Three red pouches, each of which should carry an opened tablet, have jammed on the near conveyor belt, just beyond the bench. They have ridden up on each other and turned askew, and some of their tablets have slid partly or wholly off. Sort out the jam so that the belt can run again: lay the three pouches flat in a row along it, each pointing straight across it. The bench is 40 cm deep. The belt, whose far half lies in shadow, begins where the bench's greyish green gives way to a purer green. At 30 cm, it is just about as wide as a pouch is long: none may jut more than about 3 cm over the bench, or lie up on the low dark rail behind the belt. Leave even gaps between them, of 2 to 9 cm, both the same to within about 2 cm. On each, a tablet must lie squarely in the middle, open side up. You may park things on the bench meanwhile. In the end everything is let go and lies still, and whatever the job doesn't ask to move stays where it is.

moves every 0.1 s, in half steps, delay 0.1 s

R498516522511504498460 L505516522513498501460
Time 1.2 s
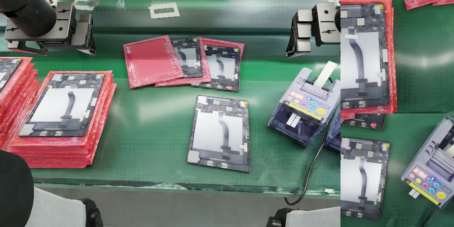C550 R564564338501589546600501496093 L450566345505590544600497494093

R497532546525506494460 L509532546524494503460
R486540567529510495476 L523538562529492502477
R477524585535512496500 L533522578537488502500
R478504588535514496500 L531506579537486502500
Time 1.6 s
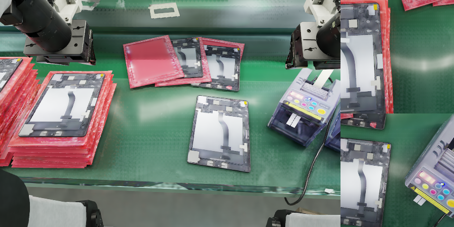C550 R561573342502588548600501495052 L453575349505588547600498494052

R477504585533514497500 L533504578532488499500
R474508583527512498500 L533506578527488498500
R471514583523510498500 L539510577523490501500
R468516588520508498500 L545518578519492500500
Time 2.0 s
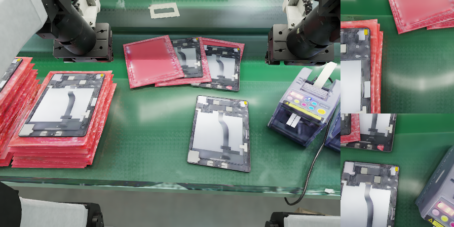C550 R555578352504582557600500493051 L460579358504583556600499496051

R465514589523508498500 L547516579521492501500
R467506581523508498500 L541508573522492499500
R466494583524508499500 L542496576524494499500
R468482588527506498500 L543484582527494498500
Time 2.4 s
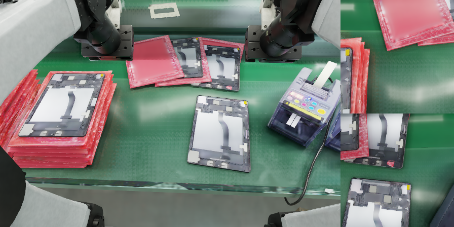C550 R548583363504579561600500493051 L468584368503579561600500495051

R467476590529506499500 L543480582527494498500
R466474595529506499500 L545480586527494498500
R469468594531506500500 L541476585527494498500
R472466589528506501500 L537472580525496497500
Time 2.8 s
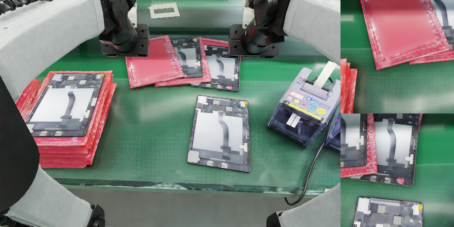C550 R542586374505576565600499493051 L476587377503576565600500495051

R481466571525506502500 L528470565523496498500
R485468561521504501500 L522472554520496498500
R487470554519502500500 L519474548517498499500
R487472551516502501500 L519478545513498499500
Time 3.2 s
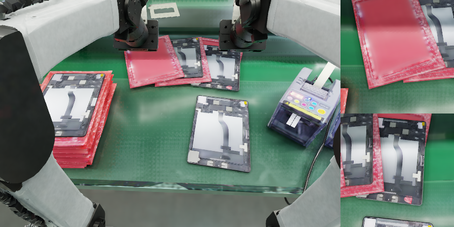C550 R539587382505572569600500493051 L480588385503572569600501495051

R487476544514502500500 L516480541513498499500
R490474534514502500500 L513478532511498498500
R495476530512502500500 L508480524510500499500
R499478528510502499500 L506482525507500500500
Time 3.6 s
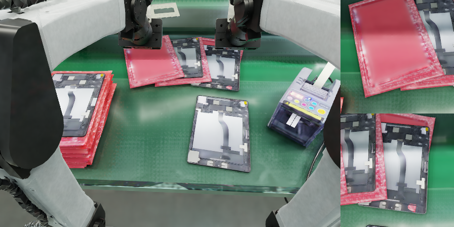C550 R538588385505571570600499493051 L482588388503571570600501495051

R501472522509500501500 L505476518507500500500
R501466513511500502500 L502470511508502498500
R501462510511500502500 L500470507508502498500
R496464510511498502500 L503470507508502498500
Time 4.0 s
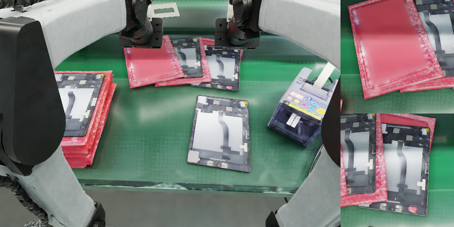C550 R537588386505571570600499493051 L482588389503571570600501495051

R496464510511498502500 L506470506508502498500
R496464510511498502500 L504470505508502498500
R496464510511498502500 L503470507508502498500
R496464510511498502500 L503470507508502498500
R496466510511500502500 L503472507508502498500
R497470508509500501500 L503474507507502497500
R500478504507500500500 L502480504
R501486503 L502484501
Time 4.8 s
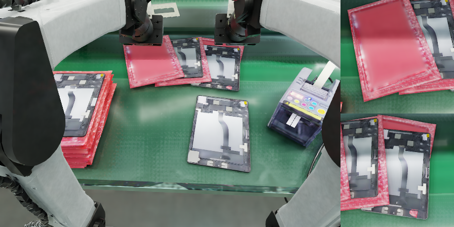C550 R537585387504569572600500494051 L483586390504570572600500494051

R501494503 L500494500
hold
hold
hold
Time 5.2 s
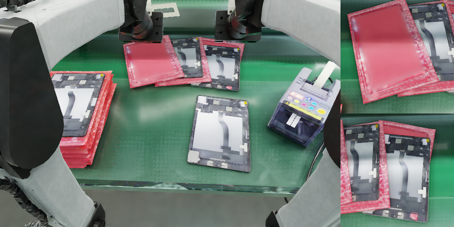C550 R537583387504568573600500494051 L483585390505569573600500494051

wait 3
R501504498
R501504498
hold
R503504499
R501504498
hold
R500504500
hold
R489528514501490506515 L500528507496502495515
R476552527502482511515 L501554517495506490515
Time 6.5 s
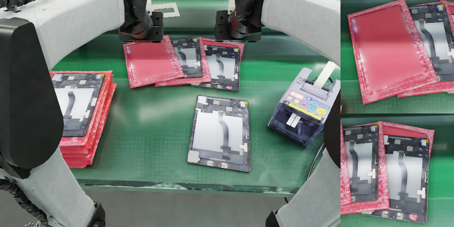C550 R537583388505567574600500494054 L483584390505568573600499493054

R469560530502478511508 L501564517493506489508
R461568544500474514500 L496584526488508490500
R450564556502472515500 L494586532488510490500
R450554553502474515500 L491576532489510491500
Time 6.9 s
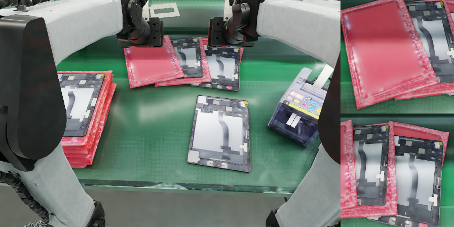C550 R534589392496566575600504502065 L482591393510569571599494492065

R443554552500472514500 L485568535490508489500
R438548553502472515500 L483558541490508489500
R434542555502472515500 L484550544493508489500
R429542557501472517500 L481548549493508489500
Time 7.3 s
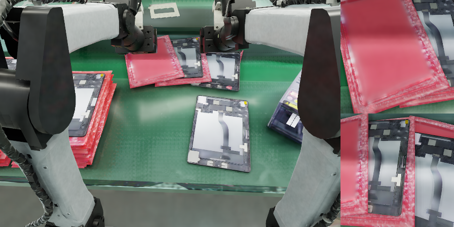C550 R528599399484566573599510512065 L478600399515572568599488491065

R429544557499472516500 L481548549493508489500
R429542552499472516500 L480546547490508489500
R427548551499470516500 L478556543489508488500
R427552548497470517500 L476564537484508488500
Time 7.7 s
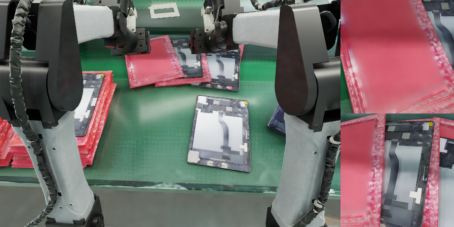C550 R520606408473565571596516522065 L473607406520573565598483490065

R432550547497472517500 L479564529483508489500
R432554544495470516500 L478568531481508488500
R429558540492470516500 L478570531480508487500
R434558536490472515500 L480566528480506487500
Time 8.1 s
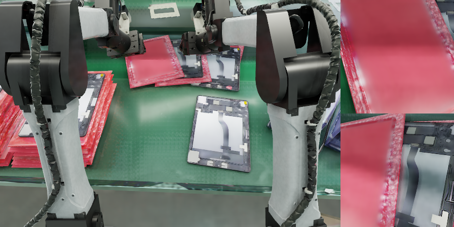C550 R512613417462564567592522531065 L468614414525575561597477489065

R433566531489470514500 L478572524480506487500
R432574528486470515500 L479574522478506486500
R437572524486472515500 L482570522480506487500
R442574520487474513500 L480570520481506488500
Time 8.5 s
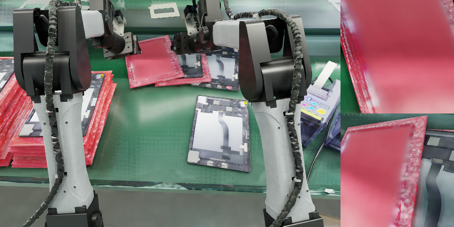C550 R505619426452561563587527541065 L463621421529576558595471490065

R452568512486478510500 L483564513482504491500
R461556506487482509500 L490554505484504492500
R474546500491486506500 L496546500487502494500
R484542499492490505500 L497540498490502496500
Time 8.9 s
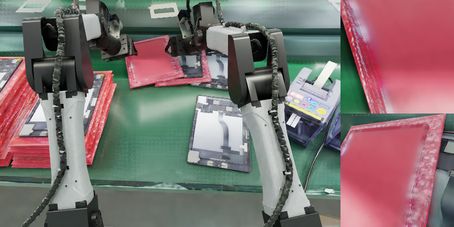C550 R500625431445560559583531546065 L459627426532577555594468490065

R491514499498494503500 L502514497494502498500
R500490500500498504500 L505492496498500499500
R499492497 L504492493
R496492495 L504496493
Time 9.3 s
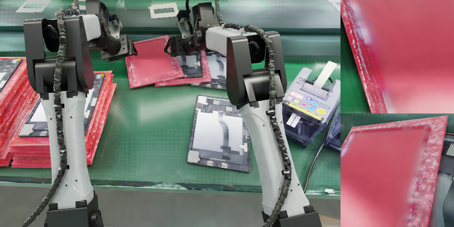C550 R499625432445559559583531547065 L459628427532577555594468490065

R493492493 L504496493
R494492494 L504496493
R494492494 L504496493
R494492494 L504496493
R494492494 L504496493
R494492494 L504496493
R496494495 L503494495
R496494495 L502494497
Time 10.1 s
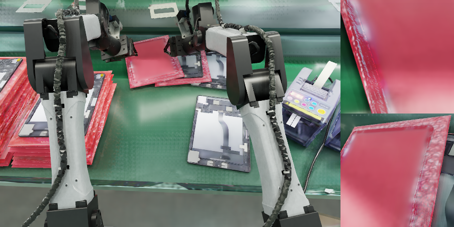C550 R499625432443559558582532548065 L459628426532578554594468491065

R498494496 L503492499
R499494497 L503492499
L502492501
L500494500
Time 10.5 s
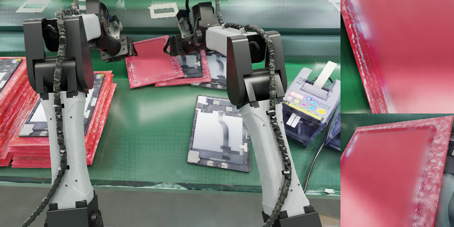C550 R498624431443558557581533548065 L459628426532578554594468491065

hold
R500504500
R500506500
R500506500
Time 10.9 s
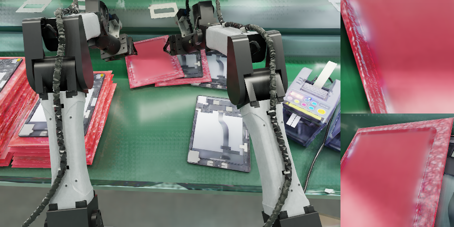C550 R498624431443558557581533548065 L459627426532578554594468491065

R502504501
R502504501
R502504501
R500504500
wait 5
R506504509498498499500 L505522496497500501500
R512506515497496498500 L513542491493498503500
R511516516 L510552492492498502500
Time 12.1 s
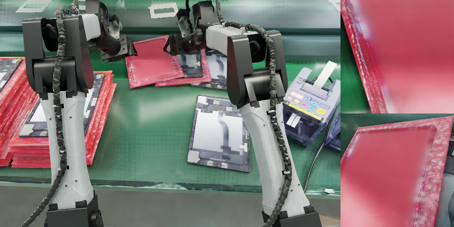C550 R498623431442559557581533548065 L459628425532578554594467491065

R511546509492496497500 L507550497491498504500
R511584498484498495500 L502550504492498505500
R507600493482498495500 L499562502491498504500
R506596490482498495500 L498572499488498504500
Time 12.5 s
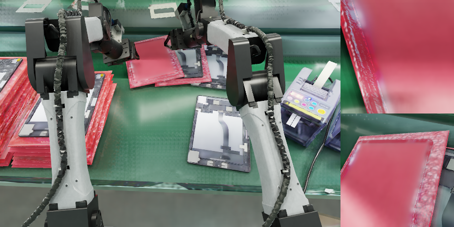C550 R499622434442558557581533549065 L461631424532579552594467492065

R506584490486498496500 L499578494486498503500
R505576492488498497500 L497580493485498502500
R506576494488498497500 L498578492485498502500
R505586492488498497500 L498578492485498502500
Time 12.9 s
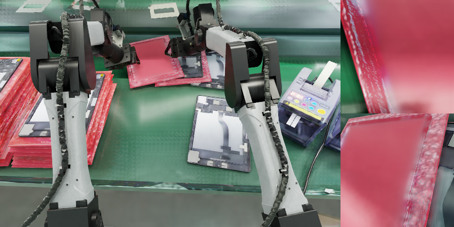C550 R500629432443562554581534547065 L461636423532581549594466493065

R506590490486498496500 L499582490483498504500
R478586479485494498500 L523580491484502499500
R453584470487490499500 L542576489484504495500
R449584468486490500500 L548576488484506495500
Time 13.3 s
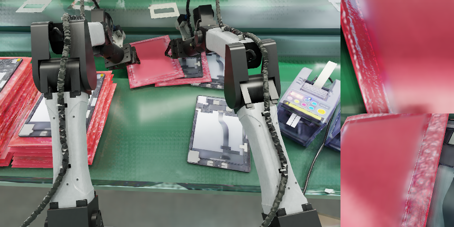C550 R499630432442562553581535547065 L461636424533580550594466493065

R438578463486488500500 L558570487484508492500
R433572460485486502500 L556564486484508492500
R434568458483484504500 L559560485485510490500
R432568457483484504500 L560560484485512490500
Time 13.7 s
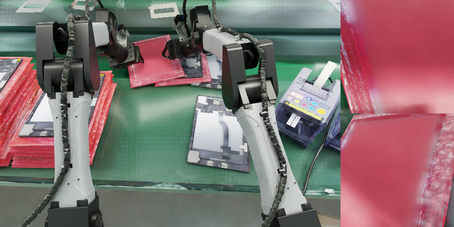C550 R497630432442562553581534548065 L464636426533580551594465493065

R415556451485480509500 L576548484489516488500
R397544442485474512500 L592536485491520485500
R399546443485474512500 L592536485491520485500
R399546443486474510500 L591538484491520485500
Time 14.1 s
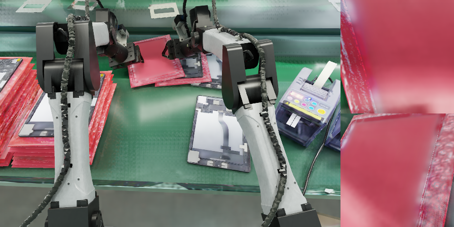C550 R497630432442562553581534548065 L464636426533579551593465493066

R399546443486474510500 L591538484492520486500
R400546444486474510500 L591538484492520486500
R400546444486474510500 L591538484492522486500
R400546444486474510500 L591538484492522486500
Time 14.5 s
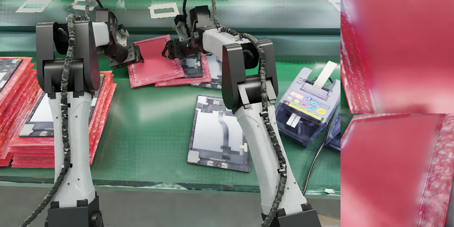C550 R497630432442562553581534548065 L464636426533579551593465494066

R399546443486474510500 L591538484492522486500
R400546444486474510500 L591538484492522486500
R400514449493474512500 L587502494501522487500
R401482454499474513500 L584466506510520488500
R401462454502474515500 L583448503513520487500
R402440457505474515500 L582430502517520487500
R402434457506474516500 L582422502519520486500
R403434460506474516500 L581418506520520487500
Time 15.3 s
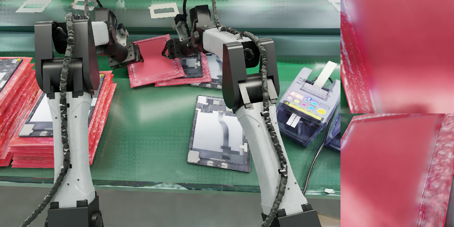C550 R497628432442561554581534548065 L464634425533579551593465494066

R410450459505476515500 L587438508517522487500
R415470458500476514500 L591458506513524487500
R426486456497478512500 L599472501510524488500
R437490458497480512500 L607476499510526488500
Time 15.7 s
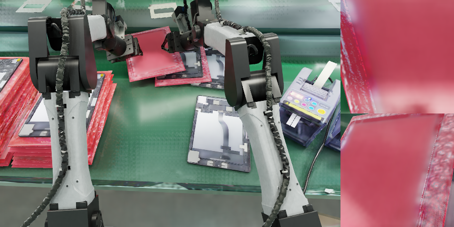C550 R497622432442559556581533549065 L464628426533577555593465493066

R451486457498482511500 L618476497509528486500
R462480462501484510500 L627472498510530488500
R471472463504486509500 L634470495511530486500
R477470462505486510500 L634470490510530488500
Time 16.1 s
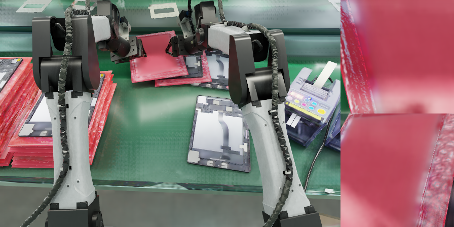C550 R501625430444561556582534545065 L468628425534577553593465491066

R480470457505488510500 L637470482510532488500
R483470456505488510500 L635468477510532488500
R482468453505490510500 L634468471511534486500
R482468450507490511500 L630466466511534486500
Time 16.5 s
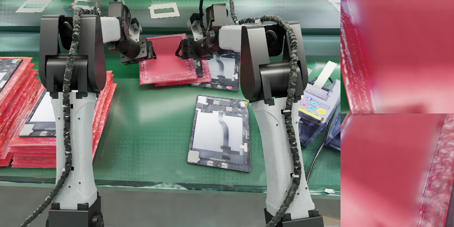C550 R511625425448563557585534540065 L477629422537578551593465486066

R478470446508490510500 L626468459511534486500
R476470445508490510500 L623468455511536486500
R469470447510490511500 L613468456511534486500
R464468451509490513500 L607468459511534486500
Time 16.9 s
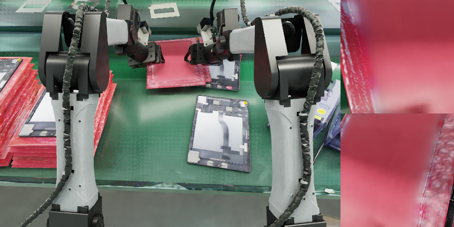C550 R518625417452565559588534535065 L485629416540578549592465481066

R455470467509486513500 L597470469511532486500
R450470471509486513500 L591470472511532486500
R449472472509486513500 L589472471511532486500
R447474471507486511500 L588474470510530485500
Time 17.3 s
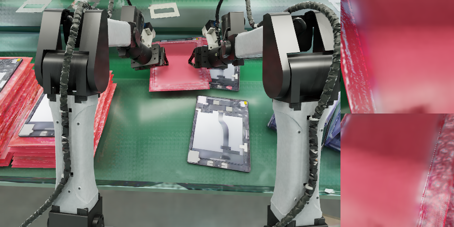C550 R521625412454564561589533532065 L487628413541577548591466478066

R449472475507486511500 L588474473510530485500
R449472480509484513500 L587472475510530485500
R448474481509484513500 L586474476508530484500
R448480486507484511500 L581480480507528485500
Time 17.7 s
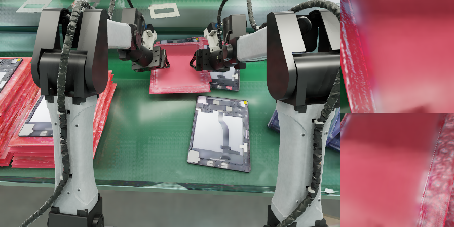C550 R522625409455564562589533531065 L488628410541577548591466476066

R447486490505484510500 L577486483504528486500
R449492491504484509500 L575492483504526486500
R452496491504484509500 L573496485501526487500
R452496491504484509500 L575496483501526487500
R452496491504484509500 L572496484501526487500
R450496492504484509500 L573496482501526487500
R452496491504484509500 L575496483501526487500
R452496491504484509500 L575496483501526487500
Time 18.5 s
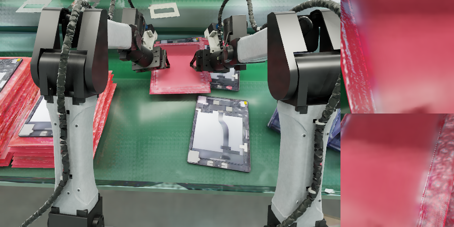C550 R522625409455564562589533530065 L489628410541577548591466476066

R452496491504484509500 L573496482501526487500
R452496491502484508500 L575496483501526487500
R452496491502484508500 L573496485501526487500
R451490488504484509500 L571520478496524488500
R450484485504484509500 L567544473492522490500
R449484475504484509500 L565532465495522490500
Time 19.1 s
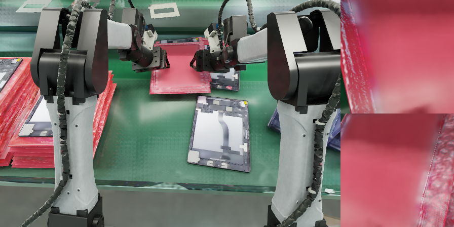C550 R522625409455564563589533531065 L489628410541577548591466476066

R449482465504484509500 L563516460498522489500
R448478455504484509500 L563500452501522491500
R450472452506484509500 L563472452506520490500
R453472444506486509500 L563458445510520488500
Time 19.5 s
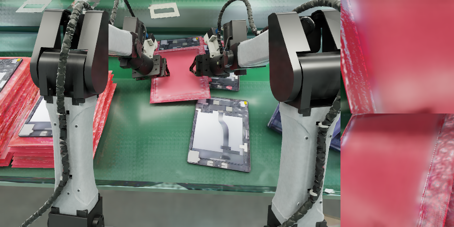C550 R521626404455565561589533531065 L488633405541579545591466477066

R455478433505486508500 L563464438509518489500
R457484423502486508500 L560474431509518489500
R458486417502486508500 L559478429509518489500
R460486413502488508500 L560478424509518489500
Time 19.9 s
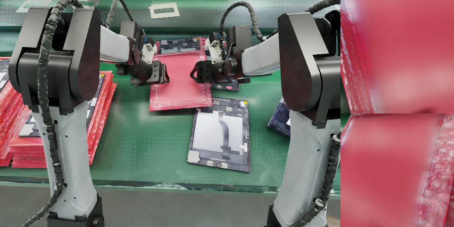C550 R521625394455565561589533531065 L488631394541580544591466476066

R464486411503488507500 L559476422509518489500
R464484434505488508500 L559474445510518488500
R466484434503488507500 L559474445510518488500
R467488429502488508500 L556476441510518488500
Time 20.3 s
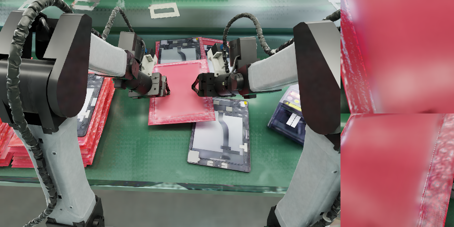C550 R522624381455565561589533530065 L489631381540580544591467476066

R468490435500488507500 L556480445509518486500
R468492430500490507500 L554478442509518486500
R471492427500490507500 L552478441509518486500
R471496434497490508500 L552480448509518486500
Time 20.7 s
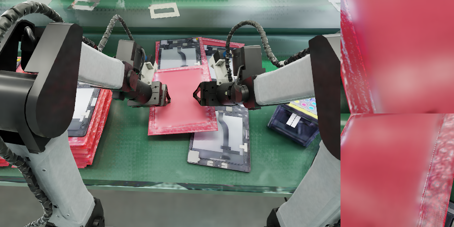C550 R522624370456566561590533530065 L489631371541580544591467475066

R472494435497490508500 L553478451509518486500
R474496436497490508500 L552478452509518486500
R473502442495488508500 L550482458507518488500
R472500444495488508500 L548480462507516488500
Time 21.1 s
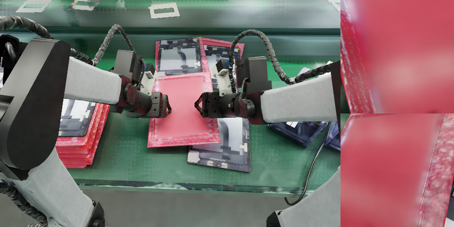C550 R523623361457566561590532529065 L490631361541580544591468474066

R471500449495488508500 L547480466506516487500
R473504450493488507500 L546484468506516487500
R473504452493488507500 L547484471506516487500
R472504458493488507500 L545484474504516486500
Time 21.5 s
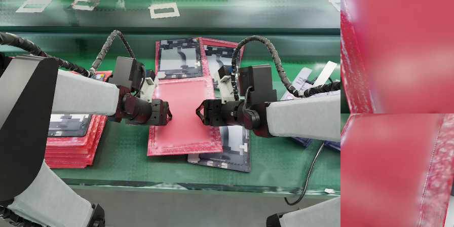C550 R523623355457566562590532529065 L490630356541580545591468473066

R472504458493490507500 L545484474504516486500
R474502467493490507500 L546482484504518486500
R474504470493490507500 L546484484503518488500
R474506470493488507500 L546486484503516488500
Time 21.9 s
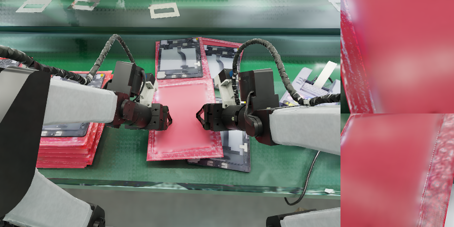C550 R523622352457566562590532528065 L490630352541580545591468473066

R474508467493488507500 L544488478502516489500
R476510471493490507500 L540490482500516488500
R478512479491490506500 L537494490499514490500
R477510483491490506500 L538494493499514490500
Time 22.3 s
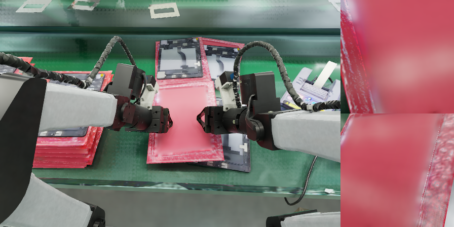C550 R523623349458567561591532528065 L490630350541580544591469473066

R477510483491490506500 L538494493500514488500
R476508485493490507500 L538494493500514488500
R476508485493490507500 L538492493500514488500
R478506486493490507500 L538492496502516489500
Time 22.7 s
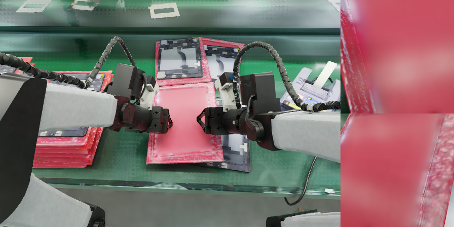C550 R523623349458567561591532528065 L490631350540580544591469474066

R478506486493490507500 L538492496502516489500
R478506486494490506500 L536492495502514489500
R477506488496490507500 L536492495502514489500
R477506488496490507500 L535492496502514489500
R476504489496490507500 L535490496502514489500
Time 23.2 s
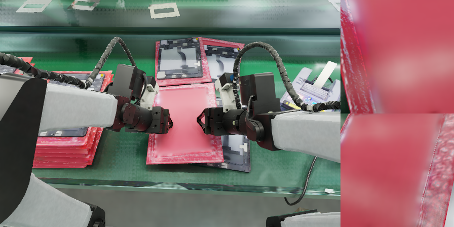C550 R523623349458568560591532527065 L490631350540580544591469474066

R476504489496490507500 L535490496502514489500
R477506492496490507500 L537492502502514489500
R474510496494490506500 L539492506502514489500
R473510502494490506500 L540492511502514489500
R473506509496490507500 L541490517505514489500
R474500512498490506500 L542488520505514489500
R473496516500488507500 L544484523505514489500
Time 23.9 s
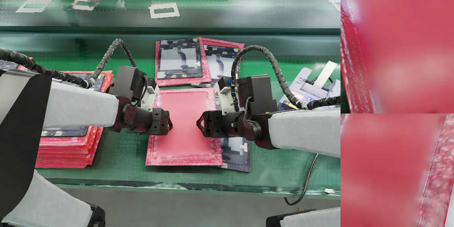C550 R523627348458571557591533526065 L490633350540581542591469474066

R472498518501488506500 L544486523505514489500
R472502518500490504500 L543488522505514489500
R471504515498490506500 L543492518505514489500
R471504515500488504500 L544494516502514489500
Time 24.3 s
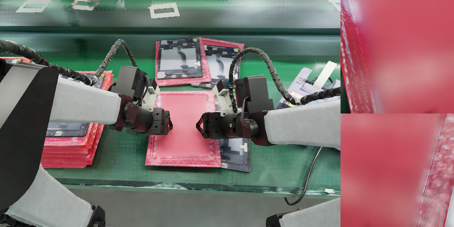C550 R523630348459574554591533524065 L490634350539582541592469475066

R490504515500494500500 L524498515502510497500
R510504514500500496500 L503502514501504503500
R517496511 L491502504
R522492507504498498500 L478502498497502501500
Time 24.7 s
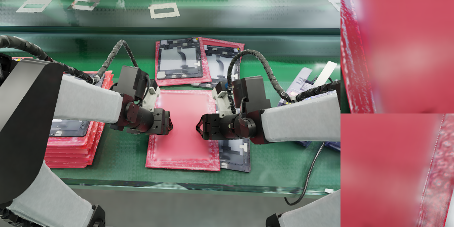C550 R523632348460575552592532524065 L490635351538583541592470475066

R526494500 L471502493
R531498492500498500500 L467504489
R534486491506502499500 L466494486501502503500
R532478490507504500500 L469484485503500502500
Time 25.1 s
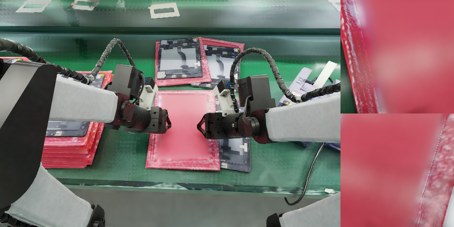C550 R524631348457573553590534527065 L489633351542581541591467473066

R526472519511504498500 L474478507
R523470553511506498500 L479478534
R522474573510506495500 L481486549496496507500
R523474595513506494500 L482488569498496506500
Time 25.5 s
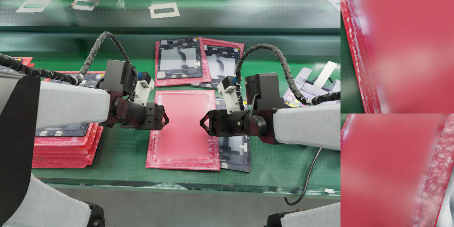C550 R525626350454570556589535529065 L488627353544578544590466471066

R523476602515506495500 L481496578501494506500
R525484606515508495500 L480502584501494506500
R525488580512508496500 L480506565501496506500
R526490583512508496500 L479506570503496507500
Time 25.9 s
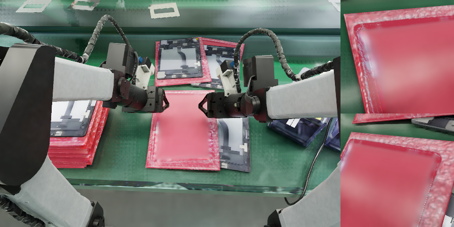C550 R525624363454567558589535530065 L488625364544577546590466472066

R527494588512508496500 L480506580503496507500
R529496599512508496500 L478508590503494507500
R531498605512508496500 L476512594501494506500
R530498606512508496500 L475516591500494504500
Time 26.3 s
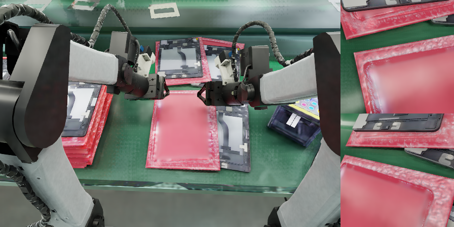C550 R525624374453564561588535531065 L488624376544576548590466472066

R530500602511508498500 L475520584498494506500
R530504602509508496500 L476524582497494505500
R531508600508510498500 L475528581496494507500
R531508597508510498500 L473530580496494507500
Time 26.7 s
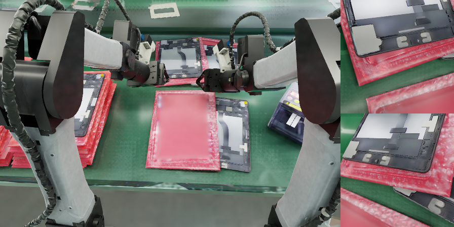C550 R525624388452561563588535532065 L488623390544574551590466472066

R532514596506510499500 L472534582494492506500
R533518597504510498500 L471538583494492506500
R537520592504512498500 L471538579494492506500
R536526589501512498500 L471542576492492505500
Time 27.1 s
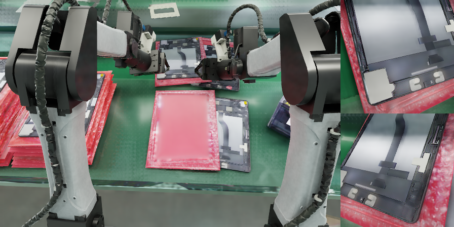C550 R525624402452558566588535534065 L489624404543573553590466472066

R536532589501510498500 L471546576492490505500
R536534589501510498500 L469546575493490503500
R539536581501510498500 L468552570493490503500
R538536567499512497500 L467552560492490505500
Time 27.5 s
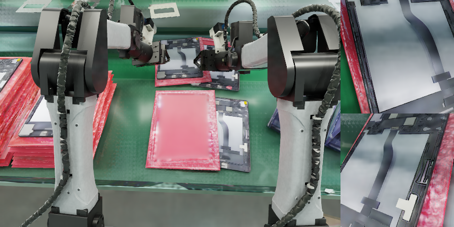C550 R525626416451555568587534535065 L489625417543571556590467472066

R538532552499512497500 L469548545491490504500
R538528541499512497500 L470544533493492503500
R538526534502512497500 L470540526496492502500
R527502524505508496500 L480520513498494503500
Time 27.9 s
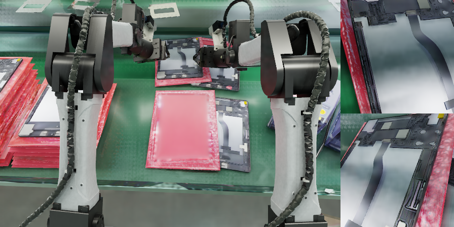C550 R525628422451553569587534535065 L489627424543570557590466473066

R516478515507506497500 L490498505501496503500
R518476513507506497500 L488498504
R521476516507508497500 L487498506501496503500
R527476517508508495500 L482500505501494503500
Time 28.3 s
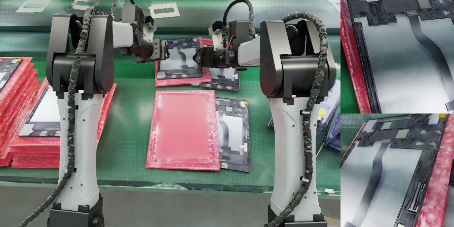C550 R525628423451553569587535536065 L489627424544570556590466473066

R527478517508508495500 L482500505502494504500
R527478517508508495500 L482500505502494504500
R527478517507510497500 L482500505502494504500
R524478515507508497500 L484496506502494504500
R519478515507508497500 L487496506502496504500
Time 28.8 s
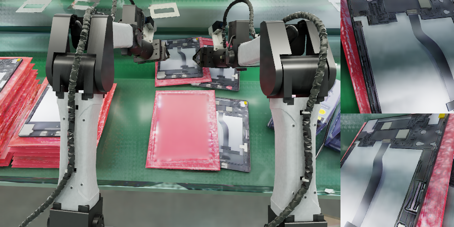C550 R525628423451553569587535536065 L489628424544570557590466473066

R518478513507506497500 L489496502
R516480512507506497500 L492496502
R511486509 L493496503
R505494503 L494498501
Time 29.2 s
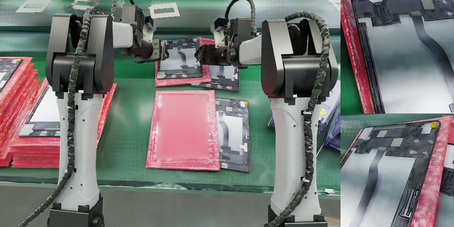C550 R527626424453551572588532534065 L488627424542570557591467474066

L494500501
R497506498 L496500502
R497506498
R497506498
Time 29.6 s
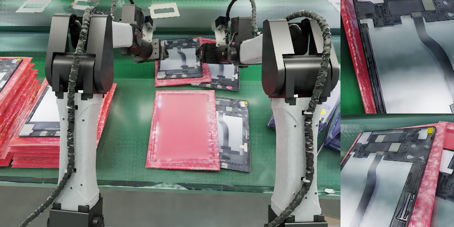C550 R528625425454551573589532534065 L488627424542570558591468474066

R497506498
R497506498
R497504498
R497504498
R497504498
R499506497
R499504497
R499504497
R499504497
R503508502497496501500 L506514499496498502500
R508510505494494501500 L508528498493496503500
R506522506493494500500 L508540498491496504500
R506540502488496500500 L508552498489496502500
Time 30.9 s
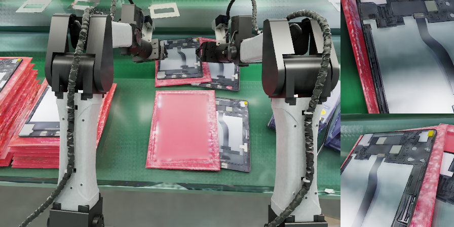C550 R528623426454550573588532534065 L487627425541570558591468475066

R504568493484496499500 L508564495485498502500
R500590488479496499500 L508582491482498503500
R501596484478496498500 L506592483477498502500
R502592482478496498500 L506592475477498502500
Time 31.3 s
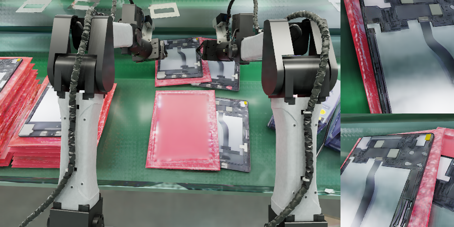C550 R528625427454551572588532534065 L487629426539571558592469476066

R502584482481496500500 L508588477477498502500
R501580484484496499500 L508584477480498502500
R501580484484496499500 L508588477477498502500
R501582484484496499500 L509590475477498502500
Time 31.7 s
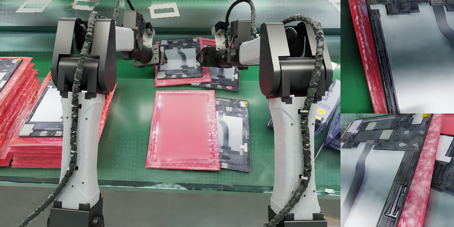C550 R528631425454555569588534532065 L486635425539574555592468477066

R471574479483492501500 L533576474481504497500
R447572476485488502500 L551568471481508493500
R443572474485488502500 L560568469481508493500
R434568470483486504500 L568562467482510491500
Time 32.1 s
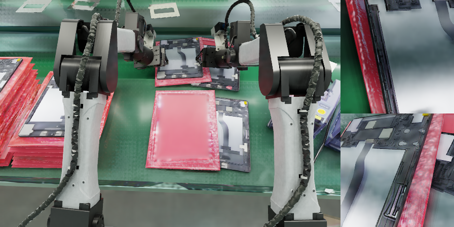C550 R527631426453555569588534533065 L488636425540574555592468477066

R430564468482484505500 L566558466482512491500
R436560467482484505500 L563554469484512492500
R436560467483484508500 L563552469485512490500
R430556465483482508500 L568548467485514490500
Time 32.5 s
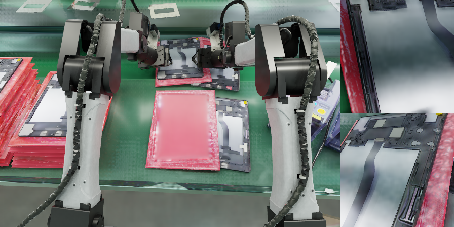C550 R524631425453555569588533534065 L491636425541573554591467476066

R424552463483480508500 L574544466486516489500
R420550461485478509500 L578542467487516487500
R416548461485478509500 L584538465487518487500
R411544460485476512500 L588534466488520485500
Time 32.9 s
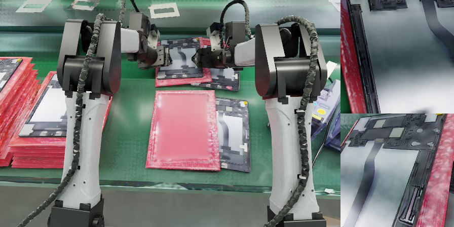C550 R524631426453555569588533534065 L491636425541573554591466477066

R406542457485474512500 L594532465488522485500
R405540459485474512500 L594530465488522485500
R406540457485474512500 L594530465488522485500
R405542456485474512500 L594530465488522485500
R405542456486472510500 L594530465488522485500
R406542457486472510500 L594530465490522486500
R406542457486472510500 L594532465490522486500
R406540457486472510500 L594532465490522486500
R406542457486472510500 L594530465490522486500
R406542457486472510500 L594530465490522486500
R401544458484474511500 L577544464486520489500
R395548460483476513500 L560558462482518491500
R380548464484476511500 L543560466482518491500
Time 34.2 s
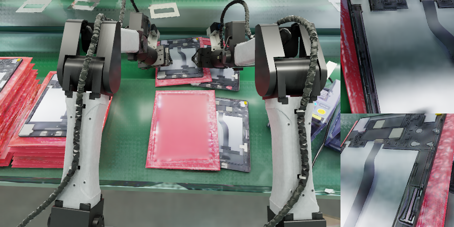C550 R524631426453555569588534533065 L491636425541573554591466477066

R367548468485478509500 L528560470483520489500
R368548466486474510500 L531560470483520489500
R356554466484474511500 L515560472484520488500
R373554462484474511500 L533560466484522488500
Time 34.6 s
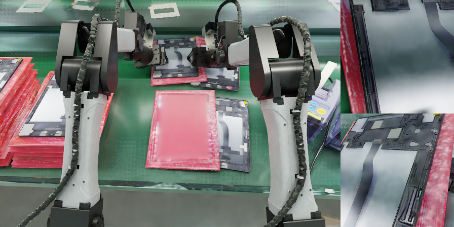C550 R520631427455555570589533531065 L486636426540573555592467478066

R363560465482478510500 L522562469484522488500
R375560461482476510500 L535562468482522487500
R363562463483478508500 L518564471484522485500
R375562459482476510500 L530564467482522487500
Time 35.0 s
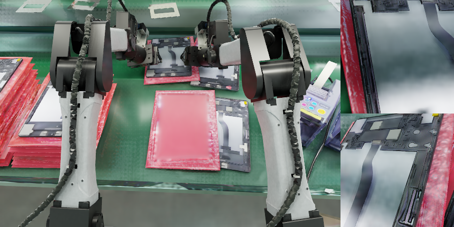C550 R514631428456555571590533530065 L480636428540572556591467477066

R360564459483476508500 L516566467482522487500
R376562457483476508500 L530566464482522487500
R365564459483478508500 L520566468481522485500
R376562457483476508500 L531566465481522485500
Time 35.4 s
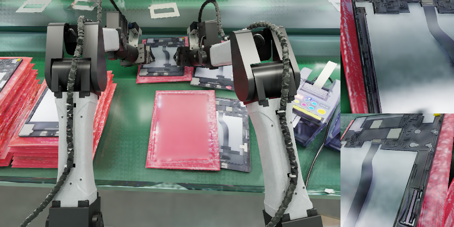C550 R508632429458556571590533528065 L474636429542571557591466476066

R362564460483476508500 L518568469481522485500
R376560457483476508500 L532568464481522485500
R368556461485478509500 L524568466480522483500
R357554461486478508500 L516570467480522483500
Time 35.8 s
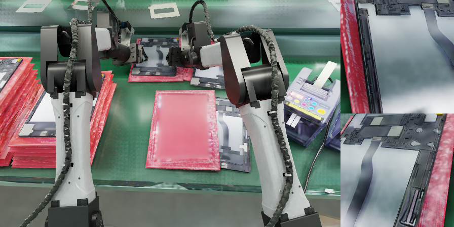C550 R501634430458556571591533527065 L467636431542570557591467475066

R365554459486478508500 L524570466480522483500
R354552457486476508500 L514570466480520483500
R353546459489478507500 L514572464478522482500
R353546463489480507500 L513572468478524479500
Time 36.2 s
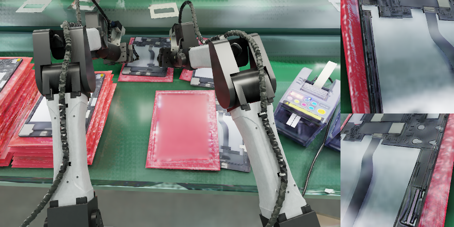C550 R492635431459557571591533526065 L458636433542569559591467474066

R354546462489482507500 L517574466478524479500
R369548460489480507500 L532574461476524478500
R382548458489480507500 L544574457476524478500
R391548459490480505500 L554574456474524477500
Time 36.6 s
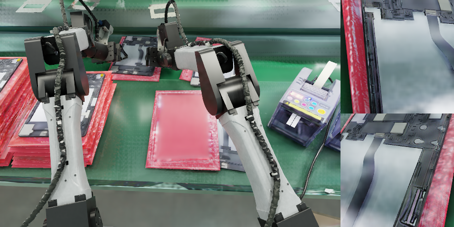C550 R481635432459556572591533526065 L448636436542568560591468473066

R394548459490480505500 L558574456474524477500
R395548457490480505500 L559574455474522477500
R401548454490478505500 L565576454474522477500
R404548453490478505500 L567574455474522477500
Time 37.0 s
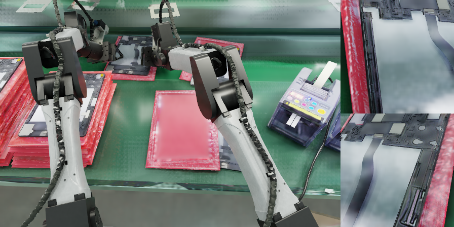C550 R477635433460557572591533524065 L444636436543568560590468472066

R402548452490478505500 L567574457474522477500
R400548453490478505500 L564576458474520477500
R397548454491476506500 L563576457474520474500
R402548452491476506500 L567576457473520476500
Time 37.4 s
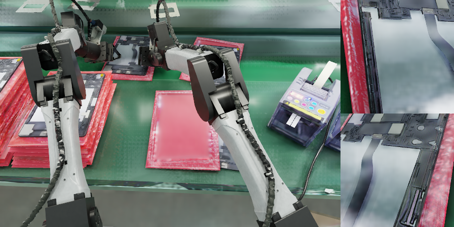C550 R475635433461557573592533523065 L442636436543568559590468471066

R408548451490476508500 L573576456473520476500
R415548451489476507500 L578576455474518477500
R415548451490476505500 L581576454474518477500
R415548451490476505500 L581576454474518477500
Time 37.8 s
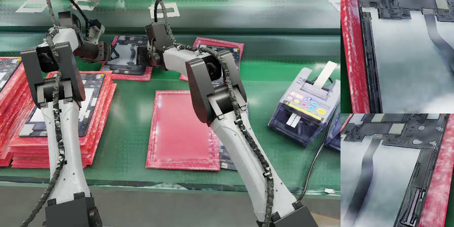C550 R474635433461557573592533523065 L440636437544567559590468470066

R417548452490476505500 L582576453472518477500
R420548451490476505500 L582576453472518477500
R422548451489476507500 L585576452472518477500
R425548450489476507500 L587576453472518477500
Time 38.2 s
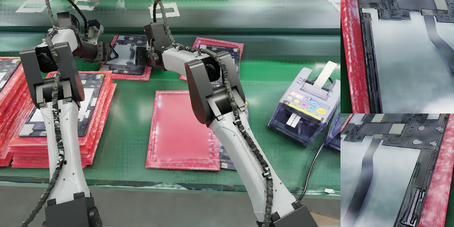C550 R473635434461556573592533523065 L439636437544567560590468470066

R425548450489476507500 L587576453472518477500
R443526464494482506485 L575568460475516479484
R459506474497486505485 L564558467480514483484
R476484485502490504490 L559548474485516483491
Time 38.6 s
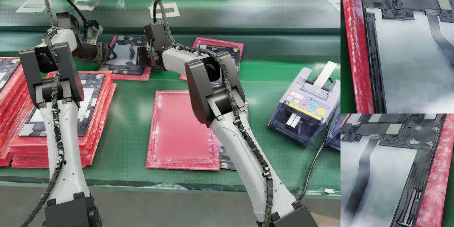C550 R473635434462557573592532523056 L438636437542568560591468472055

R490462496507494504500 L562536485490516486500
R511466502505496503500 L535536486492512490500
R529468507504498500500 L506538490492506495500
R535464505 L502534489493506496500
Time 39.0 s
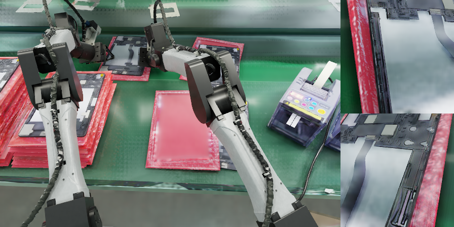C550 R473635433462557573592532523051 L437636436542568560591468472051

R540460504506498502500 L499530490494506494500
R538452507509500501500 L501510491496506495500
R537442509511502502500 L497486493502504497500
R540434516512504500500 L499466497507504497500
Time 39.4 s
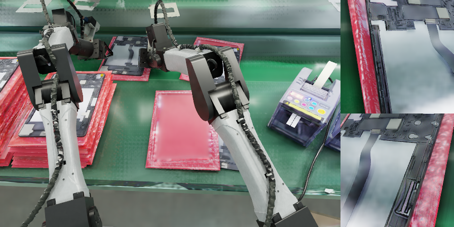C550 R473634431459557572591533525051 L436632438542566562591470470051

R539440517512506500500 L504476493504504498500
R562442511508506498500 L534458498507504500500
R584448501502506497500 L563450502509502501500
R582458502500506496500 L562458504507502500500
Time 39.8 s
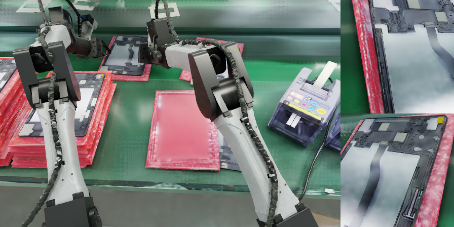C550 R475629430458555572590534526051 L435630437542566562591470470051

R594454505502506497500 L578462507509502501500
R600460499503504495500 L589474505508502498500
R601470490 L589488495
R607472492502504494500 L592488492503500495500
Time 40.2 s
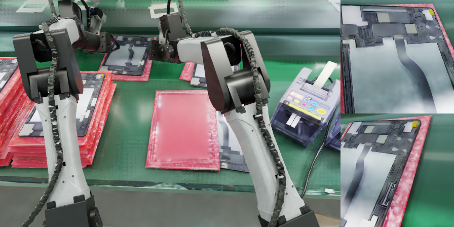C550 R485626429459557572591534524051 L446625436543564564590472467051

R610470491502504497500 L592484492
R608472490500504496500 L590486488503500495500
R608474486500504496500 L592486490
R609478484499504494500 L595488489504502498500
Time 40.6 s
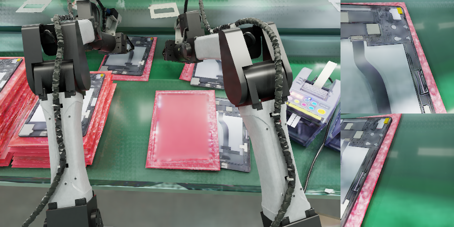C550 R499625426461559571591534522051 L460624434545563563589471466051

R605484479497502493500 L591492487
R605488479497502493500 L592494485502502497500
R608492476494502494500 L593496483
R604496474493502493500 L589496483502500497500
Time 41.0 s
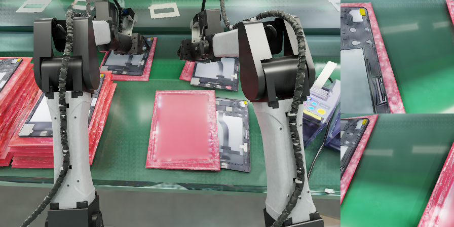C550 R512624424462561570592534520051 L474623432547562563588471463051

R605496472493502493500 L591496484502500497500
R607496469492502495500 L593496483502500497500
R602498465492502495500 L590496486502500497500
R604500467492502495500 L591498484500500496500
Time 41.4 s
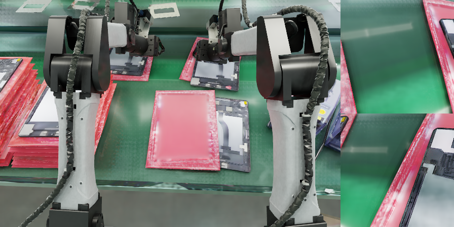C550 R525624421464563569593533518051 L488624429549562562587471461051

R602502465492502495500 L592500482500500496500
R598504465492502495500 L587502482500500496500
R592504463492502495500 L580516482
R584504465492500495500 L573526485498500499500
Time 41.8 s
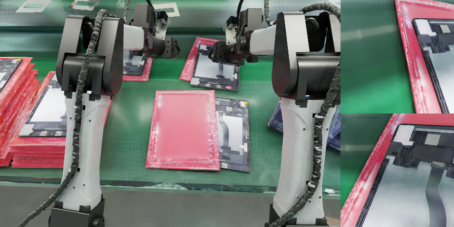C550 R539625419466565568593533516051 L502624427551561561586470459051

R578504467490500496500 L566540485496500500500
R578504467490500496500 L566554485493500500500
R580524468488502497500 L570556487494500498500
R576536473488504497500 L568558486494502498500
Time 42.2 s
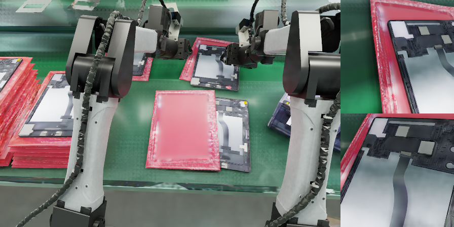C550 R549626416467567566593533514051 L512624425552560561585470457051

R567542476488504497500 L559554490494502498500
R552546478489504498500 L541552491494502501500
R542550479488504500500 L531552492494502501500
R524520492496504500500 L519524496497502498500
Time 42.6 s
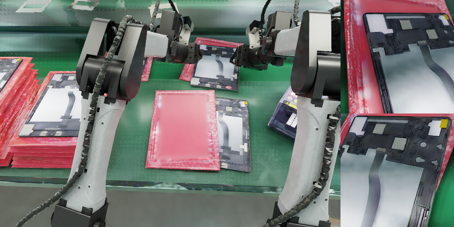C550 R556627415469568566594532512051 L520627423554560559584469455051

R512490503502502501500 L513498499500504496500
R511488502 L513500499500504496500
R516490501 L513500499
R519490500 L515500498
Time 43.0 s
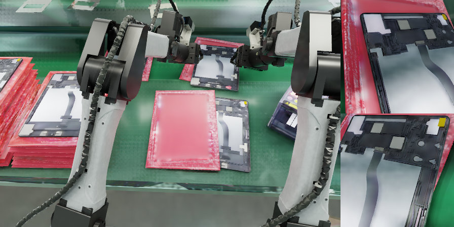C550 R556627415468568566594532512051 L520627423555560559583469454051

R519490500 L515502498
R519490500 L514500500
R516492501 L515500498
R513490501 L513502499
R512492500 L507504500
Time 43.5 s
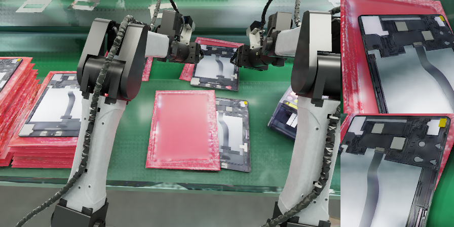C550 R556627415468568566594532512051 L521626423556559559583469453051

R510494499 L506508499
R506496499 L504508498
L504510498
L502512497
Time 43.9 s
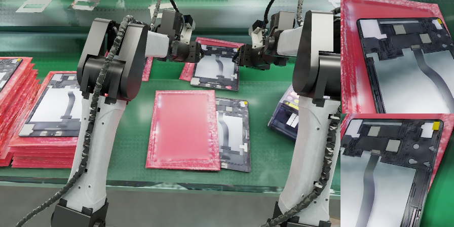C550 R558627415469568567594532511051 L521625423556558559582468453051

L502512497
L502512497
L499512497
L498510499
L498512499
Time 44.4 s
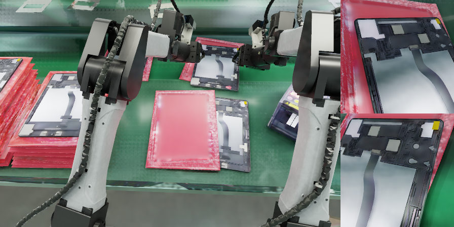C550 R558626415469568567594532511051 L522625423556558559582468453051

L498510499
L498506499
hold
hold
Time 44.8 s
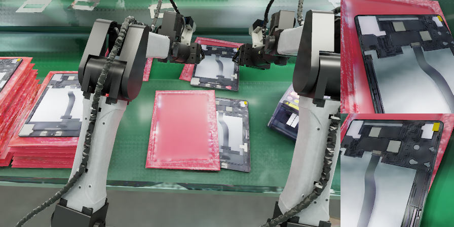C550 R558626415469568567594532511051 L522626423556558558582468453051

hold
R500526493496500500500 L500516496496500502500
R499550483493500500500 L500530493493500503500
R501562484491500499500 L500540493491500504500
R500572486488500500500 L500548493490500505500
R500578486486500500500 L502546494490500505500
R500588486484500499500 L500540496490500505500
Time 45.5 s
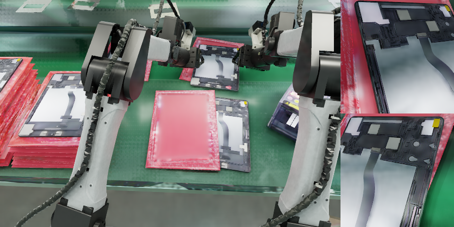C550 R558627415469568566594533511051 L521632422556561556583467454051

R499596483481500500500 L500538493490498505500
R500598481481500500500 L496542488490498505500
R500594481481500500500 L495556482487498506500
R498590480481500500500 L493566481484498506500
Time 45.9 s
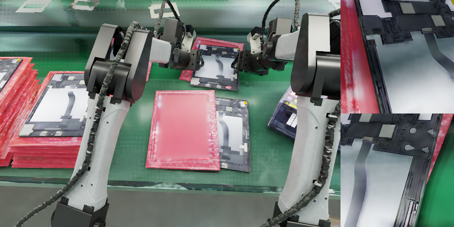C550 R557632414468570564594534510051 L522634422556562556583467454051

R499590478481500500500 L492578479483498508500
R499588478481500500500 L492588476480498509500
R473576483485496502500 L518586464480504506500
R450574482485492505500 L538582455479508503500
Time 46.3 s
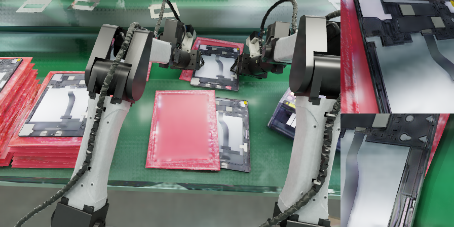C550 R557635413468571562594534509050 L522634423556561556582467454051

R451574481484492506500 L538582451476508504500
R442570482486490508500 L550576444476512501500
R445566482487490509500 L557572437476514501500
R446562480486490510500 L562568433474516500500
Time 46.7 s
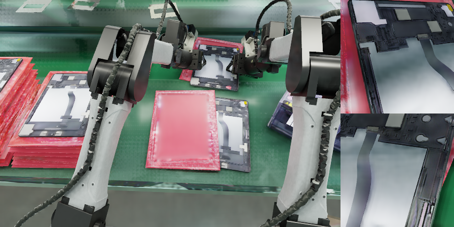C550 R554635414466571562593535511050 L524634424557559557582467453051

R445562482487490509500 L556568434474516500500
R439558480489488510500 L560562431474518500500
R434554482489486510500 L564558429475520498500
R431552482491484511500 L570556426475522498500
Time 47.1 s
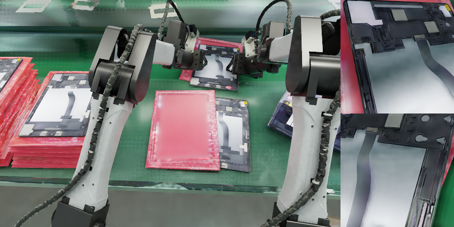C550 R554635414466571562593535510050 L525634424557559557582467453051

R426550482491482511500 L573552426476522497500
R422548481491482511500 L579550424474524496500
R417544481491480514500 L583546422475526494500
R416542483491480514500 L585544421475526494500
R416542483491480514500 L584544420475526494500
R416544483491480514500 L584544420475526494500
R416544483493480512500 L585544421477526495500
R416544483493478512500 L584546420475526494500
R416542483493478512500 L584546420475526494500
R416542483493478512500 L584544420475526494500
R416544483491480514500 L584544420477526495500
R416544483491480514500 L584546420475526494500
R420528487497480512500 L582516434485524493500
R424514492501480510500 L582488445494524491500
R426510493501480510500 L582482450495524490500
R429496500506482509500 L581454461503522488500
R433482505509482508500 L579426472511522486500
R435478506512482507500 L579420477514522485500
R436460507515482507500 L578414474514522485500
R435440509519482507500 L579408472515522484500
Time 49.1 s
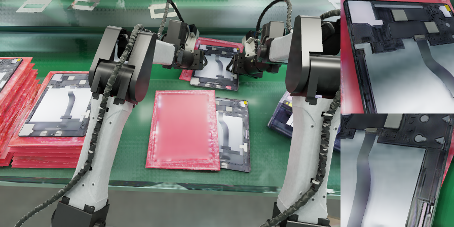C550 R554635414466571562593536509050 L525634424556559557582467453051

R435450513516484508500 L576422477514522485500
R433468517514486509500 L573436482512524489500
R429494522509488508500 L569450489509526489500
R428508528507490507500 L566464497506528490500
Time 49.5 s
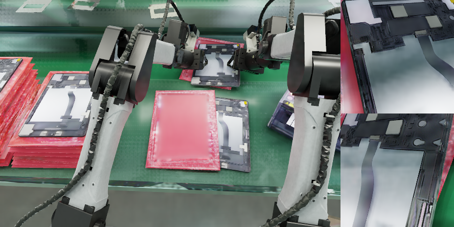C550 R554631415468569565593535509050 L525633424557559558582467453051

R426508527507488507500 L564472493506528490500
R423512532507488507500 L556482493504530490500
R423518532506490509500 L551482490501534491500
R426520531506490509500 L553474491502534489500
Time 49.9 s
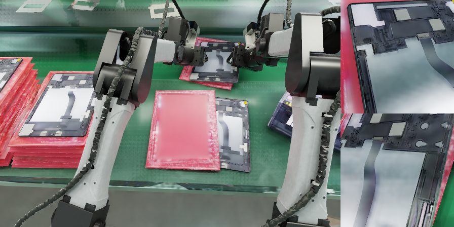C550 R553629418471569567594534506050 L526633429557558558582468452051

R426520527506490509500 L554470487502534489500
R431520527506492509500 L556468483502534489500
R432518528507492507500 L556470483502534489500
R432518528507492507500 L557470481502532489500
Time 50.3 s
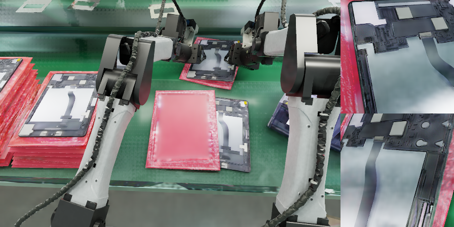C550 R552629420473568568594535503050 L525634432559559555580468449051

R435518528506492506500 L555472480502532489500
R434518529507492504500 L555472480502532489500
R437518524507490504500 L557472477502532489500
R439520518506488506500 L557472470500530488500
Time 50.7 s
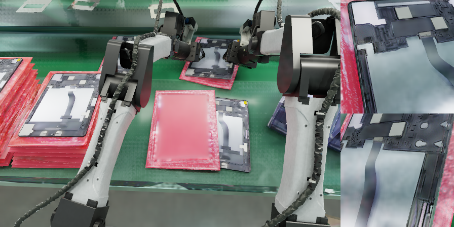C550 R551629423476568569594534499050 L524634435561559554578468447051

R438520515506486506500 L559472464500528488500
R439520514506486506500 L559472464500526488500
R439520514506484506500 L559472464500526488500
R439520514506484506500 L559472464500526488500
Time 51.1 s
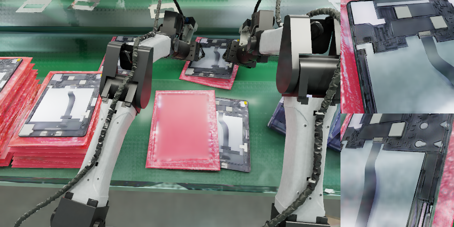C550 R551629423476568569594534499050 L524634435561559553578468446051

R442516513506484506500 L557472465500526488500
R441504510507484507500 L557472465500524488500
R440490512509484508500 L559472466499524487500
R442484513510484506500 L558472468499522487500
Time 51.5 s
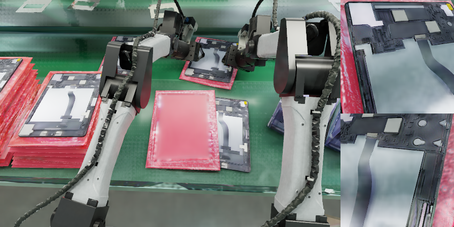C550 R551634423477570568594533497050 L524634435561559553577469445051

R442484513510484506500 L559472466499522487500
R442486513510484506500 L559476466499522487500
R443486511510484506500 L559476466499522487500
R443486511510484506500 L559476466499522487500
R442474509512484507516 L560460465502524485515
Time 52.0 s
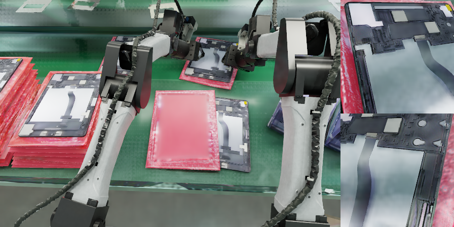C550 R551634423477570568594533497050 L524633435561559552577469445051

R442464506515484507516 L561446460505524484515
R447454502516484508508 L557432463507522485508
R457446497516486508500 L552418462509520486500
R457446494516486508500 L551418461509520486500
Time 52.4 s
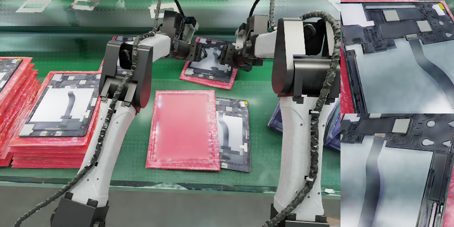C550 R549633424476569569594533499066 L525633434563558552576468443066

R455448493515486507500 L551420461509520486500
R457454494512488507500 L550426466509520486500
R458458495512488507500 L551434468507520485500
R482470491507494504500 L529446485506512490500
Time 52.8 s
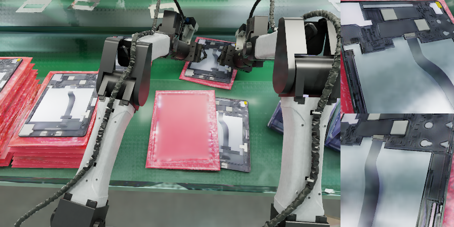C550 R549633422476569569594533499066 L524633432563559551576468443066

R504480486503500499500 L503458499508504495500
R521488482499504497500 L487466509506498499500
R532488480 L474486514504496500500
R544490476497502498500 L461506520502494504500
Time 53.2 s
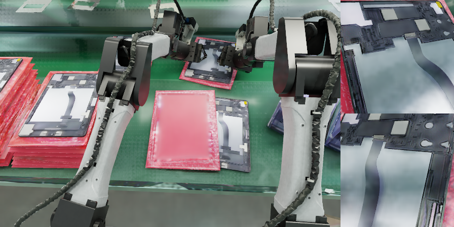C550 R549633422476568569594533499066 L524633432563559551576468443066

R548486473 L457492523505494503500
R551482471 L452478527506494502500
R549472472499504497500 L453452525512494500500
R550464473500508496500 L448428526514492500500
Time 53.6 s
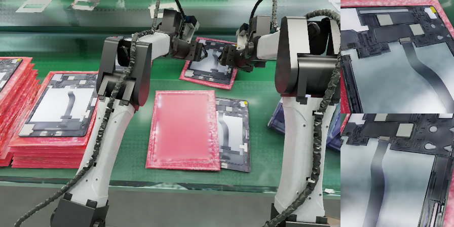C550 R549631422473567569594535503066 L525631433565558550574468441066

R550470473502510494500 L443422526514488500500
R554472463494526491500 L435404513517484496500
R555474454486540491500 L429390500519482493500
R557484458492546490500 L425410491520482491500
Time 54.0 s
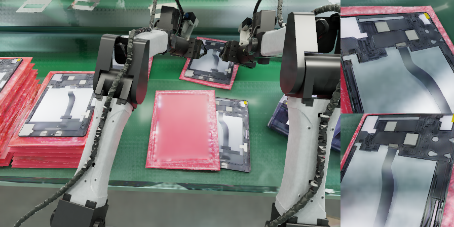C550 R549625420474565571594535502066 L523627431566556550573468440066

R556494464501544491500 L423432494523482491500
R549530464495532492500 L432478499512482496500
R548552469488524493500 L439510506503482499500
R550556473485520493500 L448520512497484501500
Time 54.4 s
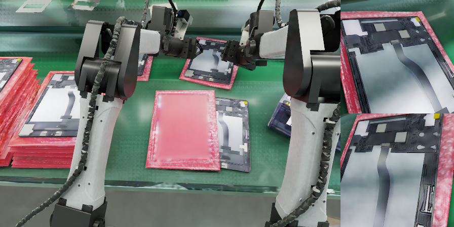C550 R549624416482565573593535492066 L519623426567551554573468440066

R548558473484518492500 L450520511496484502500
R546550477485516493500 L455516512496486502500
R542542479488514493500 L459518512496486502500
R541536481490512494500 L461516513496486502500
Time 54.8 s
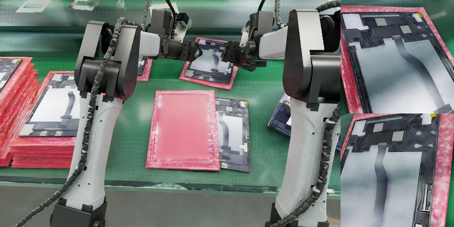C550 R550624416483565574593535491066 L519624425567552554573468440066

R538532484492512495500 L464516512496488502500
R537526486492512495500 L465518511496488502500
R539522487493512496500 L468518510496488502500
R538516489493510496500 L469520511495488504500
R538516489493512496500 L466520512497488505500
R538516489493512496500 L465520514497488505500
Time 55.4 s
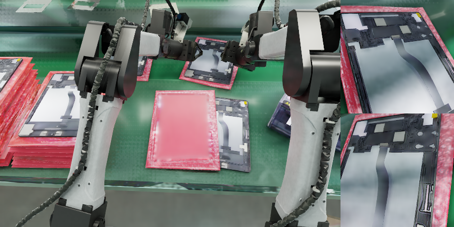C550 R549624416482565574593535491066 L519624425567551553573467440066

R540516490494512494500 L465520514495488504500
R540518490494512494500 L465520514495488504500
R540516490494512494500 L465520514496488502500
R540516490494512494500 L465520514496488502500
R535516489493510496500 L470518510496488502500
R528516489495508497500 L472516511498488503500
R525516490495508497500 L474512507498490503500
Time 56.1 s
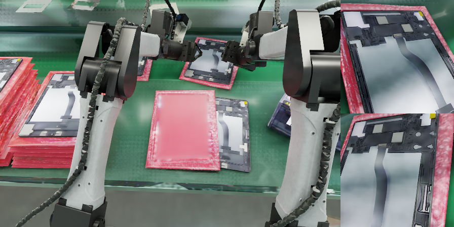C550 R550624416484565574593535490066 L518625426566552554574467441066

R516516489494504498500 L481512504499494502500
R506512490 L490508501
R500508493
R498506496 L504500498
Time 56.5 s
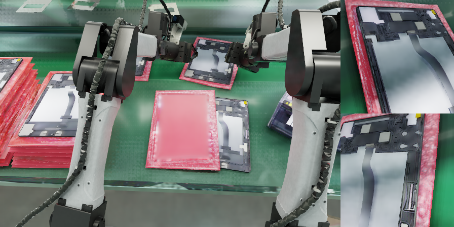C550 R553625415487567573593534487066 L515626427563553556577468444066

R498504496 L504500498
L504500498
L506498499
L503496499
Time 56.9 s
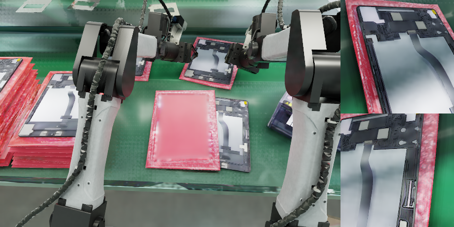C550 R553626415486567573593534486066 L515627427563553556577468444066

L504498498
L503498499
L504498498
L503496499
L503498499
hold
L503498499
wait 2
R502518501498502499500 L504510505497500501500
R505536503496502500500 L505522510496500502500
R504546505494502498500 L504534509495500504500
R501556506491500499500 L501540506492500505500
R501554506491500499500 L500540500491500504500
R502544508494500498500 L499536502492500505500
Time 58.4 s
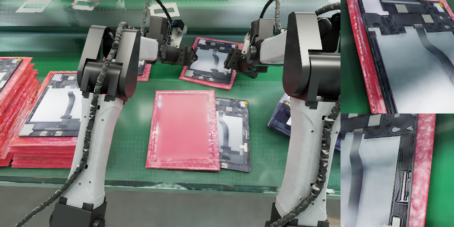C550 R553632414486571569593533485066 L515632428563555555577467445066

R502534508494500498500 L498534499492500505500
R501534506494500498500 L498536496490500505500
R502544501491500499500 L496544491490500505500
R502554494488500500500 L496556488487500506500
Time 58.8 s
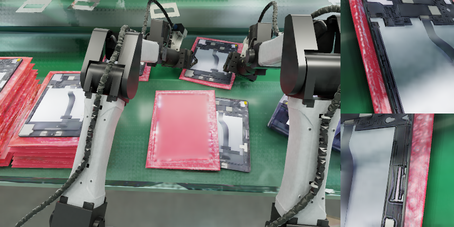C550 R553635414486572569593533484066 L515635428563556554577466446066

R501562491486500500500 L495568482484500506500
R501572487483500501500 L494580480481498507500
R471570489483496504500 L520578465481504504500
R448568488484492506500 L540576452477508502500
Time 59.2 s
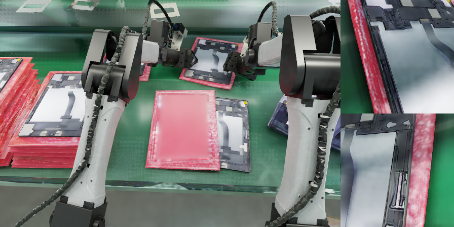C550 R553635416486570570593533485066 L516635429563555555576467445066

R445566486483492508500 L544574450476508504500
R439562485483490508500 L551570442475512503500
R434556484482488510500 L550566439475512503500
R434554484484488511500 L547562440474512500500
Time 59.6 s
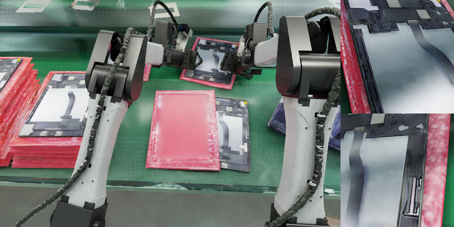C550 R550635417485569571593533487066 L520635428565554554575467443066

R441552481484488511500 L549562438474512500500
R435548483485486512500 L555558435474514500500
R430544484485486512500 L559554433475516498500
R426542486487484513500 L563552431475518498500
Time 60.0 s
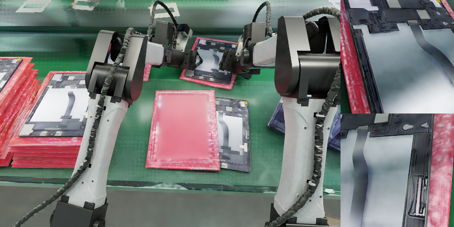C550 R550635417485569571593533487066 L520635428565554554575467443066

R421538486487482513500 L567550429475520498500
R416534487488480516500 L572546427473522497500
R411532487489480517500 L576542425474522496500
R410530488489480517500 L577542423474522496500
R410530488489480517500 L577542423474522496500
R410530488490478515500 L577542423474522496500
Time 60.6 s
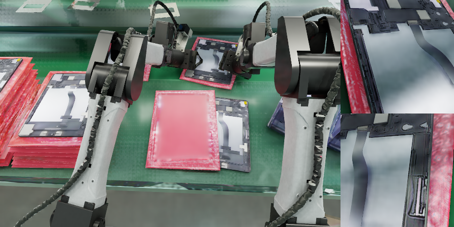C550 R550635417486569571593534486066 L520635428565553554575467443066

R410530488490478515500 L577542423474524496500
R411532487490478515500 L577542423474524496500
R410530488490478515500 L577542423474524496500
R410532488490478515500 L577542423476524497500
R410530488490478515500 L577542423474524496500
R410532488490478515500 L577542423474524496500
R427524496494478513500 L581534433480520494500
R444518507496478510500 L583524444484516495500
R458520511496474510500 L597526448486512496500
R473522513495470511500 L609526451488508497500
R490526515497464512500 L627524453489504495500
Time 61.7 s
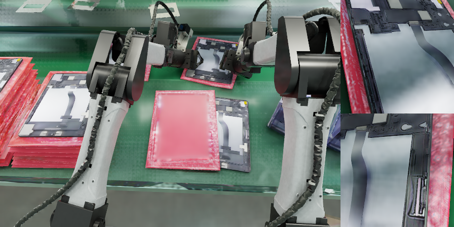C550 R551635419485570570594533487066 L521635428563554556577467445066

R500528514496462514500 L638520455490500494500
R504532512493460515500 L641520457490498494500
R502534508490458515500 L638522457489498495500
R495536504489456517500 L632522460490496496500
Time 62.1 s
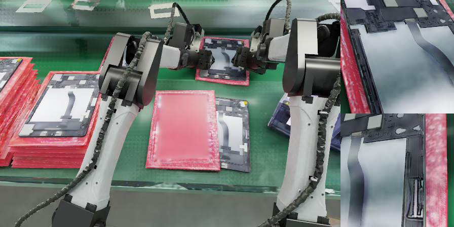C550 R563635423481569570594533493066 L532635428558554561581467451066

R488538497489456517500 L626522459490496496500
R482540491488458519500 L621522458490498496500
R475542487487462520500 L617520458490500496500
R463542484485466519500 L603520457489504495500
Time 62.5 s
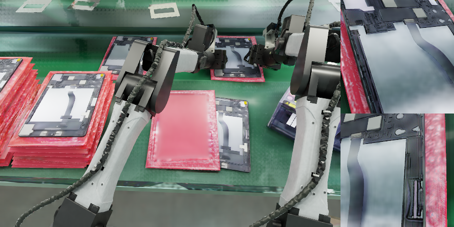C550 R575635427475568569595532502066 L543635429552553567585468458066

R455544481485470519500 L595520454488508497500
R447544478485472519500 L588520454488510497500
R446544480484474521500 L588520454490512496500
R446546480484476521500 L588520451490514496500
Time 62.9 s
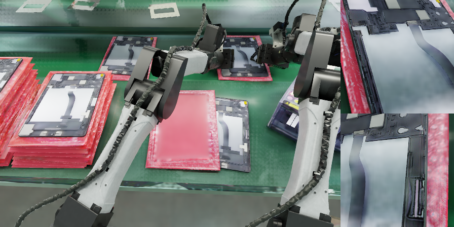C550 R580635427472568567594532507066 L549635430549553569587468463066

R445546479484478521500 L584520449490516496500
R443546478485478519500 L585520448490516496500
R445546479485480519500 L586520446490518496500
R449546480484480521500 L589520445490518496500
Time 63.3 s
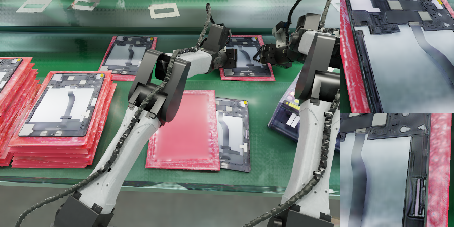C550 R582635427470569566594532509066 L551635430547553570588468465066

R446546480484482521500 L587520444492520495500
R442546480486482522500 L582520445492520495500
R436546478485482519500 L578520445492520495500
R433546479485482519500 L575520446492520495500
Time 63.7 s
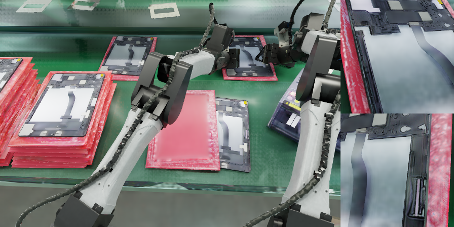C550 R584635427469569566594533510066 L553635430547553570588468466066

R433546479485482519500 L575520446490520496500
R433546479484484521500 L575520446490520496500
R435546480484484521500 L575520446492520495500
R435546480484484521500 L575520446493520496500
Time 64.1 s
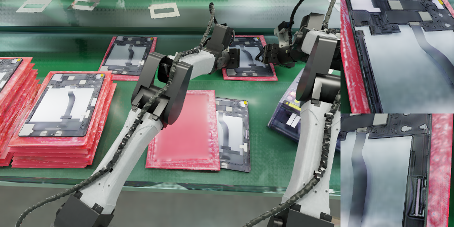C550 R584635427469569566594532510066 L553635430547554570588468466066

R435546480487484520500 L575520446493520496500
R435546480487484520500 L575520446493520496500
R435546480487484520500 L575520446492520495500
R435546480487484520500 L571520448492520495500
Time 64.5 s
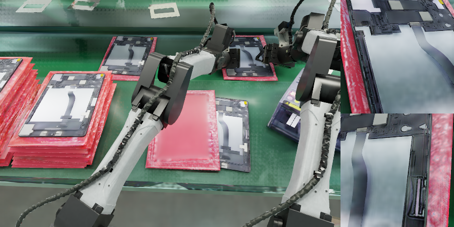C550 R584635427469569566594533510066 L553635430546554571589468466066

R435546480487484520500 L571520448492522495500
R435546480487484520500 L571520448492522495500
R445530486491486518500 L559496459497518493500
R455516493496486514500 L546472472502514494500
R465500499501488513500 L532450483505510492500
R473486505506488509500 L520428494510506492500
R494490501504492505500 L498432503510504495500
R518492497503496502500 L475438513509502496500
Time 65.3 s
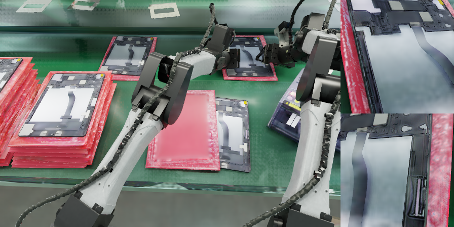C550 R584635427469569566594533511066 L553635430546553571589468466066

R523488498 L471434512509502496500
R524486499 L464428515512500496500
R521456504510498499500 L466418516512498496500
R523428508517500496500 L467408519515498495500
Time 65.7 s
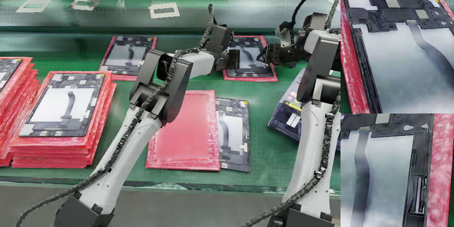C550 R585634426466568565593534512066 L553635428549553569587467464066

R524400511523500493500 L463400524517496496500
R508380498518498495500 L454384513513494499500
R494360484514496497500 L446368503508492503500
R472338470519496496500 L429338486512492500500
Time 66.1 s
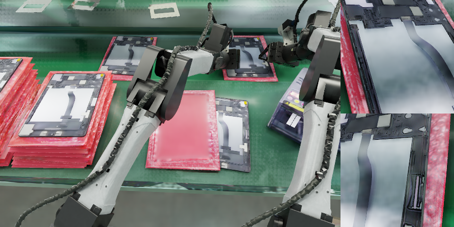C550 R586630425466568565593535513066 L552632426550554567586466463066

R476368475519496496500 L432356495514492500500
R463368472525496494500 L421352483518492497500
R459388474527496495500 L416378480518492497500
R450406456521496497500 L406406462513492501500
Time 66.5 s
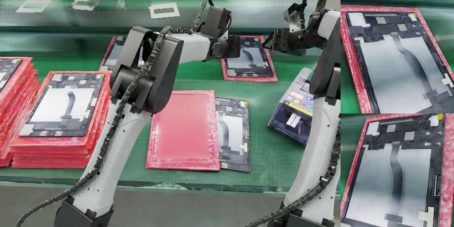C550 R582615419465566567593534515066 L548617419552553568586465462066

R450404456522496495500 L408406466514492500500
R458406457523500493500 L411408465516492501500
R462414455523502493500 L412412463516492501500
R463424450520502494500 L410422459516492501500
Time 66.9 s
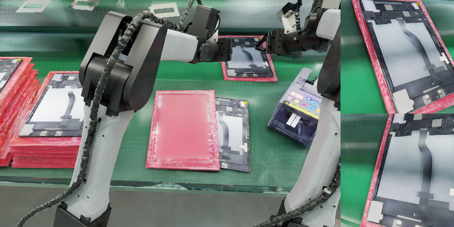C550 R572610408463565567592534518066 L538613408551555566586465463066

R479436473519504493500 L427430480516492501500
R481442474519504493500 L427438480516494501500
R477448469517504492500 L424442473513494501500
R467454448514504492500 L412452456511494502500
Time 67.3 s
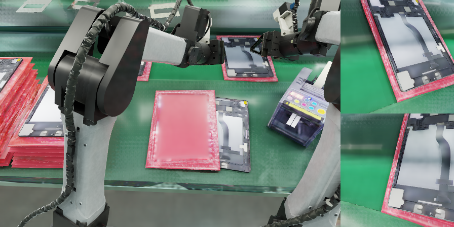C550 R566606400462563568592534520066 L531610400551555566586465462066

R477450469516504494500 L426444475513492501500
R476448471519504493500 L428444476516492501500
R475454468519506493500 L427452470515494502500
R464464449515504495500 L414466453511494505500
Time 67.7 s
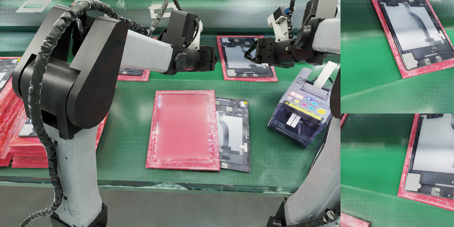C550 R559605391462563568592534521066 L523609392551556565586465463066

R475458468515504495500 L429460474512492503500
R479456473518504495500 L432460473512494503500
R477464469518506495500 L432466466512494503500
R464474449517506496500 L416480449510494504500
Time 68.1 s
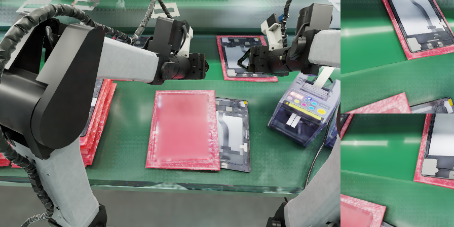C550 R552605382461562568592534522066 L516609383551557564586465463066

R475470468517504496500 L430474468511494505500
R479466473517506496500 L433474472512494503500
R477470473519506496500 L434480465511496505500
R468482454517506496500 L422494448508494505500
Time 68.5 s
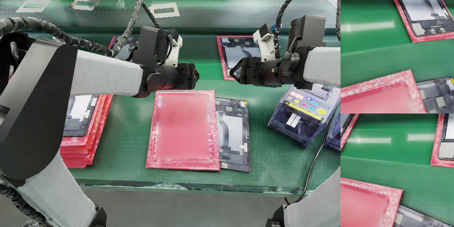C550 R546606373460562568591534523066 L509610375551558564586465463066

R476478471517506496500 L436486467511494505500
R481478478518508497500 L438490468511496505500
R479482477518508497500 L435498464511496505500
R466494460517506499500 L425510450508496505500
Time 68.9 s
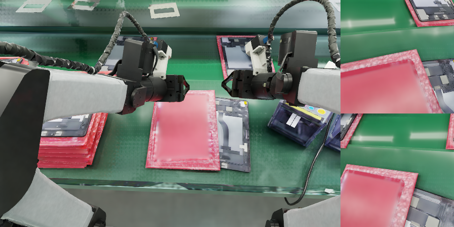C550 R539608364459561568591534524066 L502612366551559563586465463066

R464498460520506498500 L425514450511496505500
R466502467524508499500 L431518456516498505500
R473502478526508500500 L437520465516498505500
R482508491523506501500 L448524481516496505500
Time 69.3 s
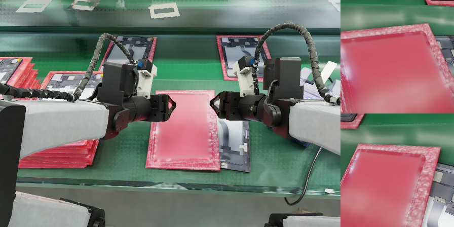C550 R530615353457561567590534527066 L492618356550560562586465464066

R491504506523506501500 L459520498516494505500
R494502513522504499500 L465518506516492505500
R500492519520504498500 L471508512514492504500
R504490517515504498500 L472506511508492505500
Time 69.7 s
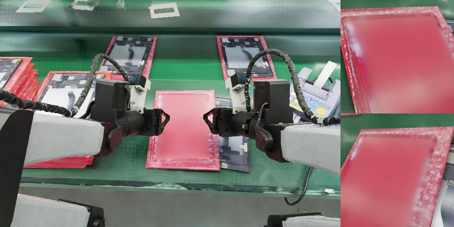C550 R527621349456559568590534528066 L489625352550560563587465464066

R505488515513504499500 L473502509507492504500
R504496509508504498500 L472506506503492507500
R504502505506502499500 L471512501501492506500
R504500505506502499500 L471512501500492507500
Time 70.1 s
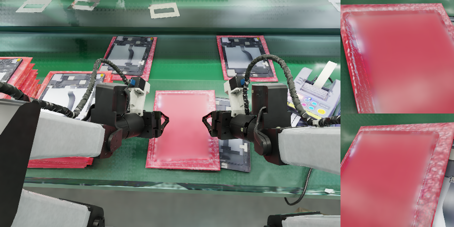C550 R527623348456559568590534529066 L488626352550560563587465464066

R506488513507504500500 L476500504504492505500
R509476520510504499500 L482486510506494502500
R509474520512504500500 L482486510506494502500
R506474520512504500500 L482486510508492503500
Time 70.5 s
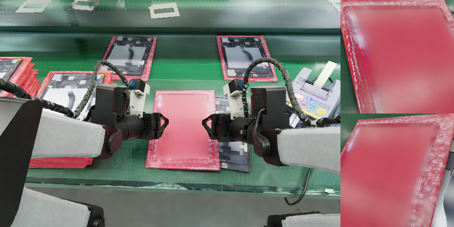C550 R527625347456561566590534528066 L488628351550560562587465464066

R504474519512502500500 L481486512507492504500
R504474519512502500500 L481486512507492504500
R504474519512502500500 L478486512507492504500
R504474519512502500500 L478486512507492504500
R504474519510502499500 L481486512507492504500
R504474519510502499500 L483492508505494503500
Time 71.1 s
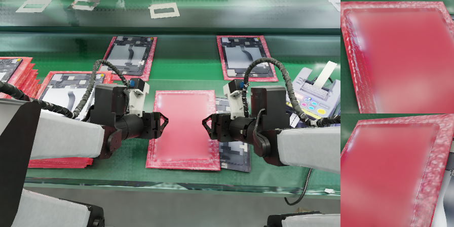C550 R527625348456560567590534528066 L488626352550559563587465465066

R504478517510502499500 L488498504
R504484509507502500500 L494502501
R502492504
hold
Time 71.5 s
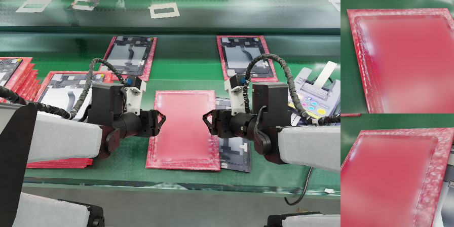C550 R527622350456557569590533529066 L486626353547559565588467466066

hold
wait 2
R503528502495504497500 L502512508497504501500
R505554503489508495500 L505520518493508503500
R503566502484508495500 L505532518491508504500
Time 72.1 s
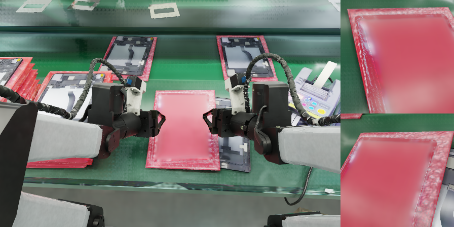C550 R527622350457557570590533529066 L486627353547560565588467466066

R502564497483506497500 L507528519492506502500
R497548493485502498500 L505528510492504502500
R495544492485502498500 L505526510493502500500
R495538490487500499500 L505518508493502500500
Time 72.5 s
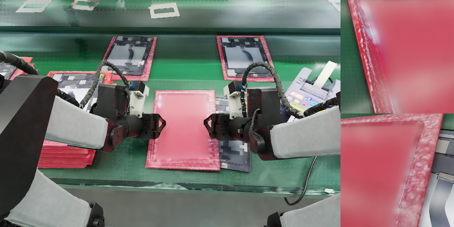C550 R529631351461563567592532523066 L486633353547566559588467467066

R496530488488500500500 L503512507
R500500500500500500500 L500500500500500500500
R500500500 L500500500
hold
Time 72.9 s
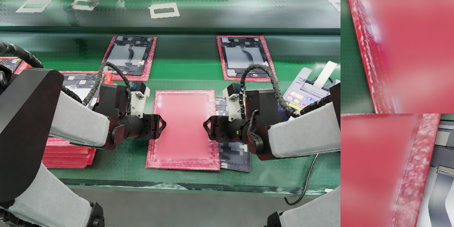C550 R529632351462565566592532522066 L486634354546567558589468467066

hold
R493504496496498502500 L504510493497500498500
R486510489492496505500 L509518486492500497500
R480516487489496502500 L513524482489500498500
R476522485486496503500 L516530482487498499500
R466524483486494503500 L528530478488502497500
R461526480485492505500 L534530472486506496500
R466524479488492504500 L528530470484506495500
R468520480487492506500 L524528470483504494500
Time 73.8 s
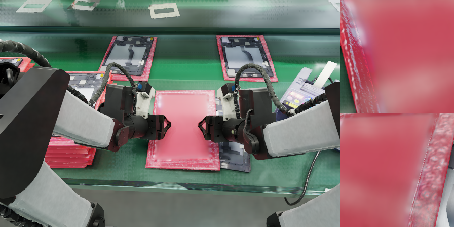C550 R525632351459565564591533525066 L490634354548566558587468464066

R471518479489492507500 L524526470483506494500
R468516480489490507500 L528524470484506492500
R466516479489490507500 L529524469484508492500
R457510478491484511500 L538518467484512488500
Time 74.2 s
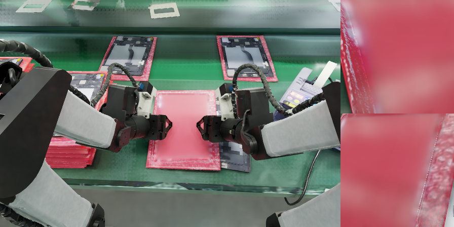C550 R524632351459565564591533525066 L490634354548566558588468464066

R448504477490480515500 L546512465485518486500
R449504475490480515500 L544512464485518486500
R449504475490480515500 L544512464485518486500
R449504475490480515500 L544512464485518486500
R449504475491480514500 L544512464485518486500
R449504475491480514500 L544512464485518486500
R449504475491480514500 L544512464485518486500
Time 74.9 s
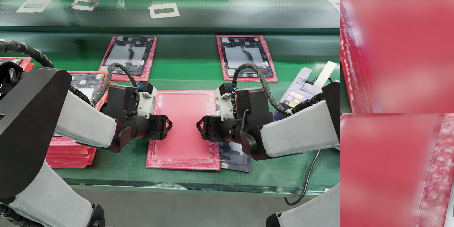C550 R524632351460565564591533524066 L490634354548566558588468465066

R449504475490480515500 L544512464485518486500
R449504475490480515500 L544512464485518486500
R450486482499480516500 L550494470495520482500
R450468490508478517500 L555474476501524479500
R450462490510478518500 L554466475504524479500
R452458486512480519500 L552458474507522478500
R452464493508478517500 L552462481505522477500
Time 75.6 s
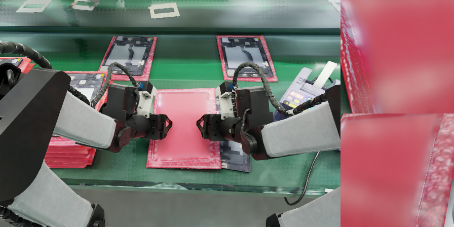C550 R524630351460563566591532525066 L490633354548565559588468464066

R453474496505478518500 L553470491503522481500
R454484506502478515500 L553478503500524481500
R454484520502478515500 L554478515500524481500
R453486529502478515500 L555480525500524481500
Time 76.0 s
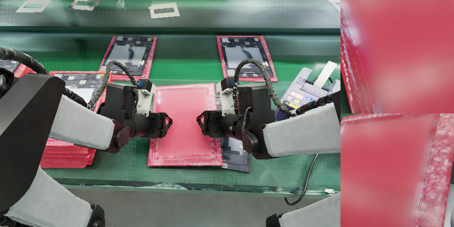C550 R524628354460561568592532525066 L491631355548563561588468464066

R453490529500476514500 L554482527499524483500
R453494529499474513500 L554484534499524483500
R451496533498474515500 L555484540499524483500
R449500539496472514500 L554484549499524483500
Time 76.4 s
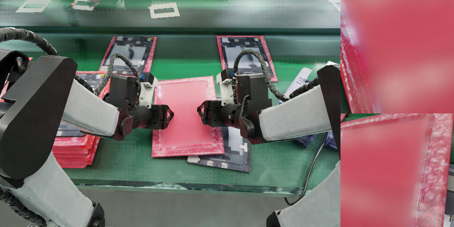C550 R525627362461560570592531524066 L492632362548564560587467464066

R449506543493472515500 L557486553499524483500
R447508542493472515500 L557486555501524484500
R447512535490472515500 L558486551501524484500
R444516510489472514500 L556486528499524483500
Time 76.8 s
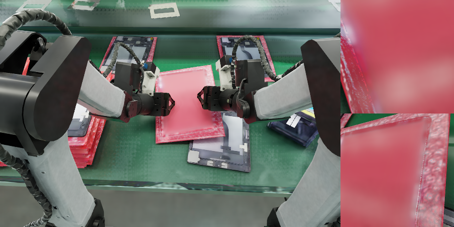C550 R526626375461559571592530525066 L493632373548564560587467464066

R444518502488472516500 L554486523499524483500
R444522495486472515500 L555486518498524485500
R444524495486474515500 L556486519501524484500
R442524491486474515500 L556486516501524484500
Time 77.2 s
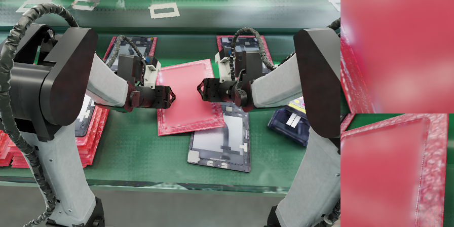C550 R526625381461558571592530526066 L493632379548564559587467465066

R442524487486472515500 L555486511501524484500
R441524484484472514500 L556486509501524484500
R442524480486472515500 L556484505502524482500
R441524477486474515500 L556484505502524482500
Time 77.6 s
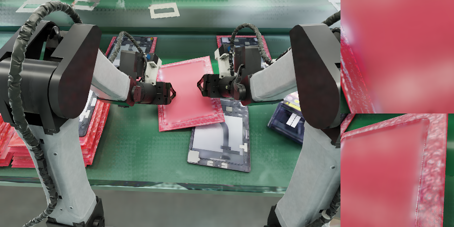C550 R526625385461558571592530526066 L494633383548565559588467465066

R441528477484474514500 L557484508502524482500
R441526477484474514500 L555482506503524483500
R443526474484476514500 L552480504503522483500
R447530469484476514500 L548482499502520485500
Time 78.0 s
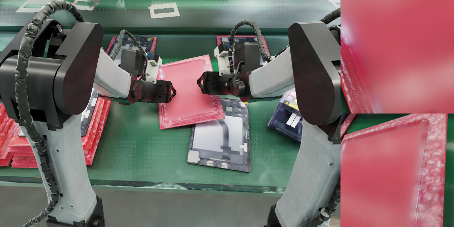C550 R526625387461558571592530526066 L494633385548565558587467465066

R448532467484476514500 L549482498502520485500
R448530467484476514500 L549482498502520485500
R448530467484476514500 L549482498505520484500
R448528467485478512500 L549480498505520484500
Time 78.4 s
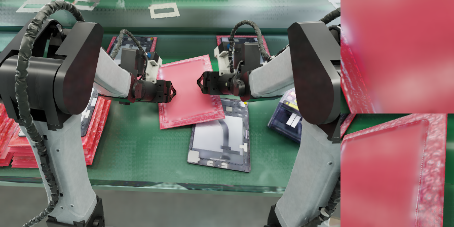C550 R526625388460558571592530527066 L494633385548566558588467465066

R448528467485478512500 L549480498505520484500
R448528467485478512500 L549480498505520484500
R448526467485478512500 L548480499505520484500
R449520468487478513500 L548476499505520484500
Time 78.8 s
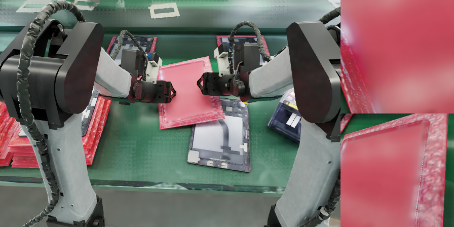C550 R527626387460559570592531526066 L494634385548566557588466465066

R448514470490478512500 L549474498505520484500
R449512472491478514500 L548474495505520484500
R449510472491478514500 L548474495505520484500
R449510472491478514500 L549476493505520484500
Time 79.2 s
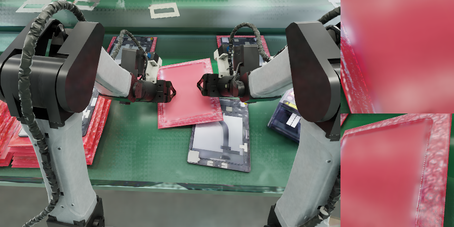C550 R527627387460561569592531526066 L494634385548566558588466465066

R449508472491478514500 L549474493505520484500
R448506474491478514500 L549476493505520484500
R456524477488482511500 L543454503512518484500
R461542480483484508500 L536432514519516486500
R463540488485486509500 L538442519516516486500
R464530496487486509500 L539452525513518487500
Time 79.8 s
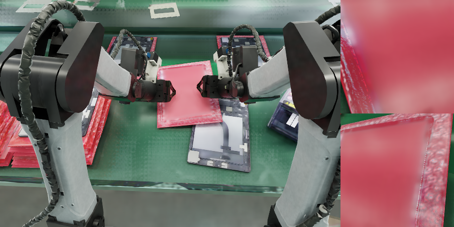C550 R527631387460563567592531525066 L493633386548566558588467465066

R465510511494488510500 L543462530510518488500
R465496525498490511500 L543478530505520489500
R466498535498490511500 L543498530498520489500
R466500542496492510500 L544512528493520489500
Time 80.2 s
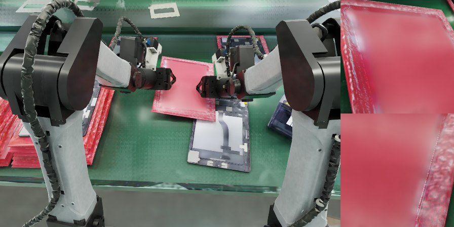C550 R527634390461565565592532523066 L494626395548560564587470462066

R470500552497494508500 L544520528488522490500
R471502557497494508500 L546524529483522489500
R470504562497494508500 L548528533481524488500
R469504563497494508500 L549532531480524490500
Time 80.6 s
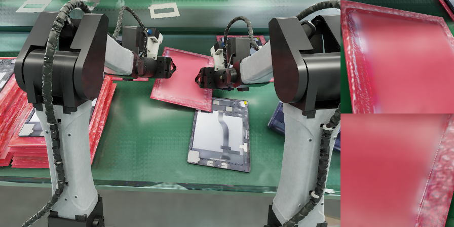C550 R526634401462565565592533522066 L494625408549557565587471460066

R468502565500494507500 L550538529478524491500
R467500567500494507500 L551542528478524491500
R466502568500494507500 L552544526478524491500
R466502568498494506500 L554546523475524491500
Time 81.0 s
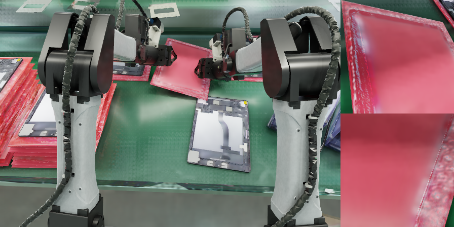C550 R527635413463565566592533520066 L495624422551557565586472458066

R465504563498494506500 L555548518475524491500
R464506557498492506500 L556550512473526490500
R464506531498492506500 L555552485472524492500
R462506526498492506500 L556556479470524491500
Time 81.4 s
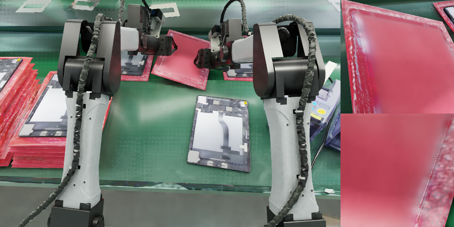C550 R527635425464565567593533518066 L496624434552556564585473455066

R462508523497492505500 L555556476470522491500
R461508525498492506500 L555556476473522490500
R461508520498490506500 L556558472473522490500
R460508515498490506500 L556558467471522489500
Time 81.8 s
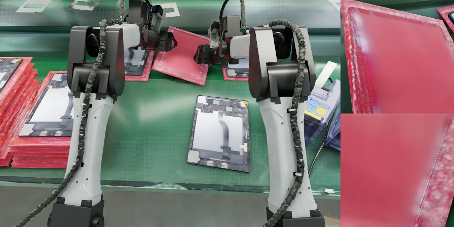C550 R527635430465565567593533517066 L496624439553557563585473454066

R460508515498490506500 L558556468473522490500
R460508508498490506500 L556558460473520490500
R459510505498490506500 L556558457473520490500
R458510507500490507500 L558556461473520490500
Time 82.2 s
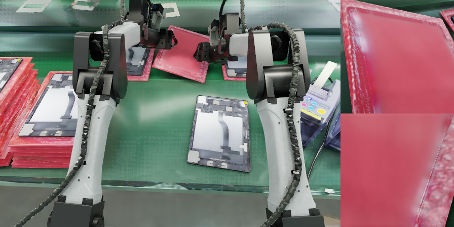C550 R528635433465566567593533517066 L496624442553557563584472454066

R457510508500490507500 L557556463473520490500
R463510503498492506500 L553558458473518490500
R468512499498492506500 L546560453475518491500
R467512496498492506500 L547558452475518491500
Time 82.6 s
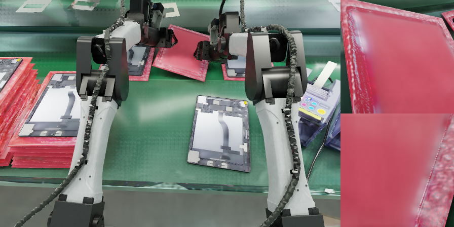C550 R528635435465565567593533517066 L496624444553558562584472454066

R467512496498492506500 L547556452475518491500
R467512496498492506500 L549556453475516491500
R467512496498492506500 L548554455475516491500
R467512496498492506500 L549554456478516491500
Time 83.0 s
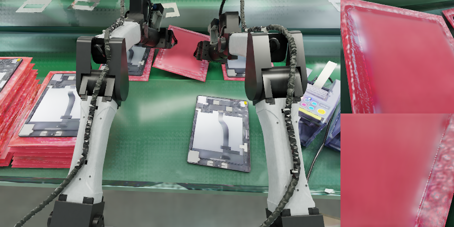C550 R528635435465565567593533517066 L496625444553558561584472454066

R467512496498492506500 L549554456478516491500
R467512496500492504500 L549552456478516491500
R468512494500492504500 L549554456478516491500
R468512494498492506500 L548552457478516491500
R472494503507492504500 L539532465484510492500
R477474514512490503500 L528512475490506494500
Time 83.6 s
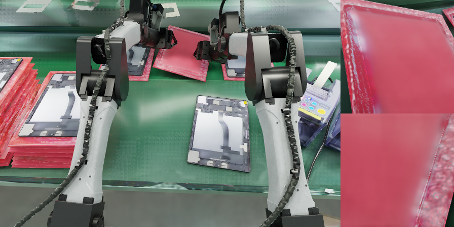C550 R528635435465565567593533517066 L496625443553559561584472454066

R478478512512486503500 L530504474493502493500
R476484508510480504500 L533484478497500493500
R475488503507476504500 L535478482500496493500
R472492499504474505500 L537460490506494494500
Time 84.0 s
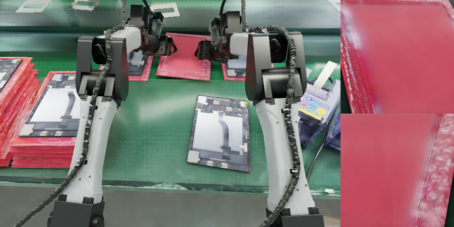C550 R529635437465565568593531519066 L496633440552563558585469457066

R472498492500474507500 L540450497509492496500
R471504489497474508500 L540448500512490496500
R469508485496472510500 L537450502512490496500
R466510483495472508500 L534454503511490498500
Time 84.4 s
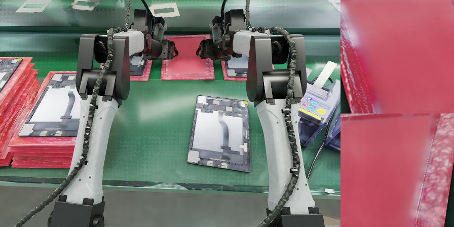C550 R530634438461564566592531524066 L497635439549564559587469462066

R464510482495474508500 L532464499508492498500
R464510482495478508500 L529474495504492498500
R462508481495480508500 L529476492502496497500
R462508481495482508500 L528482489
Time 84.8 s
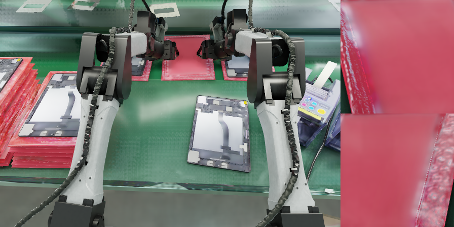C550 R530635438458565563591531529066 L497635439545564563589470466066

R461508480495482508500 L528488489
R461508480495484508500 L527494487499500497500
R459510479494484510500 L527500487
R459510479494484510500 L529504485495500497500
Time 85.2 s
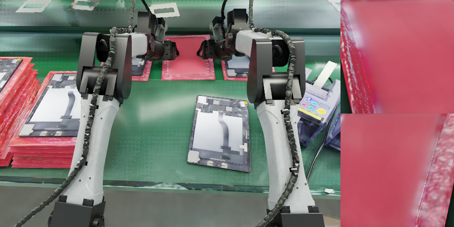C550 R530635438457565563590531530066 L497636439544563564590470467066

R457512478494484510500 L529510485494502498500
R457512478494484510500 L527510484494502498500
R457512478494484510500 L527510484494502498500
R457512478494484510500 L527510484494502498500
R457510478494484510500 L529510485494502498500
R459510479494484510500 L527510484494502498500
R459510479494484510500 L527510484494502498500
R459510479494484510500 L527510484494502498500
R459512479494486510500 L529510485494502498500
R459510479494486510500 L527510484494502498500
R458510476492488509484 L527514484492504497484
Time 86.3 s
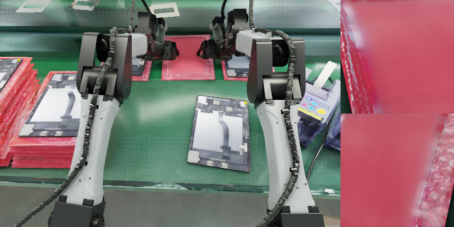C550 R530635437457565563590531530066 L497636439544563564590470467066

R456508472492490509484 L527518484492506497484
R451494473494490510491 L530516483492510495491
R441476474496492510500 L534512484493514493500
R438474475497492508500 L531512484493516493500
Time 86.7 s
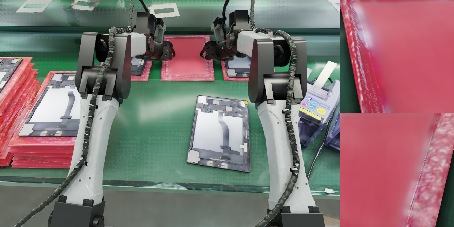C550 R532635437457565563590531529051 L495636440542564564591472469051

R434476473497494508500 L529512485493516493500
R434476477498492506500 L530512483494516491500
R439476480498492506500 L532512483494516491500
R468464494503498502500 L524494492501512491500
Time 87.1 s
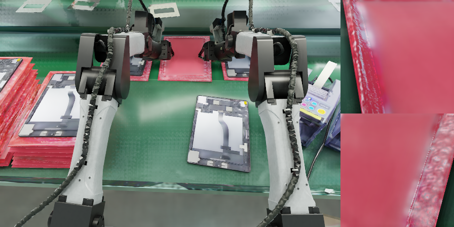C550 R530635436457565563590532528051 L494636440542565563591472469051

R497450505508502498500 L515478502507510493500
R508444510512504496500 L512470507509508494500
R519446507512504496500 L499468509509508494500
R531446508511504498500 L487466509509506496500
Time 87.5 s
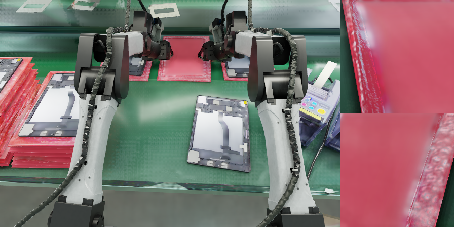C550 R530635436457565563590532528051 L493636440543565563590471468051

R536442506512504496500 L482442510512504496500
R542438508514504497500 L475420510517502496500
R543420506517504496500 L471402512521500497500
R542406508518506497500 L466386516525498497500
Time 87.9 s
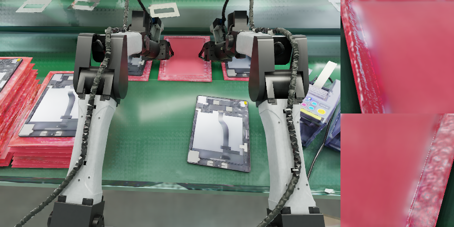C550 R531635435456565563590532529051 L494635439547563562588469464051

R536392492524514496500 L466378497527496498500
R529384473525522494500 L467382474527496498500
R528394452525524494500 L472400447523496498500
R527398451528526497500 L474410441523496498500
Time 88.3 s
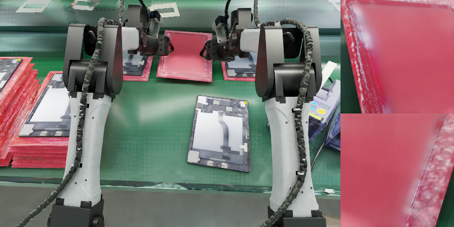C550 R531629429456563564590532529051 L494626434550559563587469461051

R529410454528526497500 L478422446523496498500
R533426452524526496500 L480436445520496498500
R532434449521526497500 L485444441517496499500
R533440440519526496500 L488450433514498500500
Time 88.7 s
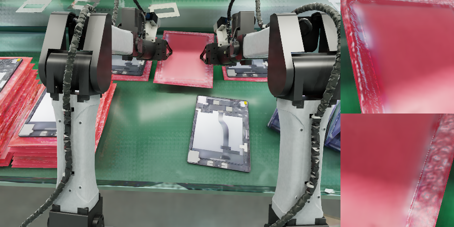C550 R529624416459561568591532526051 L493622422551557564586469459051

R536442466519524496500 L491450459514496500500
R536442466519524496500 L492450457513496499500
R536448459519524496500 L492456450513496499500
R535456434514524497500 L491466428508496498500
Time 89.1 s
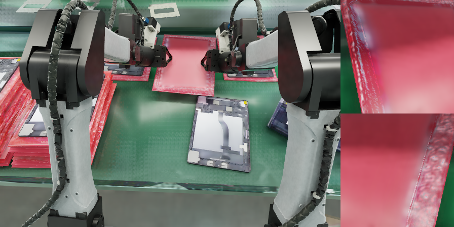C550 R529622406463560571592532522051 L493621412552557564586469458051

R533454459517522496500 L491462454509494496500
R535452463517522496500 L491460459511494498500
R535456456517522496500 L489464453511492498500
R536464433514522497500 L489474431508492498500
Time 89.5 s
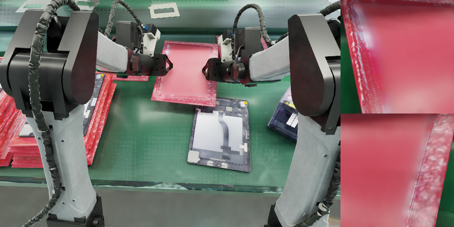C550 R530622395465560572593532519051 L493620401552557563585469457051

R535460456514522497500 L488472455508490498500
R536460461517522496500 L490470460510490499500
R536464454517522496500 L490474456510488499500
R539474430514522497500 L490482434507488500500
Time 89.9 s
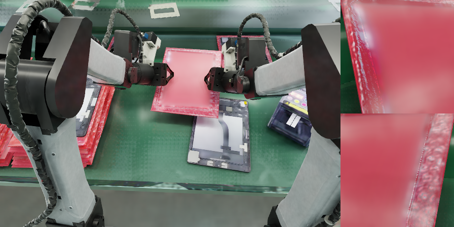C550 R530621384468560573594532515051 L494620390553557563584468457051

R536470454514520497500 L489478458507488500500
R542468460514522497500 L490474463510488499500
R545472455514522497500 L493478458510488499500
R550482432511524498500 L497488437506488499500
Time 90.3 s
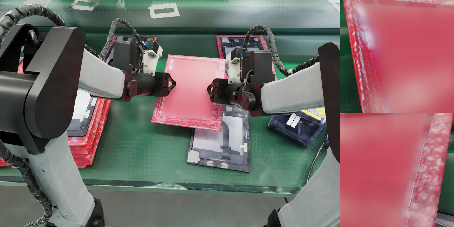C550 R532621373470560574594532512051 L496621380554557563584468457051

R546480453511522498500 L493484458507488500500
R548482457511520498500 L498482466508486498500
R550488451508520498500 L502484463508486498500
R554498430506520499500 L510490447507486497500
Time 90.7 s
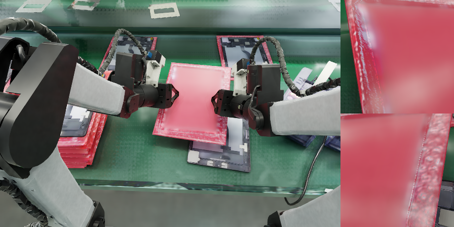C550 R534621362472560575594532509051 L498621370553557562584468457051

R547498445506518499500 L503486462507486497500
R550502447506512499500 L512486470509484494500
R556508441506508499500 L524488473510482492500
R556512434503504499500 L532490468508484491500
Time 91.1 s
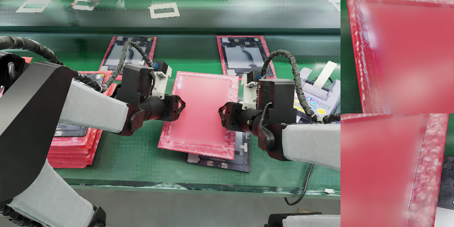C550 R539622353474559576594533506051 L503623361554557562584468457051

R557506455507504497500 L537488486509486494500
R552502478509504496500 L532482509509486494500
R547504489509504496500 L530482519509488494500
R533502493509502496500 L517484525509488494500
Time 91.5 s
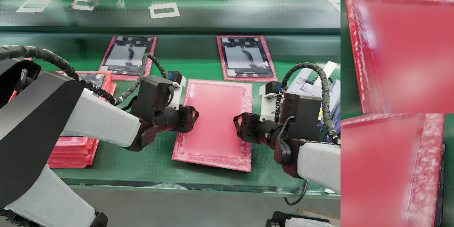C550 R547623346477558578594533503051 L511625355555558561583467456051

R533500497508506495500 L511484524508490495500
R533498500507510497500 L510482521509492496500
R535500501505514496500 L510482518508494495500
R528496501505510496500 L505484515508496495500
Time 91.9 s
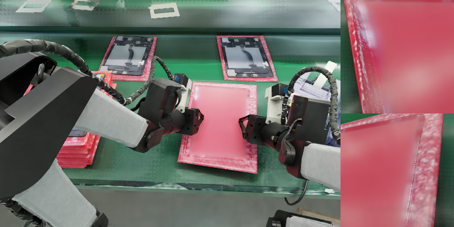C550 R550624346477558579594533503051 L515627354555559559583467456051

R519492503505508496500 L499484513507496497500
R517488503507508497500 L497486508505496496500
R516484505507506497500 L497490505504498498500
R513482506507506497500 L497494501502500497500
R513482506508506498500 L498494499
R513482506508506498500 L498494499
R513482506507506497500 L497494501
R513482506507506497500 L497494501
R513482506508506498500 L498494499
R513484506506506499500 L497494501
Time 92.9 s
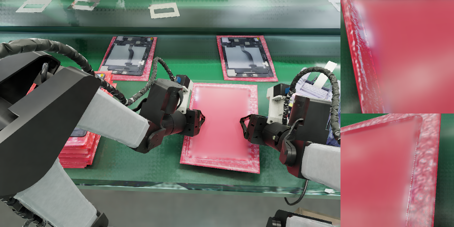C550 R551623346478557579594533502051 L515627353555559558583467455051

R512490503504506498500 L496492502
R512494503 L497490505
R511496502 L497490508
R509500501 L495490508
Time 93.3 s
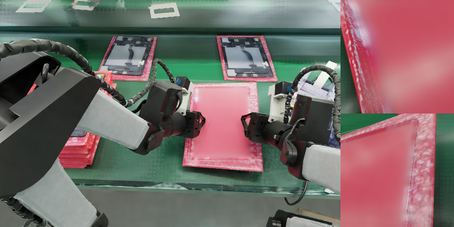C550 R551622347479555580594533503051 L515628352557559557582466454051

R506500502 L495492508
R506500502 L496492507
R506500502 L495494504
R504500500 L495498504
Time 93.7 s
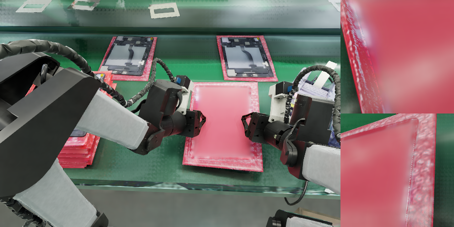C550 R552622347479555581594533502051 L516627353557558558582465454051

L495502504
L496504502
L496504502
L496504502
L496504502
L496504502
L497504501
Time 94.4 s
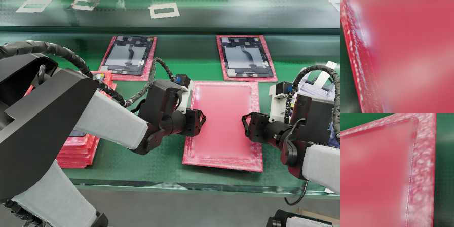C550 R552622347480555581595533501051 L516626353558557559581465453051

L497504501
L497504501
L497504501
L497504501
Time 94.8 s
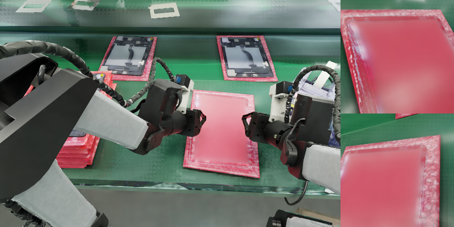C550 R552621347480555581595532501051 L516626353558557559581465453051

L497504501
R501512491500494500515 L489508488494496506515
R500522481502490501515 L480510475489494510515
R502532475500488500509 L478508472489494510509
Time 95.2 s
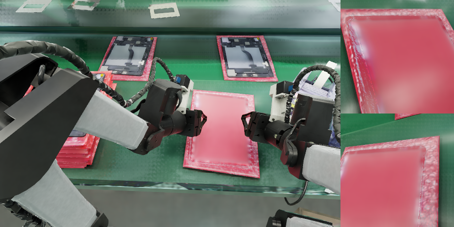C550 R553621347480554582595532502061 L515626353557558559582466454061

R499542468496488502500 L479506473490496508500
R494546475489492502500 L490528479487498509500
R495548482485494505500 L496550483486500510500
R491548487483496504500 L499556487485500512500
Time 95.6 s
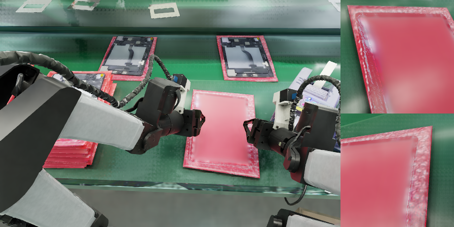C550 R555626344479556580595532502065 L513626351554560559584467457066

R492546490483496504500 L499554490486502510500
R493532493489496502500 L502536494491502506500
R496526495490496501500 L504524498492502505500
R495530492487498501500 L506518499495502504500
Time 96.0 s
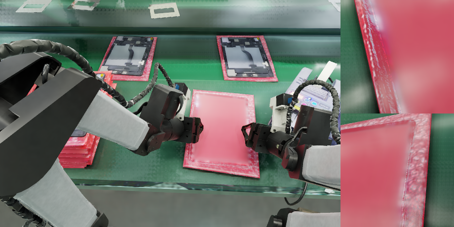C550 R554630344478559577595533502065 L512633350551567555586468460066

R496534488483500504500 L506516499
R495538482481500507500 L504518498495500504500
R492542479479502508500 L503520495492500505500
R493546474476502508500 L501526491491500506500
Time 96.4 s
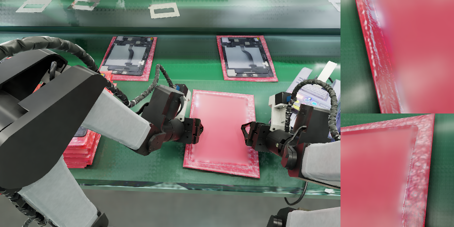C550 R554630345478558578595531504065 L512634350550568554586468460066

R492548471473504509500 L499530487489502507500
R493550470472504511500 L495534485489502507500
R493552467472504511500 L495538482487502509500
R475552468471502512500 L513534475485506505500
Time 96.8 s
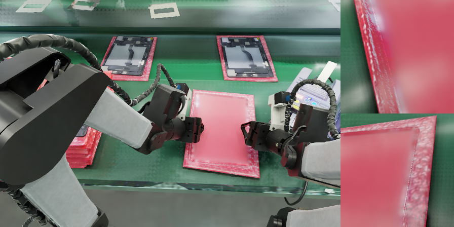C550 R554630346477558578595531505065 L513634351550567555586468460066

R460552465471498512500 L526532469485510502500
R456552465471498512500 L531530465486512500500
R463536472479496510500 L531526465486512500500
R471528475484498511500 L529524466485512498500
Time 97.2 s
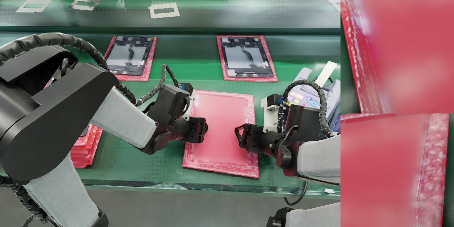C550 R550633345474562574594534505065 L516634351552566554585468458066

R473526476486496510500 L528520468485512498500
R468524475486494510500 L530518467486512496500
R465522473487490513500 L536516466486514496500
R461520473489488514500 L539512465487518494500
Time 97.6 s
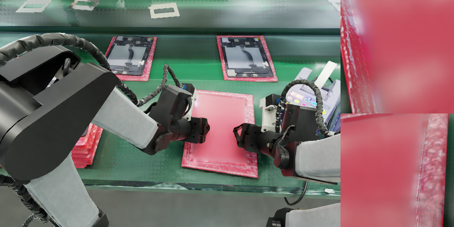C550 R550633345476563574594534502066 L517634351551566554585468459066

R459520472488484516500 L544508464488520493500
R456518472489484517500 L545506462489522491500
R456518472489484517500 L545506462489522491500
R456518472489484517500 L545506462489522491500
R456518472489484517500 L545506462489522491500
R456518472490484515500 L545506462489522491500
R456518472490484515500 L545506462489522491500
R456518472489484514500 L545506462489522491500
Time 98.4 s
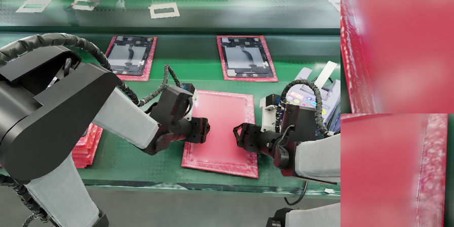C550 R550633345476563574594534502066 L517634351551566555585468459066

R457518470489484514500 L545506462489522491500
R457518470489482514500 L545506462489522491500
R457518470489482517500 L544506464489522491500
R457518470489482517500 L544506464489522491500
R466506479495486511500 L545484474497520486500
R474494486502488508500 L544464483505518484500
R476486485505490510500 L543454480506518483500
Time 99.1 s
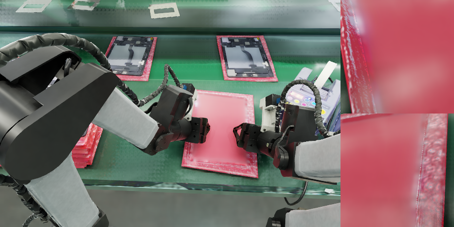C550 R549633345476563574594534502066 L517634351551566555585468459066

R477480488508490510500 L540446478507518481500
R471482489505490510500 L534448476507518481500
R467486489505488510500 L528458475505518484500
R457496489501488510500 L515476476503516488500
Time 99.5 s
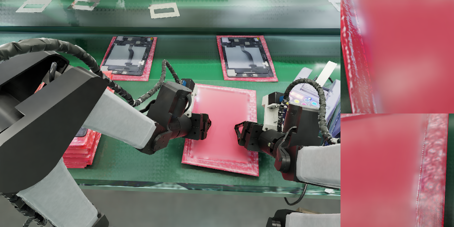C550 R550630345478559578594533502066 L517629351553563557585467458066

R449502491499486509500 L507484478500516488500
R440498502500486507500 L495486482499514490500
R440490512503488507500 L491484485500516488500
R436486523506490506500 L484484488502518489500
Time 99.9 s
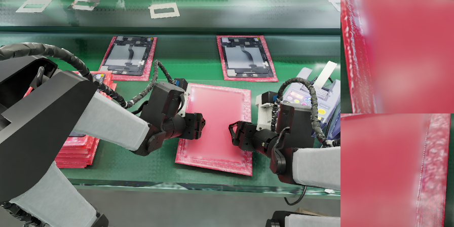C550 R545629345475559577594534505066 L512629352551562559586467461066

R435480535507490507500 L480488487501520491500
R433474550508492505500 L478488498501520491500
R432466563513494506500 L480488506501520491500
R435466573513494506500 L484492518498520492500
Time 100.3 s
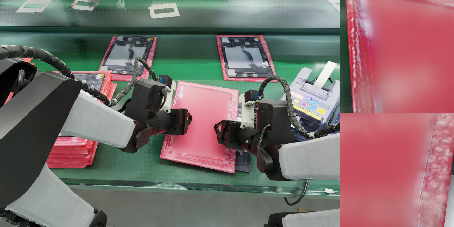C550 R535631348471560574594534509066 L503628355549562562587467465066

R440468576512494507500 L491494525497520493500
R449470584510494506500 L504496535497522493500
R455472583511492505500 L510498537497522493500
R465476563510492504500 L520502517497522493500
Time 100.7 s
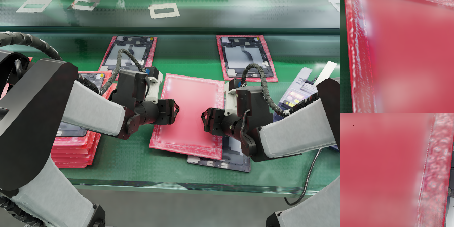C550 R527630358469560574593535511066 L495627364547561564588467467066

R471478553510490504500 L526502512495522492500
R474480548507490504500 L531502510495522492500
R473484547507488504500 L532500513495520492500
R476484542505488503500 L533500507495520492500
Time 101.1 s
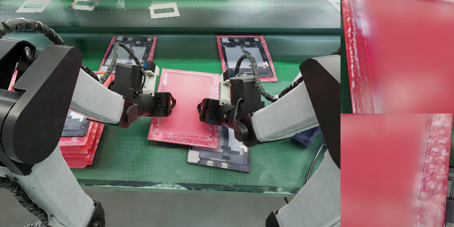C550 R526629365469559574593534511066 L493628370546561564589468467066

R479488534505486503500 L536502499494520491500
R479488529504486505500 L537504497494520491500
R478490524504486505500 L537504497494520491500
R476490523503486507500 L534504498495520492500
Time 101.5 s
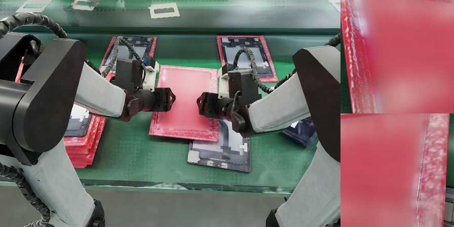C550 R526629370470559575593534511066 L493628373546561564589468468066

R476490523503484507500 L533502500495518492500
R475490520503484507500 L533502497495518492500
R477490514501484506500 L533502493495518492500
R476492508501484506500 L534502488495518492500
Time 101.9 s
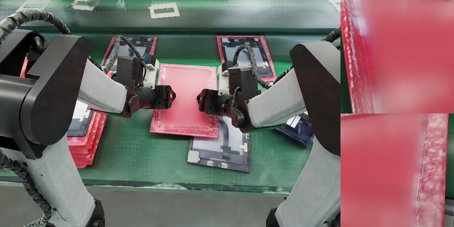C550 R526629373469559575593534512066 L493628376546561564589467468066

R477492507501486506500 L533502485495518492500
R476494504501486506500 L533502485495518492500
R476494504503486507500 L533502485495518492500
R476492504503486507500 L532502487495518492500
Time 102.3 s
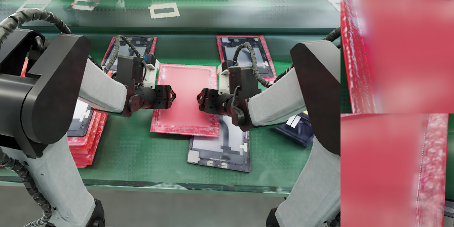C550 R526629373469559574593534512066 L493628376546562564589467468066

R475490503503486507500 L530500486498516492500
R475488503503486507500 L527496487498514492500
R473488502503486507500 L526494486498514492500
R472490499503488507500 L525494487498514492500
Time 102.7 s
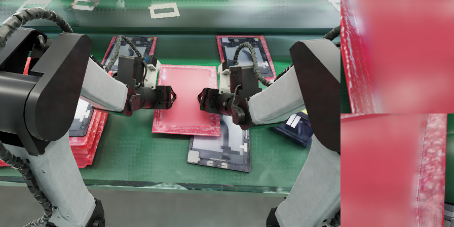C550 R527629374469559574593534512066 L494629376547563563588467467066

R472492496502488508500 L525494487500512493500
R473492495502488508500 L526492488501512491500
R473492495502488508500 L525492490501512491500
R478498501501490506500 L519496496500510493500
R485502505500494504500 L516500501500508496500
R484504514500494504500 L518500509499510494500
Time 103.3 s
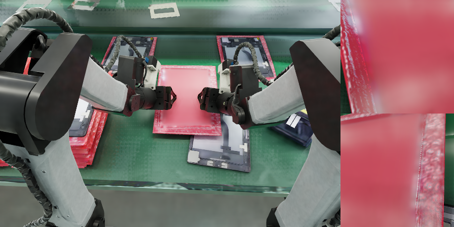C550 R527629374469559574593533513066 L494629375547563562588467467066

R484502521500494504500 L518498516499510494500
R483500530500492504500 L519496526500510493500
R483502534498492503500 L521498530500510493500
R484504540498492503500 L522498536500512493500
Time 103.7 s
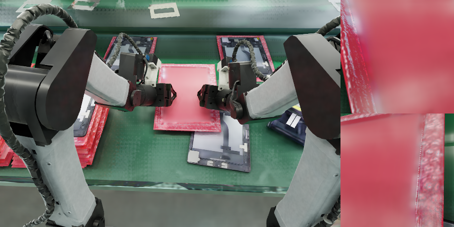C550 R527630379469559574594533512066 L494630380547564561588467467066

R482504543498492503500 L522498540497512493500
R480504551497492505500 L524496548498512492500
R478504557497490505500 L525496554498512492500
R478508562497490505500 L526498559497512493500
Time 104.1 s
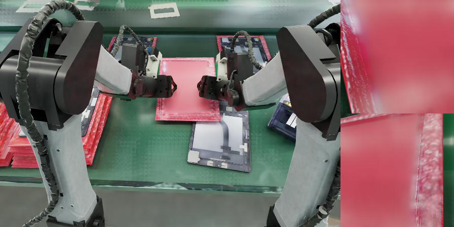C550 R527629389470559575594533512066 L494630389548563561588466466066

R477510563494490506500 L527498562497512493500
R475512565494490506500 L528500565497512493500
R473512566492490505500 L526502564497512493500
R472514563492488505500 L529504563496512495500
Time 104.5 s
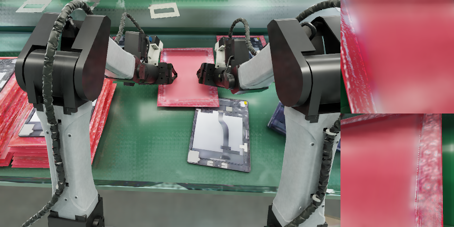C550 R528629403470558576594533512066 L495630403549562561587466465066

R470516562492488505500 L528506560494512494500
R470524559490488505500 L530512561493512496500
R467530560488488504500 L531520560492512495500
R466536554487488506500 L530526554490512496500
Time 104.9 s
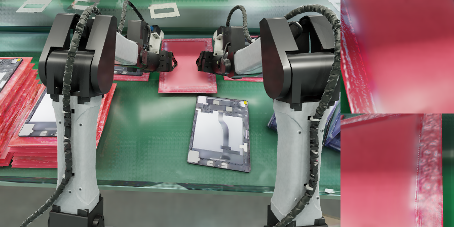C550 R529628417471557577594532512066 L496630418549562562587466464066

R465540544485488505500 L530530545489512495500
R463536517487488506500 L530526519490512496500
R465534511488488504500 L530524512490512496500
R463532510488488504500 L531522510490512496500
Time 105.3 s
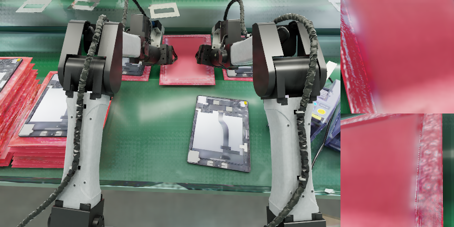C550 R529631427470559576594533511066 L496633428549563560587465465066

R463528514490488505500 L531518515493512496500
R462532507490488505500 L531522508493510496500
R463536498488488504500 L532526499490510496500
R463538495488490504500 L530526498490510496500
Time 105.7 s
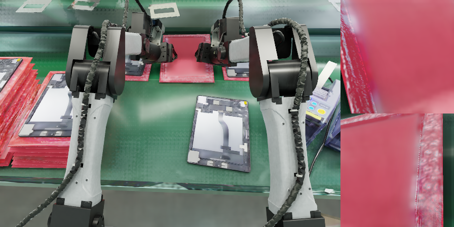C550 R529633432470560575594533511066 L496634433549564559587465465066

R463536495488490504500 L530524498492510497500
R463532491490490505500 L530520493493510496500
R463532491488490504500 L530526490490510496500
R463536491488490504500 L529530488489508495500
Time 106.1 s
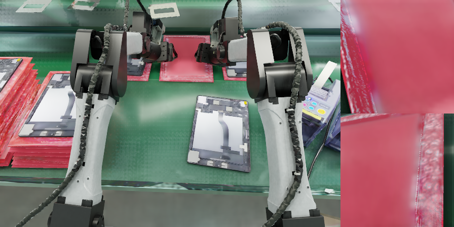C550 R529635434470561574594533510066 L496635435549564558587465465066

R463538491488490504500 L529534488489508495500
R463540484488490504500 L530534483489508495500
R463538479487490506500 L530534479488508497500
R465538478485490505500 L529532476488508497500
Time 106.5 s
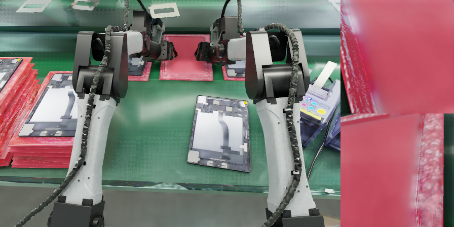C550 R529635436470561574594533510066 L496635437549564558587465465066

R465538478485490505500 L529534476488508497500
R465538478488490504500 L529534476489508495500
R465538478488490504500 L529534476489508495500
R465538478488490504500 L529534476489508495500
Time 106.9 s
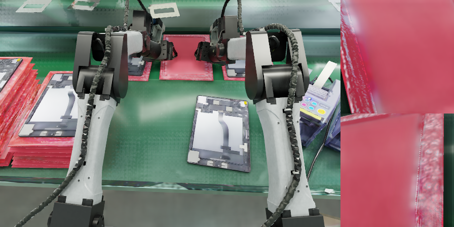C550 R529635436470561573594533510066 L496635437549565558587465465066

R466538476488490504500 L529534476489508495500
R465538478488490504500 L529534476489508495500
R465538478488490504500 L529534476489508495500
R490520486494496501500 L514512490495504497500
R512502496498502499500 L495492504503500499500
R525484497501502498500 L478492505502498501500
R537466497504502500500 L462492504501496503500
R546458498506504499500 L456470503503496502500
R554450501509506496500 L453448503508496503500
R558432501513510494500 L455428507512494503500
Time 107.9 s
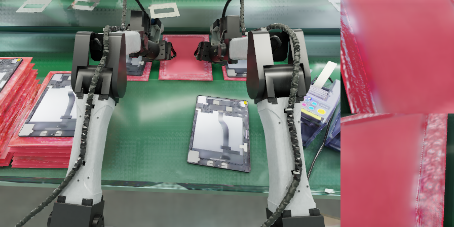C550 R528634435465560572592536514066 L495635436552564557586464463066

R557416503516512494500 L453410511517492503500
R547404485519518493500 L456402491519490503500
R545400467520524491500 L458406469521490504500
R544414442518528490500 L463420446518490505500
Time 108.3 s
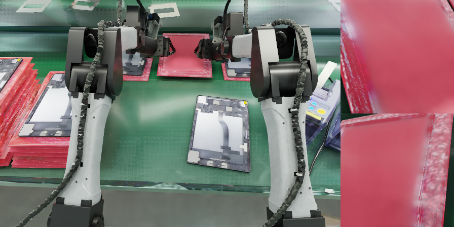C550 R528629432463558572591537517066 L494629433554562557584463460066

R547426437518530490500 L467428444523490505500
R545438443518528490500 L471436449523490505500
R546452442517528492500 L474448448520490506500
R553460439514530492500 L475456446517490506500
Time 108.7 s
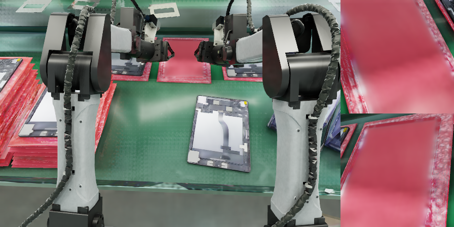C550 R526623419464556574592536517066 L493623420555560558583463459066

R553464432511530493500 L476462440515490507500
R553462432511528493500 L479466437515490507500
R551462431513528491500 L476468437513488506500
R551466431513528491500 L473470438513486506500
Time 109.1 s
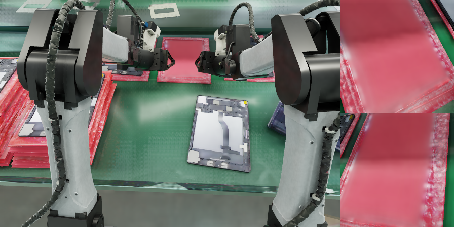C550 R526622405465556575592537515066 L494622407556559558583463457066

R552474429510528492500 L472474440513484506500
R553478427510528492500 L474478441512484507500
R556480427508530491500 L473480442512482507500
R557484425508530491500 L475482442512480507500
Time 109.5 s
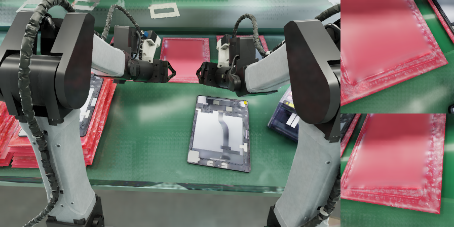C550 R526621391466556576592537514066 L494622393557559557582464456066

R558484428508528491500 L476484440510480506500
R559488426508528491500 L478486441510480506500
R563494426508528491500 L481488443508480505500
R567498424506530490500 L481492443508480505500
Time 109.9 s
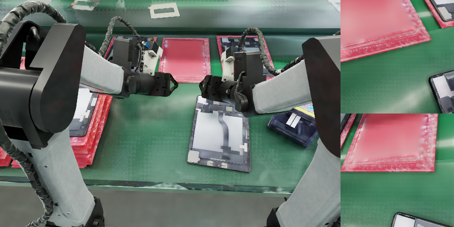C550 R528621377468556576592536512066 L496622380557559558582465455066

R571500425505530492500 L484494443508480505500
R571504425504526490500 L488496448510478504500
R569508425504522490500 L491496451510478504500
R568516422501518491500 L495496456510476504500
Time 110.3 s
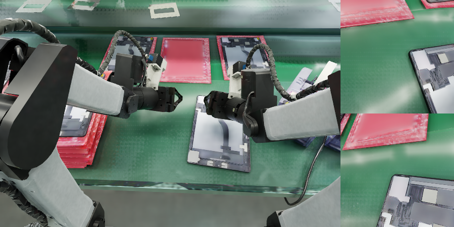C550 R530622363470556577593536510066 L499623367557559557582465455066

R560516443501518491500 L484492476510476504500
R564518444501514491500 L496494481511474502500
R572524439499512490500 L507496481509472501500
R578528433499512490500 L515500476509472501500
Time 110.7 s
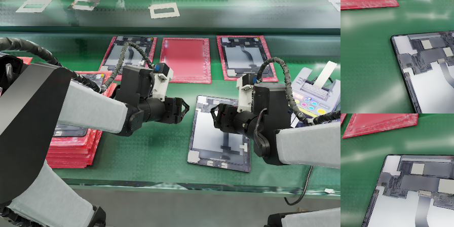C550 R535623353470555578592537510066 L504623359557558558582465454066

R574526450500512488500 L516500494509476501500
R567524469500510488500 L506496516512474500500
R564524481499512490500 L503498525509476501500
R556522486499512490500 L497504527508478503500
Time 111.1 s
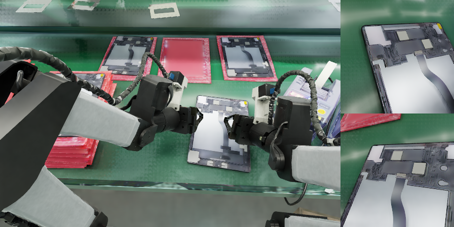C550 R543624347470554579593536510066 L513624353558557557581465453066

R552522488496516491500 L491502525505480503500
R552518493498520489500 L489494529508482503500
R553514495498522489500 L487492527508484503500
R553514498498524489500 L487496525507484504500
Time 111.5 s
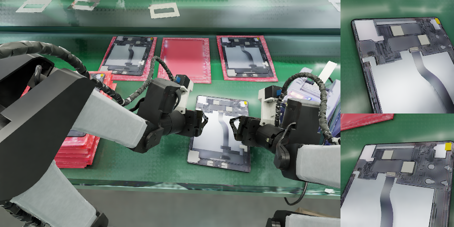C550 R546625347470554579593536510066 L516626352558558556581465453066

R550512499499524490500 L483496523507484504500
R542508498498520492500 L484496518505486503500
R536502499500518493500 L481498514503488502500
R533500500500518493500 L483498513503490502500
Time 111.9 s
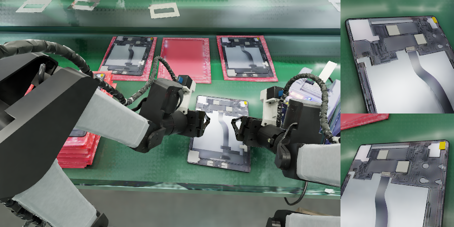C550 R547626347471554579593536509066 L517627352559559555580465452066

R533500500500518493500 L481498514504488505500
R533500500500518493500 L479498515504486505500
R536500499500520493500 L478498517504486505500
R536500499500520493500 L477498518504486505500
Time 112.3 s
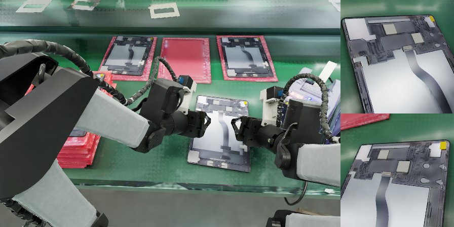C550 R547626347471554579593536509066 L517627351560559554579464451066

R538502500498520492500 L477498518504486505500
R538502500498520492500 L475498520506484506500
R534504498498518492500 L477498518504486505500
R530506498497516493500 L480498516505488503500
R523508498496512495500 L486498510503490502500
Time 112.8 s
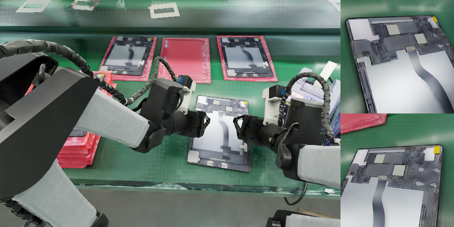C550 R549625347475554581594535506066 L517627352558559556581465452066

R512510496495506497500 L489496507502494501500
R505508496 L492496505
R502506497 L496496502
hold
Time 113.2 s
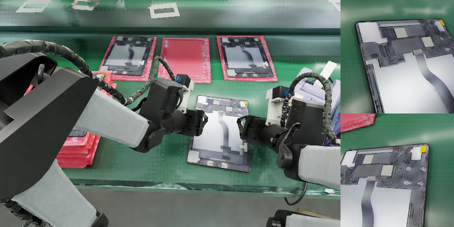C550 R551626347479556580594533501066 L515627353556559558583467454066

hold
hold
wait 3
R501520498496500500484 L500518500496500502484
R503538499488500500484 L498534503492502505484
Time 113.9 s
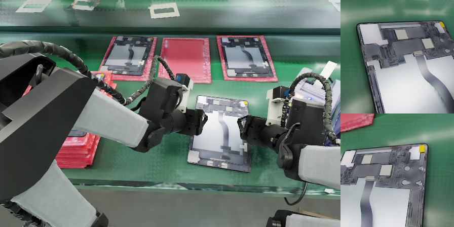C550 R551626347480556580594533501063 L515626353556559559583467455063

R503542499488500500491 L498544503490502505491
R503530502492500497500 L501548503490502505500
R505512510498500496500 L507532504493502503500
R507506511 L510520506496504502500
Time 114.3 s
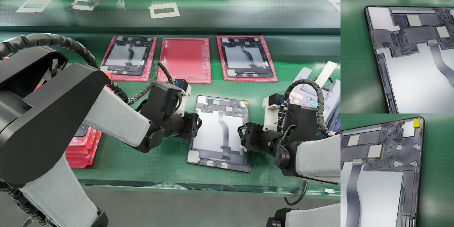C550 R551633345478563575594535498051 L513632353553564556584467458051

R504504512500500496500 L512514507
R504506509498500496500 L510514506497502501500
R504510505 L508520503496502502500
R502514501494500498500 L506520502496502502500
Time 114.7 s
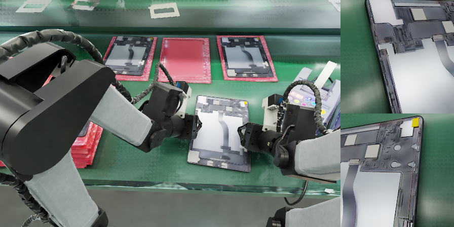C550 R551634346479563575594534498051 L513634353552565555585467458051

R501518498491500499500 L506522499495502504500
R500520496488500500500 L504526498493502503500
R500522493487502501500 L503530495492502505500
R499524487487502501500 L503534492491502506500
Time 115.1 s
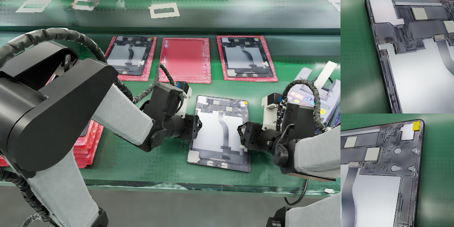C550 R551634347478562575594533499051 L514635354552565555585467458051

R481524488488498504500 L518532483491506504500
R468522487487494506500 L531530477491510504500
R464522486487494509500 L538528474491510504500
R462520485487494509500 L539524472490512501500
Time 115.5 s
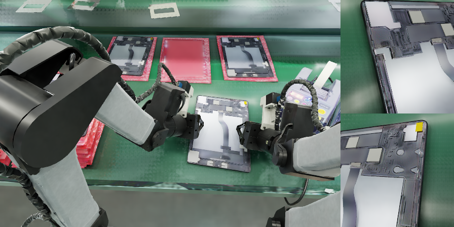C550 R550634348478562575594533501051 L516635354553565555584467457050

R467520484487494509500 L535522475491510499500
R470520483487494509500 L527518479491510499500
R467518484488492511500 L529516480492510497500
R464516482488490511500 L533514478492512497500
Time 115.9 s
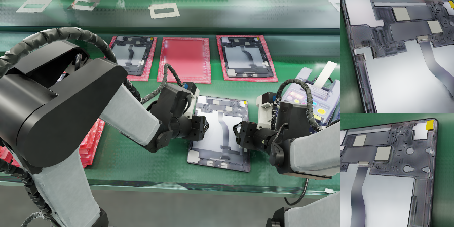C550 R548634348477562575594533501051 L519635353555564553583466455050

R461516483490488512500 L536510478493514496500
R457514482489486514500 L541506476494516494500
R455512481490486515500 L544504476495516492500
R455512481490486515500 L544504476495516492500
R455514481490486515500 L544504476495516492500
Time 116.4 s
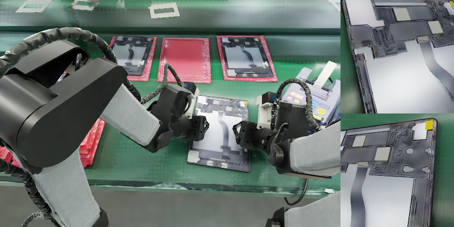C550 R548634348477562575594534501051 L519635353555564554583466456050

R455514481490484515500 L544504476495518492500
R455514481490484515500 L544504476495518492500
R455514481490484515500 L544504476495518492500
R455512481490484515500 L544504476495518492500
R455514481490484515500 L541504476495518492500
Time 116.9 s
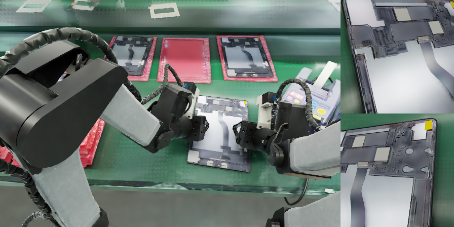C550 R548634348477562575594534501051 L519635353554564554583467456050

R455512481490484515500 L541502476494518491500
R457490494501484513500 L544472487504516486500
R457466504514482511500 L546442498515514481500
R458458502516482512500 L543432496516514479500
R460450500519484512500 L542422493518514478500
R456450503519482512500 L535422494518514478500
R451456502516482512500 L530430493517514480500
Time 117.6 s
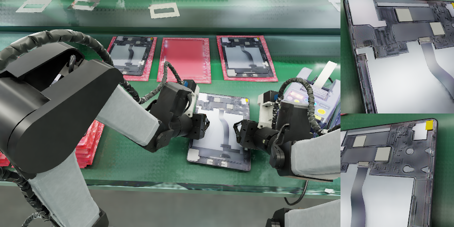C550 R548631348478559578594533501051 L519631353555562556583466456050

R442470501511480512500 L519448493513514482500
R434476503510480511500 L510458495512514484500
R424474511510478511500 L498462496511512486500
R424466523512480510500 L494462498511514486500
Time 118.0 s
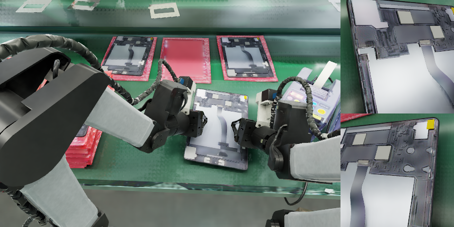C550 R546630348477558578594533503051 L516629354554561558584466457050

R419458534517482511500 L488462500513514487500
R416448546519484512500 L483466501512516489500
R413438559523484512500 L476472504509516489500
R413432570526486512500 L474474507509516489500
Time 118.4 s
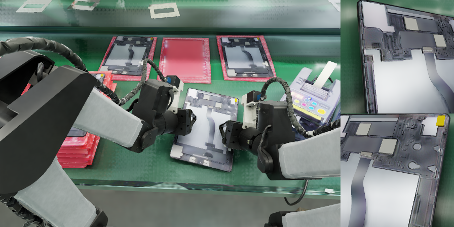C550 R537632348473561575594534506051 L508629356552560561585466460050

R413432577526486512500 L479476518508516491500
R414434580525486513500 L483480523507516493500
R422438586523486512500 L495480537506518494500
R427438586523486512500 L506480546506518494500
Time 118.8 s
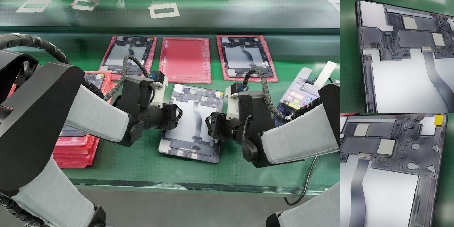C550 R528631355470561574594534510051 L499628360550559563586466463050

R440440573523486512500 L517482537506520494500
R445442565521484511500 L522484528506518494500
R448446559520482513500 L527486522504518493500
R447448557519482512500 L527488522504518493500
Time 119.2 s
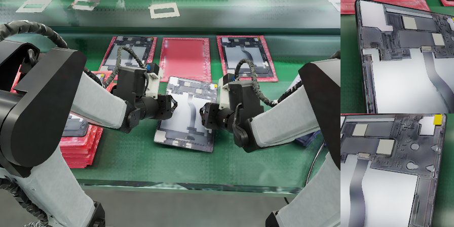C550 R525631362470560574594534510051 L496627368549559564587467464050

R450448553519480512500 L529488518503518492500
R451448547519480512500 L531488515503518492500
R453448544519480512500 L532488513503516492500
R452450538519478512500 L531490508503516492500
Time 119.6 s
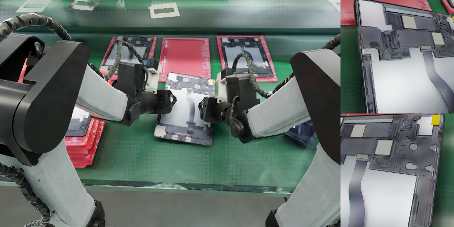C550 R525631367471560574594533510051 L496627372549559564587467464050

R450450537518478513500 L531490508503516492500
R450450537518478513500 L529490511503514492500
R450450537518478513500 L529488511503514492500
R450450530518478513500 L527488505504512493500
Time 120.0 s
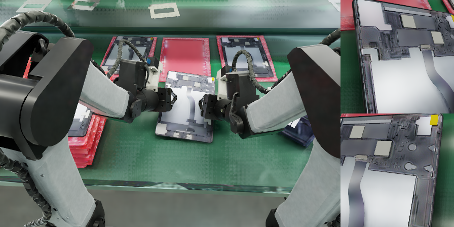C550 R525631370470560574594533510051 L496628374549559565587467465050

R451450526518478513500 L525490502503512495500
R450452523516478512500 L524490499503512495500
R448452522516478512500 L524490499503512495500
R450452523516478512500 L523490501503512495500
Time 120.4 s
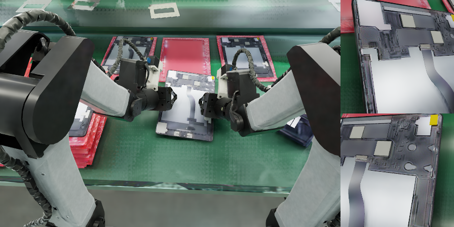C550 R526630371470560574594534511051 L496628375549559565587467465050

R449452520518478513500 L524490499503512495500
R450454518516480512500 L524490499503512495500
R451458514515480514500 L525492497503512495500
R451458514515480514500 L525492497503512495500
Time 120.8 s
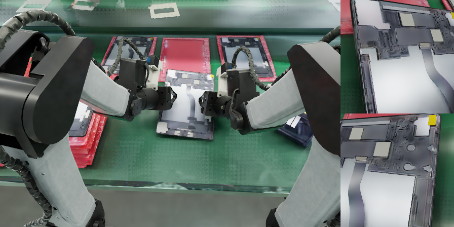C550 R526630372470559575594533511051 L496627375548559565587467465050

R452460512515480514500 L524492496503512495500
R452460512515480514500 L524490496503512495500
R452460512513480513500 L524490496503512495500
R452460512513480513500 L524490496503512495500
R457464515513482513500 L519492503503510495500
R465470518510484511500 L515494510502508497500
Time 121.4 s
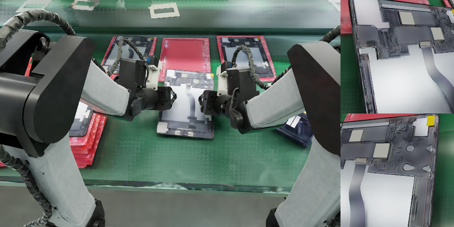C550 R525629372470559575594533512051 L496628375548559565588467465050

R464472522510484511500 L519496519502510497500
R465472530510484511500 L520496525502510497500
R463474536508484510500 L521496530502512497500
R462478542506482509500 L522496533503512495500
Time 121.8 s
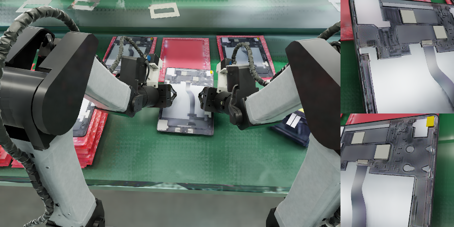C550 R525628376470558576594533512051 L496628379548559565588467466050

R462480549506482509500 L521494542502512494500
R461484554504482509500 L525492547502512494500
R461488558502482508500 L526490557502514494500
R460492563499482509500 L527488562504514493500
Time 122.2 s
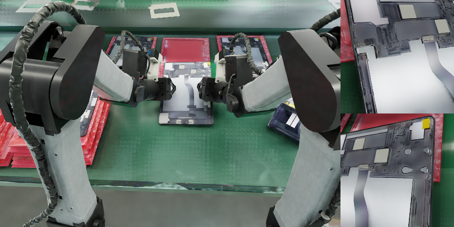C550 R525626385469555577593533514051 L495629387547560565588467467050

R460496567499480509500 L527490569504514493500
R458498570497480508500 L529490570503514495500
R456502569495480508500 L529490573502514494500
R454504568495480508500 L529488573502514494500
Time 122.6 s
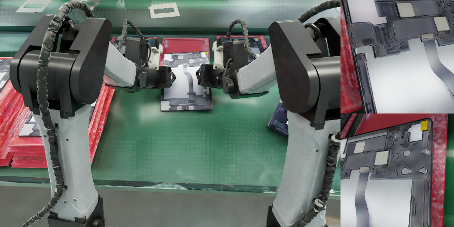C550 R525625400468554578593533515051 L495629400546559566589467468050

R454506565495478508500 L531490574502514494500
R452510564493478507500 L533494571502514494500
R450512563491478506500 L533494571500514496500
R449512562491478506500 L534494569500514496500
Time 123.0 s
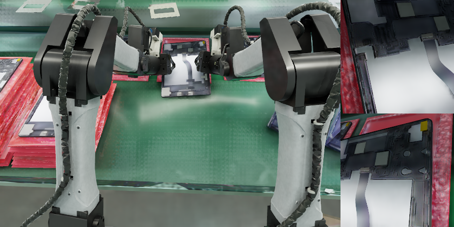C550 R525625415467553578593533517051 L495629415546559567589467468050

R449514555490480508500 L535494565500514496500
R446516544490480508500 L537494554500514496500
R448518519489480507500 L536498530499516494500
R446520511489480507500 L537498521499516494500
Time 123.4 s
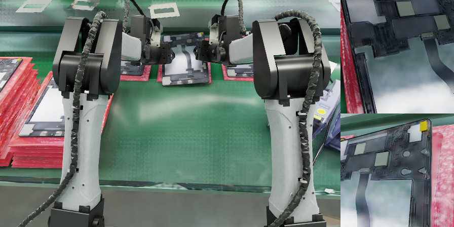C550 R525624428467552578593532518051 L495629428545559567589467469050

R445518508489480507500 L536496518500516496500
R446518511490480508500 L537492524503516495500
R446516506492480509500 L539490520503516495500
R447516502492480509500 L540490516503516495500
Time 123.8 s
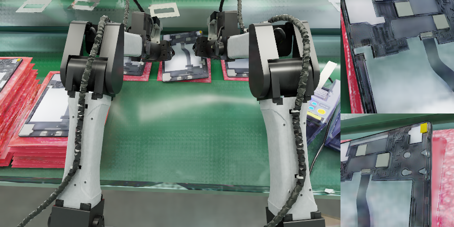C550 R524625433466554577593533518051 L495630433545560566589466470050

R446516499490480508500 L540490511503514495500
R444516498491480506500 L537490509504514493500
R444516495493480507500 L537488509504514493500
R444518495493480507500 L537488512504514493500
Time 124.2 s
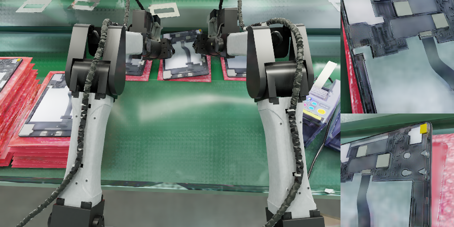C550 R525625437466554577593533519051 L495631436545560566589466470050

R443518492492482509500 L539486510506514494500
R444518488492482509500 L538486503506514494500
R445518482490482508500 L539486499506514494500
R445516479492482509500 L540484497506514494500
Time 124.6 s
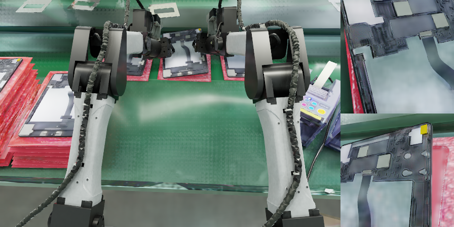C550 R524625438465554577593533519051 L495631438545560566589466470050

R445516482492482509500 L539482499506514494500
R445516482493482507500 L539482499506514494500
R446516480493482507500 L539484499506514494500
R446516480493482507500 L540482497506514494500
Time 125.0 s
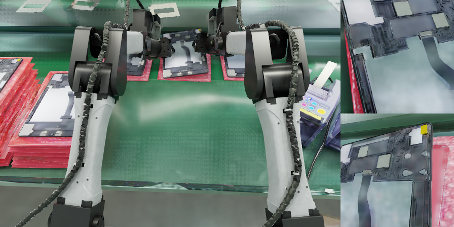C550 R524625439465554577593533519051 L495631438545561566589466470050

R446514480493482507500 L539482499506514494500
R446514480493482507500 L537482497506514494500
R446514480493482507500 L539482499508514495500
R446514480495482508500 L538482496509514494500
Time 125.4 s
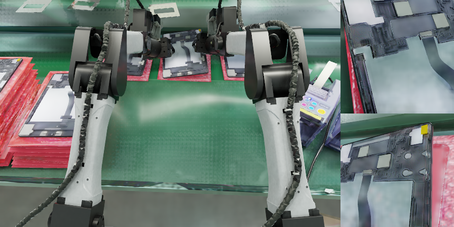C550 R524625438465554576593533519051 L495631438545561565589466471050

R446514480495482508500 L537482497509514494500
R448518481493484507500 L537484497506516494500
R449526480493488507500 L536486499506516494500
R449532480492490509500 L538488500506518494500
R449538480490494508500 L539492499503520495500
R450540482491496506500 L540494500503522495500
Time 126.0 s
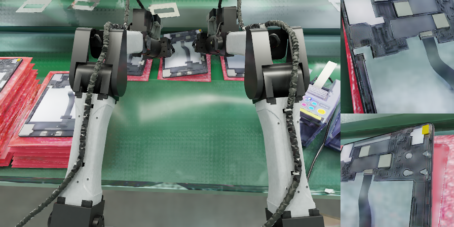C550 R524625438465554576593533518051 L495632438545561565589466469050

R450542482492498505500 L542496498502524494500
R449544484492500505500 L543498496502524494500
R446544485493500503500 L542500493500524496500
R448542486493500503500 L542500493500522496500
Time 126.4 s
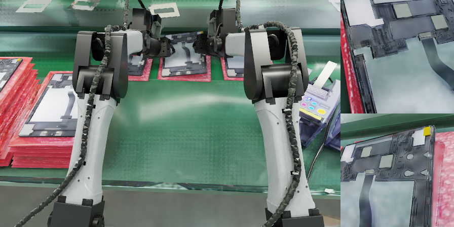C550 R525627439468555577593534515051 L495633440548562562588466466050

R449540487495500504500 L543502492499522494500
R449538487493496503500 L544508487499520494500
R449538484493494503500 L541512484497518493500
R446532485493492503500 L540510482497516493500
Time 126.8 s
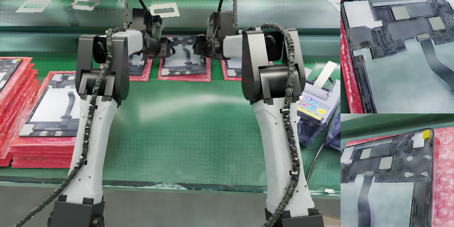C550 R525629439471556578594533511051 L496634440549563560587466464050

R447530483493492503500 L541514481494516494500
R447530483492492505500 L539520480493514496500
R447532483492492505500 L538526477492514495500
R445530482491490504500 L538528477492514495500
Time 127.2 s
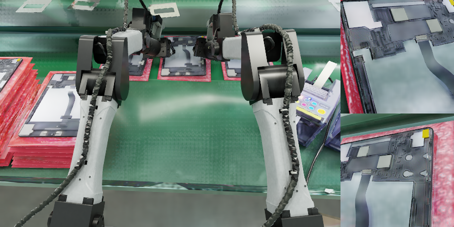C550 R525631439472557578594533510051 L496634440550563560587466463050

R445530482491490504500 L537530476492514495500
R446530480491490504500 L535534475490512496500
R446526480492490505500 L535534475490512496500
R445522482492490505500 L535534475490512496500
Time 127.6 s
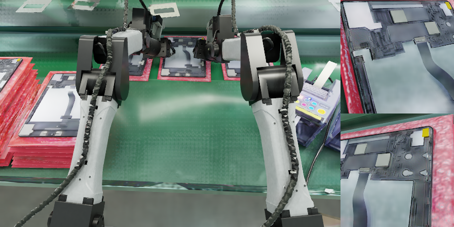C550 R526633439472557577594533509051 L496634440550563560586466463050

R445522482492490505500 L535534475490512496500
R445522482492490505500 L535534475490512496500
R445522482492490505500 L535534475490512496500
R445522482492490505500 L535534475490512496500
R445522482492490505500 L535532475490512496500
R445522482492490505500 L535532475490512496500
R463518484493494503500 L507532485491504499500
R484514485493498500500 L478530498493496503500
R485512486493498500500 L476530497493496503500
R509498489497502498500 L457526504494492506500
R535484494499508497500 L437522510497488508500
R539482494499508497500 L436520511497486508500
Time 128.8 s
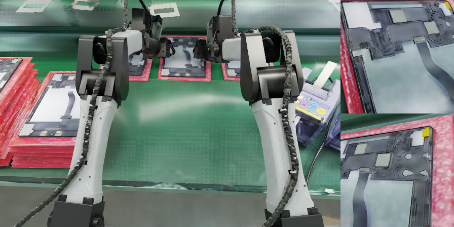C550 R526633439472557577594533509051 L496634440551562559586466462050

R550472496502510497500 L425494514501484510500
R562462499504512493500 L418466514505482510500
R559460500504512493500 L417464516505482510500
R559456500506512494500 L414462516507482511500
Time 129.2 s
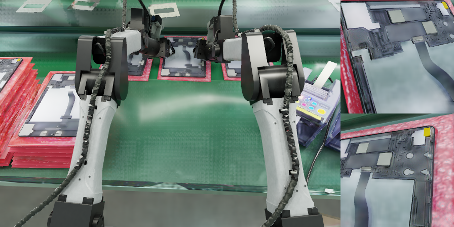C550 R526632438471557577594534511051 L495634440552562559585465461050

R565458498506514494500 L412456515507480511500
R565450498506516494500 L417440516510480511500
R563442497507516493500 L421424516514480511500
R572434477505522484500 L415412500517472518500
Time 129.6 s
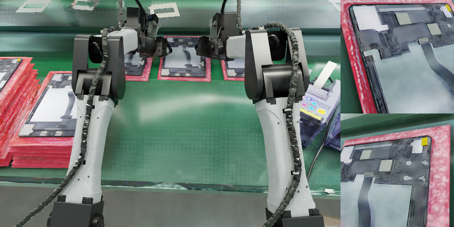C550 R528628438470555578593534512051 L493632440552561559585465461050

R584432454502526478500 L406408483517464525500
R582446457502526478500 L408422489517464525500
R584446454503526476500 L410420485519462526500
R584456442501526477500 L412432470517462525500
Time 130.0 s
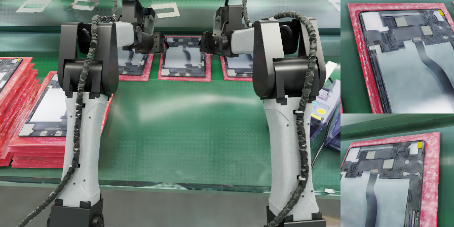C550 R530620433474555579595530511051 L489623435547561564588470464050

R587466427496528476500 L410446448510462525500
R588462421494526475500 L413440443508462524500
R586458420494526475500 L415434444510462525500
R585464414493526474500 L414436441508462524500
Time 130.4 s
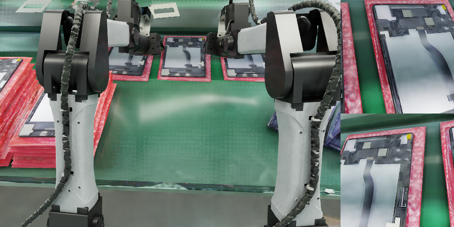C550 R534616422480558579597524507051 L485619425538563568593476470050

R584470409488526474500 L411444434506462525500
R583478406486526474500 L412452430503462525500
R582480405486524474500 L411460424500462526500
R575492429488522478500 L421470450501466522500
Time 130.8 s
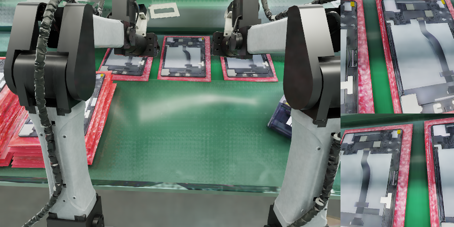C550 R538608410486560579598517504051 L482611413530564570595483476050

R575492427486524477500 L420470447498464522500
R576492421484524476500 L416472438497464524500
R577490404482524477500 L414472419494462525500
R577466393481524474500 L411450406495460527500
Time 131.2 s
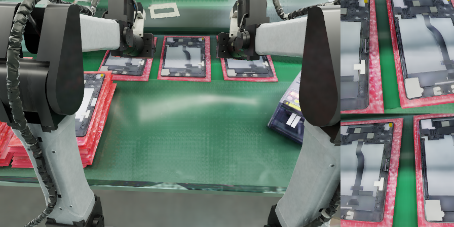C550 R541604401491563577599512501051 L479607405522566572597488480050

R577450383480524471500 L408434402495458530500
R567436405485524471500 L417422421497460527500
R555432428490522475500 L427416444501462524500
R543452461493518481500 L440440471501468517500
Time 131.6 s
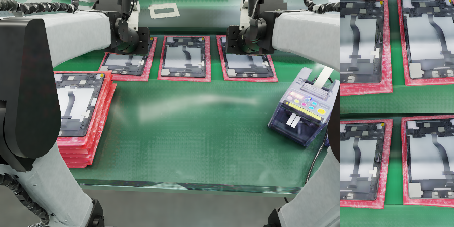C550 R544591389498564577600505498051 L476594393513565575599495487050

R537462483497516486500 L450450490504474512500
R532480490498514489500 L452472493502478511500
R533496493496512491500 L452486493501480510500
R530506493495512492500 L456494495499482509500
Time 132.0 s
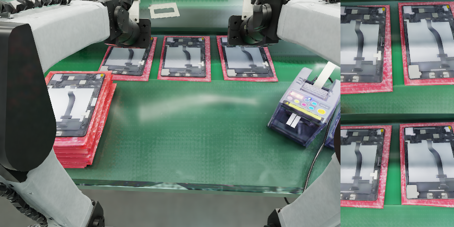C550 R544585388499563578600504498051 L477588392512565575599497488050

R529508495494510494500 L456494498499482509500
R529508495495512492500 L453494499499482509500
R531510496495512492500 L453494499499480509500
R532512494495512492500 L449498498498480511500
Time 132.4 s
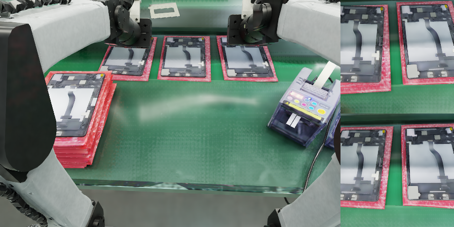C550 R543585389499563578600504499051 L477588392512565575599496487050

R535512494495514492500 L449498498498480511500
R535512494494514491500 L449498498500478512500
R536512495494514491500 L449498498500478512500
R532512494495512492500 L453498499501480510500
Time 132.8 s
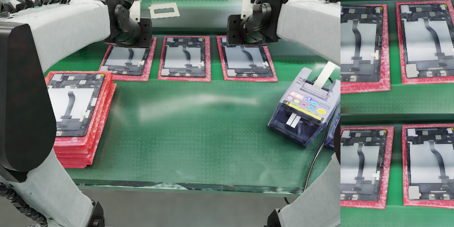C550 R543585388499563578600504499051 L477588392512565575599496487050

R527510495495510492500 L460496500500484507500
R521506497496508495500 L465494499501486506500
R517506496498506496500 L474494500501490506500
R510504499 L486492500502494504500
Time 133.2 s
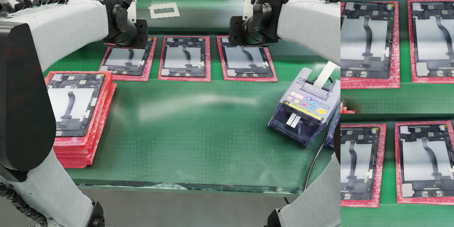C550 R546586388503564577600501495051 L473589392506566575600499493050

L496492500
L500492500
L501492498
L503494499
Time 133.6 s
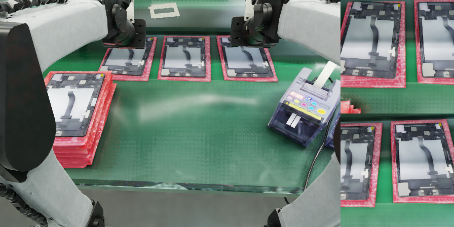C550 R547586388505564577600500494051 L472588392503566575600501495050

L503496499
hold
hold
hold
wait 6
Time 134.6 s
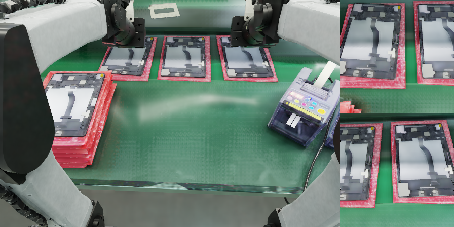C550 R547586388505564577600500494051 L472588391503565576600501495050

hold
hold
R499502497
R499502497
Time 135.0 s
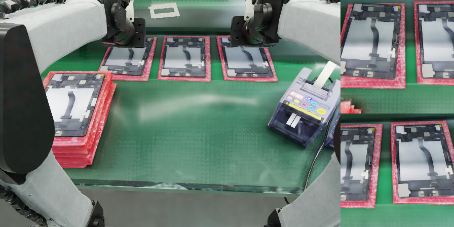C550 R547586388505564577600500494051 L472588391503565576600501495050

done
